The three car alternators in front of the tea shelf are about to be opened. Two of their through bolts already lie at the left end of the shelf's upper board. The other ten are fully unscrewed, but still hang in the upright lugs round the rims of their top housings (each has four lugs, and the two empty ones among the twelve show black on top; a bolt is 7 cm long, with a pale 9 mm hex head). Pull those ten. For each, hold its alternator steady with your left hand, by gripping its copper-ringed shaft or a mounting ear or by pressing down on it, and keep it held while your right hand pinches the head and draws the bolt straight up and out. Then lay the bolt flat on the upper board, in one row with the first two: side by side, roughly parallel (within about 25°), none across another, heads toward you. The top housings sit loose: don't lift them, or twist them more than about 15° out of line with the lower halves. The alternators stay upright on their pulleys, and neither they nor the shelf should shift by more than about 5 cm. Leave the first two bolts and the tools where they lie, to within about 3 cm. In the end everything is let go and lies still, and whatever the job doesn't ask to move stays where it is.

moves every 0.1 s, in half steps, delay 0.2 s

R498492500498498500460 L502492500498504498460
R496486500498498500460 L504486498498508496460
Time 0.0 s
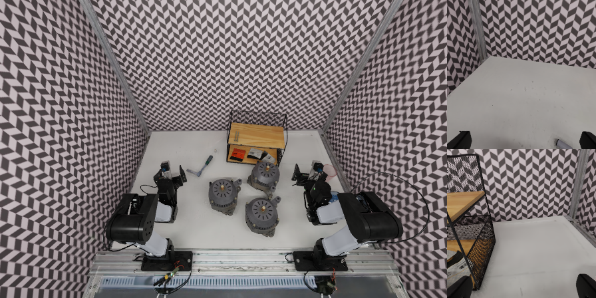C551 R595685373513508599599502487083 L432691376482517597598498519082

R488472497496494500460 L514470497497518490460
R478462499494490502467 L522458495495526484460
R466460498490486501476 L537456492491536477460
R454466499486484501492 L549464493486544473476
R442480496478482501500 L559480488478548473494
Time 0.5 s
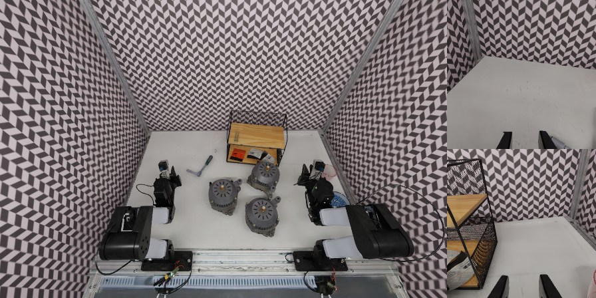C551 R594679371511509599599502489020 L434684374491518598599493510005

R436488494474480498500 L567490482474552472500
R433488490474480498500 L572490478472552472500
R431486488474478498500 L572486474472552470500
R425486485474478498500 L572482473472552470500
R423482485474478498500 L572480469472552472500
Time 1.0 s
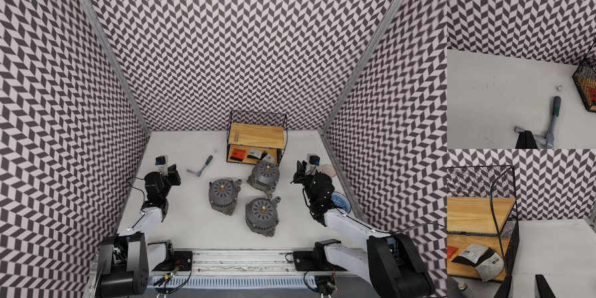C551 R581672370496518598600501504020 L443679372521529594596478485000

R421482483474476498500 L572478467472550474500
R423480483474478496500 L572474465472550474500
R423480481476478496500 L573472463471550476500
R419480479478476497500 L571474460471550478500
R421482481478478495500 L571480458469550480500
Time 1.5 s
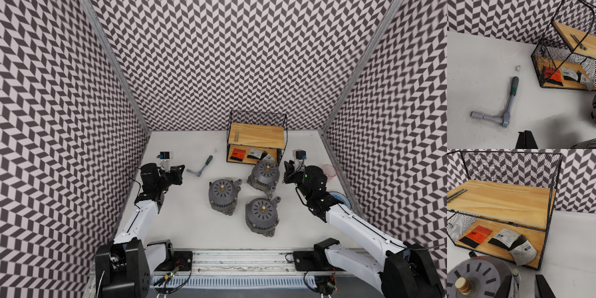C551 R564668367479532592598500522020 L454675368550538578584459465000

R419486481478478495500 L571482454469550482500
R417486483478478493500 L573482453469550484500
R419484481478478493500 L575480451469552484500
R419484483480478493500 L573480451469552484500
R419484481480476493500 L571478448467550486500
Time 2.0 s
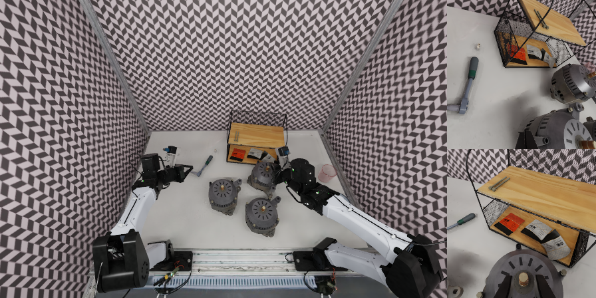C551 R546665364465545582592499539020 L465672363572544553569443454000

R417488481480476493500 L570478446467550486500
R415488481480474493500 L570478444467550486500
R413490478483474491500 L566480444467548486500
R417492479483476491500 L562482444467546486500
R441494484488482493500 L545482453475534488500
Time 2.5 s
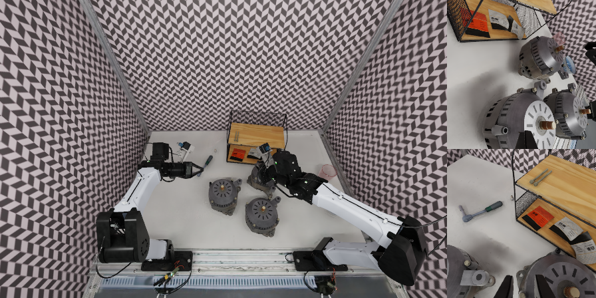C551 R527663361455557569583499555020 L479670357586548518550429450000

R451496487490484493500 L537482458479530489500
R457496487490486493500 L532482462481528489500
R453492489492486494500 L532482468483526489500
R454490491494486496500 L530484470483524489500
R470490492496490496500 L522482473487516489500
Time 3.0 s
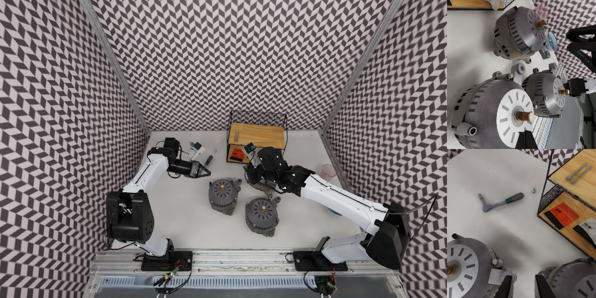C551 R518664359452564560578500562020 L484670353588547499541423452000

R476492494496490496500 L517480477489514489500
R478494495496490496500 L515480481491512489500
R474494494498490498500 L515482485491512489500
R472496494498490498500 L515484485491512489500
R472494494498490496500 L515484485489512489500
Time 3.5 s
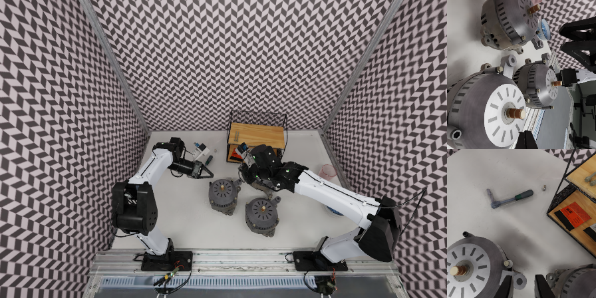C551 R514665358451567556575500566020 L486671351588546490537420453000

R472492496498490498500 L515482485489512489500
R478490497498492498500 L513482487491508489500
R484490497500494500500 L511480487493506490500
R488490497 L511480487495504492500
R490488499 L511480489495504492500
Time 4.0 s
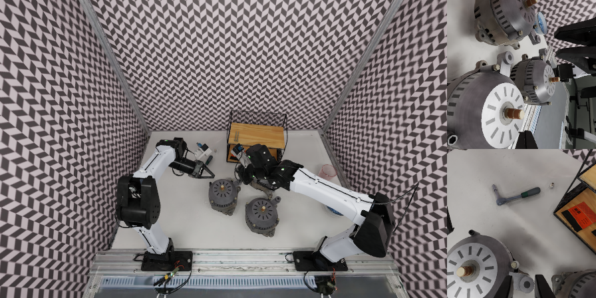C551 R511666357451569552573500569020 L487671350588545484534418454000

R490488499 L511480491495502492500
R490488499 L508484493497502492500
R490490499 L504490496496500494500
R494494500 L502494498
hold
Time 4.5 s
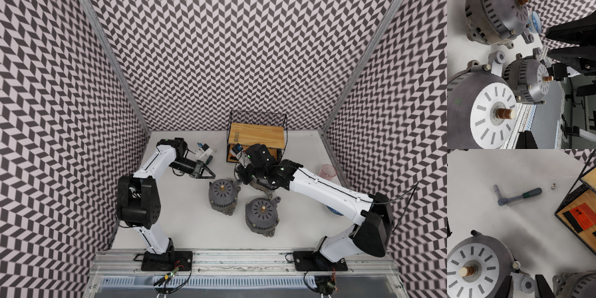C551 R510665357450569552572500570020 L488669349589542482530416455000

hold
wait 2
R496512500 L500510500
R492526499 L500520498
R488544499 L500530496
R484560499 L498542494
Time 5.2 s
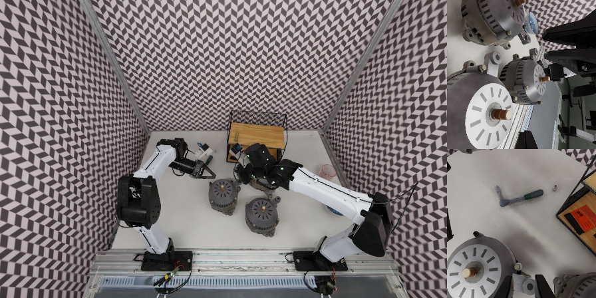C551 R509665357449569552571499570020 L488669349590541482529416455000

R484568501 L499548492
R482564505 L499550492
R483556509 L500552494
R485554513504504504500 L500552494
R489542513504506504500 L500552498
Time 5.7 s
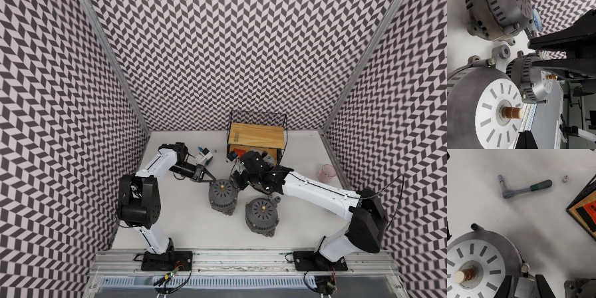C551 R506677356449571549569499572020 L488676347590541482530415457000

R493532514504506504500 L500552498
R497518510504506504500 L496548500504502506500
R501510508502506504500 L492544497503502510500
R504510504502506504500 L488540497503504514500
R506512502500506502500 L484544495503504518500
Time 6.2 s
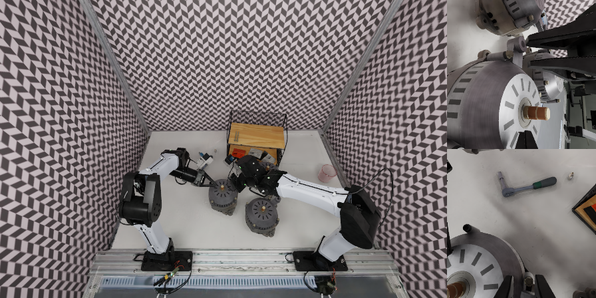C551 R504681357448570550569499572020 L488683347589541482530415456000

R506514502500506502500 L486540493501504518500
R506512502 L484538493503502518500
R506510502 L482542493503502520500
R504504502 L480548493502504524500
L479552491502504526500
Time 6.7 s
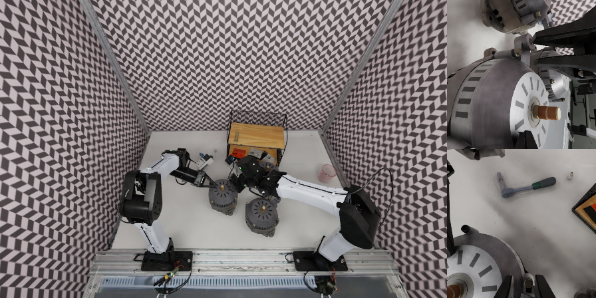C551 R505683357449569551570500571020 L488685347588543481531416456000

L477558490502504528500
L475560490502504530500
L475560490502504530500
L475560490502504530500
L475560490502504530500
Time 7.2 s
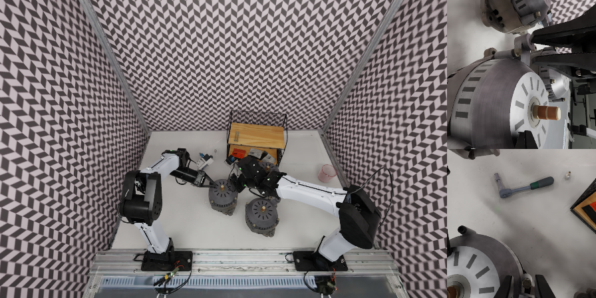C551 R505683358449569551571500570020 L488685347588543481531416455000

L475560490502504530500
L475560490502504530500
L475560490502504530500
L475560490502504530500
L475560490502504530500
R502506502 L475560490502504530500
R502512502 L475560490502504530500
R502512504 L475560490502504530500
R500512504 L475560490502504530500
R498512506 L475560490502504530500
R500516506 L475560490502504530500
R501516508 L475560490502504530500
R501512508 L475560490502504530500
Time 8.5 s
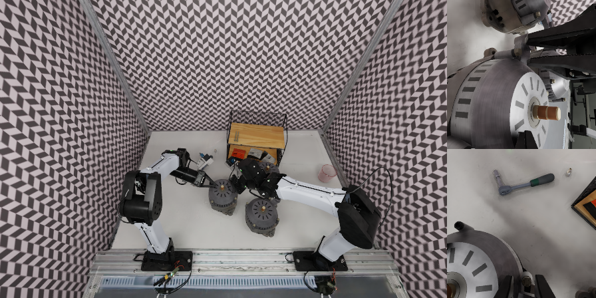C551 R505685357449569551571500570020 L488685347588543481531416455000

R500510506 L475560490502504530500
R498508506 L475560490502504530500
R498508504 L475560490502504530500
R498508504 L475560490502504530500
R498506504 L475560490502504530500
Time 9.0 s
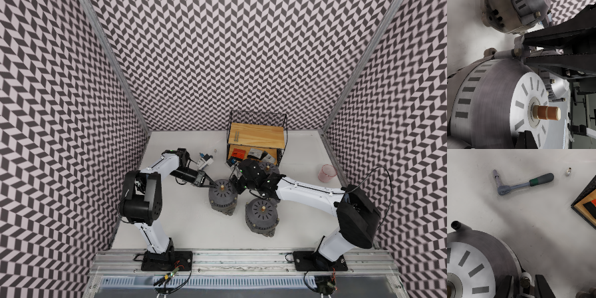C551 R505686358449569552571500570020 L488685347588543481531416455000

R500506504 L475560490502504530500
R500504502 L475560490502504530500
L475560490502504530500
L475560490502504530500
L475560490502504530500
R498500498500498500481 L475560490502504530500
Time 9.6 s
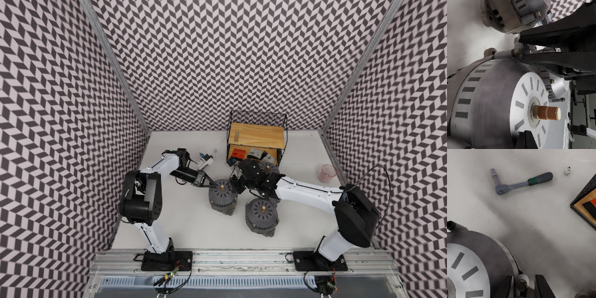C551 R506687358449569552571499570020 L488685347588543481531416455000

R498500498500500500481 L475560490502504530500
R500500500500500500493 L475560490502504530500
R500500500500500500494 L475560490502504530500
R500498500500500500494 L475560490502504530500
L475560490502504530500
L475560490502504530500
L475560490502504530500
L475560490502504530500
L475560490502504530500
L475560490502504530500
L475560490502504530500
L475560490502504530500
R506494492496500496494 L475560490502504530500
R511488487493502492494 L475560490502504530500
R513464485491502489494 L475560490502504530500
R515442485491502489494 L475560490502504530500
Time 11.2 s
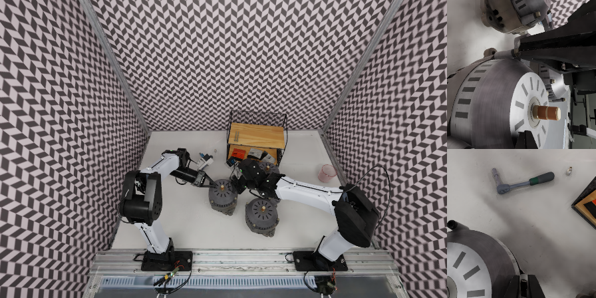C551 R505686358449570551571500571008 L488685347588543481531416455000

R515422489494502494494 L475560490502504530500
R515410491498504496494 L475560490502504530500
R514398505506512504494 L475560490502504530500
R513388519511520511494 L475560490502504530500
R521396543517532515494 L475560490502504530500
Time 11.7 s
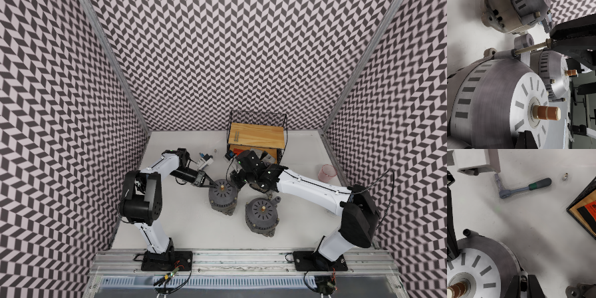C551 R505674359451572550571499570008 L488685347588543481531416455000

R528396570525544520494 L475560490502504530500
R532406588529548520494 L475560490502504530500
R536418596527550520494 L475560490502504530500
R531436584523542517494 L475560490502504530500
R527450586521542515494 L475560490502504530500
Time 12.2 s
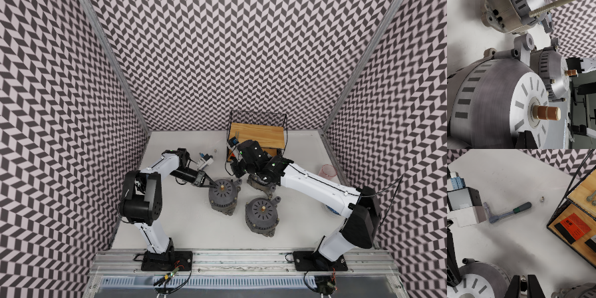C551 R508660368457563565583498556008 L488685347588543481531416455000

R527458586519542513494 L475560490502504530500
R523460578517538511494 L475560490502504530500
R529458582519540511494 L475560490502504530500
R533458586521542511494 L475560490502504530500
R527460576519536511494 L475560490502504530500
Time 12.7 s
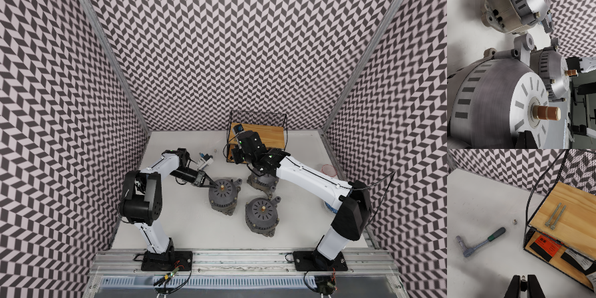C551 R512656384471555579593497536008 L488685347588543481531416455000

R531464582519540509494 L475560490502504530500
R533466586520542507494 L475560490502504530500
R529466576520538507494 L475560490502504530500
R533472578520540507494 L475560490502504530500
R537474581520540505494 L475560490502504530500
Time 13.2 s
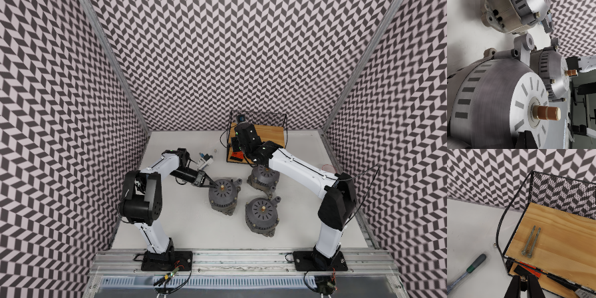C551 R515654397486548587598496519008 L488685347588543481531416455000

R531472574520538505494 L475560490502504530500
R530478570518534505494 L475560490502504530500
R524482560516530505494 L475560490502504530500
R519482553516526505494 L475560490502504530500
R519486545514522505494 L475560490502504530500
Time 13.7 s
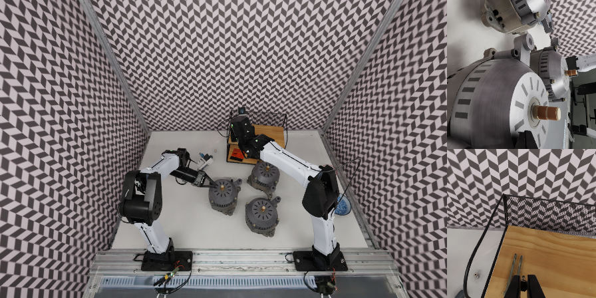C551 R518653411501541591600495501008 L488685347588543481531416455000

R518486537512520505494 L475560490502504530500
R516486531512518507494 L475560490502504530500
R514488527512518507494 L475560490502504530500
R513492523510516505494 L475560490502504530500
R512492525510516505494 L475560490502504530500
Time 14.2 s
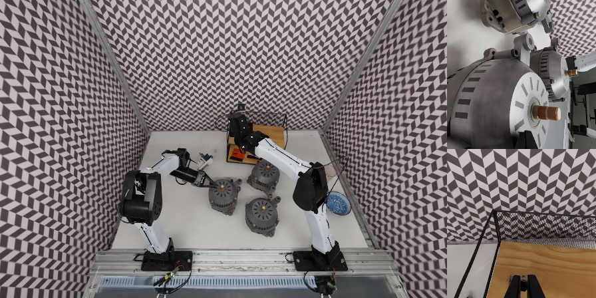C551 R519654417508538592600495494008 L488685347588543481531416455000

R512492525510516505494 L475560490502504530500
R515492523510516505494 L475560490502504530500
R513490517510512505494 L475560490502504530500
R513490511508510504494 L475560490502504530500
R513486509508510506494 L475560490502504530500
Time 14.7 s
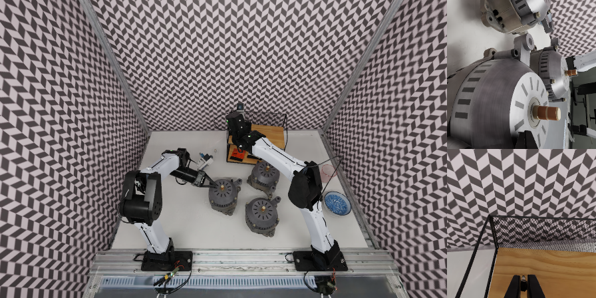C551 R518655420511536593599495490008 L488685347588543481531416455000

R514488507508510504494 L475560490502504530500
R514488507506510504494 L475560490502504530500
R512488507506510504494 L475560490502504530500
R510490507506508504494 L475560490502504530500
R508494504504504502494 L475560490502504530500
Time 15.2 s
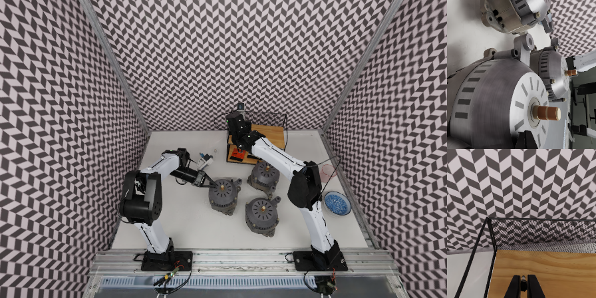C551 R519654421513534593599496488008 L488685347588543481531416455000

R504498502 L475560490502504530500
L475560490502504530500
L475560490502504530500
R498504498 L475560490502504530500
R498504498 L475560490502504530500
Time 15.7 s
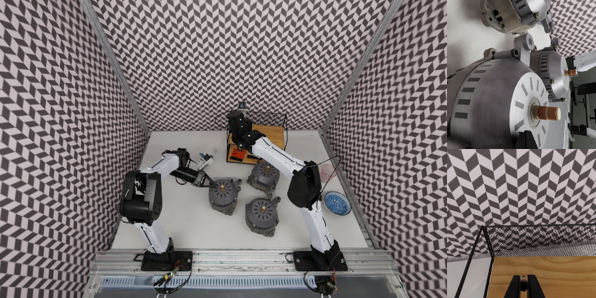C551 R520653422515532593599498485008 L488685347588543481531416455000

R498504498 L475560490502504530500
R498504498 L475560490502504530500
R498504498 L475560490502504530500
R498504498 L475560490502504530500
R498504498 L475560490502504530500
L475560490500504530500
L475560490502504530500
L475560490502504530500
L475560490502504530500
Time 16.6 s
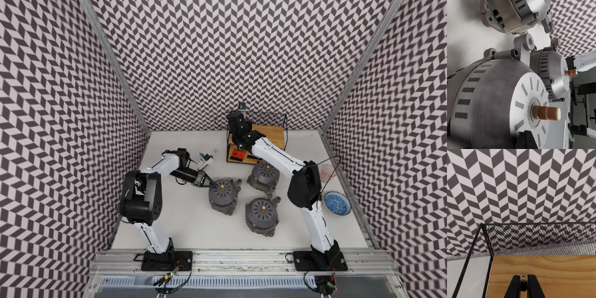C551 R520654421515533593599497485008 L488685347588543481531416455000

L475560490502504530500
L475560490502504530500
L475560490502504530500
R503500508504500504509 L475560490502504530500
R509502517508502506500 L475560490502504530500
R508526506506502506500 L475560490502504530500
R508544497502504504500 L475560490502504530500
R504550472492502503500 L475560490502504530500
R501528452490502505500 L475560490502504530500
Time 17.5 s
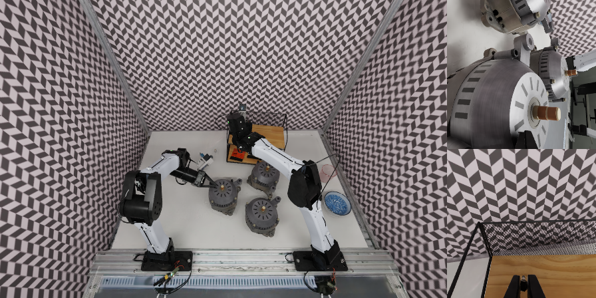C551 R521661422516533593599496485008 L488685347588543481531416455000

R505516456490502503500 L475560490502504530500
R499524452486502503500 L475560490502504530500
R495528454484500503500 L475560490502504530500
R497526456484500501500 L475560490502504530500
R499528460484500501500 L475560490500504530500
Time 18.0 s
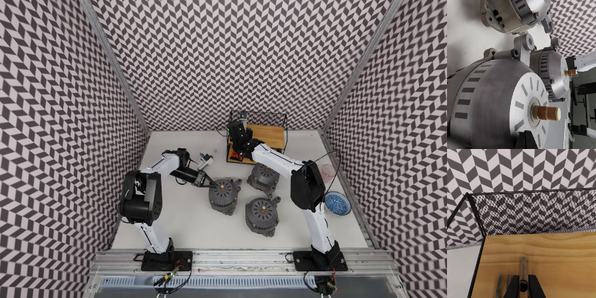C551 R521666417516537591599500483008 L488685347588543481531416455000

R498526466486500499500 L475560490502504530500
R500524468486500499500 L475560490502504530500
R500520472488498499500 L475560490502504530500
R500514474490498499500 L475560490500504530500
R499512478490498499500 L475560490502504530500
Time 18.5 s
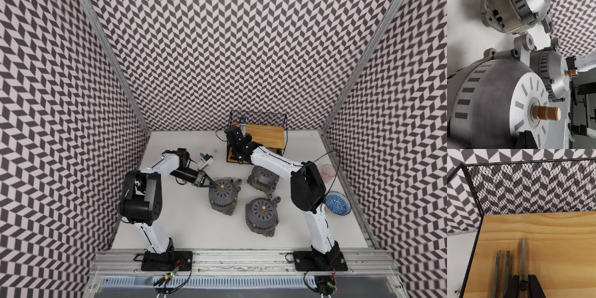C551 R521672413516543589598499483008 L488685347588543481531416455000

R499508480490498499500 L475560490502504530500
R499510482490496499500 L475560490502504530500
R499508482492496499500 L475560490500504530500
R499508484492498499500 L475560490502504530500
R499504484494498500500 L475560490502504530500
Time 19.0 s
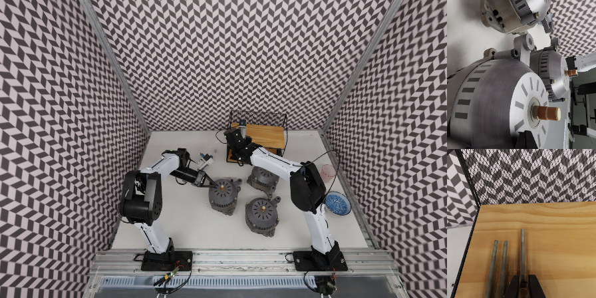C551 R521675412516545588599498483008 L488685347588543481531416455000

R497498486 L475560490500504530500
R497498486 L475560490500504530500
R499498486 L475560490502504530500
R497498486 L475560490502504530500
R499496486 L475560490500504530500
R499496488 L475560490500504530500
R499496490 L475560490502504530500
R500496494 L475560490502504530500
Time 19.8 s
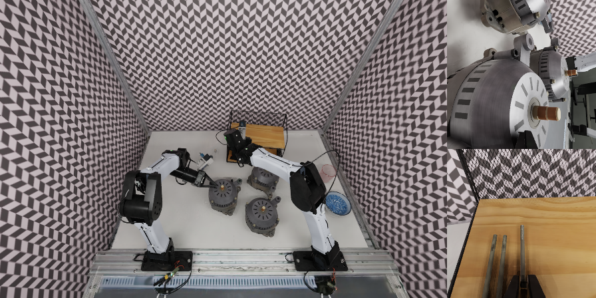C551 R521676410516547587599498484008 L488685347588543481531416455000

L475560490502504530500
L475560490500504530500
L475560490500504530500
L475560490500504530500
R500496502 L475560490502504530500
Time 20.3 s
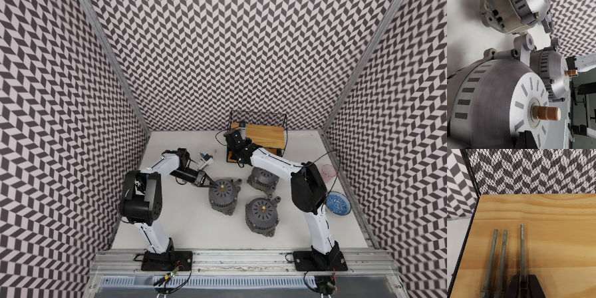C551 R521676409515548586599497484008 L488685347588543481531416455000

L475560490502504530500
L475560490500504530500
L475560490500504530500
L475560490500504530500
L475560490502504530500
L475560490502504530500
L475560490500504530500
L475560490502504530500
L475560490500504530500
L473560490500504530500
L475560490500504530500
L475560490500504530500
R502498502500500500514 L475560490500504530500
R500498502500500500506 L473560490502504530500
L475560490502504530500
L475560490500504530500
L475560490500504530500
L473560490500504530500
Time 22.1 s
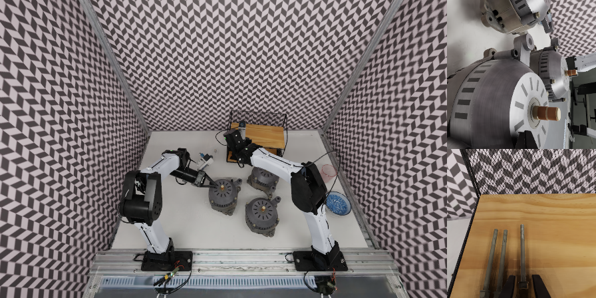C551 R521676409515548586599497484014 L488685347588543481531416455000

L473560490500504530500
R500486498 L475560490500504530500
R500474496 L475560490500504530500
R492470473 L475560490500504530500
R485470453496498500500 L473560490502504530500
R475476426492496499500 L475560490500504530500
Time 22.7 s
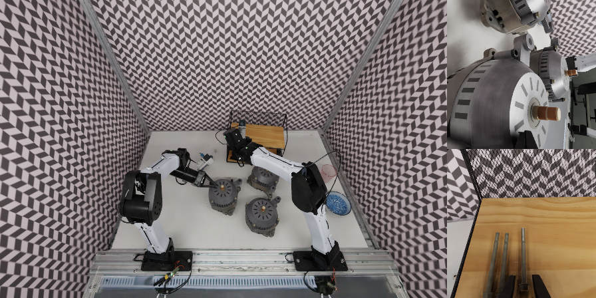C551 R520673410515548587599498484014 L488685347588543481531416455000

R472482412490496499500 L475560490500504530500
R476492410490498499500 L475560490502504530500
R482506411488500497505 L473560490500504530500
R486518411486502493505 L473560490500504530500
R486524409486502493500 L475560490500504530500
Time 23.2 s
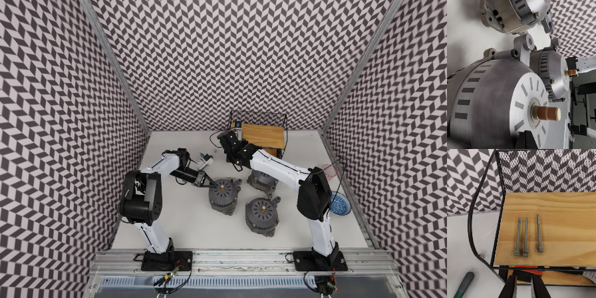C551 R512665395508550586599501490016 L488685347588543481531416455000

R486524407487500491500 L475560490500504530500
R488520405486500493500 L475560490500504530500
R490516407488500493500 L475560490500504530500
R490518409488502493500 L475560490502504530500
R490522409489502491500 L475560490500504530500
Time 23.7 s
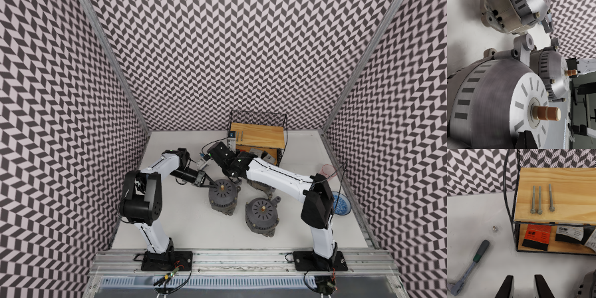C551 R504665378504556583600501494019 L488685347588543481531416455000

R488522411489502491500 L473560490500504530500
R485520413491500491500 L473560490500504530500
R483516417492500494500 L475560490500504530500
R483520419492502494500 L475560490500504530500
R493516445495504492500 L475560490500504530500
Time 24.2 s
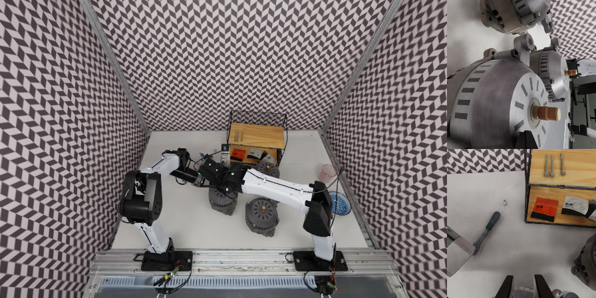C551 R497667359501561579600501498019 L488685347588543481531416455000

R491526447495504492500 L473560490500504530500
R487542445495504488500 L473560490500504530500
R478556432493502486500 L475560490500504530500
R483554447495502484500 L475560490500504530500
R483558451495502484500 L473560490500504530500
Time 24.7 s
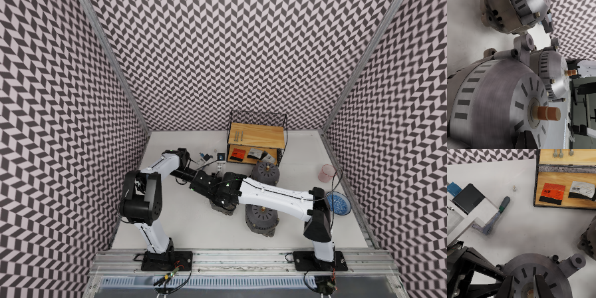C551 R492666347497564577600504500019 L488685347588543481531416455000

R489558459495504486500 L473560490500504530500
R484558461497504486500 L475560490502504530500
R486560463497502486500 L475560490500504530500
R490554469497502486500 L473560490500504530500
R497552480499502486500 L473560490500504530500
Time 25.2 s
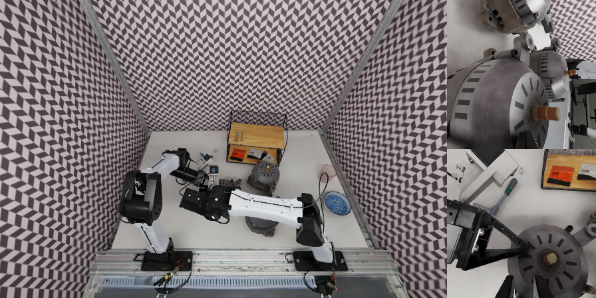C551 R486672337497567575600504501019 L488685347588543481531416455000

R501550488499504486500 L473560490500504530500
R501552490499502486500 L475560490500504530500
R501554490499502484500 L473560490500504530500
R499552490499500484500 L473560490500504530500
R499552492499500484500 L475560490500504530500
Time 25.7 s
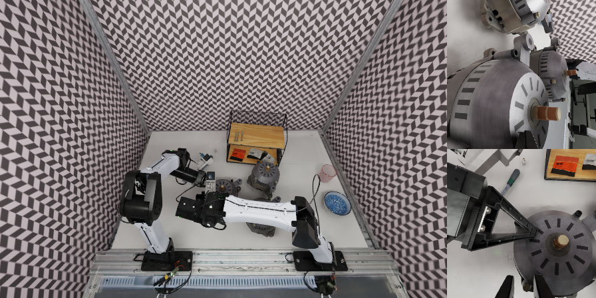C551 R484675334497567574600504500019 L488685347588543481531416455000

R499550492499500486500 L475560490500504530500
R501546492499502486500 L473560490500504530500
R500542494499500488500 L473560490500504530500
R502538494499500488500 L475560490500504530500
R504536496499500486500 L473560490500504530500
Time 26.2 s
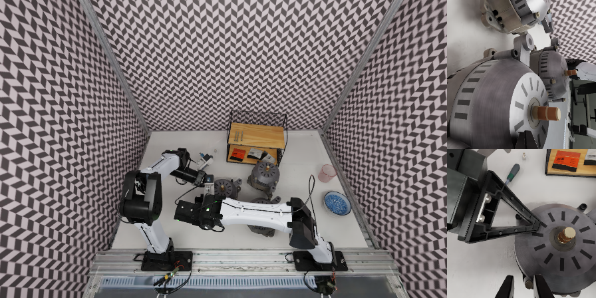C551 R483678333498568574600503500019 L488685347588543481531416455000

R504536496499500486500 L473560490500504530500
R504536496499500486500 L475560490500504530500
R506532496499500488500 L475560490500504530500
R508520497501500490500 L473560490500504530500
R508508499 L473560490500504530500
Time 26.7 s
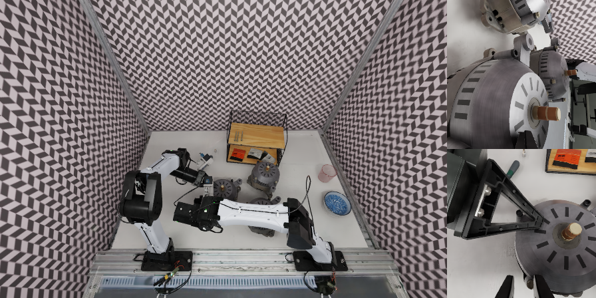C551 R482681333500568573600500500019 L488685347588543481531416455000

R508504501 L473560490500504530500
R506504502 L473560490500504530500
R506504502 L475560490500504530500
R504502502 L475560490500504530500
R504502502 L473560490500504530500
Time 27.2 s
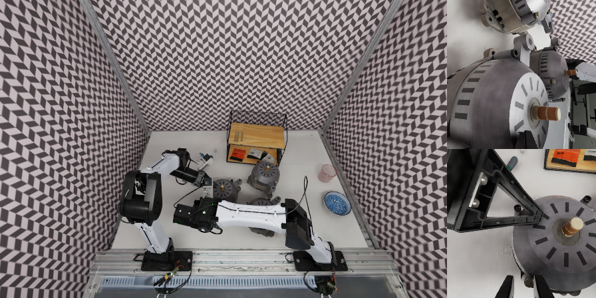C551 R483682333502568573600498500019 L488685347588543481531416455000

L473560490500504530500
L475560490500504530500
L475560490500504530500
L473560490500504530500
L473560490500504530500
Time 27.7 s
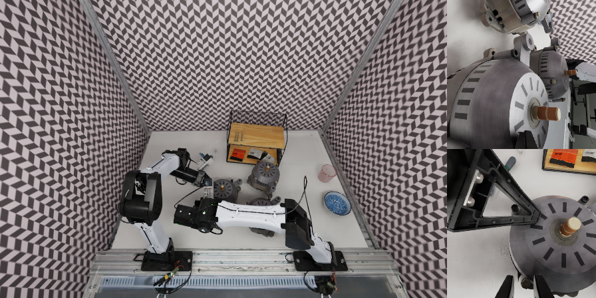C551 R484683333503568573600497500019 L488685347588543481531416455000

R500504500 L475560490500504530500
R502510500 L475560490500504530500
R504512500 L473560490500504530500
R500510500 L473560490500504530500
R496506502499500508500 L473560490500504530500
R494502502499500508500 L473560490500504530500
R492496501501500508500 L473560490500504530500
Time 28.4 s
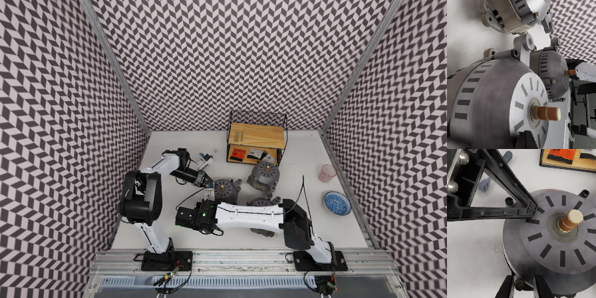C551 R485688332505568573600494500019 L488685347588543481531416455000

R494490502499500508500 L473560490500504530500
R496490502499500508500 L473560490500504530500
R498490502500500506500 L473560490500504530500
R498488502 L473560490500504530500
R498488502 L475560490500504530500
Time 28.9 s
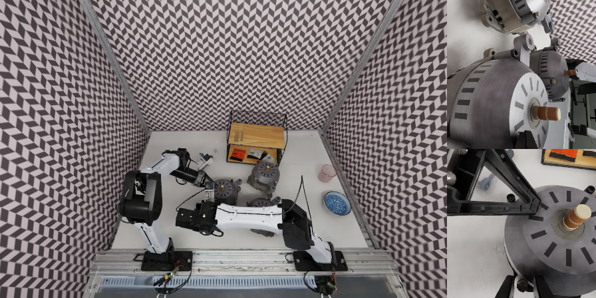C551 R484688332503568574600495500019 L488685347588543481531416455000

R498488500 L475560490500504530500
R498488500 L473560490500504530500
R498488500 L473560490500504530500
R500488500 L473560490500504530500
R500490498 L473560490500504530500
R498494498 L475560490500504530500
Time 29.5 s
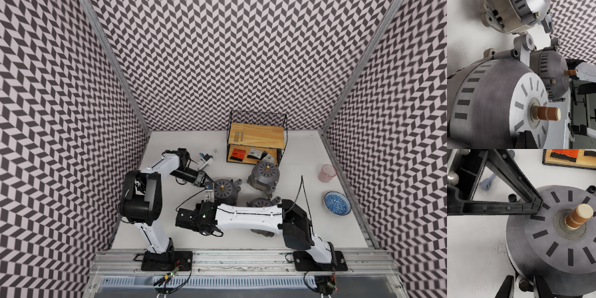C551 R484687332502567574600497500019 L488685347588543481531416455000

L473560490500504530500
R498504498 L473560490500504530500
R498504498 L473560490500504530500
L473560490500504530500
R500502500500500500482 L473560490500504530500
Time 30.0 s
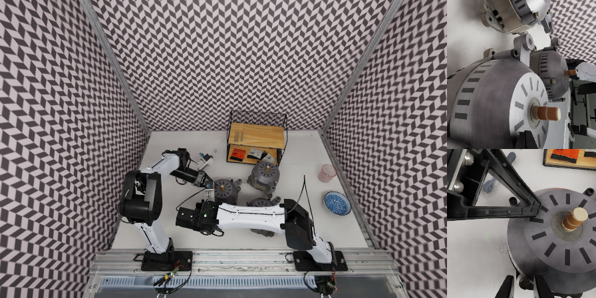C551 R484686332502568574600497500019 L488685347588543481531416455000

R500502500500500500482 L475560490500504530500
R500502500500500500493 L475560490500504530500
R500502500500500500494 L473560490500504530500
R500502500500500500494 L473560490500504530500
L473560490500504530500
L475560490500504530500
L473560490500504530500
L473560490500504530500
L473560490500504530500
L473560490500504530500
L473560490500504530500
L475560490500504530500
R512488499498500494494 L475560490500504530500
R522472497497500488494 L473560490500504530500
R526446496497500486494 L473560490500504530500
R526420496497500486494 L473560490500504530500
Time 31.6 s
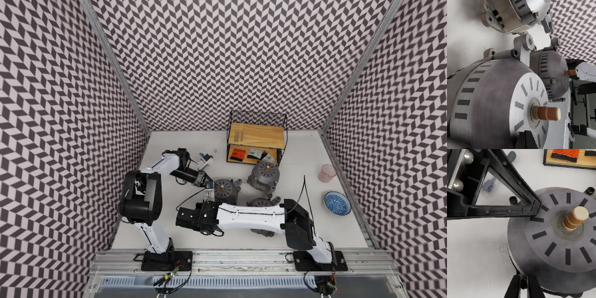C551 R484686332502568573600497500008 L488685347588543481531416455000

R524408496499500484494 L473560490500504530500
R524410496499498484494 L473560490500504530500
R515418509501496488494 L473560490500504530500
R511432523503494488494 L475560490500504530500
R514440557509494491494 L475560490500504530500
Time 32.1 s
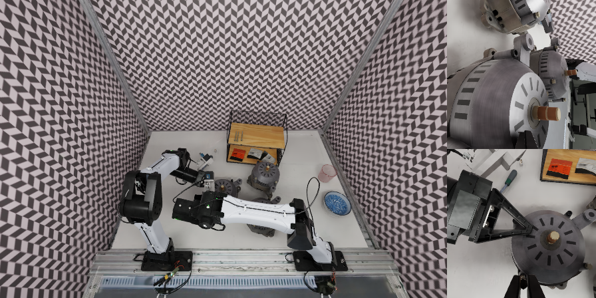C551 R485665332500568573600500501008 L488685347588543481531416455000

R522438590516496495494 L473560490500504530500
R534448602518498495494 L473560490500504530500
R534440598524500500494 L473560490500504530500
R531432586526500506494 L473560490500504530500
R518440563524498506494 L473560490500504530500
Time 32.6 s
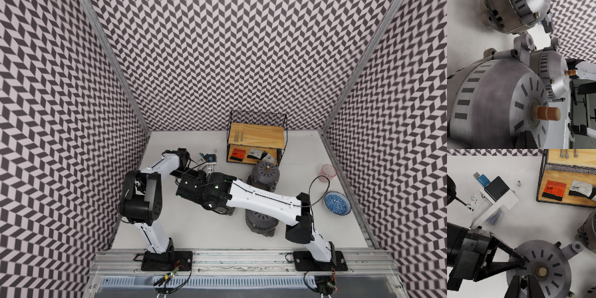C551 R490657347501565576600498501008 L488685347588543481531416455000

R518450563522500505494 L473560490500504530500
R522456570522500503494 L473560490500504530500
R531456580524502504494 L475560490500504530500
R528456568522504503494 L473560490500504530500
R526452570524504506494 L473560490500504530500
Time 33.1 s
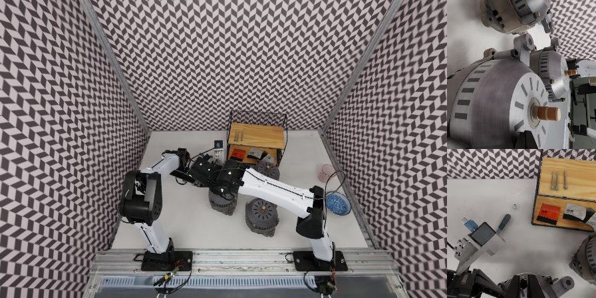C551 R496653361501557582600498501008 L488685347588543481531416455000

R526452572524502506494 L473560490500504530500
R531458578524502504494 L473560490500504530500
R522458562520502503494 L473560490500504530500
R524458568520504505494 L473560490500504530500
R524460570522502505494 L473560490500504530500
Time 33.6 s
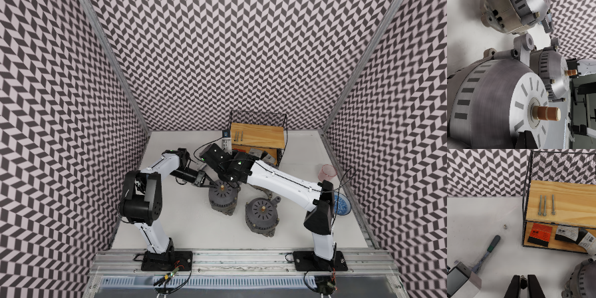C551 R503650374503550587600498498008 L488685347588543481531416455000

R531464578522504503494 L473560490500504530500
R522466560518502505494 L473560490500504530500
R522462564520502507494 L475560490500504530500
R520470565518500505494 L475560490500504530500
R523474576518500505494 L473560490500504530500
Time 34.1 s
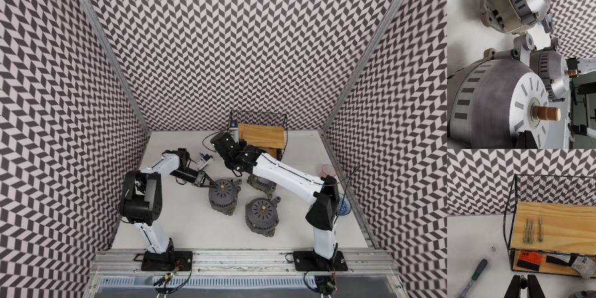C551 R510649386507544590600497493008 L488685347588543481531416455000

R514472559516498505494 L473560490500504530500
R516480565516500505494 L475560490500504530500
R514494571514498503494 L473560490500504530500
R517502583512500501494 L473560490500504530500
R506510567508498501494 L473560490500504530500
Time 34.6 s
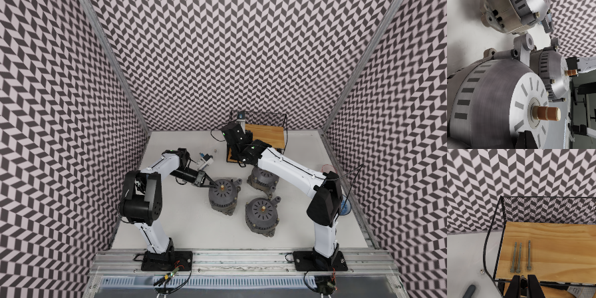C551 R516646397509537593600498491008 L488685347588543481531416455000

R508520571506500498494 L473560490500504530500
R507514575508500501494 L473560490500504530500
R511506587510500503494 L473560490500504530500
R502498568510498505494 L473560490500504530500
R510502571510502507509 L473560490500504530500
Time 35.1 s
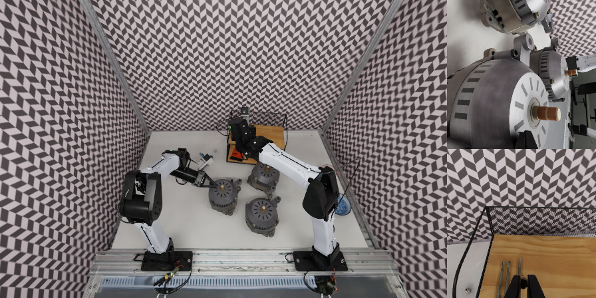C551 R523651411513535593599495488007 L488685347588543481531416455000

R509506573512504507500 L473560490500504530500
R504518562511504509500 L473560490500504530500
R497536544509502509500 L475560490500504530500
R493548512504502506500 L475560490500504530500
R489558487498500506500 L473560490500504530500
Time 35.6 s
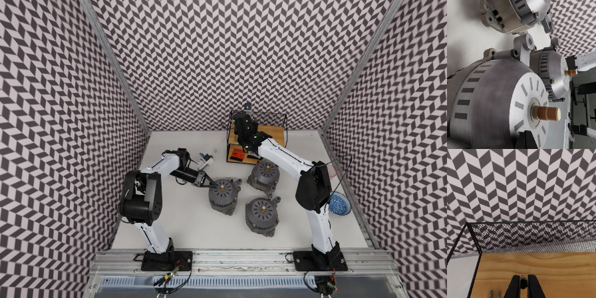C551 R527654420516533593599497484008 L488685347588543481531416455000

R486558467492500505500 L473560490500504530500
R485538457489500509500 L473560490500504530500
R486528461490500507500 L473560490500504530500
R486534463488498505500 L473560490500504530500
R488536467488498505500 L473560490500504530500
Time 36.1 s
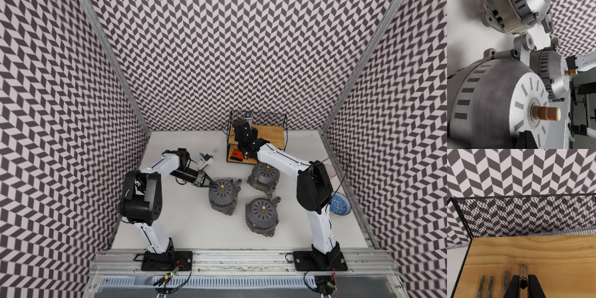C551 R527664415517537591598498483008 L488685347588543481531416455000

R488534469488498503500 L475560490500504530500
R488532475488498503500 L475560490500504530500
R489528479490498503500 L473560490500504530500
R489524483492498503500 L473560490500504530500
R489522485492496503500 L473560490500504530500
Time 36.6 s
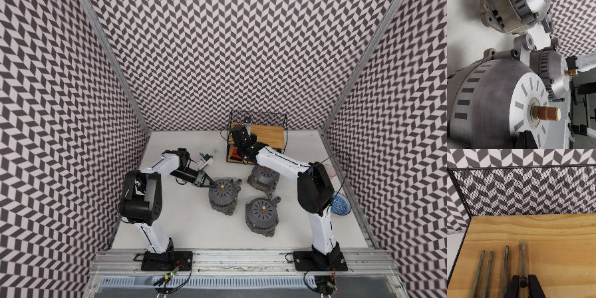C551 R526670411517543589598497483008 L488685347588543481531416455000

R489516489494496504500 L475560490500504530500
R489516489494496504500 L475560490500504530500
R489516491494496504500 L473560490500504530500
R489518491494496504500 L473560490500504530500
R488514493496496504500 L473560490500504530500
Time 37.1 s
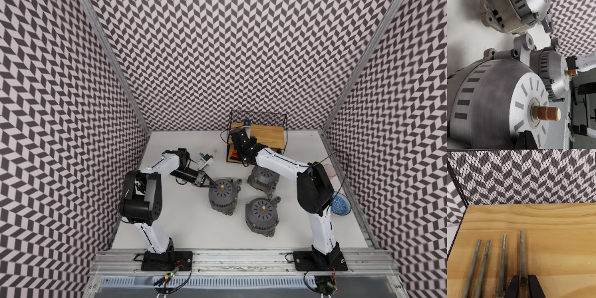C551 R526673410517546587598497483008 L488685347588543481531416455000

R488512493 L475560490500504530500
R488508495 L475560490500504530500
R488504495 L473560490500504530500
R488502497 L473560490500504530500
R488502497 L473560490500504530500
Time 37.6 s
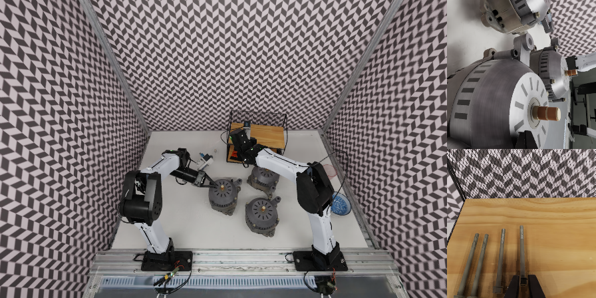C551 R526674409517547587598496483008 L488685347588543481531416455000

R488500497 L475560490500504530500
R490500497 L475560490500504530500
R494498498 L473560490500504530500
L473560490500504530500
L473560490500504530500
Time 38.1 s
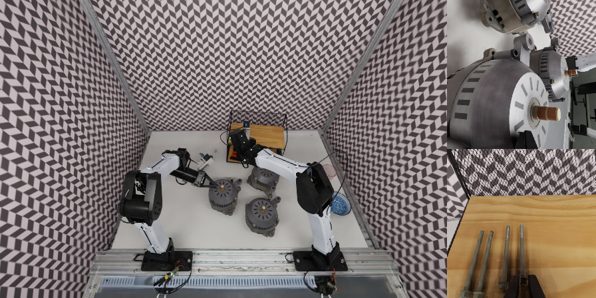C551 R525675408514548587599498485008 L488685347588543481531416455000

L473560490500504530500
L473560490500504530500
R502496502 L473560490500504530500
L473560490500504530500
L473560490500504530500
L475560490500504530500
L473560490500504530500
L473560490500504530500
L473560490500504530500
L473560490500504530500
L473560490500504530500
L473560490500504530500
L473560490500504530500
L473560490500504530500
R500498502500500500514 L473560490500504530500
R500498502500500500506 L475560490500504530500
L473560490500504530500
L473560490500504530500
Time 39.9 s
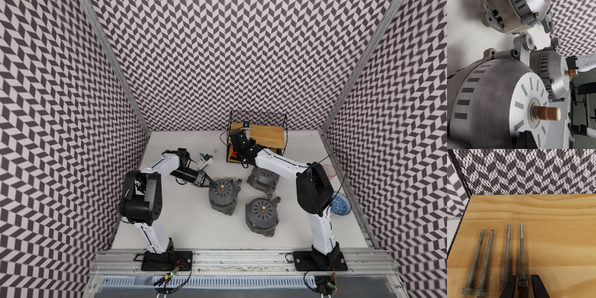C551 R525674408514548587599498485016 L488685347588543481531416455000

L473560490500504530500
L473560490500504530500
L473560490500504530500
R498490496 L473560490500504530500
R498476494 L473560490500504530500
R494470474496494500500 L473560490500504530500
R491470451494490502500 L475560490500504530500
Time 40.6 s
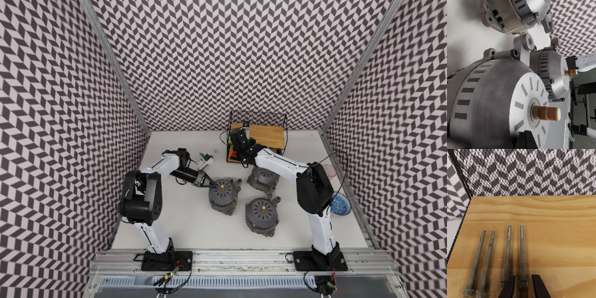C551 R525674408515548586599497485014 L488685347588543481531416455000

R485478423490482501500 L475560490500504530500
R480486405488478501500 L473560490500504530500
R480498405486478501500 L473560490500504530500
R480510407484478501505 L473560490500504530500
R482520407482478501505 L473560490500504530500
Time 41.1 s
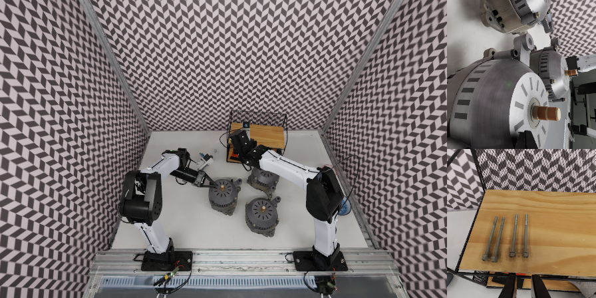C551 R522668396506552585600498495014 L488685347588543481531416455000

R484524403482476499500 L473560490502504530500
R482522401482476499500 L473560490500504530500
R482522401484476501500 L473560490500504530500
R482522403484478501500 L475560490500504530500
R484526401482478499500 L473560490500504530500
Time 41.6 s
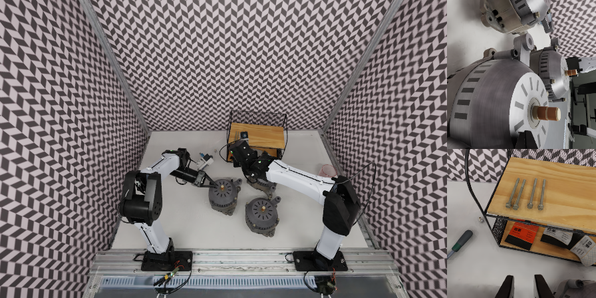C551 R517670377492560580599498512019 L488685347588543481531416455000

R486528403482478497500 L473560490500504530500
R488530403482478497500 L473560490500504530500
R490534401482478495500 L473560490502504530500
R488536401482476495500 L473560490500504530500
R488536403482476495500 L473560490500504530500
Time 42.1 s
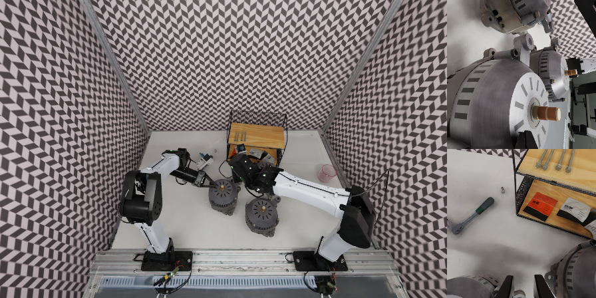C551 R514672361482566573597498526019 L488685347588543481531416455000

R490538409482478495500 L473560490500504530500
R493538419482480493500 L473560490500504530500
R496538430484484493500 L473560490500504530500
R500536442486486493500 L475560490500504530500
R503532452488490495500 L475560490500504530500
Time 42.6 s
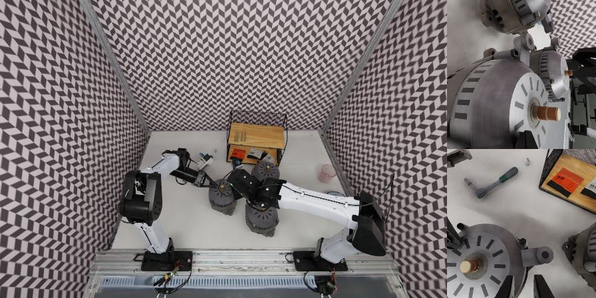C551 R510676345473572564592498540019 L488685347588543481531416455000

R504530462490492495500 L473560490500504530500
R504530468492492496500 L473560490500504530500
R506530472492492496500 L473560490500504530500
R506528474492492496500 L473560490500504530500
R503526478494492498500 L475560490500504530500
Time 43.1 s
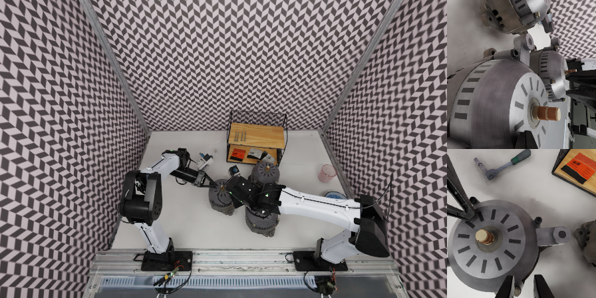C551 R509680339471576558589498546019 L488685347588543481531416455000

R501524478494492498500 L473560490500504530500
R501522478496492498500 L473560490500504530500
R499516482498494498500 L473560490502504530500
R501514486 L473560490500504530500
R501510490 L473560490500504530500
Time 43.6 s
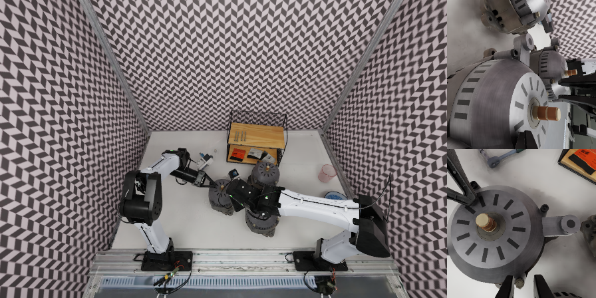C551 R509682337471578555588499548019 L488685347588543481531416455000

R503510492 L473560490500504530500
R502510494 L473560490500504530500
R503510492 L473560490500504530500
R502508494 L473560490500504530500
R500504496 L473560490500504530500
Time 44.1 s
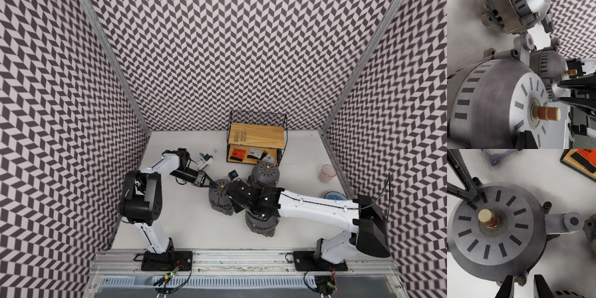C551 R509683336471578555587498549019 L488685347588543481531416455000

L475560490500504530500
L473560490500504530500
L473560490500504530500
L473560490500504530500
L475560490500504530500
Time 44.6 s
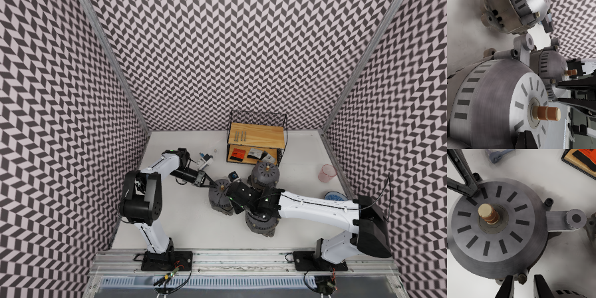C551 R509683335470578555587498549019 L488685347588543481531416455000

R498506502 L473560490500504530500
R498512502 L473560490500504530500
R498512502 L473560490502504530500
R498518502 L473560490500504530500
R498520502 L475560490500504530500
R498524502 L473560490500504530500
R498520502 L473560490500504530500
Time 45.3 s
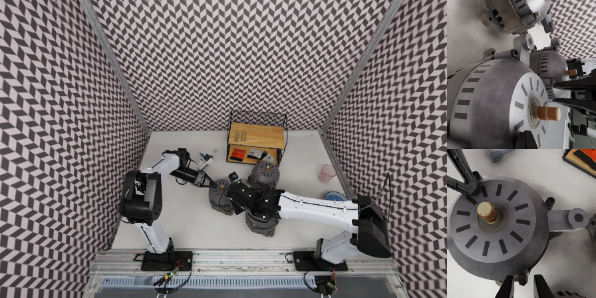C551 R509685335470578555587499550019 L488685347588543481531416455000

R496514504 L473560490500504530500
R496510504 L473560490500504530500
R498510502 L473560490500504530500
R498512502 L473560490500504530500
R498512502 L473560490500504530500
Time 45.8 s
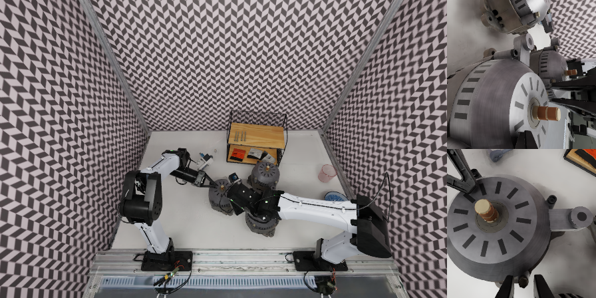C551 R509686335469577555587499550019 L488685347588543481531416455000

R500512502 L475560490500504530500
R500510502 L473560490500504530500
R500506502 L473560490500504530500
L473560490500504530500
L473560490500504530500
L473560490500504530500
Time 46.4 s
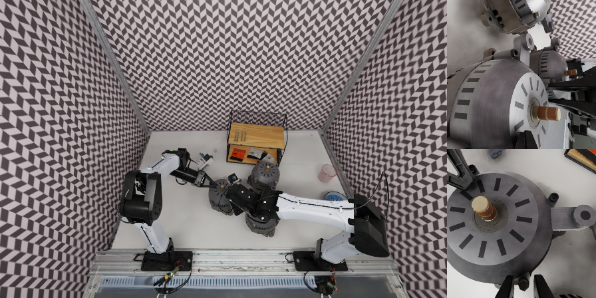C551 R508687335470578555587498550019 L488685347588543481531416455000

L473560490500504530500
R500500502500500500482 L473560490500504530500
R500498500500500500482 L475560490500504530500
R498498500500500500493 L473560490500504530500
R498500500500500502493 L473560490500504530500
R500500500500500502493 L473560490500504530500
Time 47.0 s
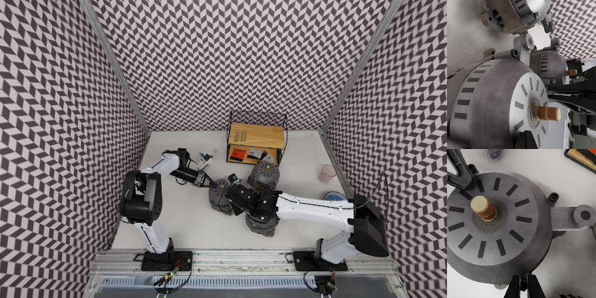C551 R508687336470578555587499550008 L488685347588543481531416455000

L475560490500504530500
L473560490500504530500
L473560490500504530500
L473560490502504530500
L473560490500504530500
L473560490500504530500
L473560490500504530500
L475560490502504530500
R510490495496500494493 L473560490500504530500
R519480489495500488493 L473560490500504530500
R523454489493500486493 L473560490500504530500
R523428489495500488493 L473560490500504530500
R520412493497500490494 L473560490500504530500
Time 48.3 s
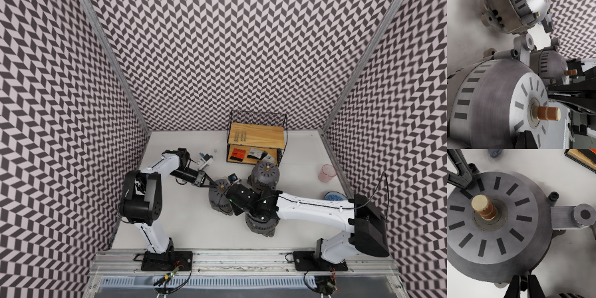C551 R508684335471579554587498550008 L488685347588543481531416455000

R516406495498502494494 L473560490500504530500
R518424497 L475560490500504530500
R513428509504506500493 L475560490500504530500
R511428523510508505494 L473560490502504530500
R509426543513512509494 L473560490502504530500
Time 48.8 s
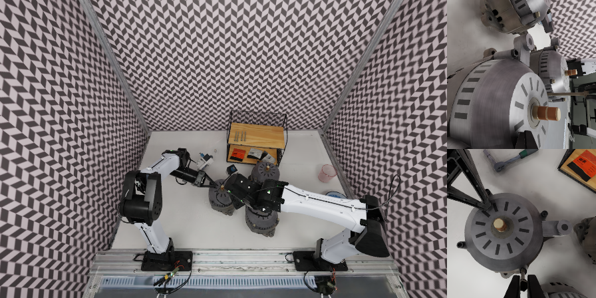C551 R508672336472579554587497550008 L488685347588543481531416455000

R510430559517514511493 L475560490502504530500
R520444571520518507493 L475560490500504530500
R519450573520516507493 L473560490500504530500
R517452575520516507493 L477552490500502526500
R515452577522516507494 L480542493501502520500
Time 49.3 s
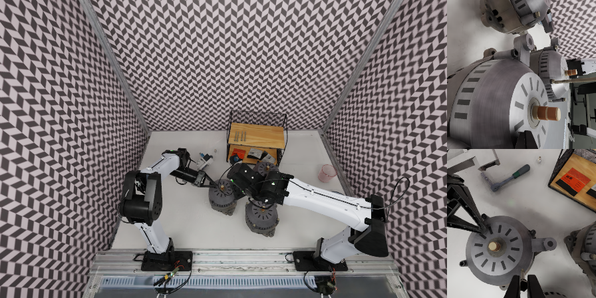C551 R510664344471575560590500544008 L488685347588543481531416455000

R515456579522516505494 L486530493499502514500
R515462579520516505494 L492518494499500508500
R515464579520518505494 L496504496500498502500
R517462579520518505494 L502488496500498496500
R515460579520518505493 L502476496502496496500
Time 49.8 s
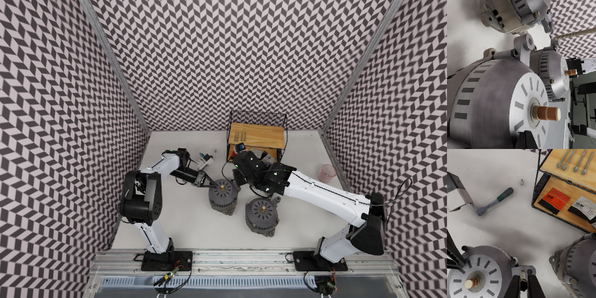C551 R514661357474569568594500535008 L488685347588543481531416455000

R517460579520518503494 L502464496506496498500
R517460579520518503494 L504460492520494503500
R519462579520518503494 L507456486532492506500
R519462579520518503494 L513462481541490511500
R519462579520518503493 L515474481545488517500
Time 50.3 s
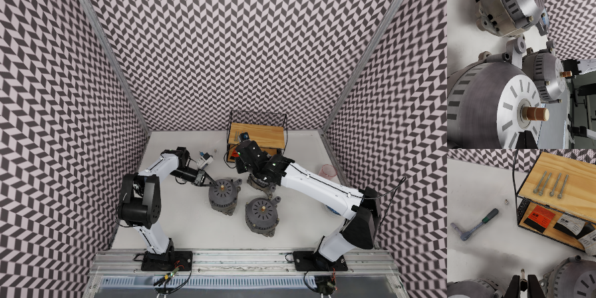C551 R518658372481562576597499525008 L490678345589543486530420448000

R519462579520518503494 L519484485549486519500
R519464577520518501494 L520488493551482521500
R521464577520520501494 L522490497553480521500
R521464577520520501494 L524490504555480522500
R523466578520520501494 L526492506557478520500
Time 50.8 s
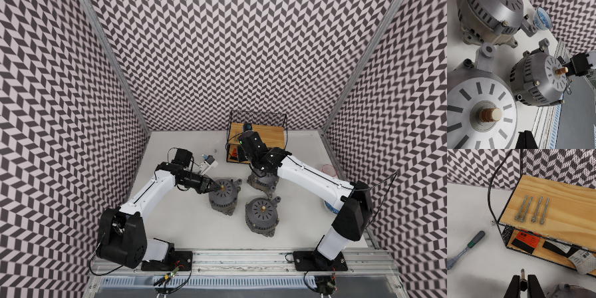C551 R521657384487557581599499517008 L495673337586552499536439430000

R523466578518520501494 L526492508557478520500
R523466578518522501494 L525492510559476520500
R523466578518522501494 L527490512561476520500
R525470576518522499494 L529490514561474518500
R525474576518522499493 L529490516559472518500
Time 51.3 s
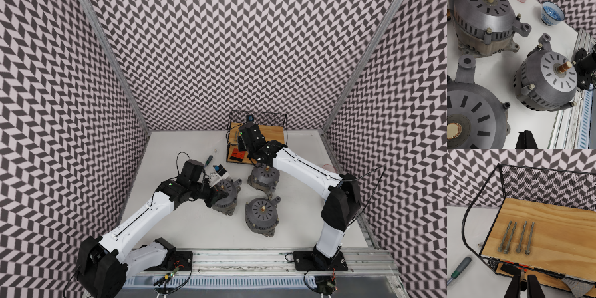C551 R524655397495551586600499507008 L503673328579560515541468414000

R525474576518522499494 L529490520559472516500
R525476576518524499494 L529486522561470514500
R525474574518524499509 L529486522561470514500
R525476574520526499500 L531482520561470512500
R520486563520524501500 L533484520561470514500
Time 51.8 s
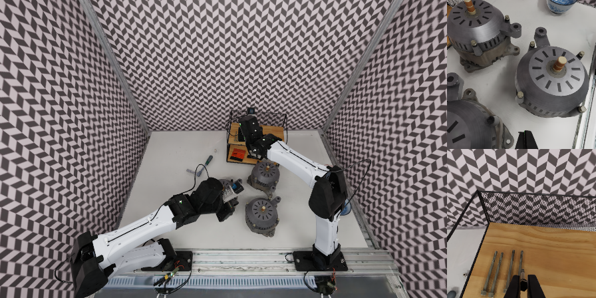C551 R527655411505544590600498495008 L512675321570564533541502409000

R517496553520522503500 L533486520561470514500
R510518527512516503500 L535482518561472514500
R507532508508512503500 L539472519561472512500
R505542480500510502500 L543462517561474510500
R505546460494508502500 L547456515562474508500
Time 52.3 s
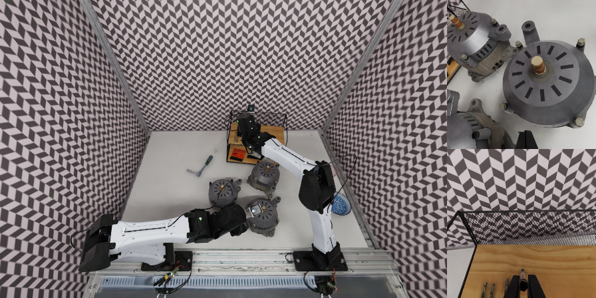C551 R529658419512538592599499487008 L521681314557564552536538415000

R506514466498508504500 L529452522548476499500
R501516460494504504500 L525456520544476499500
R498518462494504504500 L523458517542476501500
R500516464494504504500 L525462512538478500500
R500516470494504502500 L519472509536480504500
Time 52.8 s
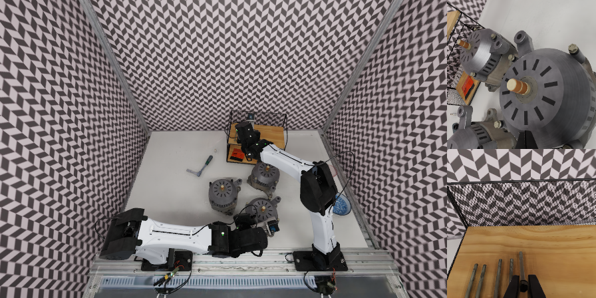C551 R530667413514542590599499485008 L529681312548555569531562428000

R502514476494504502500 L509474513534480504500
R501516478494502500500 L507474512532480504500
R501514478494502500500 L505474512530482502500
R503512480494502500500 L501472514526484500500
R503510482494502500500 L499474514526484500500
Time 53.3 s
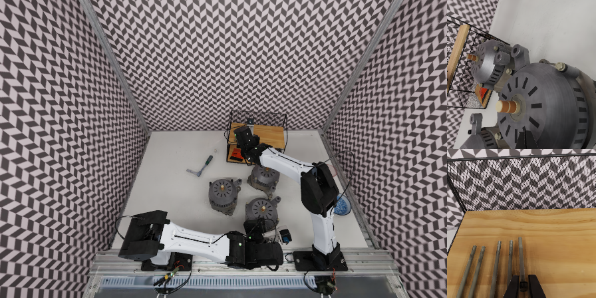C551 R529672410514544589599499485008 L535682309541549577526574438000

R503510484494502500500 L501476514526484502500
R503512484494502498500 L501478512526484504500
R503510486494502498500 L497478512524486500500
R503506486494502498500 L493474514520486495500
R503504488 L491472515517486491500
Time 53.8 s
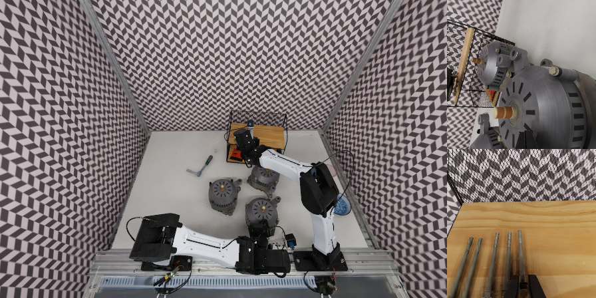C551 R529674409514546588599499485008 L536683309536546581521581445000

R503504488 L493472518515488491500
R503504488 L495472516513488489500
R503504488 L495472516513488489500
R503502488 L495474514511490489500
R503500492 L497478512509492491500
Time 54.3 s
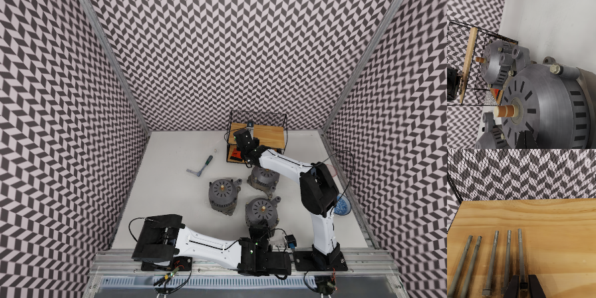C551 R529675409514547587599498485008 L536683309534543583521583448000

R502496496 L499484508507494490500
R504492498 L500490506503496492500
R502488500 L500494502500498494500
R502488502
R502488504
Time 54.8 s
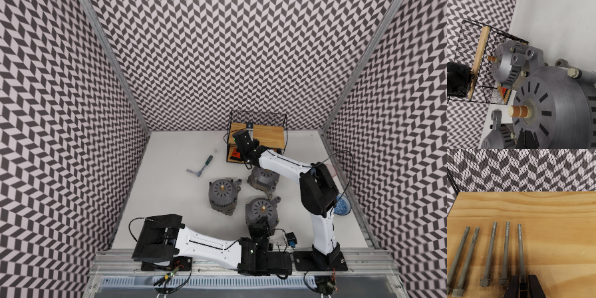C551 R529676407515549586599496485008 L536680310533538586526584453000

R500488504
R500490504
R500490504
R500490504
R500490504
R500490504
R500490504
R500490504
R498490504
R500492504
R500494502
hold
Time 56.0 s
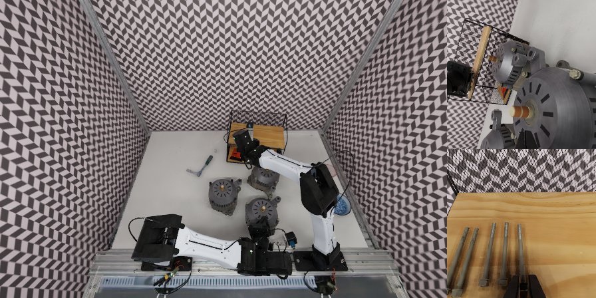C551 R529675408516548586599497484008 L536680310533538586527584453000

hold
hold
hold
hold
hold
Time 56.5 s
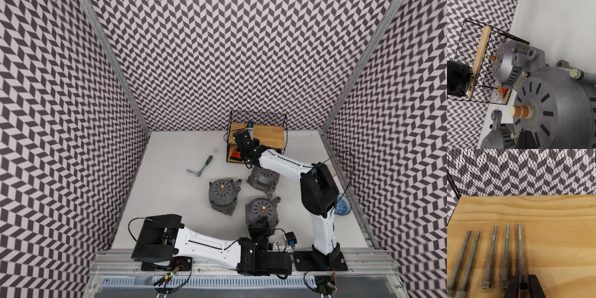C551 R529675408515548587599498484008 L536680310533538586527584453000

hold
R500504498500500500514
R500504498500500500505
R500504498
R502506498
R502508498
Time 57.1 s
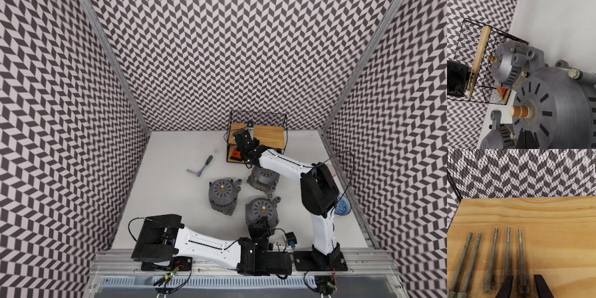C551 R529674408515547587599498484014 L536680310534538586527584452000

R502508498
R500508498
R500492496 L501508508
R501478492 L503516514
R502472472492492499500 L505526512
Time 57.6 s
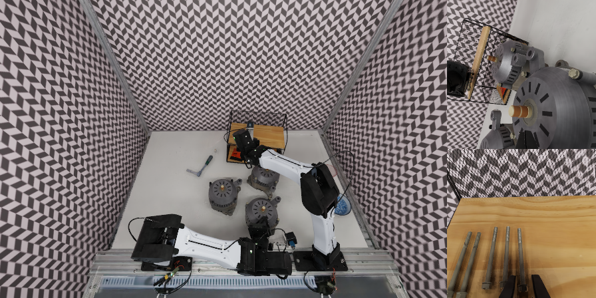C551 R529674408515547587599498484014 L535680310534538586527584452000

R505470452486486501500 L507532510
R507480428478480503500 L508532503500502502500
R508500410472474500500 L506534498498502506500
R501520420472474498500 L506530496497502508500
R499534416468472498506 L504536496495504512500
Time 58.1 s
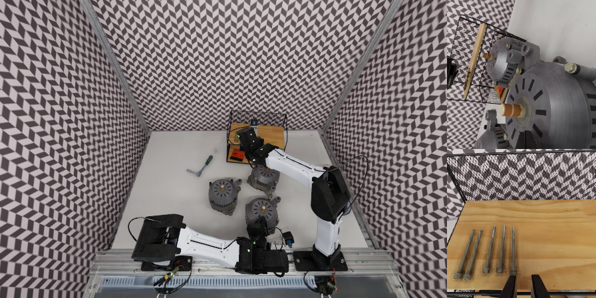C551 R532666400510551586599500489014 L535684311534539586527583452000

R499538414466470498506 L502540496493504514500
R501538420468472496500 L500540496495504514500
R501532414470472496500 L496542496495504518500
R502532410470470496500 L494550494493506520500
R501534416470472494500 L495554492491506521500
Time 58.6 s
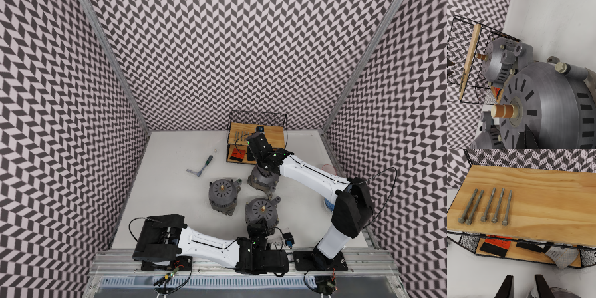C551 R536667385499562579600500502019 L535685311535541584525583450000

R503534414468472494500 L493560492490508523500
R506536410468470494500 L491566489488508527500
R505540414468472492500 L489570489488510527500
R506540408469472490500 L489572487486510529500
R506538406469470490500 L487576487486510531500
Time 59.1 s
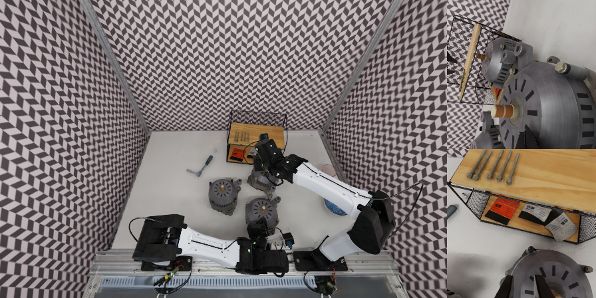C551 R539669370490571569599500515019 L535685311535541584525583450000

R508540412469472490500 L487578487486512531500
R512542409467472490500 L487578487486512531500
R512542405467470490500 L487578487486510531500
R510546410469472488500 L487578487484510531500
R510544412469472488500 L487578487484510531500
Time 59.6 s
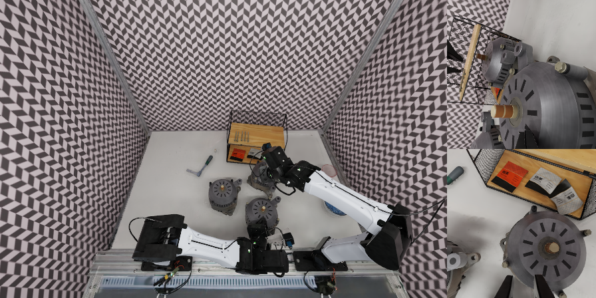C551 R542672356483580558596499528019 L535685311535541584525583450000

R507542422471474488500 L487578487484510531500
R509544426473476488500 L487578485484510531500
R506540434475480490500 L487578485484510531500
R503532448478484493500 L487578485484510529500
R501532458480484493500 L489578487484510529500
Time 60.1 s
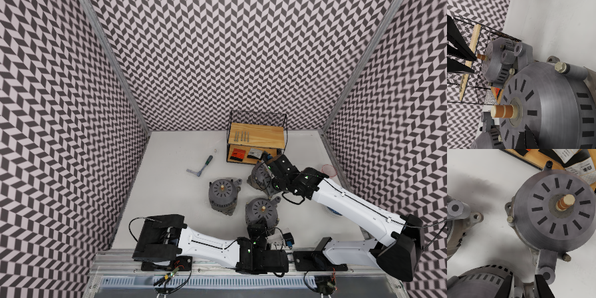C551 R544676344481586547592499539019 L535685311535541584525583450000

R500532464480486493500 L487578485484510529500
R502534464481486491500 L487578485484510531500
R500532466482486493500 L487578487484510531500
R500534466482486493500 L487578487484510531500
R500532466482486493500 L487578485484510529500
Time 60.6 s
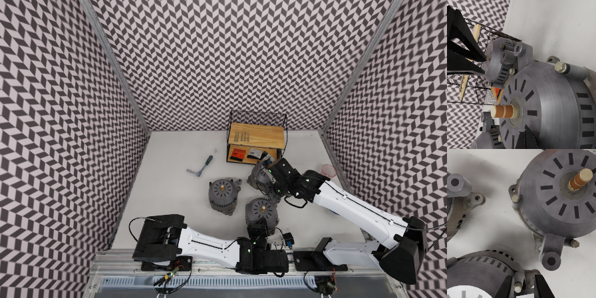C551 R545680340481589541590499544019 L535685311535541584525583450000

R500528468484488493500 L487578487484510531500
R500524472486490495500 L487578487486510531500
R500520476486492495500 L487578485484510531500
R499516480488492497500 L487578485484510531500
R497514482488492497500 L487578487486510531500
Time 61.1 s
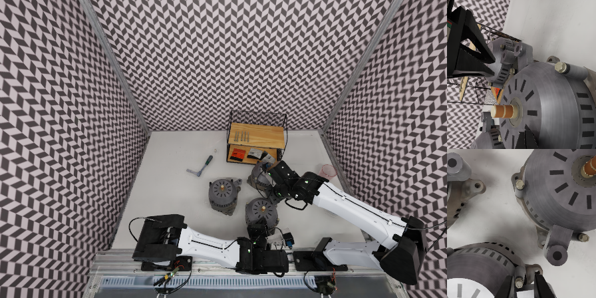C551 R545682338481590539588498547019 L535685311535541584525583450000

R497514482488494497500 L487578487484510529500
R499516482488494497500 L487578485484510529500
R499514486490496497500 L487578485484510531500
R499512490492496497500 L487578487486510531500
R498510494494498496500 L487578487484510531500
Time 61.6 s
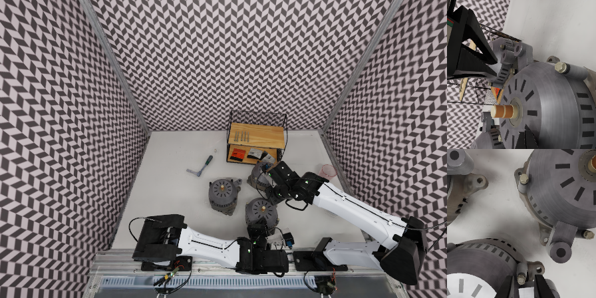C551 R545682337480591536587500549019 L535685311535541584525583450000

R500506496 L487578485484510531500
R500502500 L487578485484510531500
R500496502 L487578485486510531500
R498496504 L487578485484510529500
R498496504 L487578485484510529500
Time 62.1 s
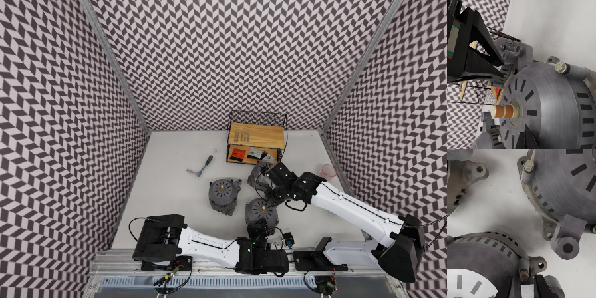C551 R545684335482593532587500550019 L535685311535541584525583450000

R498496504 L487578487486510531500
R498496504 L487578487484510531500
R498496504 L487578485484510531500
R498496504 L487578485486510531500
R498494504 L487578485486510529500
R500496504 L487578485484510531500
R500496504 L487578487484510531500
L487578485486510531500
L487578485484510529500
R502506498 L487578485484510531500
R502512496 L487578485486510531500
R502516494 L487578485486510531500
R502522494 L487578487484510531500
R504526494 L487578487486510531500
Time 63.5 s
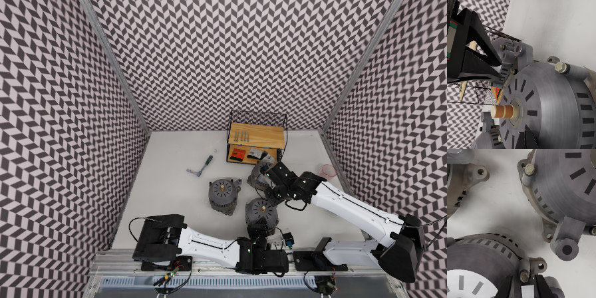C551 R544684336481592533587499550019 L535685311535541584525583450000

R506524496 L487578485486510531500
R508520501 L487578485486510531500
R508514501 L487578485484510531500
R506510498 L487578485484510531500
R504508496 L487578485486510531500
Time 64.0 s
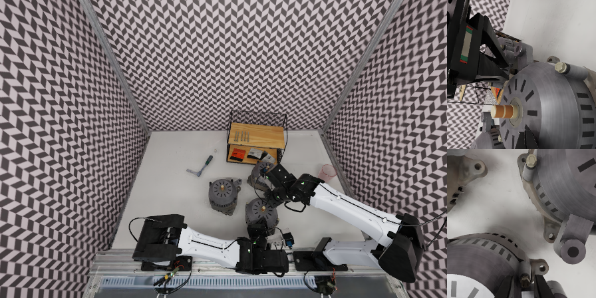C551 R545687335482593533587499550019 L535685311535541584525583450000

R506508496 L487578487486510529500
R506510496 L487578485484510531500
R506510496 L487578485484510531500
R506506496 L487578485484510531500
R504504496 L487578485486510529500
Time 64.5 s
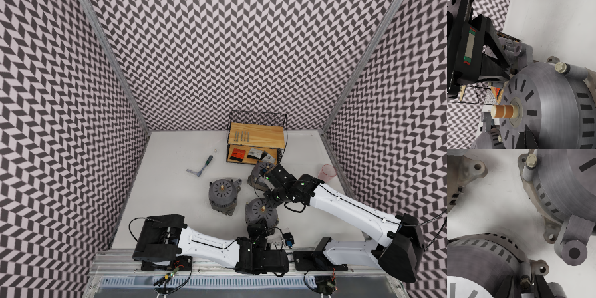C551 R545687336481592534587499550019 L535685311535541584525583450000

R502504496 L489576485484510529500
R500504496 L487578485486510531500
R500502496 L487578485486510531500
R500502496 L487578487484510531500
R500502496 L487578487484510531500
R500502496 L487578485486510531500
R502502498 L487578485486510531500
R502502498 L487578485486510531500
L487578485486510531500
L487578487484510531500
L487578485484510531500
L487578485486510531500
R502502498500500500481 L487578485486510531500
R502502498500500500481 L487578485486510529500
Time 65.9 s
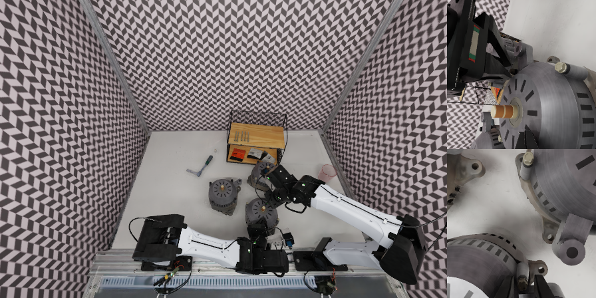C551 R545688336481592534587499550019 L535685311535541584525583450000

R500500500500500500493 L487578485484510531500
R500500500500500500493 L487578487486510531500
R500500500500500500493 L487578485486510531500
L487578485486510531500
L487578487486510531500
L487578487484510531500
L487578485486510531500
L487578485486510531500
L487578485486510531500
L487578487484510531500
L487578487486510531500
R507488490496500496493 L487578485486510531500
R513478481491502491493 L487578485486510531500
R513450479491500491493 L487578487486510531500
R515428479491500491493 L487578487486510531500
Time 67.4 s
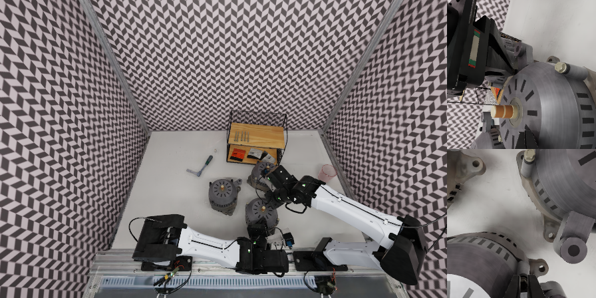C551 R545687335481592533586500550008 L535685311535541584525583450000

R513418487492502494493 L487578487486510531500
R511416491494504494493 L487578485486510531500
R499416514504510500493 L487578487486510531500
R490414537516514507493 L487578487486510531500
R484428563523520512493 L487578487486510531500
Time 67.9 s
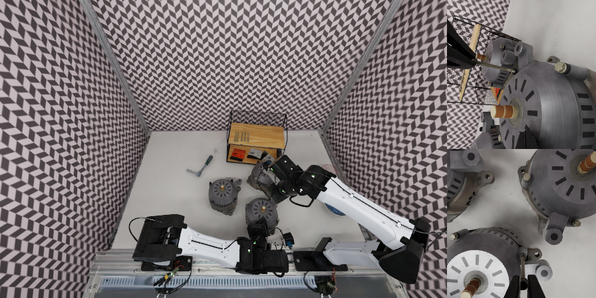C551 R545670335481593533587500550008 L535685311535541584525583450000

R481438579529522514493 L487578485486510531500
R480444593531524514493 L487578487486510531500
R481452579527520514493 L487578487486510531500
R478446587531520516493 L487578485486510531500
R478446595535520516493 L487578487486510531500
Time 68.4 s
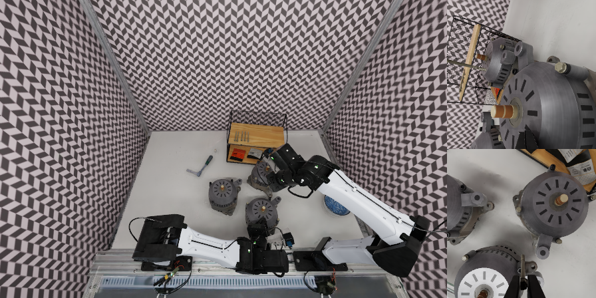C551 R543662345481588544591499542008 L535685311535541584525583450000

R477440609539522519493 L487578487486510531500
R480446591533518516493 L487578485486510531500
R480444595535520516493 L487578485486510531500
R482442601537520516493 L487578487486510531500
R483440611539524517493 L487578487486510531500
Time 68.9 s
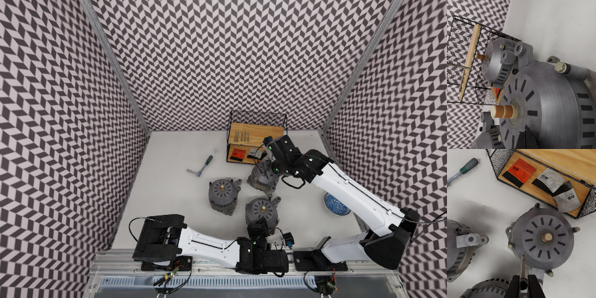C551 R541658357481581556594498535008 L535685311535541584525583450000

R485442617539526517493 L487578487486510531500
R484440619541526515493 L487578485486510531500
R487440615541526515493 L487578485486510531500
R489442616541528515493 L487578487486510531500
R491444618539528515493 L487578487486510531500
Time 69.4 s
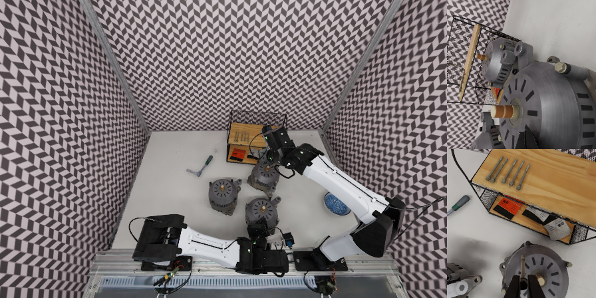C551 R540656374485571569597497524008 L535685311535541584525583450000

R491444614539528515494 L487578485486510531500
R493450614537530512493 L487578485486510531500
R495454614535534510494 L487578485486510531500
R495456606533532510494 L487578487486510531500
R497466606532534508493 L487578487486510531500
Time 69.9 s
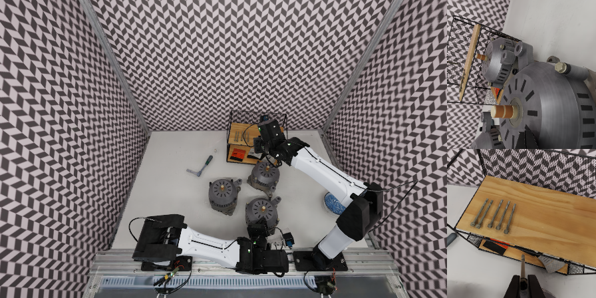C551 R538655392494561579599496511008 L535685311535541584525583450000

R499474604530538508494 L487578485486510531500
R500474598528536508493 L487578485486510531500
R494484592525536510509 L487578487486510531500
R491490586525534510500 L487578487486510531500
R488500565525526512500 L487578485486510531500
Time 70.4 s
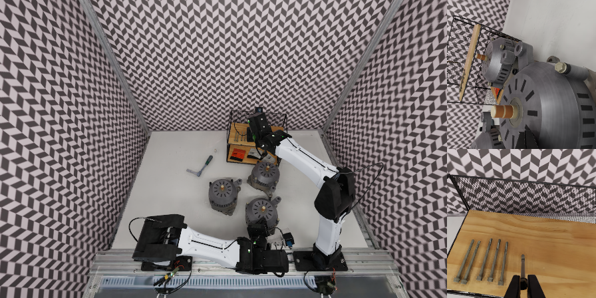C551 R536657409508554584600494495008 L535685311535541584525583450000

R487516543521516511500 L487578485486510531500
R492520507519512511500 L487578485486510531500
R491522489517510511500 L487578487486510531500
R492520475515508509500 L487578485486510531500
R486504467515506511500 L487578485486510531500
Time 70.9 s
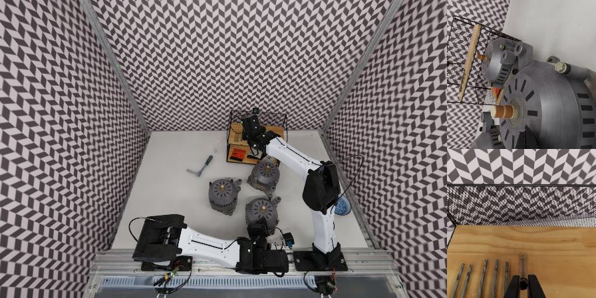C551 R535668414515550585599495486008 L535685311535541584525583450000

R487488477515506511500 L487578487486510531500
R489484487515504511500 L487578487486510531500
R493484492513504511500 L487578485486510531500
R495488492511504509500 L487578485486510531500
R495488492512504507500 L487578485486510531500
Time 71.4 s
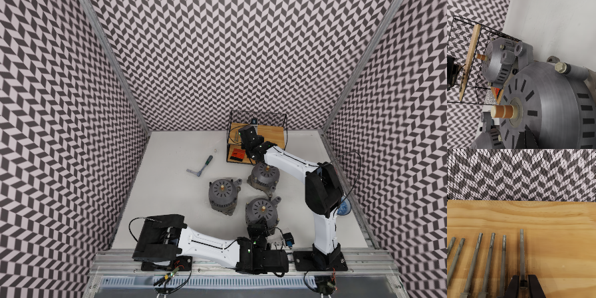C551 R534674409515550585599495486008 L535685311535541584525583450000

R492486494512504507500 L487578487486510531500
R492484494510504507500 L487578487486510531500
R494484496510504507500 L487578485486510531500
R494488496508504506500 L487578487486510531500
R494494494508504506500 L487578487486510531500
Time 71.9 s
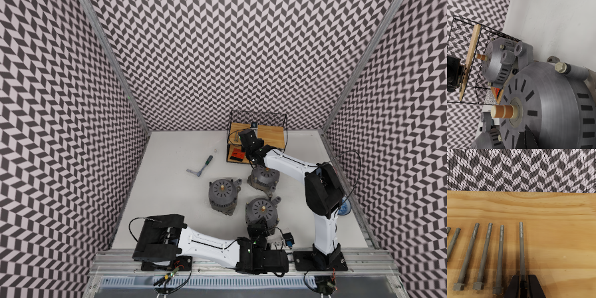C551 R534676408515550585599495486008 L535685311535541584525583450000

R494494494506504504500 L487578485486510531500
R494494494506504504500 L487578485486510531500
R494494496504502504500 L487578485486510531500
R494494496504502504500 L487578487486510531500
R494494496 L487578487486510531500
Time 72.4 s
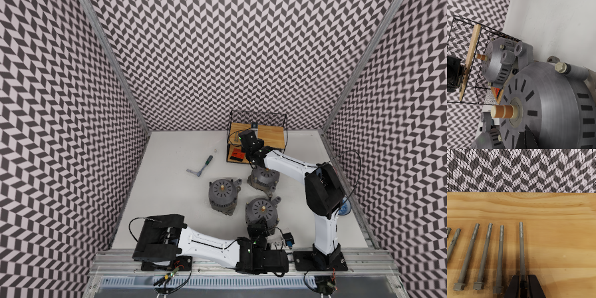C551 R534676408515549586599496485008 L535685311535541584525583450000

R494494496 L487578487486510531500
R494494496 L487578485486510531500
R496494496 L487578485486510531500
R498494498 L487578487486510531500
R500494500 L487578487486510531500
R500494502 L487578485486510531500
R502494502 L487578485486510531500
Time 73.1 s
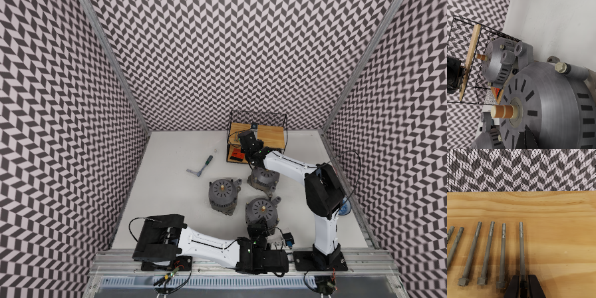C551 R534676407515548586599497484008 L535685311535541584525583450000

R502494502 L487578487486510531500
R500494502 L487578485486510531500
R500494502 L487578487486510531500
R502494502 L487578485486510531500
R500494502 L487578485486510531500
R500496502 L487578485486510531500
R500496502 L487578487486510531500
R500494502 L487578487486510531500
R500496502 L487578485486510531500
R500496502 L487578485486510531500
R500496502 L487578487486510531500
R500496502 L487578487486510531500
R500496502 L487578485486510531500
R500496502 L487578485486510531500
R500496502502500500514 L487578485486510531500
R500496502502500500506 L487578487486510531500
R500496502 L487578487486510531500
R500496502502500500495 L487578485486510531500
R500496502 L487578485486510531500
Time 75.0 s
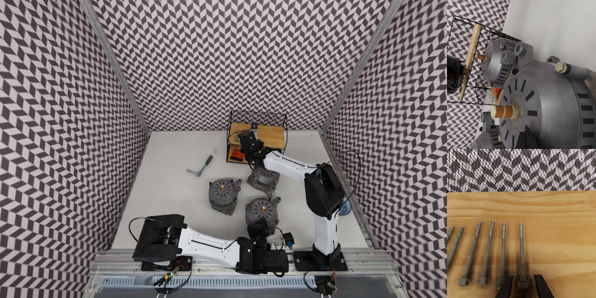C551 R534676407515548586599498484015 L535685311535541584525583450000

L487578485486510531500
L487578485486510531500
R500486496 L487578487486510531500
R500474494 L487578487486510531500
R498468470494500500500 L487578485486510531500
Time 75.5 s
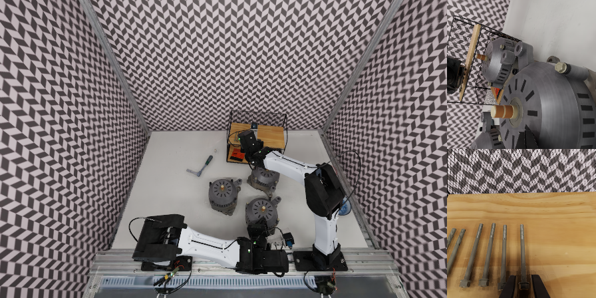C551 R534675407514548587599498484014 L535685311535541584525583450000

R493468447488500501500 L487578485486510531500
R487480423480500501500 L487578487486510531500
R486494409476500502500 L487578485486510531500
R490510403474502500500 L487578487486510531500
R496522402470502500506 L487578485486510531500
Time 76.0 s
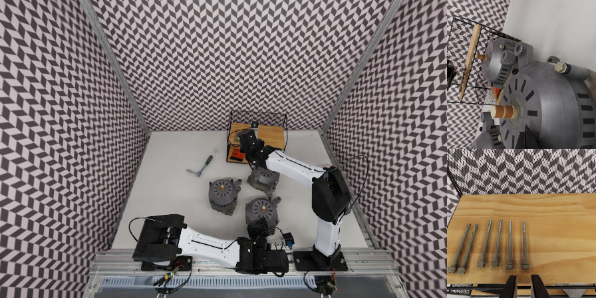C551 R530668397511552584599500487014 L535685311535541584525583450000

R498532398468504498506 L487578485486510531500
R501538394466504498500 L487578485486510531500
R501542392466504498500 L487578485486510531500
R501544390466502498500 L487578487486510531500
R503544390464502498500 L487578485486510531500
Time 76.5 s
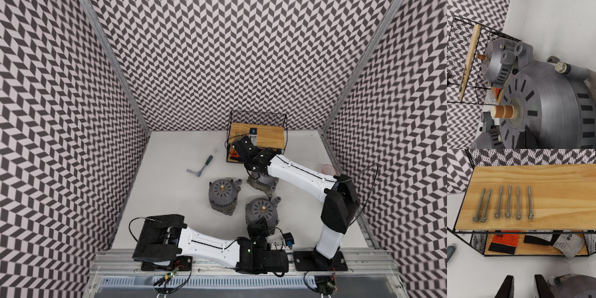C551 R527668381509562578599501488019 L535685311535541584525583450000

R509542418470504496500 L487578485486510531500
R509544418468504496500 L487578485486510531500
R508544412468504496500 L487578485486510531500
R501542396466502496500 L487578485486510531500
R503532416472502496500 L487578487486510531500
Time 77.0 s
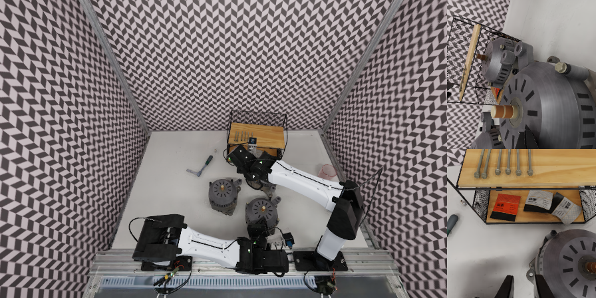C551 R524671365508573568599501488019 L535685311535541584525583450000

R507534416472504496500 L487578487486510531500
R510536412470506496500 L487578485486510531500
R508538398466504496500 L487578485486510531500
R509534416472502494500 L487578485486510531500
R513536421472504494500 L487578485486510531500
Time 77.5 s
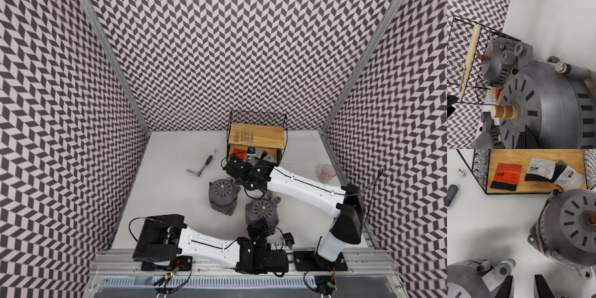C551 R522673352505580560599502489019 L535685311535541584525583450000

R517540425472506492500 L487578485486510531500
R517544423470506492500 L487578485486510531500
R515542425473504490500 L487578485486510531500
R518536437477504490500 L487578485486510531500
R521536449479504491500 L487578487486510531500
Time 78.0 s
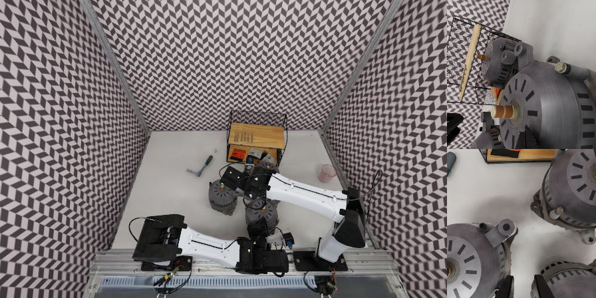C551 R519676340503586551599503489019 L535685311535541584525583450000

R523536457481504491500 L487578487486510531500
R522536461481504489500 L487578485486510531500
R520534463483504489500 L487578485486510531500
R520534465483502489500 L487578485486510531500
R520538465483502489500 L487578487486510531500
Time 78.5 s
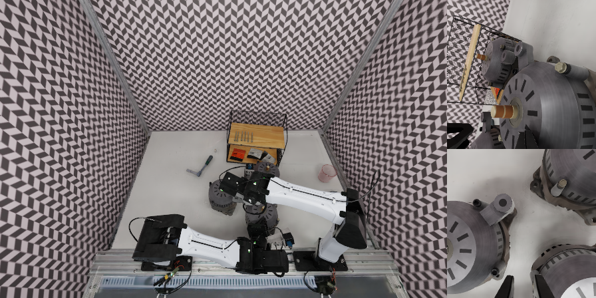C551 R519679335502589546599504488019 L535685311535541584525583450000

R522536467485502487500 L487578487486510531500
R520530471487502489500 L487578485486510531500
R520524475489502489500 L487578485486510531500
R521522479489502489500 L487578485486510531500
R521520481491502489500 L487578485486510531500
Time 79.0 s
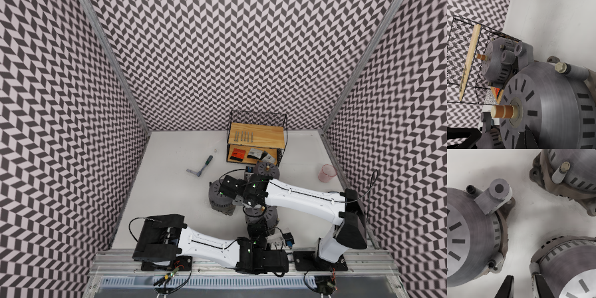C551 R519681333502591542599503488019 L535685311535541584525583450000

R521520483491502489500 L487578487486510531500
R521520483491502487500 L487578487486510531500
R519516485493502490500 L487578485486510531500
R515512489495500492500 L487578485486510531500
R508510493496500494500 L487578485486510531500
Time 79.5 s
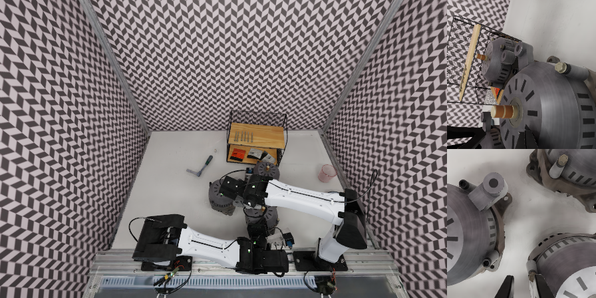C551 R520682332504591540599501487019 L535685311535541584525583450000

R504506496 L487578485486510531500
R500504498 L487578487486510531500
R500504500 L487578485486510531500
R498504502 L487578485486510531500
R498504502 L487578485486510531500
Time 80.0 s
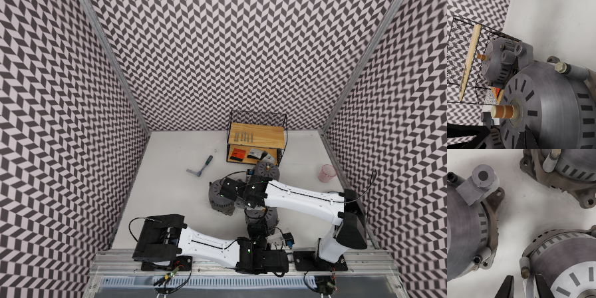C551 R521683331506592539599499487019 L535685311535541584525583450000

R498504502 L487578485486510531500
L487578487486510531500
L487578485486510531500
L487578485486510531500
L487578485486510531500
L487578487486510531500
L487578487486510531500
L487578485486510531500
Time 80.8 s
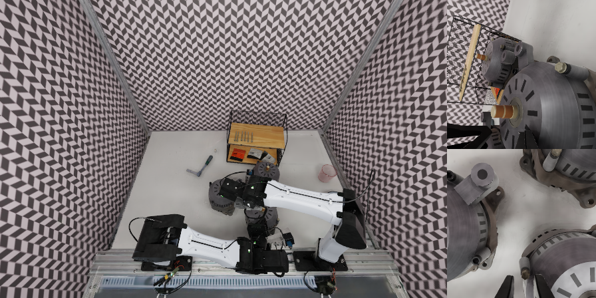C551 R521684331507592539599499487019 L535685311535541584525583450000

R504506500 L487578485486510531500
R506512500 L487578485486510531500
R504510502 L487578485486510531500
R498506504 L487578485486510531500
R494506506 L487578485486510531500
R492508505 L487578485486510531500
R488506507 L487578485486510531500
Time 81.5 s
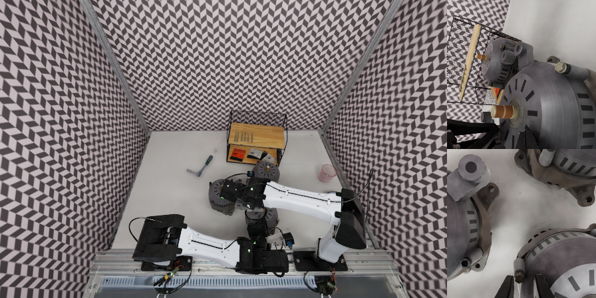C551 R523686330509592538599496487019 L535685311535541584525583450000

R490502505 L487578487486510531500
R492502505 L487578485486510531500
R494500504 L487578485486510531500
R494498504 L487578485486510531500
R494498504 L487578485486510531500
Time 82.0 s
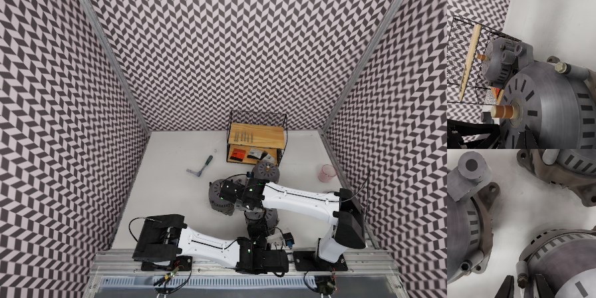C551 R522687330508592538599497487019 L535685311535541584525583450000

R496498504 L487578487486510531500
R496498504 L487578485486510531500
L487578485486510531500
L487578485486510531500
L487578485486510531500
L487578487486510531500
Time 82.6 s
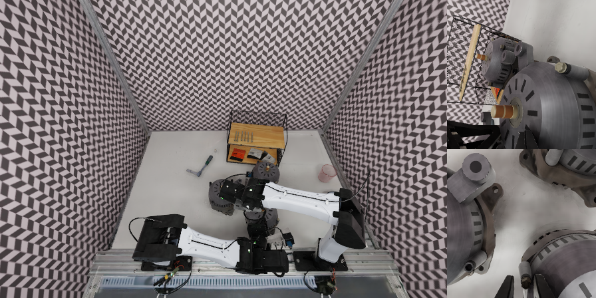C551 R521687331507592539599498487019 L535685311535541584525583450000

L487578485486510531500
R500500500500500500481 L487578485486510531500
R500500500500500500481 L487578485486510531500
R498500502500500502494 L487578485484510531500
R498500502500500502494 L487578485486510531500
R498500500500500500494 L487578485486510531500
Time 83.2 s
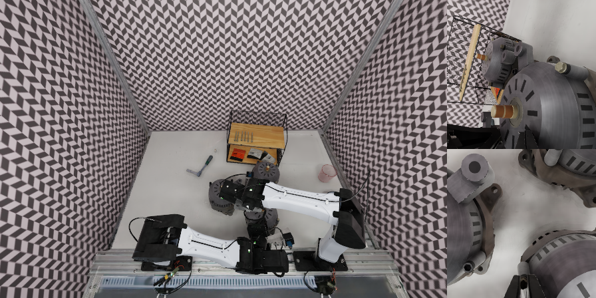C551 R521687331507592539599498487008 L535685311535541584525583450000

L487578485484510531500
L487578485486510531500
L487578485486510531500
L487578485484510529500
L487578485486510531500
L487578485486510531500
L487578485484510531500
L487578485484510531500
R512484495498500496494 L487578485486510531500
R529468490495500490494 L487578485486510529500
R531440488495500488494 L487576485484510529500
R531418488495500488494 L487578485486510531500
R527408492497500490494 L487578485486510531500
R524408496499500490494 L487578485484510531500
R524440496499498490494 L487578485486510531500
R519446511511496491494 L487578485486510531500
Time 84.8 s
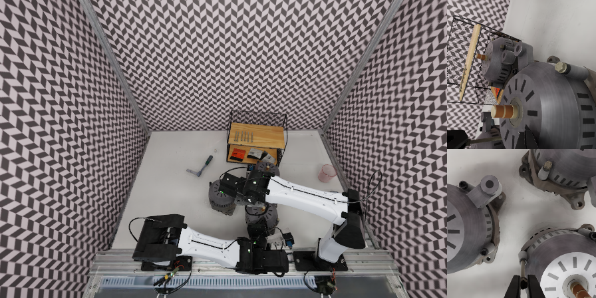C551 R521672331507592539599498487008 L535685311535541584525583450000

R514446529521496491494 L487578485484510529500
R510450529520496493494 L487578485484510531500
R511452551526496494494 L487578485486510531500
R516458567530494494494 L487578485486510531500
R516466561526496494494 L487578485484510529500
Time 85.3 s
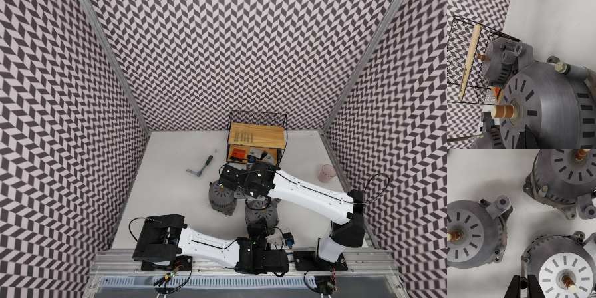C551 R521664334506589546599499489008 L535685311535541584525583450000

R514462571530496496494 L487578485486510531500
R515458575532496496494 L487578485486510531500
R520458589534496498494 L489568489488508527500
R528458598536498496494 L491560491490506523500
R530458598536498496494 L494548494493504518500
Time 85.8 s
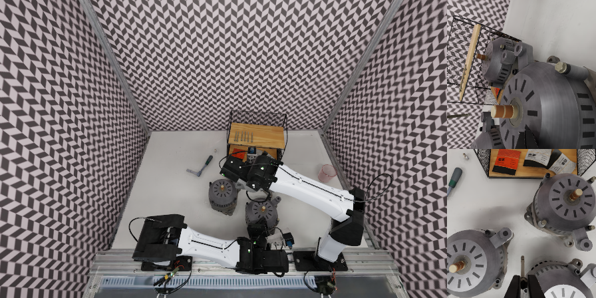C551 R522660347507581558599499490008 L535685311535541584525583450000

R526452596536496498494 L496536498497502514500
R526448594536496500494 L500520502501500508500
R526448594536498500494 L504506506504496500500
R526448594536498500494 L506490506504496500500
R526448594536498500494 L506472506506496498500
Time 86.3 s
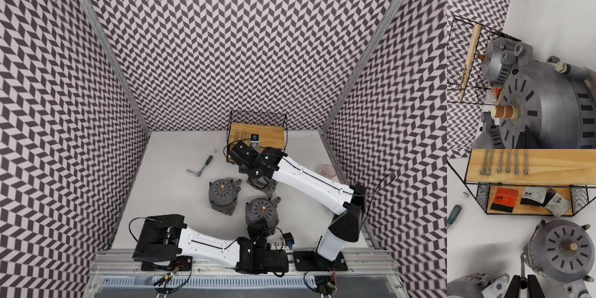C551 R527659366509572569599498490008 L535685311535541584525583450000

R526452596534498500494 L507468508498500494500
R524454596532500498494 L507466510489506489500
R520460595530500498494 L505468512477512485500
R516470597526500498494 L507476512465518482500
R514478599522500497494 L507490510459524483500
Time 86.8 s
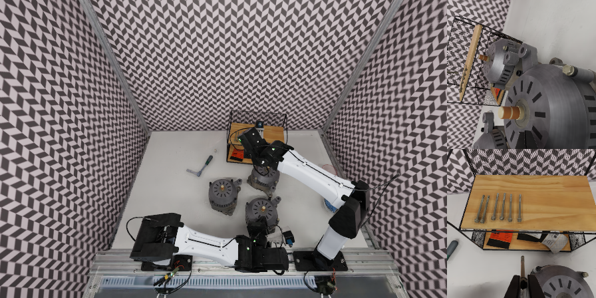C551 R533654383509560579599499489008 L535681312537543582528579446000

R514476599522500497494 L510500507455526485500
R508470601522498501494 L512506503453528487500
R504468598522498503494 L512506499451530487500
R500470600522498505509 L510508497449530489500
R500476598520500505500 L504510496448530493500
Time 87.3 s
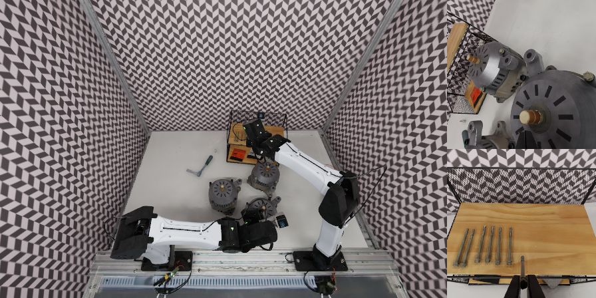C551 R538656401514554583599495486008 L534678317551558564530558424000

R496476570516498505500 L507512488462524496500
R495484552516498507500 L507506486462524496500
R493490540515500509500 L507498490458524493500
R493512522511500509500 L504490498450524491500
R496540502504500506500 L504482506449522489500
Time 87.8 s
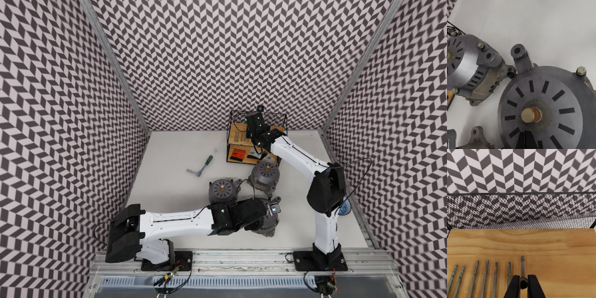C551 R539658414515549586599497485008 L532681319558571541524533409000

R499554478490500503500 L508480501447524487500
R498546464482500505500 L508488493449524489500
R498520468484500505500 L511496487458522493500
R500524464480500505500 L511504487456522495500
R497524460478498507500 L510504493454522495500
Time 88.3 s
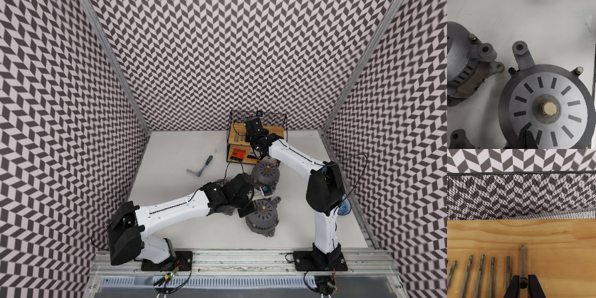C551 R539667413516553583599496484008 L529679324564575517522503402000

R494516466482498507500 L510498497464518494500
R492512469482498507500 L510498497464518492500
R490510473484498507500 L512496493464518492500
R487508477486498507500 L516496497464518492500
R487510483488498507500 L514498503460516491500
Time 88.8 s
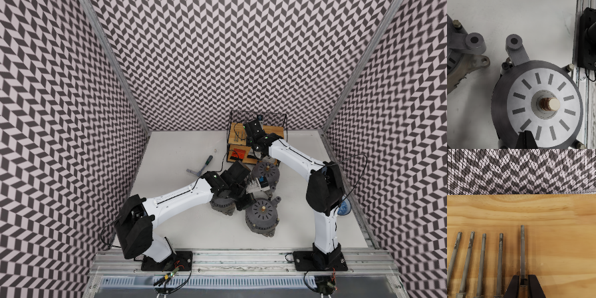C551 R540672408515563576599496484008 L529679325566575494516478404000

R487514489488498507500 L514500501459518489500
R486514493488498507500 L514500497461518489500
R488516495490498505500 L514502493463516490500
R490518497490498505500 L513502491463516490500
R494514498492500503500 L513498491473514490500
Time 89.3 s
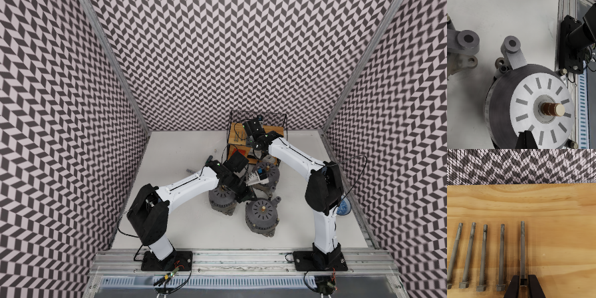C551 R539673407514567573599497484008 L530681328567570477512459410000

R494510498494500504500 L510496493483512491500
R494506496496500504500 L509494491490510493500
R496504496 L510492493492510494500
R496504498 L510494497494508494500
R496504498 L510496497494508494500
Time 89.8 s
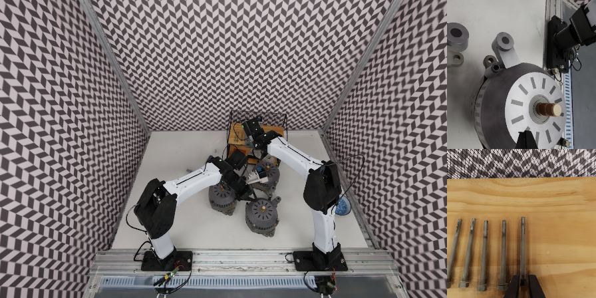C551 R539675407514569571599497484008 L530681327568566469509450414000

R496502498 L508500499496506496500
L504502498
hold
hold
hold
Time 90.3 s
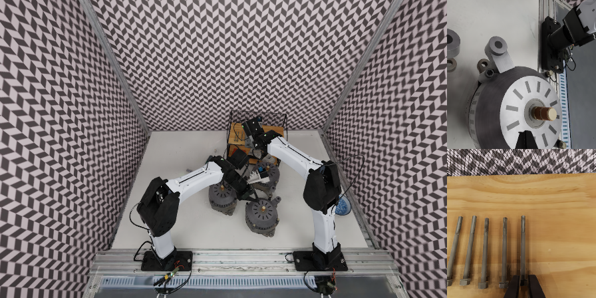C551 R538675407513570570599498484008 L532681326568564465504448415000

hold
hold
R500500500500500500514
R500498500500500500506
hold
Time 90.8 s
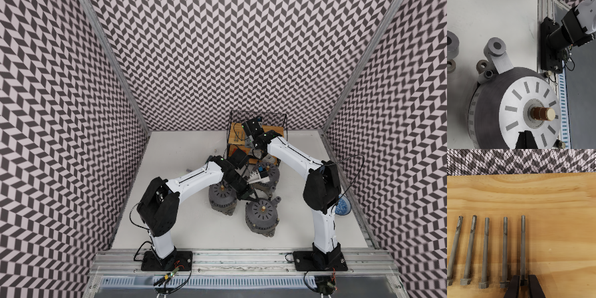C551 R538676406512570570599498484013 L532680326568564465504448415000

R500494502
R500492502
R500494502
R502496502
R500482500 L504508498
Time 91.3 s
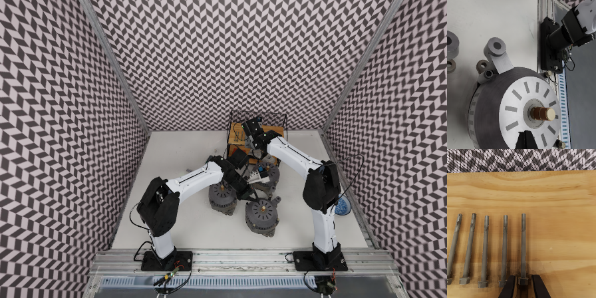C551 R538676406512571570599498485014 L532680326568564465504448415000

R500470496 L510516497
R512462477496498500500 L508528497500498502500
R527464458490494499500 L502538498500498504500
R544466435486492501500 L494542496497496510500
R553452419488490503500 L492540496499496512500
R559448416488490503500 L490536497499496514500
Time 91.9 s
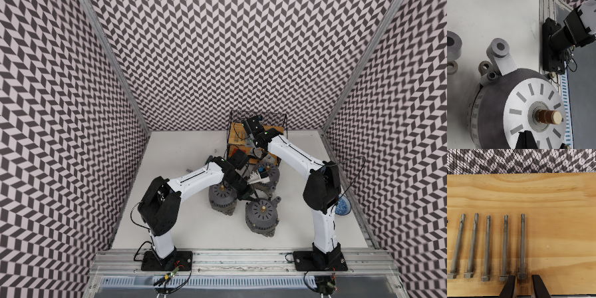C551 R539673403511573567599498486014 L532683327569564465504448415000

R557454415490488501500 L488536497499496514500
R552472413488486499500 L486538495499496516500
R552484407486484497500 L482538493499496518500
R536490432490488497500 L482538493499496518500
R532490432494488498505 L478544493499496520500
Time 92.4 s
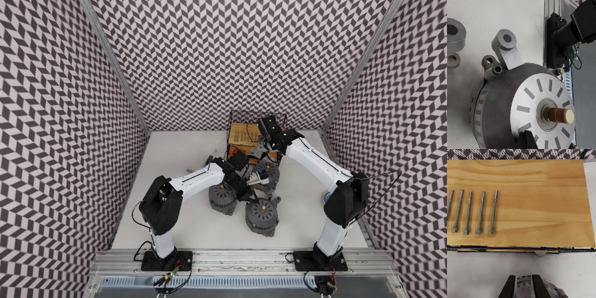C551 R550665388506577563600500490014 L532685327567565466506449414000

R531492424494486498505 L476550492498494524500
R538492408492486497500 L472556492498494526500
R528486432496488500500 L472554492498494526500
R525486429498488500500 L470558492498494528500
R521500421498488498500 L466564492498492530500
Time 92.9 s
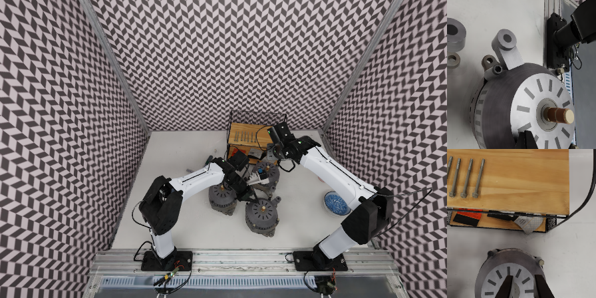C551 R555662375503579561600500496019 L532685327567565466506449414000

R524508403496488496500 L464568492498492532500
R519502427498490498500 L464568492498492532500
R507500426500488498500 L464568492498492532500
R501508422500490498500 L464568492498492532500
R500518402498488496500 L464568492498494532500
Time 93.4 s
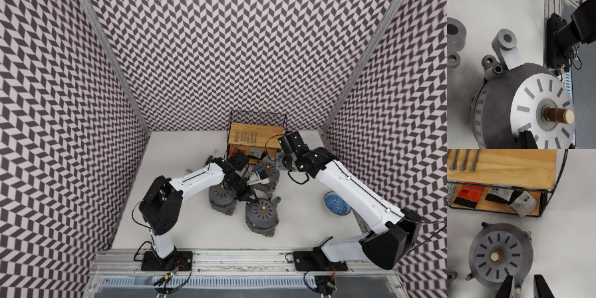C551 R559660363500579562600501499019 L532685327567565466507448415000

R507510426500494496500 L464568492498494532500
R506510430502498498500 L464568492498494532500
R501518428502500496500 L464568492498494532500
R492528411502500496500 L464568492498494532500
R500520434 L464568492498494532500
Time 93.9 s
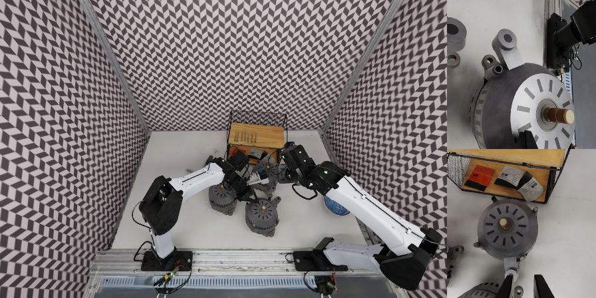C551 R556662348495579562600501508019 L532685327567565466507448415000

R502520440506508496500 L464568492498494532500
R498524440506510496500 L464568492498494532500
R487530427508506495500 L464568492498494532500
R483530427508508497500 L464568492498494532500
R484532435510514497500 L464568492498494532500
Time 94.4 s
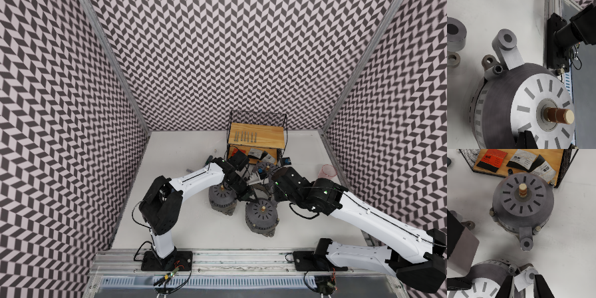C551 R549666333492578562599500513019 L532685327567565466507448415000

R484532441512516497500 L464568492498494532500
R481538447512518497500 L464568492498494532500
R479538451512520497500 L464568492498494532500
R477538452514520497500 L464566492498494532500
R473536458516520497500 L464568492498494532500
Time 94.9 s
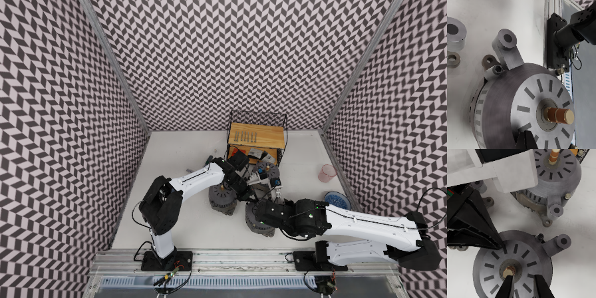C551 R538672319492575565599500513019 L532685327567565466507448415000

R474526466516518501500 L464568492498494532500
R475514478516516503500 L464568492498494532500
R481504487516514505500 L464568492498494532500
R491500491514512503500 L464568492498494532500
R498502496512510499500 L464568492498494532500
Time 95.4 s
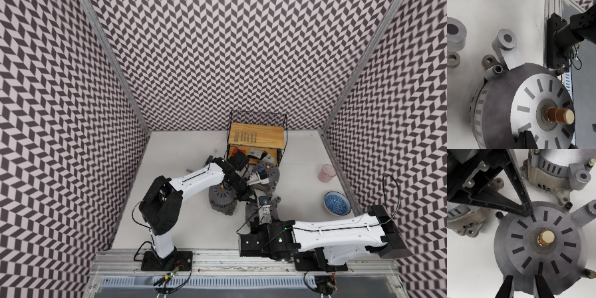C551 R529680310497573569600499506019 L532685327567565466507448415000

R502502500512508497500 L464566492498494532500
R504502502512506495500 L464568492498494532500
R504500502512504495500 L464568492498494532500
R504500502510502495500 L464568492498494532500
R504498502510502495500 L464568492498494532500
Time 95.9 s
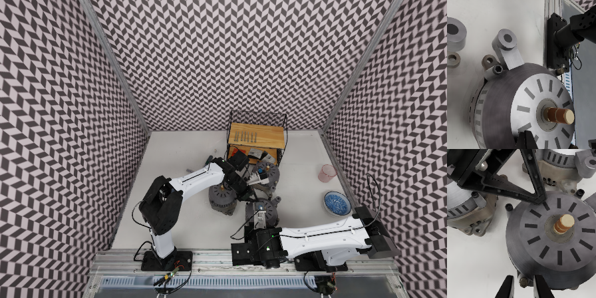C551 R526683308499571570600501501019 L532685327567565466507448415000

R502500502510502495500 L464568492498494532500
R504498502510500495500 L464568492498494532500
R508494504510500495500 L464568492498494532500
R512490507510500495500 L464568492498494532500
R512490507510500495500 L464568492498494532500
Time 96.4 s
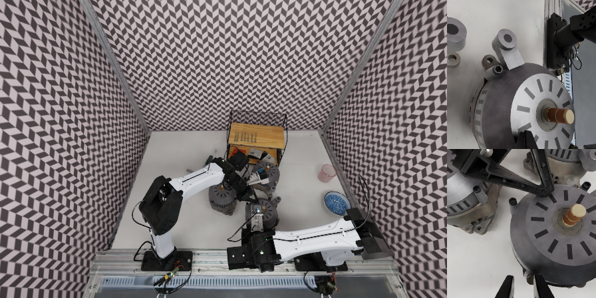C551 R524685307500571571600501499019 L532685327567565466507448415000

R512490507508498493500 L464568492498494532500
R514490507508498493500 L464568492498494532500
R514490507508498493500 L464568492498494532500
R512494505506498494500 L464568492498494532500
R508496503 L464568492498494532500
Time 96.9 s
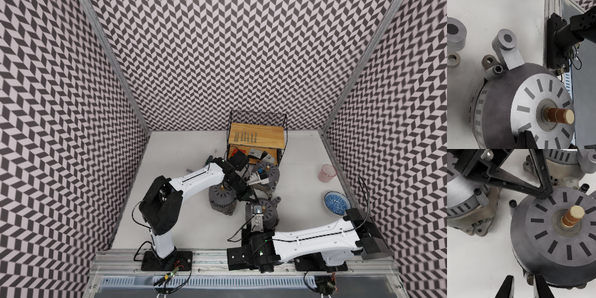C551 R524684307501569573600500499019 L532685327567565466507448415000

R506498502 L464568492498494532500
R506500500 L464568492498494532500
R504502500 L464568492498494532500
L464566492498494532500
L464568492498494532500
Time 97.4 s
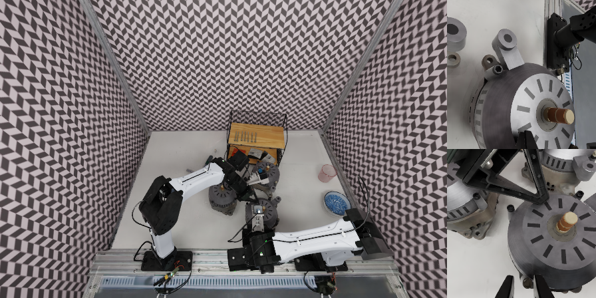C551 R525683308502567574600498499019 L532685327567565466507448415000

L464568492498494532500
L464568492498494532500
L464568492498494532500
L464568492498494532500
L464568492498492532500
L464568492498494532500
L464568492498494532500
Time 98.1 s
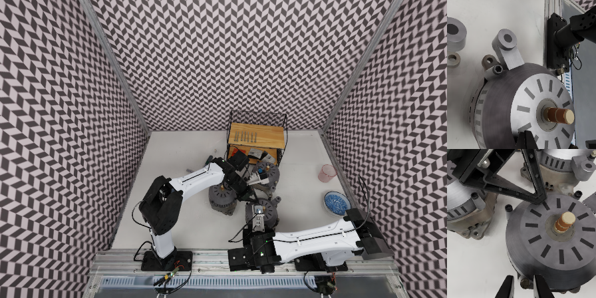C551 R526683308502567574600498499019 L532685327567565466507448415000

L464568492498494532500
R500506500 L464568492498494532500
R504510502 L464568492498494532500
R504516502 L464568492498494532500
R500516502 L464568492498494532500
R496518502 L464568492498494532500
R496512500 L464568492498494532500
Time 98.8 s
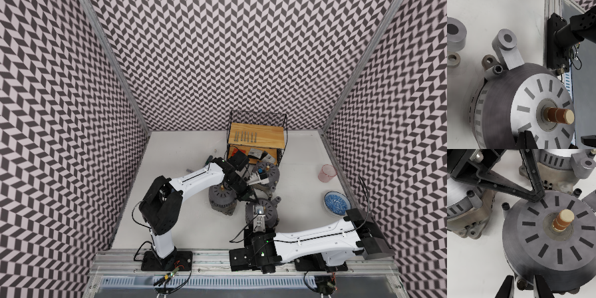C551 R527686308501567574600498500019 L532685327567565466507448415000

R496508500 L464568492498494532500
R496504500 L464568492498494532500
R498504502 L464568492498494532500
R498504502 L464568492498494532500
R498504502 L464568492498494532500
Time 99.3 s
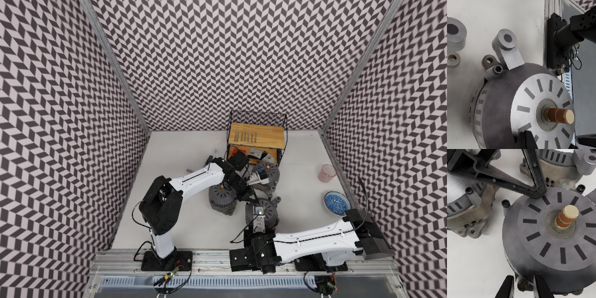C551 R526686308501567574600499500019 L532685327567565466507448415000

R498504500 L464568492498494532500
R500504500 L464568492498494532500
R500504500 L464568492498494532500
L464568492498494532500
L464568492498494532500
L464568492498494532500
L464568492498494532500
L464568492498494532500
L464568492498494532500
L464568492498494532500
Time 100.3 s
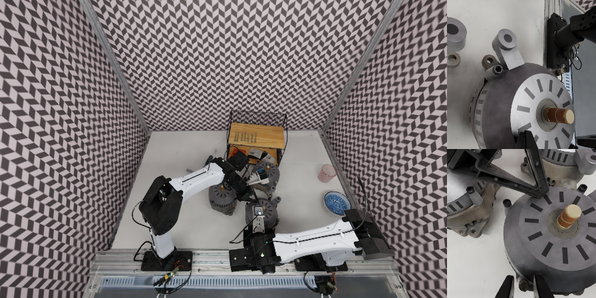C551 R526687308501567574600499500019 L532685327567565466507448415000

L464568492498494532500
R500502500500500500482 L464568492498494532500
R500502500500500500482 L464568492498494532500
R500500500500500500493 L464568492498494532500
R500500500500500500494 L464568492498494532500
R500500500500500500494 L464568492498494532500
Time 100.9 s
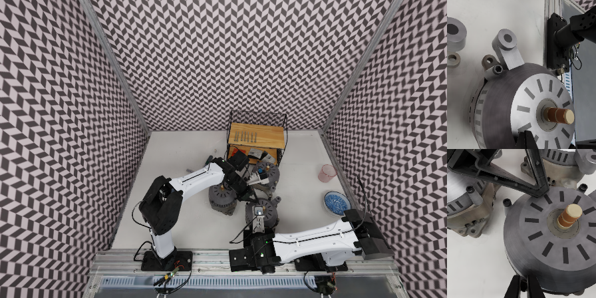C551 R526687308501567574600499500008 L532685327567565466507448415000

L464568492498494532500
L464568492498494532500
L464568492498494532500
L464568492498494532500
L464568492498494532500
L464568492498494532500
L464568492498494532500
L464568492498494532500
R512482501501500492494 L464568492498494532500
R522464501501500486494 L464568492498494532500
R524436502501500486494 L464568492498494532500
R526412502501500486494 L464568492498494532500
R524400502501500488494 L464568492498494532500
R524394502501500490494 L464568492498494532500
R531394510501496492494 L464568492498494532500
R539400517503494492494 L464568492498494532500
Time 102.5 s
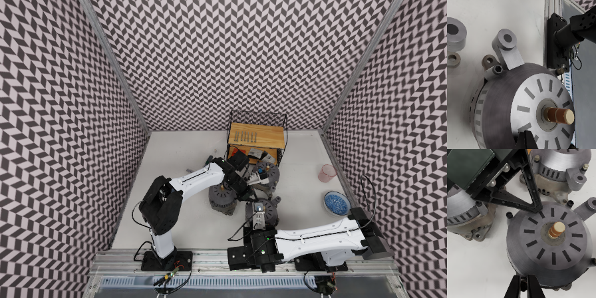C551 R526674308503567574600495500008 L532685327567565466507448415000

R558404540504492494494 L464568492498494532500
R570402561506490496494 L464568492498494532500
R565412574508488501494 L464566492498494532500
R553420578510486501494 L464568492498494532500
R535436572512486501494 L464568492498494532500
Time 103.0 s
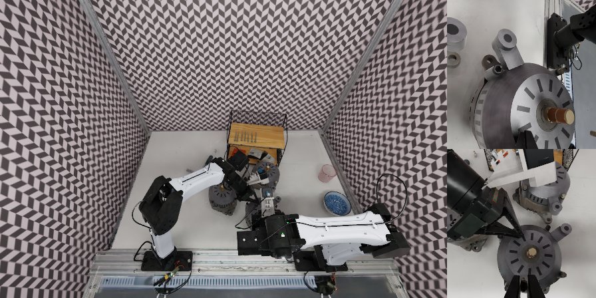C551 R535658315502568573600494502008 L532685327567565466507448415000

R523448576514486501494 L464568492498494532500
R517454577516486503494 L464568492498494532500
R515452581518488507494 L464568492498494532500
R502458558513488509494 L464568492498494532500
R496458560513488511494 L464568492498494532500
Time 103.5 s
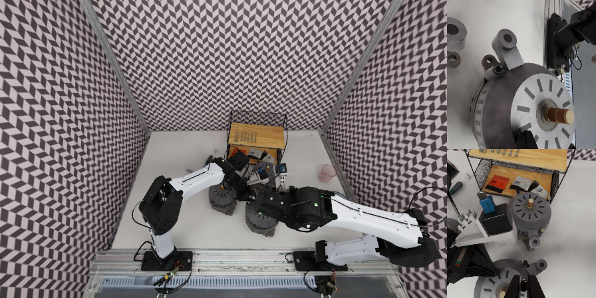C551 R544650331501564577600493504008 L532685327567565466507448415000

R498462566513490513494 L464568492498494532500
R505460578515494515494 L464568492498494532500
R500458564515494517494 L464568492498494532500
R494456566517492517494 L464568492498494532500
R493458574519494517494 L464568492498494532500
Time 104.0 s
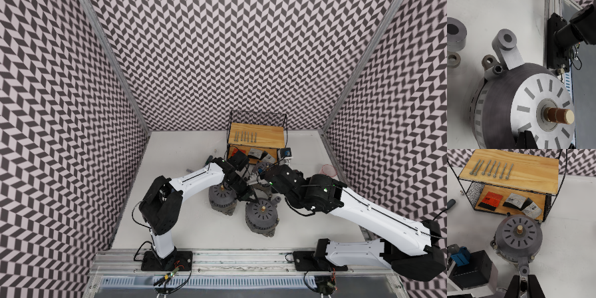C551 R550647344502560580600493503008 L532685327567565466507448415000

R501458584521496517494 L464568492498494532500
R496460570519496515494 L464568492498494532500
R487464573519496513494 L464568492498494532500
R485466581519496513494 L464568492498494532500
R490466594519500513494 L464568492498494532500
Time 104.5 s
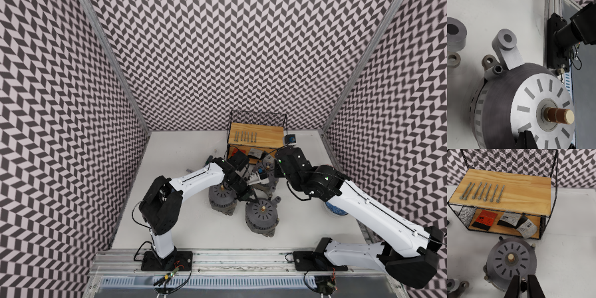C551 R553645357502556583600495501008 L532685327567565466507448415000

R491462574519498513494 L464568492498494532500
R483456575521498515494 L464568492498494532500
R481448583525498516494 L464568492498494532500
R482448599527502516494 L464568492498494532500
R485448577525500516494 L464568492498494532500
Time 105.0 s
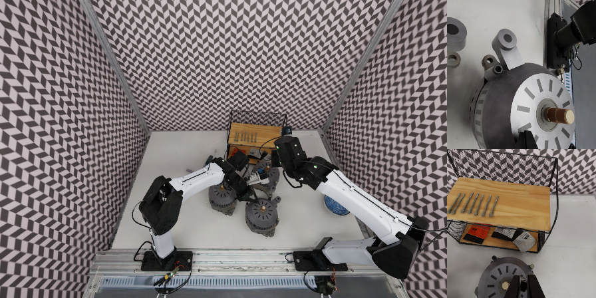C551 R554648371505555584600494498008 L532685327567565466507448415000

R481446577525500516494 L464568492498494532500
R479442583527500516494 L464568492498494532500
R478446601527502514494 L464568492498494532500
R475458605527504512494 L464568492498494532500
R473460603525504512494 L464568492498494532500
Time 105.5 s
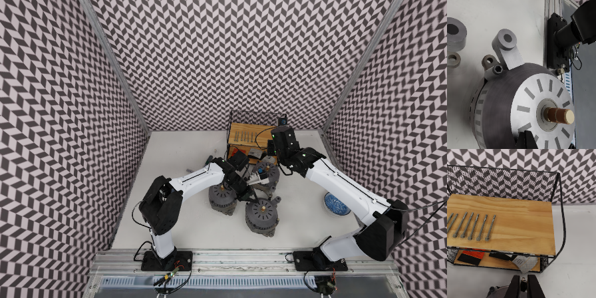C551 R554650386509551585600494493008 L532685327567565466507448415000

R471456602527504512494 L464568492498494532500
R473452603527506512494 L464568492498494532500
R474456601527506512494 L464568492498494532500
R474462599525508510494 L464566492498494532500
R472466596527510510509 L464568492498494532500
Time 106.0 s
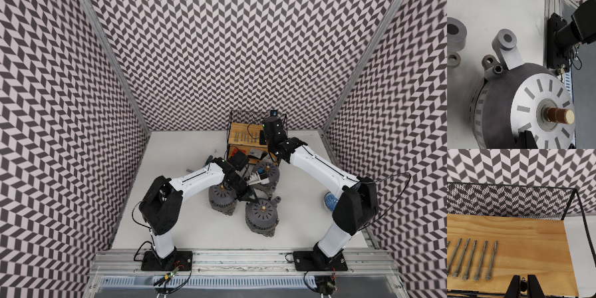C551 R550654404512548587599494490008 L532685327567565466507448415000

R468468596527510510500 L464568492498494532500
R477464573525508510500 L464568492498494532500
R485474547523506512500 L464568492498494532500
R492484528521504511500 L464568492498494532500
R494500504513504511500 L464568492498494532500
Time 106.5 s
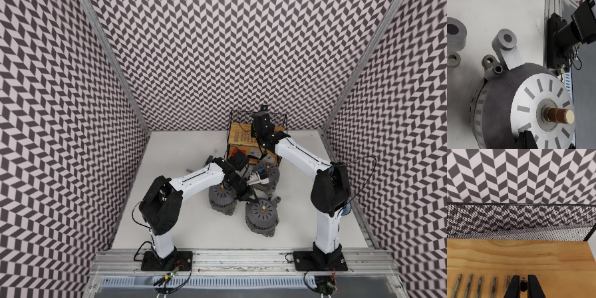C551 R544660418515545588599494486008 L532685327567565466507448415000

R495526484501504508500 L464568492498494532500
R494530468489504509500 L464568492498494532500
R497540452476502506500 L464568492498494532500
R493548445468500506500 L464568492498494532500
R490552441466498506500 L464568492498494532500
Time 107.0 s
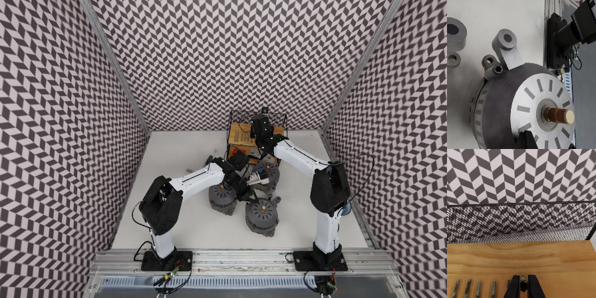C551 R545661417517543589598498482008 L532685327567565466507448415000

R489554447466496506500 L464568492498494532500
R489552451465496508500 L464568492498494532500
R490534465475496508500 L464568492498494532500
R490526473479498511500 L464568492498494532500
R485516481483498511500 L464568492498494532500
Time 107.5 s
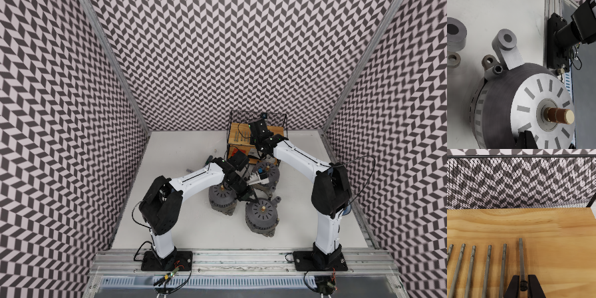C551 R545670408517559579598494483008 L532685327567565466507448415000

R483510485487498511500 L464568492498494532500
R482504493491498511500 L464568492498494532500
R482508499493498512500 L464568492498494532500
R480508503493498512500 L464568492498494532500
R480506507495498512500 L464568492498494532500
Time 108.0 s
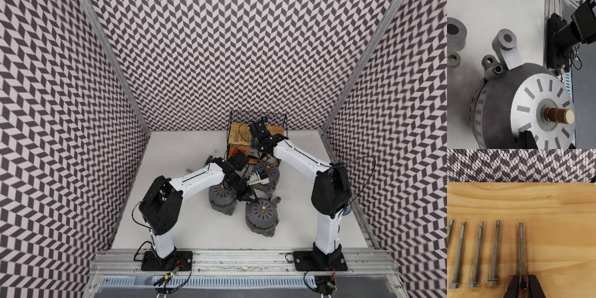C551 R545674405517566573598493483008 L532685327567565466507448415000

R481504509495498512500 L464568492498494532500
R483502511497500512500 L464568492498494532500
R485498511497500512500 L464568492498494532500
R483498509499500510500 L464568492498494532500
R486498507499498510500 L464568492498494532500
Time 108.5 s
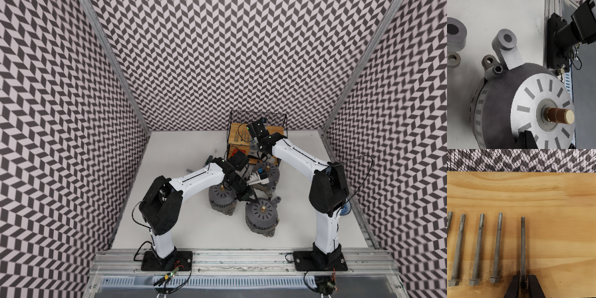C551 R544676405516570570599494484008 L532685327567565466507448415000

R486498507501498510500 L464568492498494532500
R486498507501498510500 L464568492498494532500
R484498505501498510500 L464568492498494532500
R486498505501498508500 L464568492498494532500
R490498505502500506500 L464568492498494532500
R494498506 L464568492498494532500
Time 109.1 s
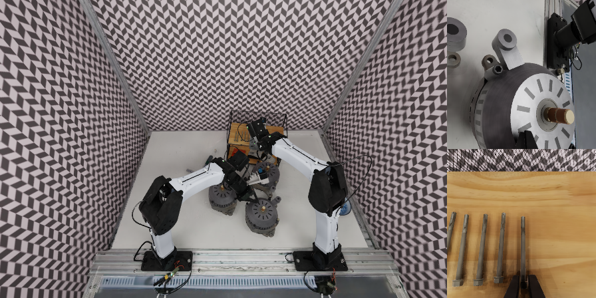C551 R543676405514570570599496485008 L532685327567565466507448415000

R496498506 L464568492498494532500
L464568492498494532500
L464568492498494532500
L464566492498494532500
L464568492498494532500
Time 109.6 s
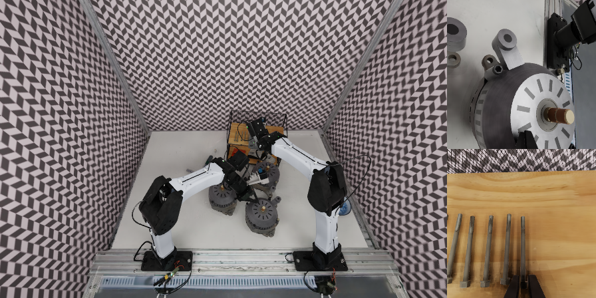C551 R542676406512570570599498485008 L532685327567565466507448415000

R502500502500500500514 L464568492498494532500
R502500500500500500506 L464568492498494532500
L464568492498494532500
R500490500 L464568492498494532500
R502490500 L464568492498494532500
R502490500 L464568492498494532500
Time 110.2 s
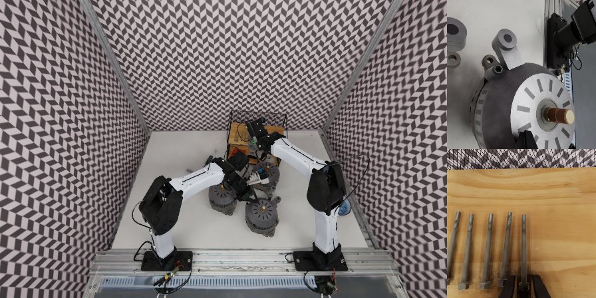C551 R542677406512571569599498485014 L532685327567565466507448415000

R502490500 L464568492498494532500
R500476496 L464568492498494532500
R501464492 L464568492498494532500
R512454477500492500500 L464568492498494532500
R524452461498484500500 L464568492498494532500
R540454438496474500500 L464568492498494532500
R551454425496470500500 L464568492498494532500
R548460431496470500500 L464568492498494532500
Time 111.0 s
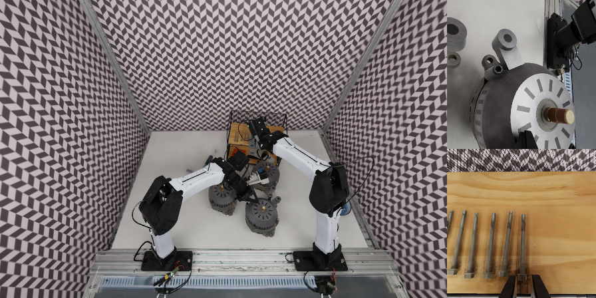C551 R544673402508572569599498490014 L532685327567565466507448415000

R538468432500468500505 L464568492498494532500
R531480428500466500505 L464568492498494532500
R529490426498468500500 L464568492498494532500
R525484425502468500500 L464568492498494532500
R521484423504470502500 L464568492498494532500
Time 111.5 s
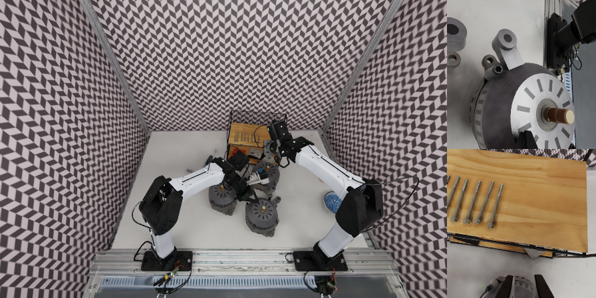C551 R554668387497575567600499505018 L532685327567565466507448415000

R517490419504470500500 L464568492498494532500
R513492417506472500500 L464568492498494532500
R509498416506472500500 L464568492498494532500
R507502416504474500500 L464568492498494532500
R501506416506476502500 L464568492498494532500
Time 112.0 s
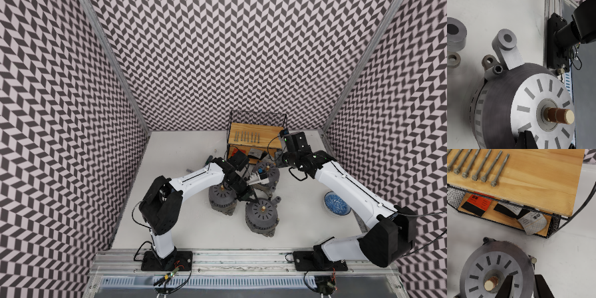C551 R559666368486573566598500521018 L532685327567565466507448415000

R498512412504476500500 L464568492498494532500
R496518410502478500500 L464568492498494532500
R490520409502478500500 L464568492498494532500
R488526409500480500500 L464568492498494532500
R488532407500482498500 L464568492498494532500
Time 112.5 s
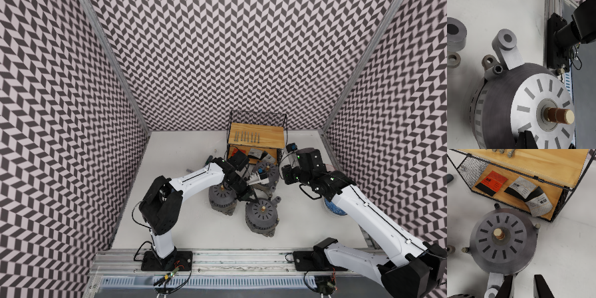C551 R560666352477570568595500532018 L532685327567565466507448415000

R488536409498484498500 L464568492498494532500
R488540409498488498500 L464568492498494532500
R493540417498494498500 L464568492498494532500
R495542420498496498500 L464568492498494532500
R497544422498500498500 L464566492498494532500
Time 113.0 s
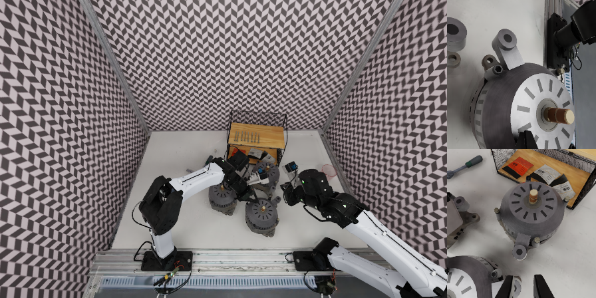C551 R555670335467568565589500545018 L532685327567565466507448415000

R500542434 L464568492498494532500
R504542444498506496500 L464568492498494532500
R509540456500510496500 L464568492498494532500
R510538463500510496500 L464568492498494532500
R512530471502510498500 L464568492498494532500
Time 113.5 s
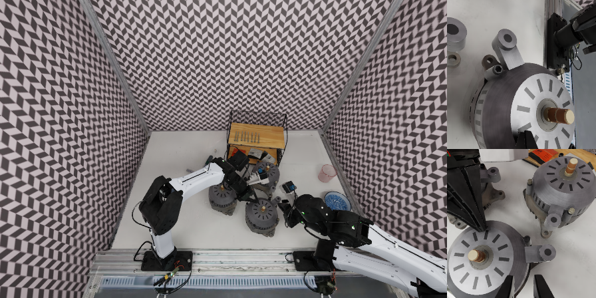C551 R550676319461568562585501552018 L532685327567565466507448415000

R515522487502514498500 L464568492498494532500
R515524491502512498500 L464568492498494532500
R514524495502510496500 L464568492498494532500
R510528493502506496500 L464568492498494532500
R510526493502506496500 L464568492498494532500
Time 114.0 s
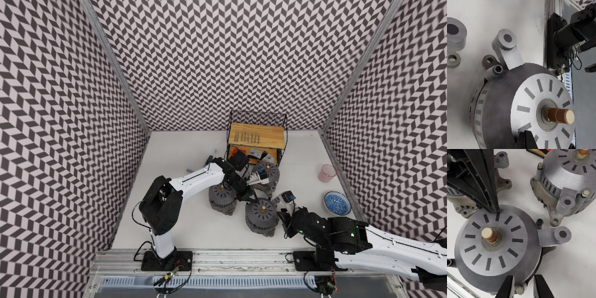C551 R550679315461568562586502551018 L532685327567565466507448415000

R508524493502504496500 L464568492498494532500
R508522495504504496500 L464568492498494532500
R508522497504504494500 L464568492498494532500
R510520499502504494500 L464566492498494532500
R510516503502506494500 L464568492498494532500
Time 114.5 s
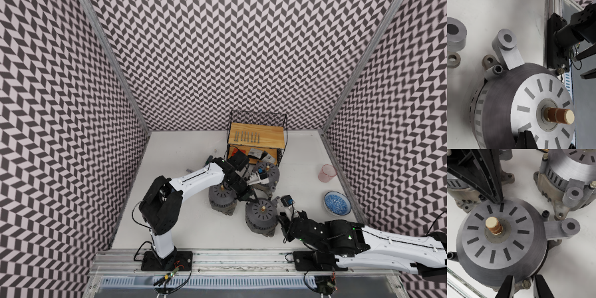C551 R549681312461568562586502552018 L532685327567565466507448415000

R512514505502506494500 L464568492498494532500
R512514505504504494500 L464568492498494532500
R512512503504502494500 L464568492498494532500
R512512503504502494500 L464568492498494532500
R510508503 L464568492498494532500
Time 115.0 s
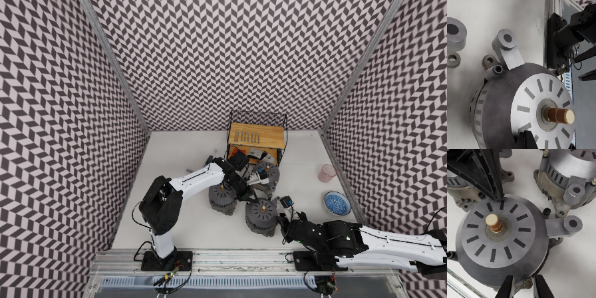C551 R549682312462568563586501551018 L532685327567565466507448415000

R508504503 L464568492498494532500
R504502502 L464568492498494532500
R502500500 L464568492498494532500
L464568492498494532500
L464568492498494532500
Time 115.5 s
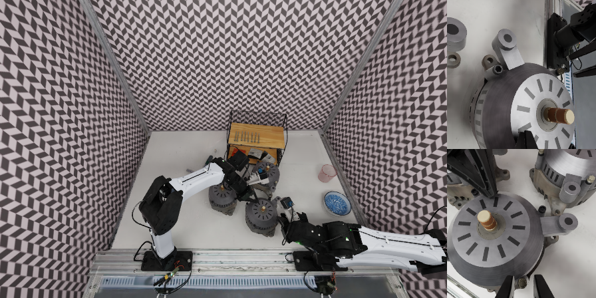C551 R550683313464568564587499550018 L532685327567565466507448415000

R498506500 L464568492498494532500
R494512502 L464568492498494532500
R494512502 L464568492498494532500
R490512501 L464568492498494532500
R490510501 L464568492498494532500
R490512501 L464568492498494532500
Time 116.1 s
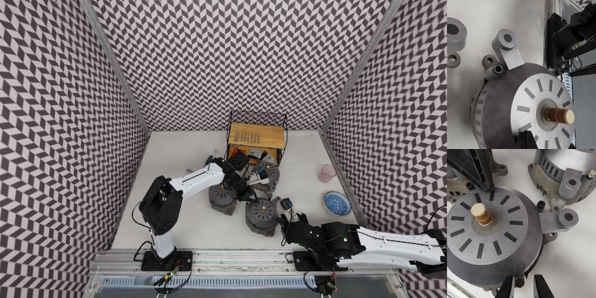C551 R551686313465569564587497550018 L532685327567565466507448415000

R490506501 L464568492498494532500
R488500501500500506500 L464568492498494532500
R488494501500500506500 L464568492498494532500
R490496501500500506500 L464568492498494532500
R490496501 L464568492498494532500
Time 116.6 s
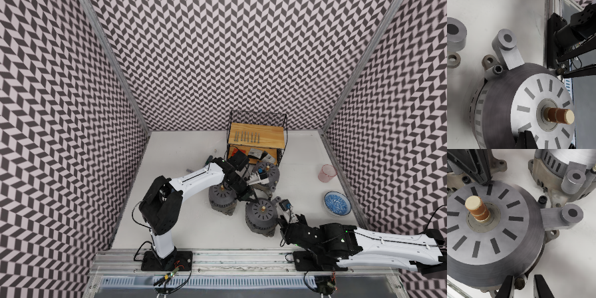C551 R551688313465569564587497550018 L532685327567565466507448415000

R490496501 L464568492498494532500
R492496501 L464568492498494532500
R494498500 L464568492498494532500
L464568492498494532500
L464568492498494532500
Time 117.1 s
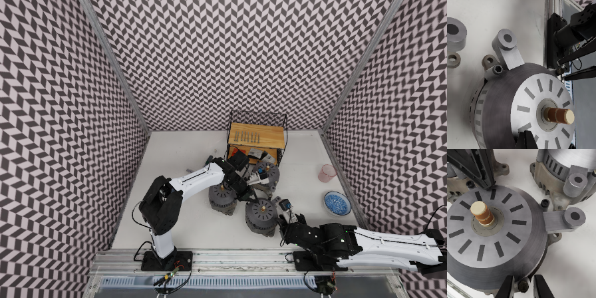C551 R550687313464567564587499550018 L532685327567565466507448415000

L464568492498494532500
L464568492498494532500
L464568492498494532500
R500500498500500500482 L464568492498494532500
R500500498500500500482 L464568492498494532500
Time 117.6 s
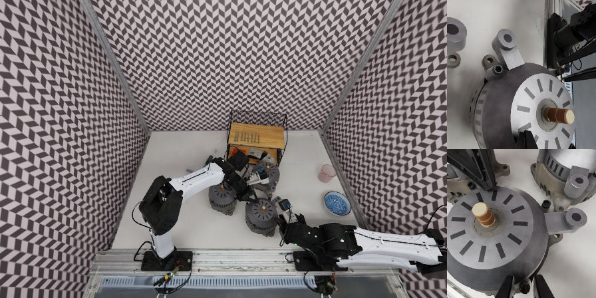C551 R550687313464568564587499550018 L532685327567565466507448415000

R500500500500500500494 L464568492498494532500
R500500500500500500494 L464568492498494532500
R500500500500500500494 L464568492498494532500
L464568492498494532500
L464568492498494532500
L464568492498494532500
L464568492498494532500
L464568492498494532500
L464568492498494532500
L464566492498494532500
L464568492498494532500
R508490499498500496494 L464568492498494532500
R518478497497500490494 L464568492498494532500
R518450497497500490494 L464568492498494532500
R518428497499500490494 L464568492498494532500
R514418497499498490494 L464568492498494532500
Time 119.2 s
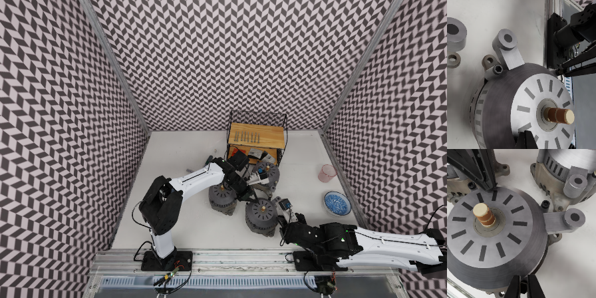C551 R550684313464568564587499550008 L532685327567565466507448415000

R508416497501496492494 L464568492498494532500
R508440499500496494494 L464568492498494532500
R501444510502494496494 L464568492498494532500
R493442522504494500494 L464568492498494532500
R489446521504494500494 L464568492498494532500
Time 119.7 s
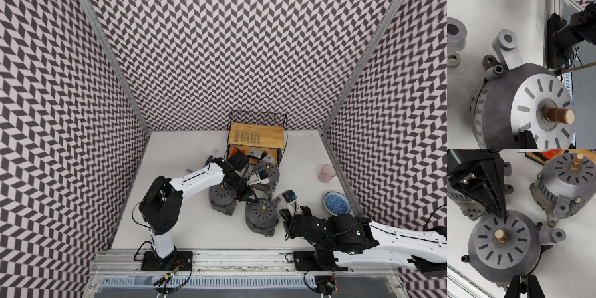C551 R549669313463568563586499551008 L532685327567565466507448415000

R486448537508494504494 L464566492498494532500
R487450553512494507494 L464568492498494532500
R488442569513496511494 L464568492498494532500
R483436575517496513494 L464568492498494532500
R481434577519496513494 L464568492498494532500
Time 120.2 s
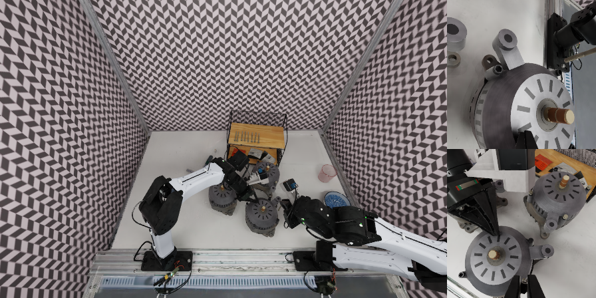C551 R550662322466567567589498546008 L532685327567565466507448415000

R485438581519500513494 L464566492498494532500
R484446557517496511494 L464568492498494532500
R488446559519498511494 L468562492498494528500
R492444568521502511494 L472556492498494526500
R499442584521508513494 L474550492499496522500
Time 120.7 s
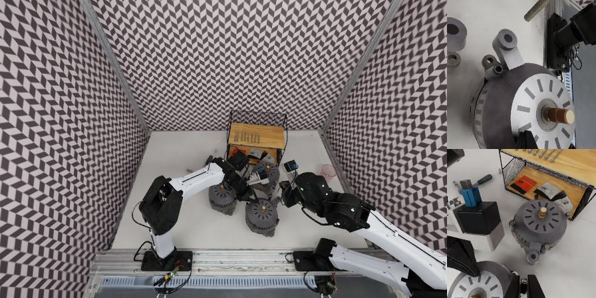C551 R550657336468562571591499542008 L532685327567565466507448415000

R496442566521506513494 L474550492499496522500
R494442568521504511494 L481542491499496518500
R495446574521506509494 L487534491499498514500
R500438588525510512494 L491526491499498510500
R502440596527512512494 L497516492500500504500
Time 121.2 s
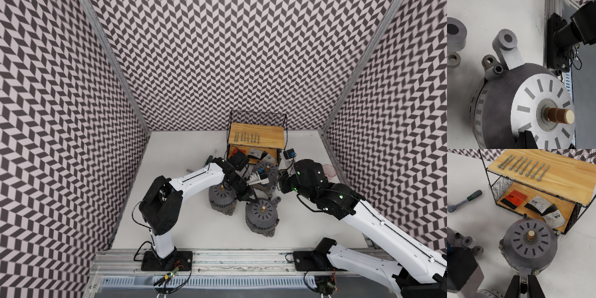C551 R552655350473558577594499534008 L532685327567565466507448415000

R500440598527510512494 L503506492500500498500
R498438596527510510494 L508498493500502494500
R498438596527512510494 L506482492
R496440596528512508494 L503470490
R500442592528514508494 L501458490
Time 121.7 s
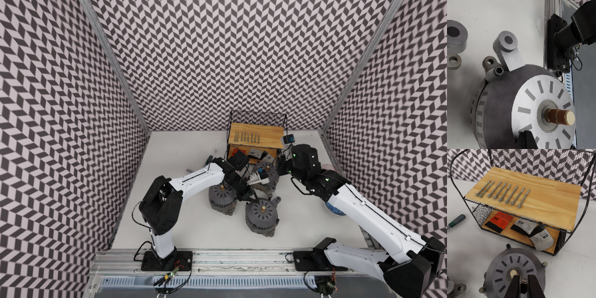C551 R553653368480552583597500523008 L532685328568565466506449414000

R504446596528518506494 L493452488498500498500
R506448599528520506494 L481450483
R506450595526520504494 L473454480498498498500
R506454595524522504494 L469450478500498496536
R506456597524524504494 L465452478500498496536
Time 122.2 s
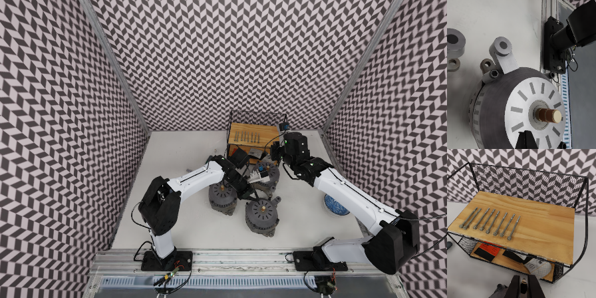C551 R553652385488545588599499514008 L531680327567565465507448415000

R506458591524524504494 L465460478500500496523
R506468591522528503494 L462470472
R506472591520530503494 L460474469
R507472585520530503494 L460478467
R501478584520530505509 L460474467
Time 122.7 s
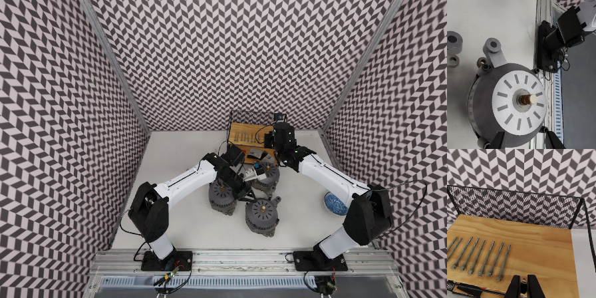C551 R552653402501540592600497501008 L526673325569564467507449414035

R497484582518530505500 L458472463
R496482570518526505500 L464476466
R497496550516520505500 L466482466496504500500
R494508530514512507500 L468490466496506500500
R490518503510508507500 L474496472496506502500
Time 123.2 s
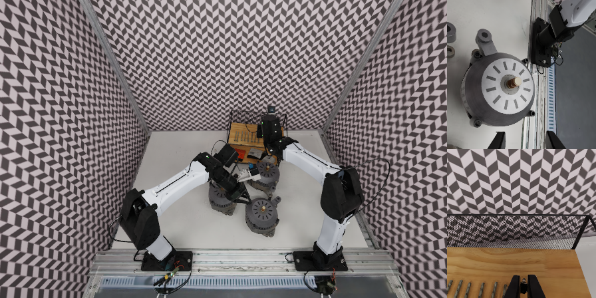C551 R551657417515536592599496486008 L521668322570564467506449414035

R487532483504504506500 L479498477
R489542459494502504500 L485496481
R491538449490502503500 L489494483
R497534456486502503500 L491494485
R495540458484500501500 L491494485
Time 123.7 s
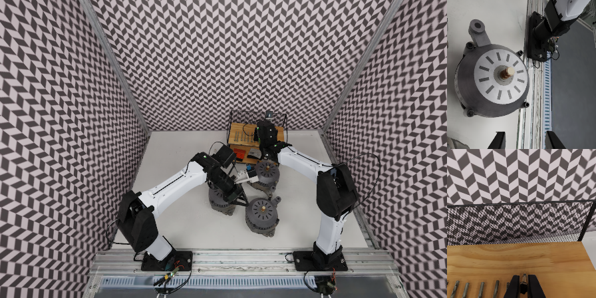C551 R549663414516535592599499483008 L519668320568565465506448415035

R497542460482500501500 L493494488
R497544460482498499500 L495498492
R498544464482498499500 L498500496
R498542470484498497500
R500536474486498497500
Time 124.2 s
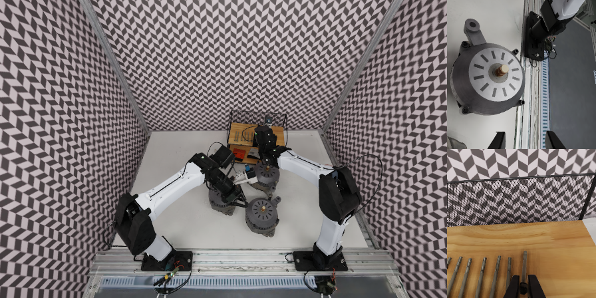C551 R547668409516540590598500483008 L517667318568564465504448415035

R499530478488498497500
R499524480490498499500
R499522484490498499500
R499522486490498499500
R499524486490496499500
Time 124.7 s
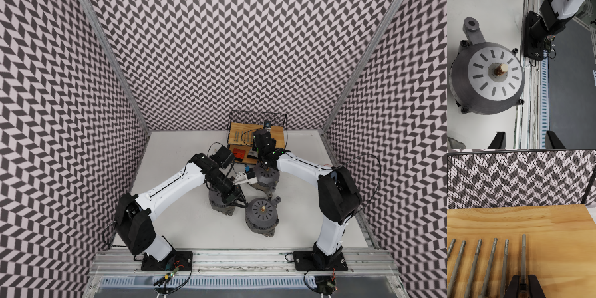C551 R548673407516545588598499482008 L517667318568564464504448415035

R499522488492496497500
R499520488492496497500
R499512490494498500500
R499510492
R499510492
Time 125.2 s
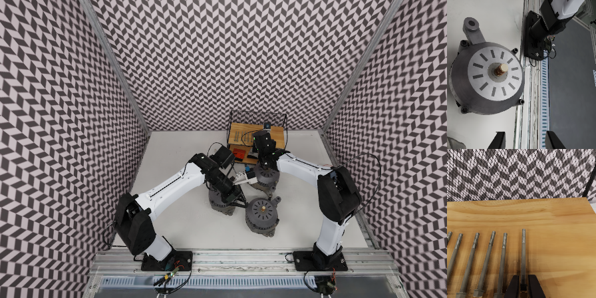C551 R548674406516546587599499483008 L517667318568564464504448415035

R499510492
R499508492
R499506492
R498502494
R498502496
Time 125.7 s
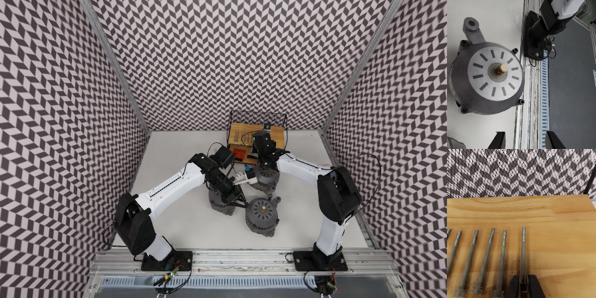C551 R548675406516547587599499483008 L517667318568564464504448415035

R498502496
R498502496
hold
hold
hold
hold
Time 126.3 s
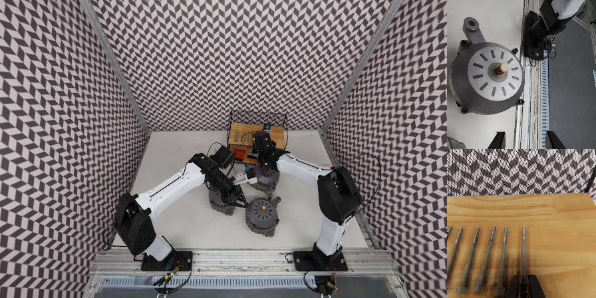C551 R547676405515548587599498484008 L517667318568564464504448415035

R502500500500500498514 L502498506496494498465
R502500500500500498506 L503496510494490496465
R500484498 L512494535487480489486
R498466498 L518492557481472485500
R507462488498496502500 L527490580477466481500
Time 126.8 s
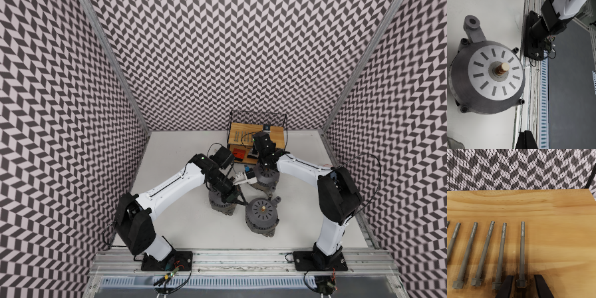C551 R547677404515549586599497484015 L517668319570563465507445417000

R509456481494490504500 L534496590473464480500
R509456487496490504500 L531502572477472485500
R517460481492484505500 L533504574477474485500
R527470478486480505500 L535502580479472483500
R531476480486482503500 L531500574481474485500
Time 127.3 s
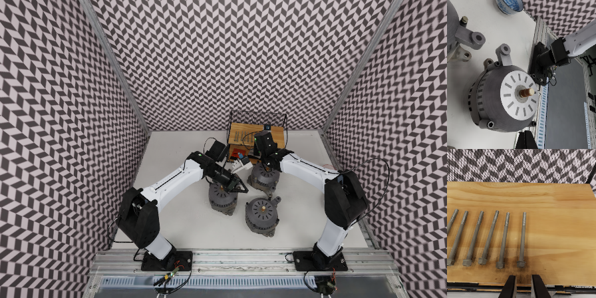C551 R547674399509555583600498491014 L521667333581551473517434427000

R532480474482478501505 L535504580481472485500
R526488470476474498505 L539504587481470485500
R522492471478476499500 L535504582483474485500
R526488472478476499500 L537510586483472485500
R524478471478474499500 L538510591483470485500
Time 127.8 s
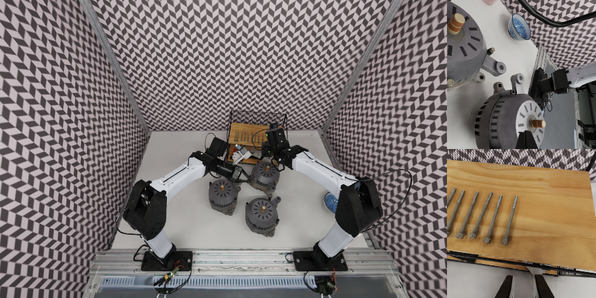C551 R554674393499569573600499503019 L526669346589542482524424440000

R522470475482476499500 L539510585485472487500
R522470475484476499500 L539516587487472487500
R518476473486478499500 L537516584489474489500
R516482475488480499500 L535514582493474490500
R513480481492482499500 L529510576495474492500
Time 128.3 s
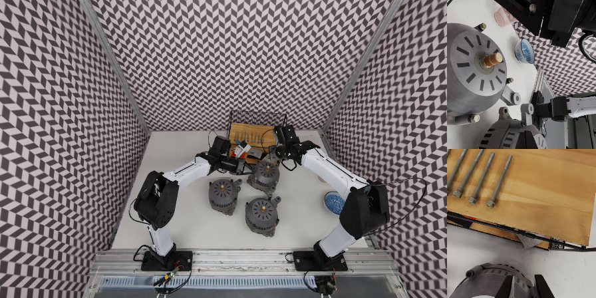C551 R558676385491581558599500515019 L532673358593535490527415454000

R508474493498486500500 L524496564501480492500
R508476499502490500500 L520492557504482492500
R506478504504492500500 L519496551504484494500
R508480506506494500500 L519504547504484496500
R508484506506494500500 L517506545504484496500
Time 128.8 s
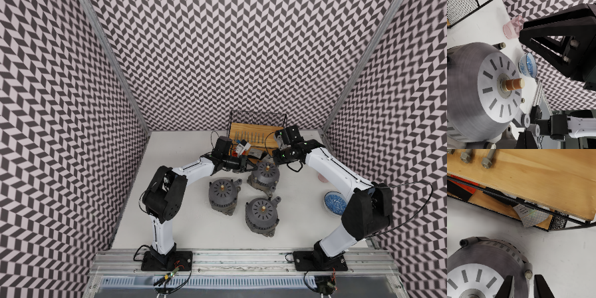C551 R560678380489587549597500522019 L535677365595532496528412462000

R510486505506496498500 L517506543504486496500
R510492503506496498500 L515506541504486496500
R510496503504496498500 L515508541504486496500
R510494505 L514506537504488498500
R507488510506498500500 L512502533506490498500
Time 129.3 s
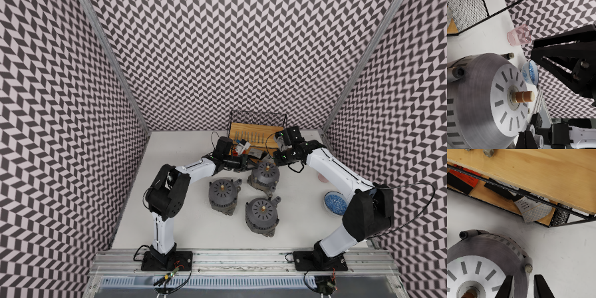C551 R561679378488588547597500525019 L537679368595532500529411465000

R507484512508498501500 L510498531506492498500
R505482514508498501500 L510496529508492497500
R507482514508498501500 L510494529508492497500
R507482514508500501500 L508496527508492499500
R505482514508500501500 L507496522506494498500
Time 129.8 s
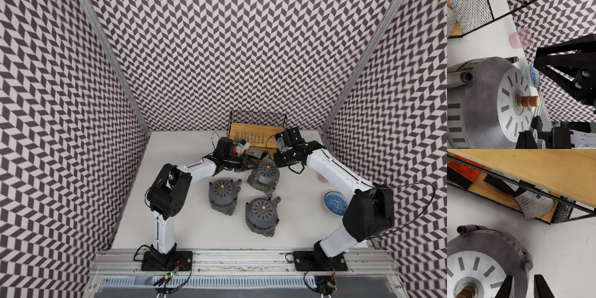C551 R561680377488588546597500526019 L537680370595531502530411466000

R501484512508500501500 L505496514504496498500
R499486512508500501500 L503496508
R497488512506500500500
R497490510
R499492508
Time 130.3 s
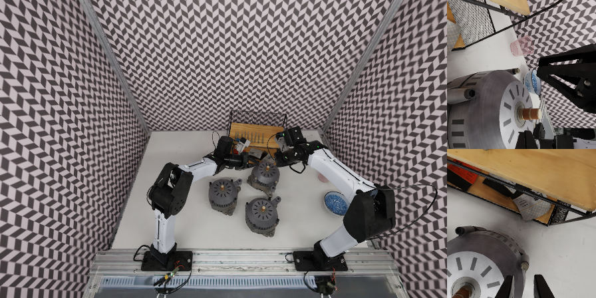C551 R562679378487587547597500526019 L538679372595531505530412464000

R500494506
R498498504
hold
hold
hold
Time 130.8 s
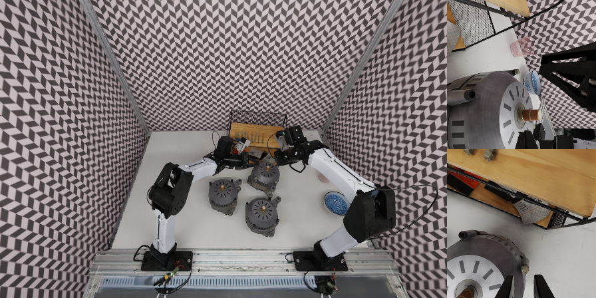C551 R561677379487586549597500526019 L538680373595531505530412464000

R500504500
R500504500
R502510496 L506510496
R502514494 L514518497
R502530494 L512528497
R502546494 L508536495498500502500
R503544492 L503534492496498504500
R502528494 L497536490494498508500
R502516496 L493542486489496511500
R502516494 L491550483487496513500
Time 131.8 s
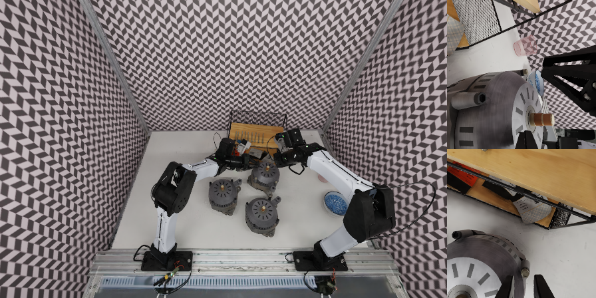C551 R561681379487586549597500526019 L539684373595531505531411465000

R503518492 L487560479483496515500
R505518490 L485564477481498517500
R505516490 L483572477479496519500
R502510494 L482580475475496522500
R502504498 L482582473475496522500
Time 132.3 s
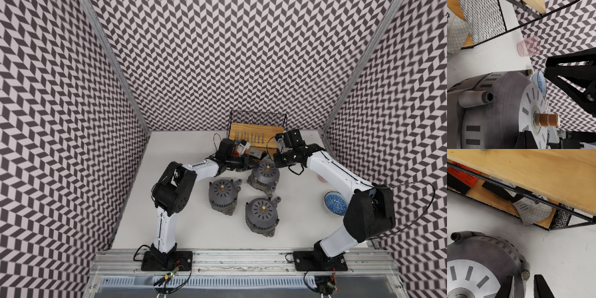C551 R562682379487586549597500526019 L539685373594532506532412466000

L480588471472496524500
L478594471470494526500
L478598471468494526500
L476600468468494528500
L474606468466494530500
L474612466466492532500
L474610466466492530500
L474610468466492530500
L474610468466492530500
L474610466466492530500
L474610466466494530500
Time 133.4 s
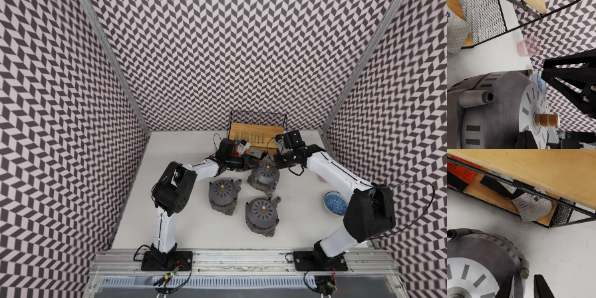C551 R562683378487587548597500526019 L539685373594532506532411467000

L474610466466494530500
L474610466466494530500
L474610468466494530500
R500504502 L474610466466494530500
R500510506 L474610468468494530500
R500512506 L474610468468494530500
R500518504 L474610468468494530500
R500524500 L474610468468494530500
R504526500 L474610468468494530500
R506524502 L474610466468494530500
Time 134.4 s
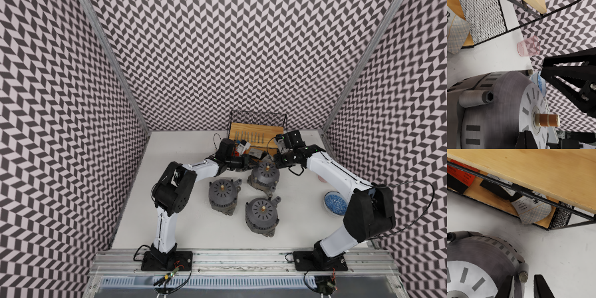C551 R562684379487586549597500526019 L539685373594532506532411467000

R504518504 L474610468468494530500
R502514504 L474610468468494530500
R498514500 L474610468468494530500
R498514500 L474610468468494530500
R498516498 L474610468468494530500
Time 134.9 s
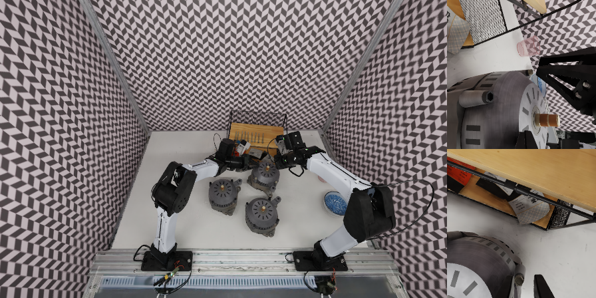C551 R563685380487586550597499525019 L539685373594532506532411467000

R498514498 L474610468468494530500
R500514498 L474610468468494530500
R498512500 L474610468468494530500
R498508500 L474610468468494530500
R498502500 L474610468468494530500
L474610468468494530500
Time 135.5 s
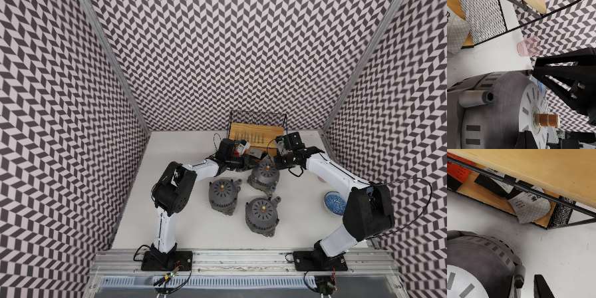C551 R563687379488586549597499526019 L539685373594532506532411467000

L474610468468494530500
L474610468468494530500
R500498500500500500482 L474610468468494530500
R500498500500500500482 L474610468468494530500
R502498500500500500493 L474610468468494530500
R502498500500500500494 L474610468468494530500
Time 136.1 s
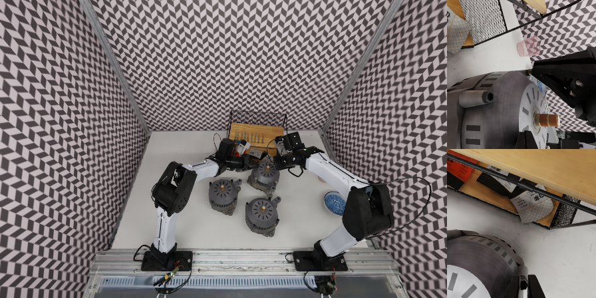C551 R562687379486586548596501526008 L539685373594532506532411467000

R502498500500500500494 L474610468468494530500
L474610468468494530500
L474610468468494530500
L474610468468494530500
L474610468468494530500
L474610468468494530500
L474610468468494530500
L474608468468494530500
L474610468468494530500
R501490488494502498494 L474608468468494530500
R500480476490502495494 L474608468468494530500
R502454474488502495494 L474608468468494530500
R504434472488502495494 L474608468468494530500
R505414484494504496494 L474610468468494530500
R502406494500504498494 L474608468468494530500
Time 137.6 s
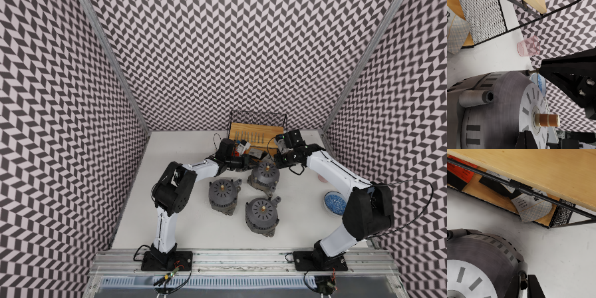C551 R562681379487587547596501526008 L539685373594532506532411467000

R499400516518508503494 L474608468468494530500
R494400534532510506494 L474608468468494530500
R491406550544514509494 L474610468468494530500
R488400559553516511494 L474610468468494530500
R486394569561520514494 L474608468468494530500
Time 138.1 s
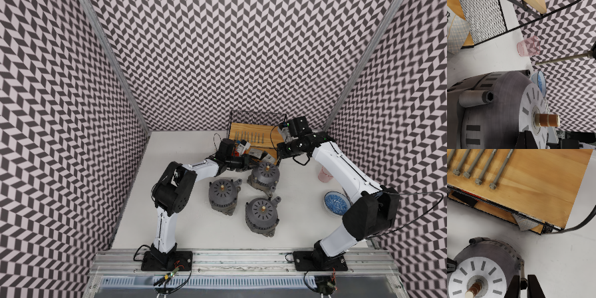C551 R563665383488583554597499524008 L539685373594532506532411467000

R485396575565522514494 L474608468468494530500
R487410579563526514494 L474608468468494530500
R487418581561528512494 L474608468468494530500
R484428591559534512494 L474610468468494530500
R480440601557538512494 L474608468468494530500
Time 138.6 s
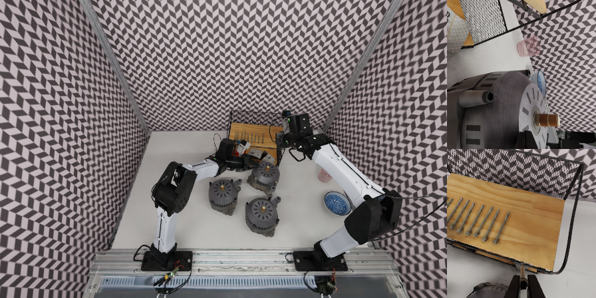C551 R561652395491561579599497513008 L539685373594532506532411467000

R485464577541530511494 L474608468468494530500
R486488569530534508509 L474608468468494530500
R488494565524540508500 L474610468468494530500
R484496561522538507500 L474610468468494530500
R477516549515528509500 L474608468468494530500
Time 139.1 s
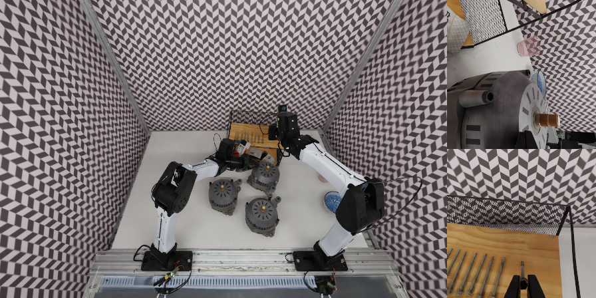C551 R558652409506545589600496495008 L539685373594532506532411467000

R478528535509520509500 L474608468468494530500
R481530515507512508500 L474610468468494530500
R480536499507506508500 L474608468468494530500
R484540473497504508500 L474608468468494530500
R487542459490504507500 L474608468468494530500
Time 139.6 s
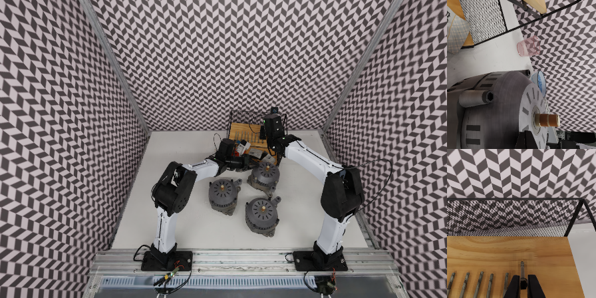C551 R554661414515546588599496486008 L539685373594532506532411467000

R489532457488504507500 L474608468468494530500
R491534455484502505500 L474610468468494530500
R491536457484502505500 L474608468468494530500
R491534459484502505500 L474608468468494530500
R490532463486500505500 L474608468468494530500
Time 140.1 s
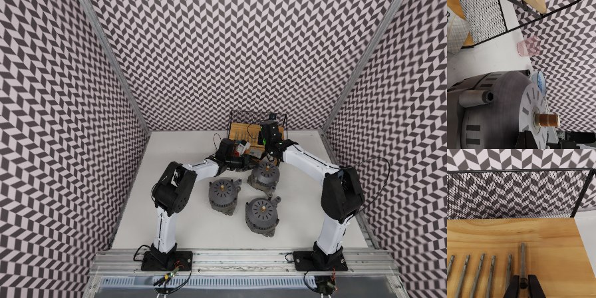C551 R553668410515551585599498484008 L539685373594532506532411467000

R492528469488500503500 L474610468468494530500
R492524473490498503500 L474608468468494530500
R490520475492498503500 L474608468468494530500
R489520479492498503500 L474608468468494530500
R489520481492500503500 L474610468468494530500
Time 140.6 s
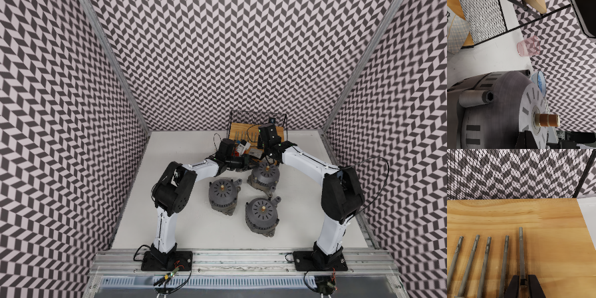C551 R553673407515556581599497484008 L539685373594532506532411467000

R491518483494500504500 L474610468468494530500
R491514485494500504500 L474610468468494530500
R491512487496500504500 L474610468468494530500
R491512487 L474608468468494530500
R491510487 L474608468468494530500
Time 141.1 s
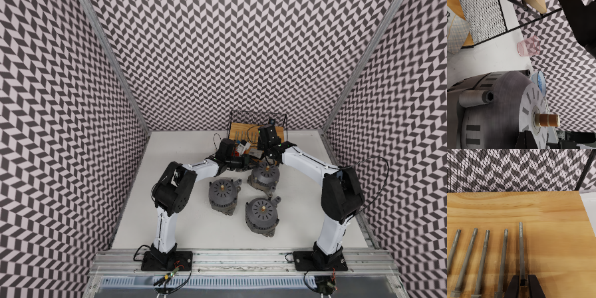C551 R553674406515558580599497484008 L539685373594532506532411467000

R491510487 L474608468468494530500
R491510489 L474608468468494530500
R495506492 L474610468468494530500
R498502496 L474610468468494530500
R500500498 L474608468468494530500
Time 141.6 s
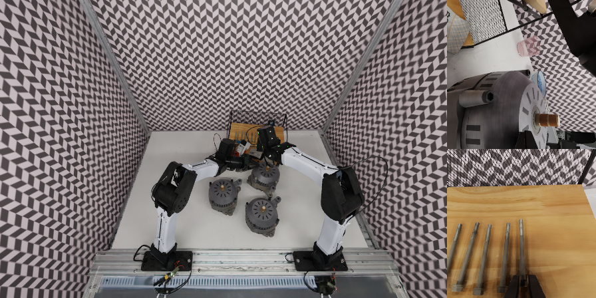C551 R552676405514559579599498484008 L539685373594532506532411467000

L474608468468494530500
R500498498500498500514 L474608468468494530500
R500500498498498500506 L474610468468494530500
R500496500 L474610468468494530500
R500492502 L474608468468494530500
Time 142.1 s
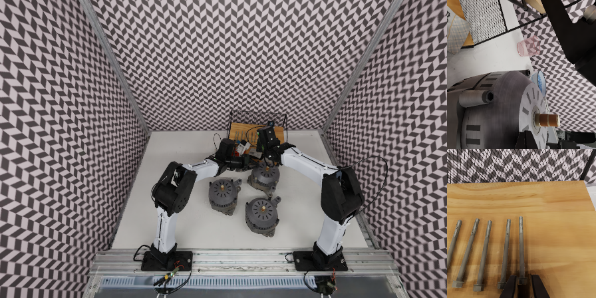C551 R551677404513560579599498485016 L539685373594532506532411467000

R502492502 L474608468468494530500
R502490502 L474608468468494530500
R502492502 L474610468468494530500
R502478500 L474608468468494530500
R500466498 L474608468468494530500
R509460479502496500500 L474610468468494530500
R516454463504492502500 L474610468468494530500
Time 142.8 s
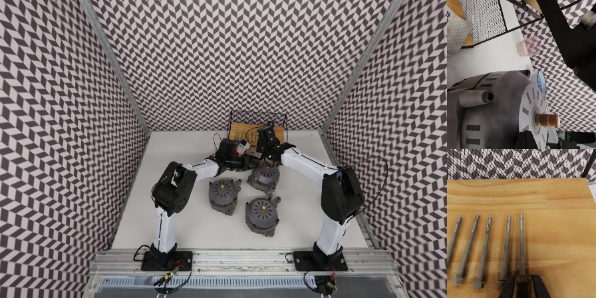C551 R552677403514562578599497485014 L539685373594532506532411467000

R526462442504488502505 L474608468468494530500
R531478428500486500505 L474608468468494530500
R529498430498486500500 L474610468468494530500
R521508429496488500500 L474608468468494530500
R517514427496490500500 L474608468468494530500
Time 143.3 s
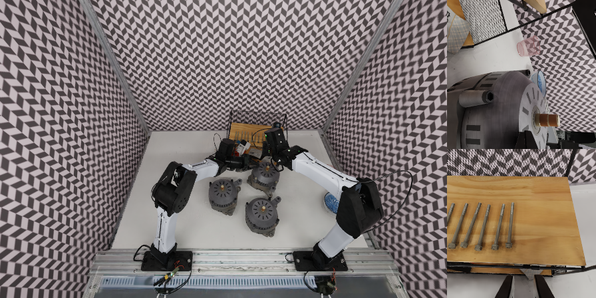C551 R556670391507562578600499492019 L539685373594532506532411467000

R513516423496492500500 L474610468468494530500
R505518420496494500500 L474608468468494530500
R495520418496494500500 L474608468468494530500
R491526417496496500500 L474608468468494530500
R495532424494500500500 L474610468468494530500
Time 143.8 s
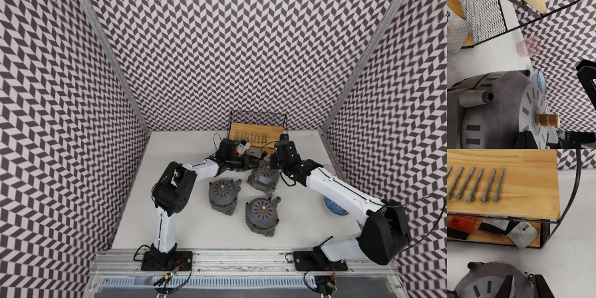C551 R558672374503565576600499498019 L539685373594532506532411467000

R500532436496504500500 L474610468468494530500
R501530450496506500500 L474608468468494530500
R505526458498506500500 L474608468468494530500
R506520470500508500500 L474608468468494530500
R507520478500508500500 L474608468468494530500
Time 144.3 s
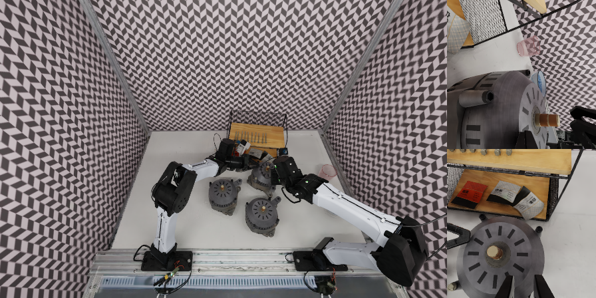C551 R556677359499568573600499502019 L539685373594532506532411467000

R505520488500506498500 L474608468468494530500
R504524492 L474608468468494530500
R504522494 L474608468468494530500
R504520494 L474610468468494530500
R502516496504504500500 L474608468468494530500
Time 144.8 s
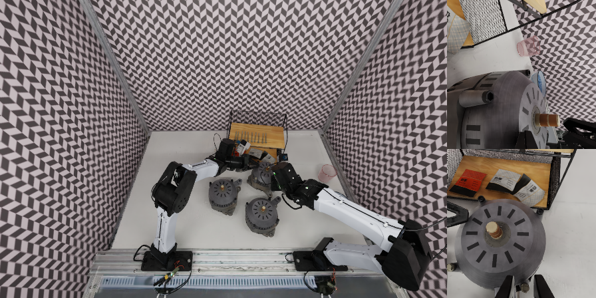C551 R556681356500570572600498502019 L539685373594532506532411467000

R502512500506504502500 L474608468468494530500
R500504504506504502500 L474608468468494530500
R499500508508506503500 L474608468468494530500
R497496510508504503500 L474608468468494530500
R499496510508504503500 L474608468468494530500
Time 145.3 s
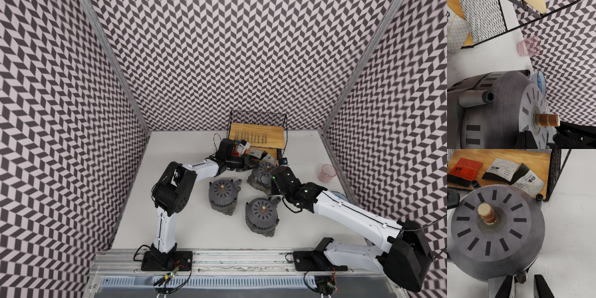C551 R557683354500571570600497502019 L539685373594532506532411467000

R499496510508504503500 L474608468468494530500
R499496510506504502500 L474610468468494530500
R499498510506504502500 L474608468468494530500
R499498508 L474608468468494530500
R500500504 L474608468468494530500
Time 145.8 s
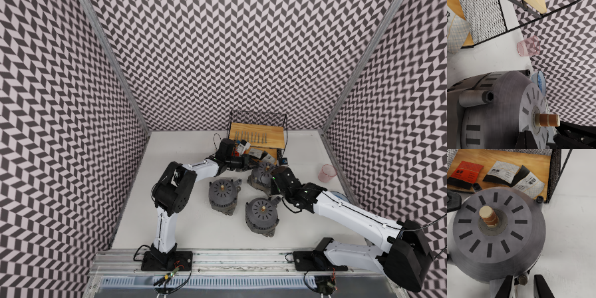C551 R556683354500569572600498501019 L539685373594532506532411467000

L474610468468494530500
L474610468468494530500
R500504500 L474610468468494530500
R500504498 L474608468468494530500
R500504498 L474610468468494530500
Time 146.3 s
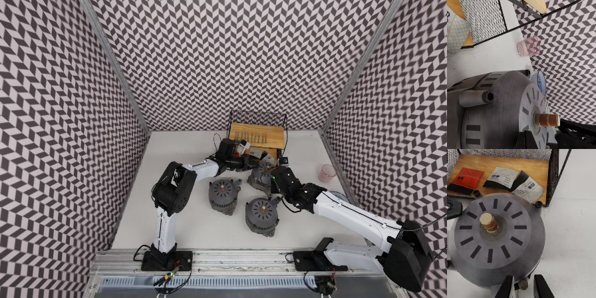C551 R557683355501568573600499500019 L539685373594532506532411467000

R500506498 L474608468468494530500
R500504500 L474608468468494530500
L474608468468494530500
L474610468468494530500
L474610468468494530500
L474608468468494530500
R498506500 L474608468468494530500
R498512500 L474610468468494530500
R498512500 L474608468468494530500
R498514500 L474610468468494530500
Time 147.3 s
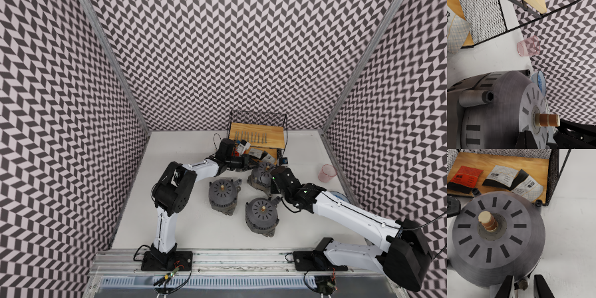C551 R557684355501569573600499500019 L539685373594532506532411467000

R496512502 L474608468468494530500
R496516502 L474608468468494530500
R496510502 L474608468468494530500
R496504502 L474608468468494530500
R496498502 L474610468468494530500
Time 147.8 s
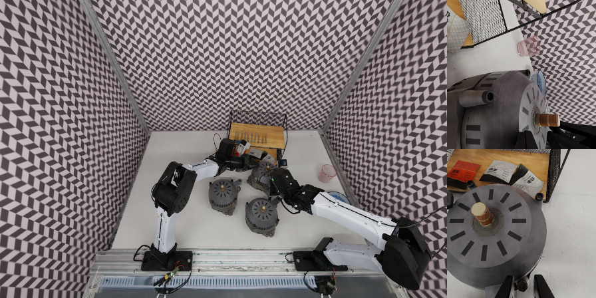C551 R557687355502569572600498500019 L539685373594532506532411467000

R496498502 L474608468468494530500
L474610468468494530500
L474608468468494530500
L474608468468494530500
L474610468468494530500
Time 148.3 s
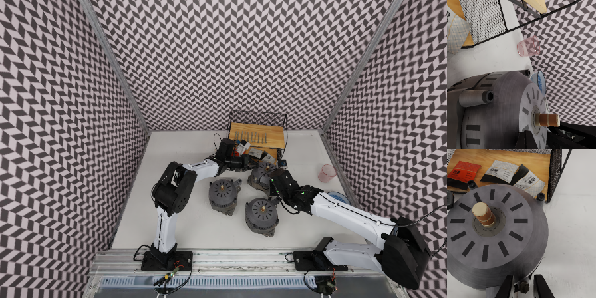C551 R556687355501569573600499500019 L539685373594532506532411467000

L474610468468494530500
R500502500500500500482 L474608468468494530500
R500500500500500500482 L474608468468494530500
R500500500500500500494 L474608468468494530500
R500500500500500500494 L474608468468494530500
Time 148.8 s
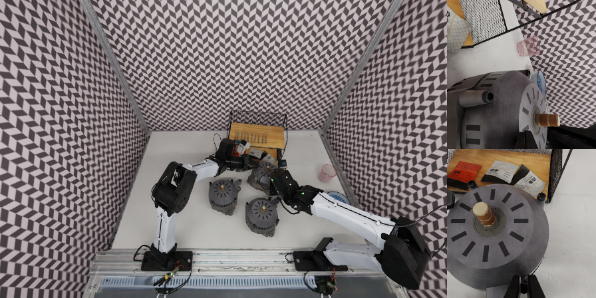C551 R556687355501568573600499500007 L539685373594532506532411467000

R500500500500500500494 L474608468468494530500
L474608468468494530500
L474610468468494530500
L474608468468494530500
L474608468468494530500
L474610468468494530500
L474610468468494530500
L474608468468494530500
L474610468468494530500
R507492490494500496494 L474608468468494530500
R513484483491500491494 L474610468468494530500
R515458483489500491494 L474608468468494530500
R517434483489500491494 L474608468468494530500
R515414487493500492494 L474608468468494530500
R513404491498500496494 L474608468468494530500
R503392512512502499494 L474608468468494530500
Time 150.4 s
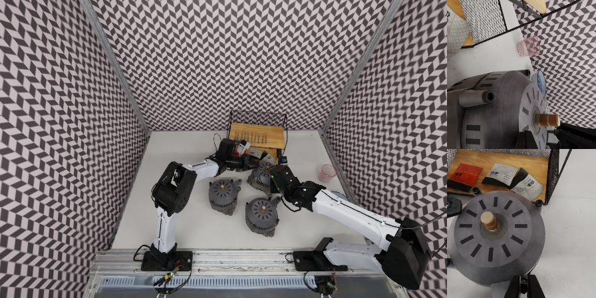C551 R556679355502570571600497500007 L539685373594532506532411467000

R496380532524502504494 L474608468468494530500
R494378570538502502494 L474608468468494530500
R493376604548504503494 L474610468468494530500
R497402612544504499494 L474608468468494530500
R501418608540504499494 L474610468468494530500
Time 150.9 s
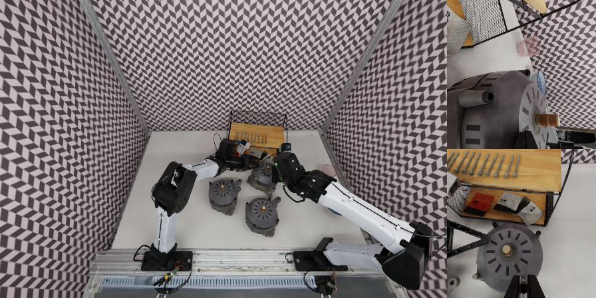C551 R554660362500561580600500500007 L539685373594532506532411467000

R498416600540502501494 L474610468468494530500
R497422574534500502494 L474608468468494530500
R499426578532500504494 L474608468468494530500
R503434584530502502494 L474608468468494530500
R504440594530502502494 L474608468468494530500
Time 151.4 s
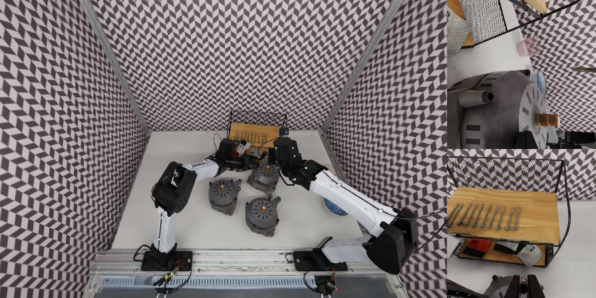C551 R554653378503547588600498497007 L539685373594532506532411467000

R504450596526502502494 L474610468468494530500
R502452596526502502494 L474608468468494530500
R502450596524502502494 L474610468468494530500
R504460596522504501494 L474608468468494530500
R506470597518506503494 L474608468468494530500
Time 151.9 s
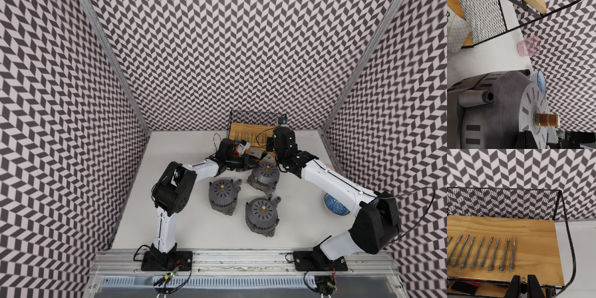C551 R556652396508538592600498492007 L539685373594532506532411467000

R508478593516508503494 L474608468468494530500
R507490587512508503509 L474608468468494530500
R505496580512510503500 L474608468468494530500
R505510554510508503500 L474608468468494530500
R506524530508506503500 L474608468468494530500
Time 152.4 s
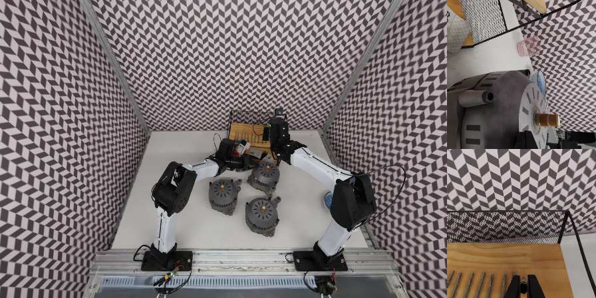C551 R556655413513535593599498487008 L539685373594532506532411467000

R508532497500504502500 L474608468468494530500
R508542474490504501500 L474610468468494530500
R505540460482504503500 L474608468468494530500
R507546448474504502500 L474608468468494530500
R504554444466502502500 L474608468468494530500
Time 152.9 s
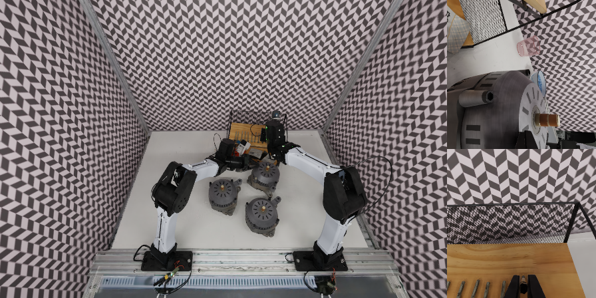C551 R556661414515535592599500484008 L539685373594532506532411467000

R502560444464500500500 L474610468468494530500
R503552456470500498500 L474610468468494530500
R505552460472498498500 L474608468468494530500
R504550464472498500500 L474608468468494530500
R504544466474498500500 L474608468468494530500
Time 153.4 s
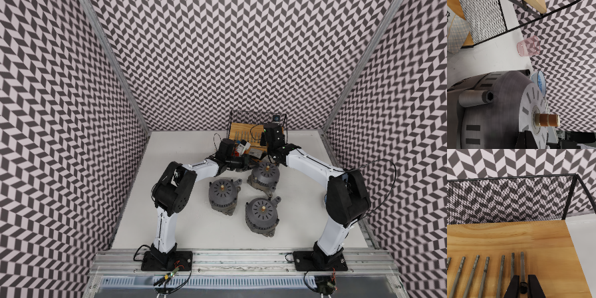C551 R556667408515546588599500483008 L539685373594532506532411467000

R502534472478498501500 L474608468468494530500
R501530478480496501500 L474610468468494530500
R499528482482496501500 L474608468468494530500
R499526484484496501500 L474608468468494530500
R499524490486498501500 L474608468468494530500
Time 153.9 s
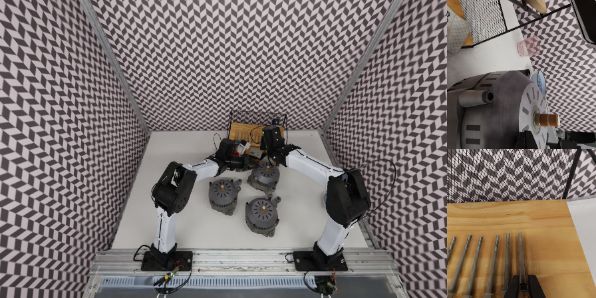C551 R556672405515554583599499483008 L539685373594532506532411467000

R498522494486498501500 L474608468468494530500
R498520496488498501500 L474608468468494530500
R498516498490498501500 L474608468468494530500
R498512498492498501500 L474608468468494530500
R500510498492498501500 L474610468468494530500
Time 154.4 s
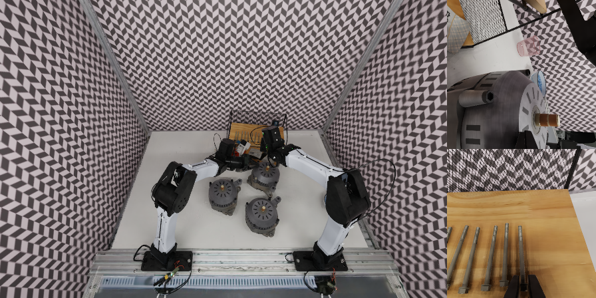C551 R556674404515557581599498483008 L539685373594532506532411467000

R500508500494498502500 L474608468468494530500
R500508500494498500500 L474608468468494530500
R498506500 L474608468468494530500
R498504500 L474608468468494530500
L474608468468494530500
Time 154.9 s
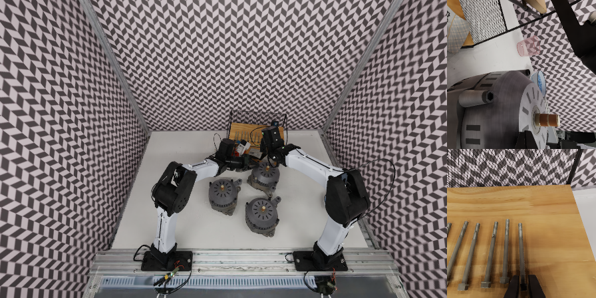C551 R555675404514559580599498484008 L539685373594532506532411467000

L474608468468494530500
L474610468468494530500
L474610468468492530500
R500500502500500500514 L474608468468494530500
R500500502500500500506 L474610468468494530500
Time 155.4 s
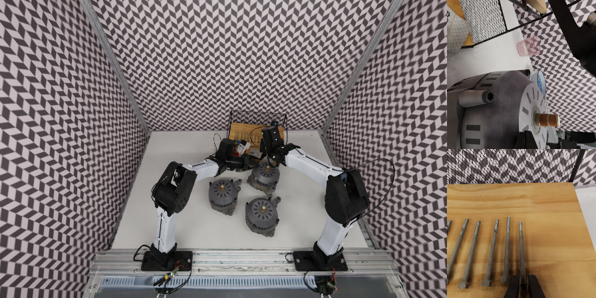C551 R555676403513559579599498485008 L539685373594532506532411467000

L474610468468494530500
R500490502 L474610468468494530500
R500490502 L474610468468494530500
R502490502 L474610468468494530500
R502490502 L474610468468494530500
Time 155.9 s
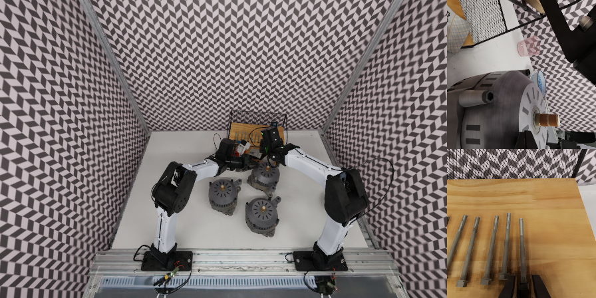C551 R555677403513561578599498485014 L539685373594532506532411467000

R500478500 L474610468468494530500
R498464496 L474610468468494530500
R495460478502492502500 L474610468468494530500
R493462459498484500500 L474610468468494530500
R486468431496472500500 L474610468468494530500
R480474411494464500500 L474610468468492530500
R479490423492468497500 L474610468468494530500
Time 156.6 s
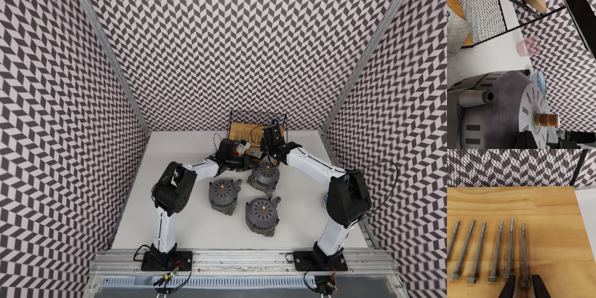C551 R554671401509560580599500489014 L539685373594532506532411467000

R473498422492466497505 L474610468468494530500
R471508418492464496505 L474610466468494530500
R477516420490468495500 L474610468468494530500
R473508418492466497500 L474610468468492530500
R469506416494466498500 L474610468468492530500
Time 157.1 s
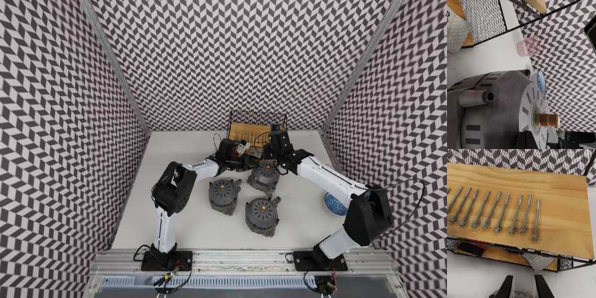C551 R550669386494563578600500508019 L539685373594532506532411467000

R473514422494468496500 L474610468468494530500
R467520418492468496500 L474610468468494530500
R465526418492466496500 L474610468468494530500
R469528424492470496500 L474610468466494530500
R466534432492470496500 L474610468468494530500
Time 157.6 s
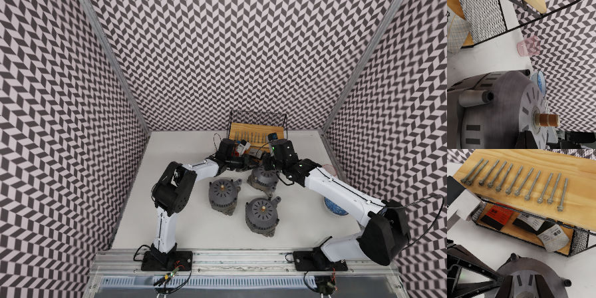C551 R544669373480564574597500526019 L539685373594532506532411467000

R465538444494472496500 L474610468468494530500
R465542448494474496500 L474610468468494530500
R471534458496478498500 L474610468468494530500
R474524474500482500500 L474610468468492530500
R479518485504484502500 L474610468468494530500
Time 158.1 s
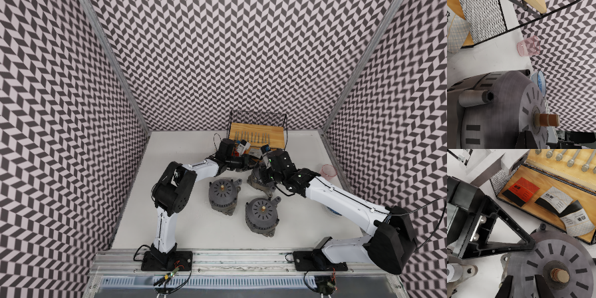C551 R538677362471570565591499541019 L539685373594532506532411467000

R481520489504486502500 L474610468468494530500
R483522491502488500500 L474610468468494530500
R483520491502488500500 L474610468468494530500
R482522493502490500500 L474610468468494530500
R485528491500490500500 L474610468468494530500
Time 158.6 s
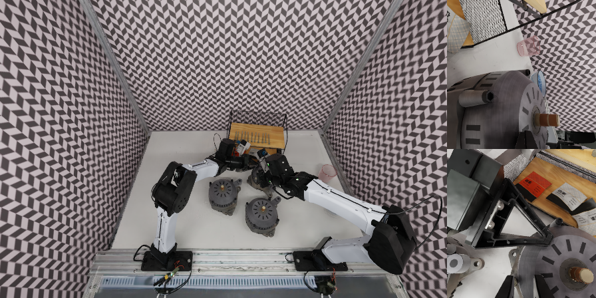C551 R535678362467569565589500545019 L539685373594532506532411467000

R487530491500490498500 L474610468468494530500
R489524491500492498500 L474610468468494530500
R491518491500492498500 L474610468468494530500
R492514494500494500500 L474610468468492530500
R496514494 L474610468468494530500
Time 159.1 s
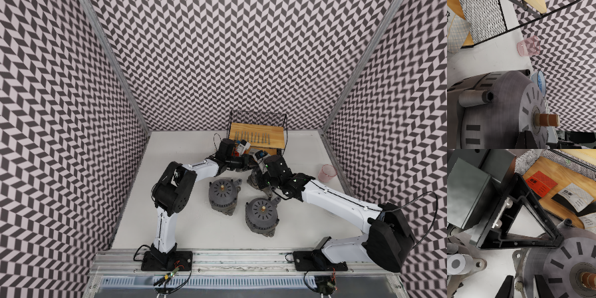C551 R534680361466569564588500547019 L539685373594532506532411467000

R496514494 L474610468468494530500
R497516492 L474610468468494530500
R498514494 L474610468468494530500
R498508496 L474610468468494530500
L474610466468494530500
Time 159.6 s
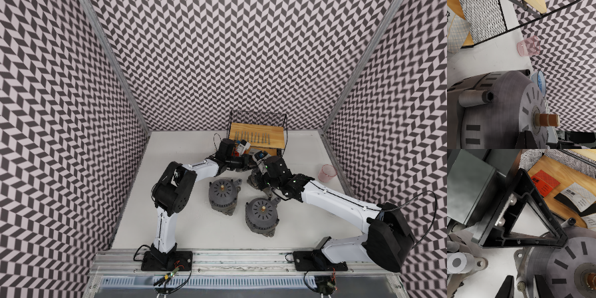C551 R534682361465569563587500549019 L539685373594532506532411467000

L474610468468494530500
L474610468468492530500
L474610468468494530500
L474610468466494530500
R502506498 L474610468468494530500
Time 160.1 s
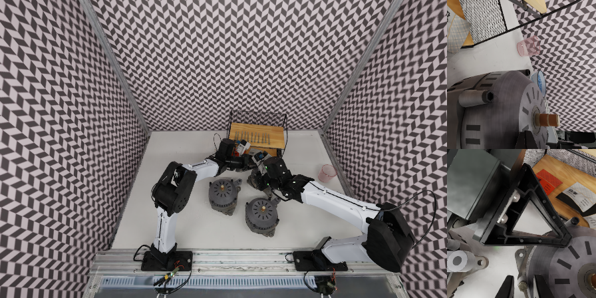C551 R533682360464569563587500550019 L539685373594532506532411467000

R502514496 L474610468468494530500
R502516496 L474610468468494530500
R500514500 L474610468468494530500
R500510502 L474610468468494530500
R496510502 L474610468468494530500
R494510500 L474610468468494530500
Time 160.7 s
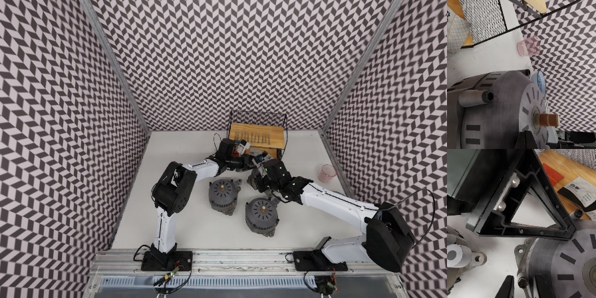C551 R534685360464569563587500550019 L539685373594532506532411467000

R494506502 L474610468468492530500
R496502502 L474610468468494530500
L474610468468494530500
L474610468468494530500
R504500504 L474610468468494530500
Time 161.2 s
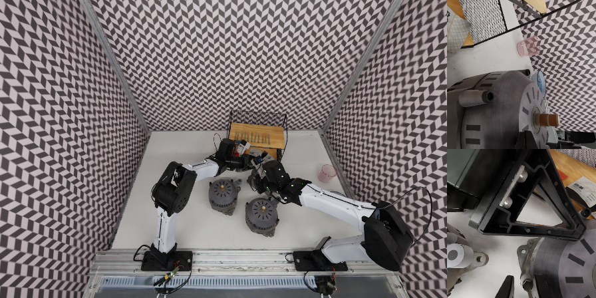C551 R532687359463569563586500551019 L539685373594532506532411467000

R504502502 L474610468468494530500
R504502502 L474610468468492530500
R504500502 L474610468468494530500
R504500502 L474610468468494530500
L474610468468494530500
L474610468468494530500
L474610468468494530500
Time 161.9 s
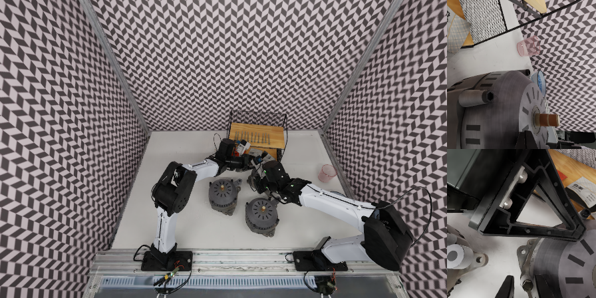C551 R533687359464569563587500550019 L539685373594532506532411467000

R502500502500500500482 L474610468468494530500
R500500500500500500482 L474610468468494530500
R498500500500498500493 L474610468468492530500
R496500498498498500494 L474610468468494530500
R496500498498498500494 L474610468468494530500
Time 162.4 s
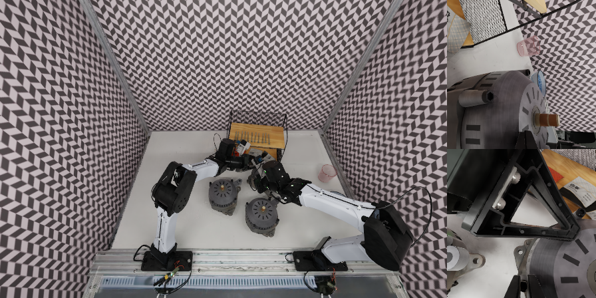C551 R533687360465569564587499549008 L539685373594532506532411467000

R496500498 L474610468468494530500
L474610468468494530500
L474610468468494530500
L474610468468494530500
L474610468468492530500
L474610468468494530500
L474610468468494530500
L474610468468494530500
R508494493494498496494 L474610468468494530500
R519488487490498493494 L474610468468494530500
R519464485491498491494 L474610468468492530500
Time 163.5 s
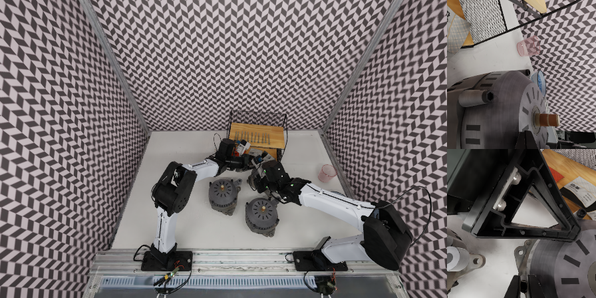C551 R533687360465570563587499549008 L539685373594532506532411467000

R519442485490500493494 L474610468468492530500
R515422487496500496494 L474610468468494530500
R514410493502500500494 L474610468468494530500
R514426497 L474610468468492530500
R516424503514504507494 L474610468468492530500
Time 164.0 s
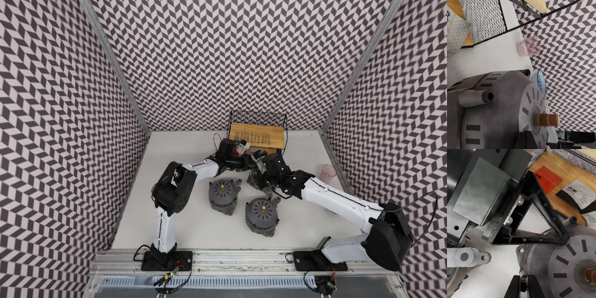C551 R533676360466572560587499550008 L539685373594532506532411467000

R515418509523506512494 L474610468468494530500
R517416511525506514494 L474612468468494530500
R535410518533510516494 L474610468468492530500
R556408526539516519494 L474610468468492530500
R562412526541518519494 L474610468468494530500
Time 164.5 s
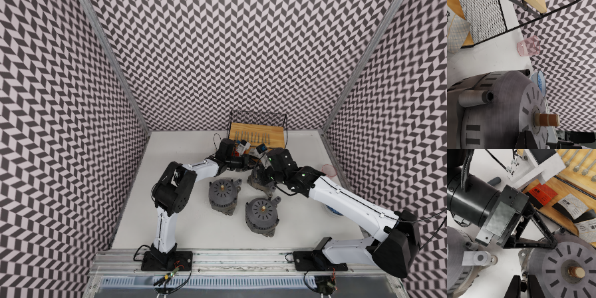C551 R535664359463565566587501549007 L539685373594532506532411467000

R568422534541520517494 L474610468468494530500
R567430546539522515494 L474610468468494530500
R569438554537524512494 L474610468468492530500
R566442564535526510494 L476604468470494528500
R562444570534528508494 L478598471472494526500
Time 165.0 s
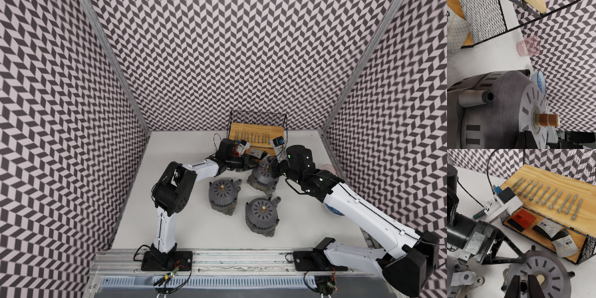C551 R546654365466550579592501539007 L539685373594532506532411467000

R563446576534530508494 L478590471474496524500
R559460586528532504494 L480584473477496523500
R554464592524534504494 L484578475479498521500
R550460595524536504494 L484572475481498519500
R544452597524536504494 L487560477483498515500
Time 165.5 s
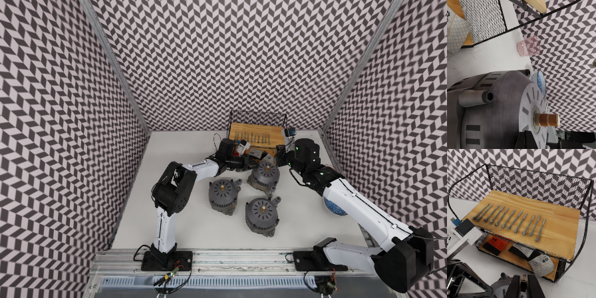C551 R556653378479542588597500523007 L539685373594532506532411467000

R544450597524538504494 L491548479487500511500
R542454595522538503494 L493538482491502509500
R538464595520538505494 L497526484496502506500
R536470594518538505494 L499514488500502502500
R534474592518538505494 L503504488502504498500
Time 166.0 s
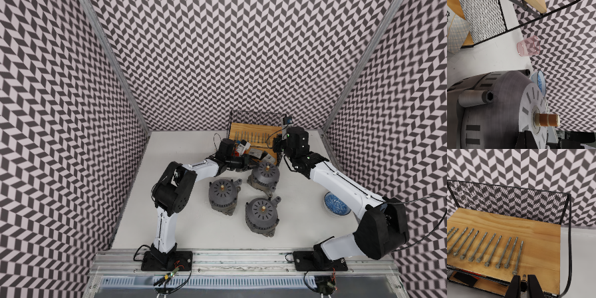C551 R560653397496539592600497506007 L539685373594532506532411467000

R528478590518538505509 L503488490504504498500
R524482590520538505500 L505470490506504496500
R522478564520530505500 L505470490504504496500
R518492539518522505500 L499460486504510494500
R517502519516514505500 L493454482505514490500
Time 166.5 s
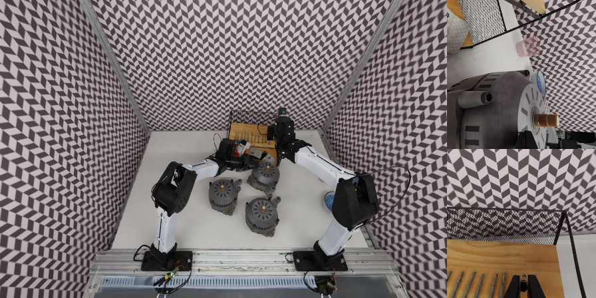C551 R560657414511537592599497489008 L539684373595532506532411466000

R512514497512512505500 L480446475503514492536
R512536477504510504500 L468440470504510494536
R509548456494508502500 L460430469506506496523
R505536446492508503500 L454436469504502500500
R506542442486506503500 L452450461500500504500
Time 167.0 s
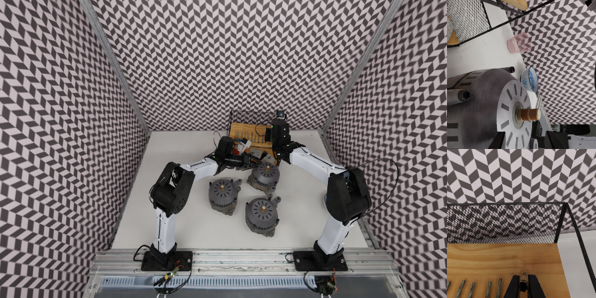C551 R560663413514537592599499485008 L537675371596528502527411463035

R508548444484506503500 L457462457498498506500
R509540456486504501500 L464476462
R512540465488504499500 L470480466
R512536473490504499500 L470486470500498506500
R514530475492504499500 L470488468500496506500
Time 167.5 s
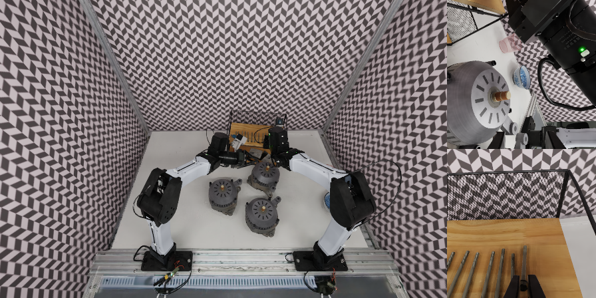C551 R559670406514543589599499485008 L532668367596529503528411464035

R511522479494504500500 L472486470500496504500
R511518483494504500500 L476490472
R511514485 L480498475
R511516485 L482504473
R511518487496502500500 L484502473
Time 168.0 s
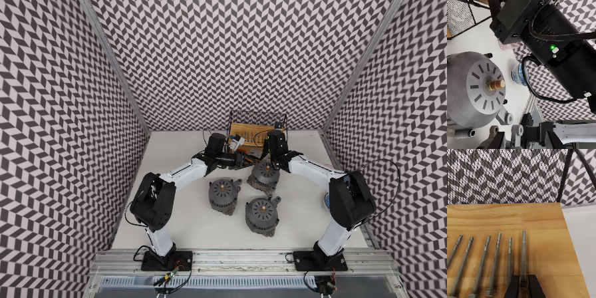C551 R559673405514546588599499485008 L530667363595530504529411465035

R511516487 L486496475
R511510489 L487490481
R511510489 L489488487
R511508491 L491488489
R511506491 L491488489
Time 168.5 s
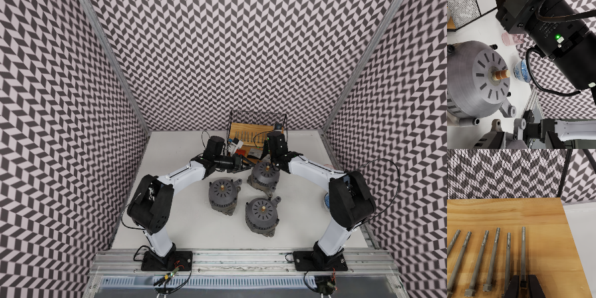C551 R559675404514547587599498485008 L528668361595531504530411466035

R508500493 L491488489
R508498495 L491490489
R508498497 L493488492
R506498498 L496492496
hold
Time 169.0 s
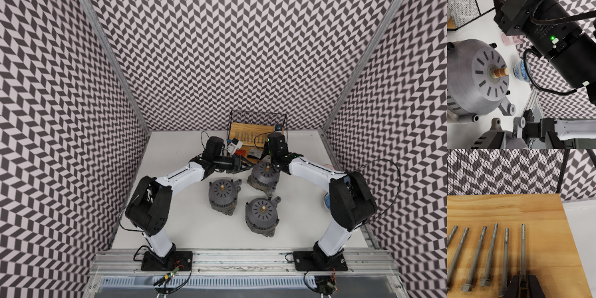C551 R560676403514548587599499485008 L527667360595531505530411465035

hold
L498504500
hold
hold
hold
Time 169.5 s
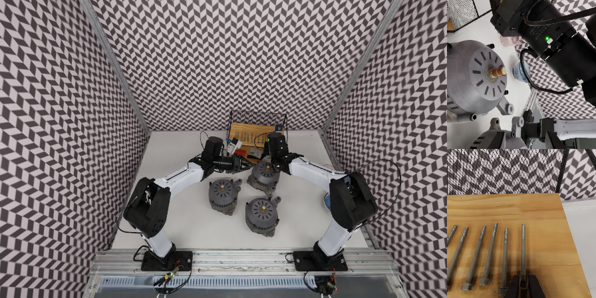C551 R560676403514548587599499485008 L527667360595530505530411465035

R502498500500502500514
R502500500500502500506
R500496500
R500494502
R500492504
R500492504
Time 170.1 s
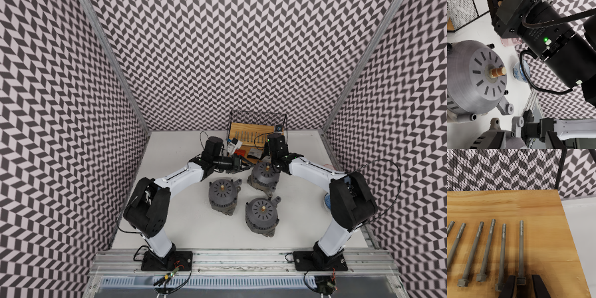C551 R560676402515549586599498484014 L527667360595530505530411465035

R500492504
R498480500
R498466498
R495450484
R492436471
R488428461504500500526
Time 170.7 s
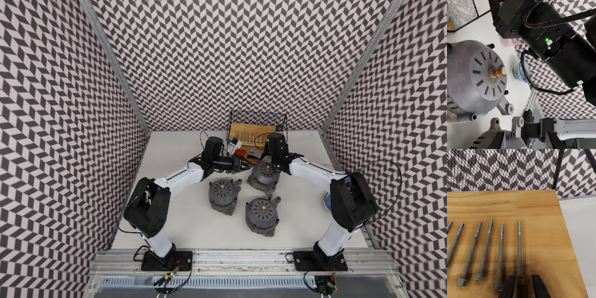C551 R561675401516549586599498483014 L527667360595530505530411465035

R485430455502498500526
R487438453500500500514
R491446453
R494464468
R497480484
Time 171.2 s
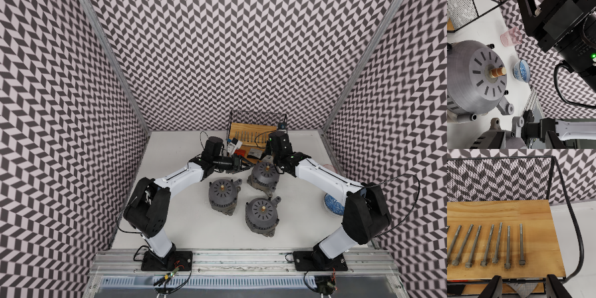C551 R559663393515547587599499484040 L527667360595530505530412465035

R498490496
R496494500
R496490502
R494490504
R494490504
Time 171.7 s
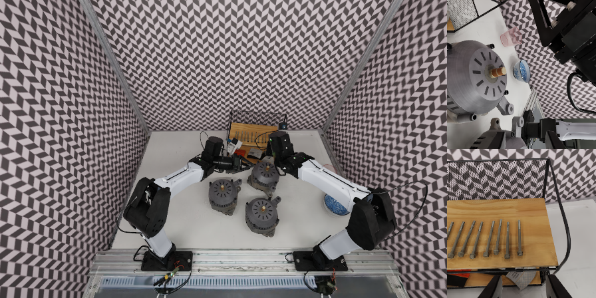C551 R559661390516548586599498483040 L527667360595530505530412465035

R496496502
hold
R498504500
R498504500
hold
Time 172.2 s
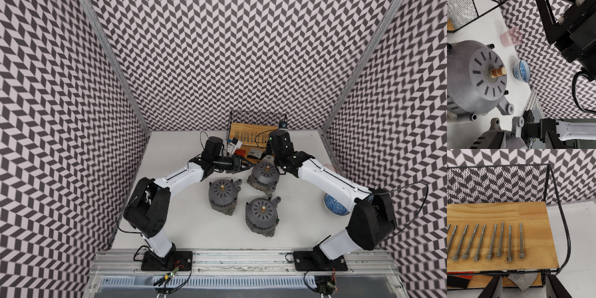C551 R558660391515548587599498483040 L527667360595530505530412465035

hold
hold
hold
hold
hold
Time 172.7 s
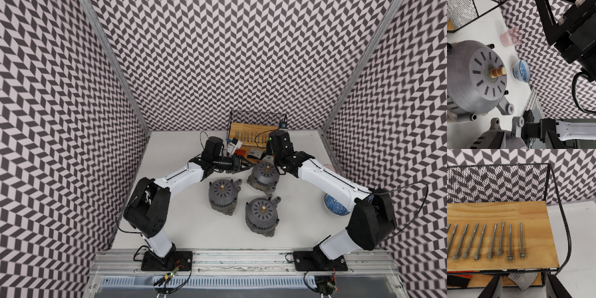C551 R558660391515548587599498483040 L527667360595530505530412465035

hold
hold
hold
hold
hold
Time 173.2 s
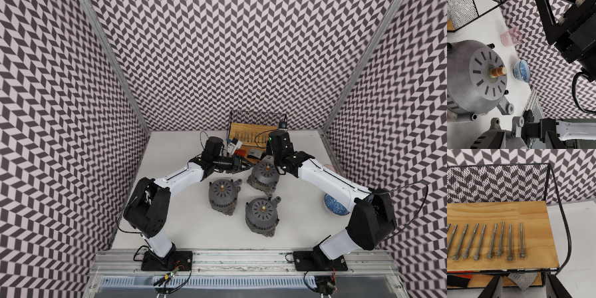C551 R558660391515548587599498483040 L527667360595531505530411465035

hold
hold
hold
hold
hold
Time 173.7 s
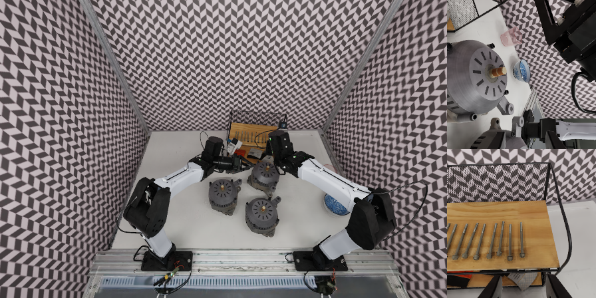C551 R558660391515548586599498483040 L527667360595531505530411465035

done
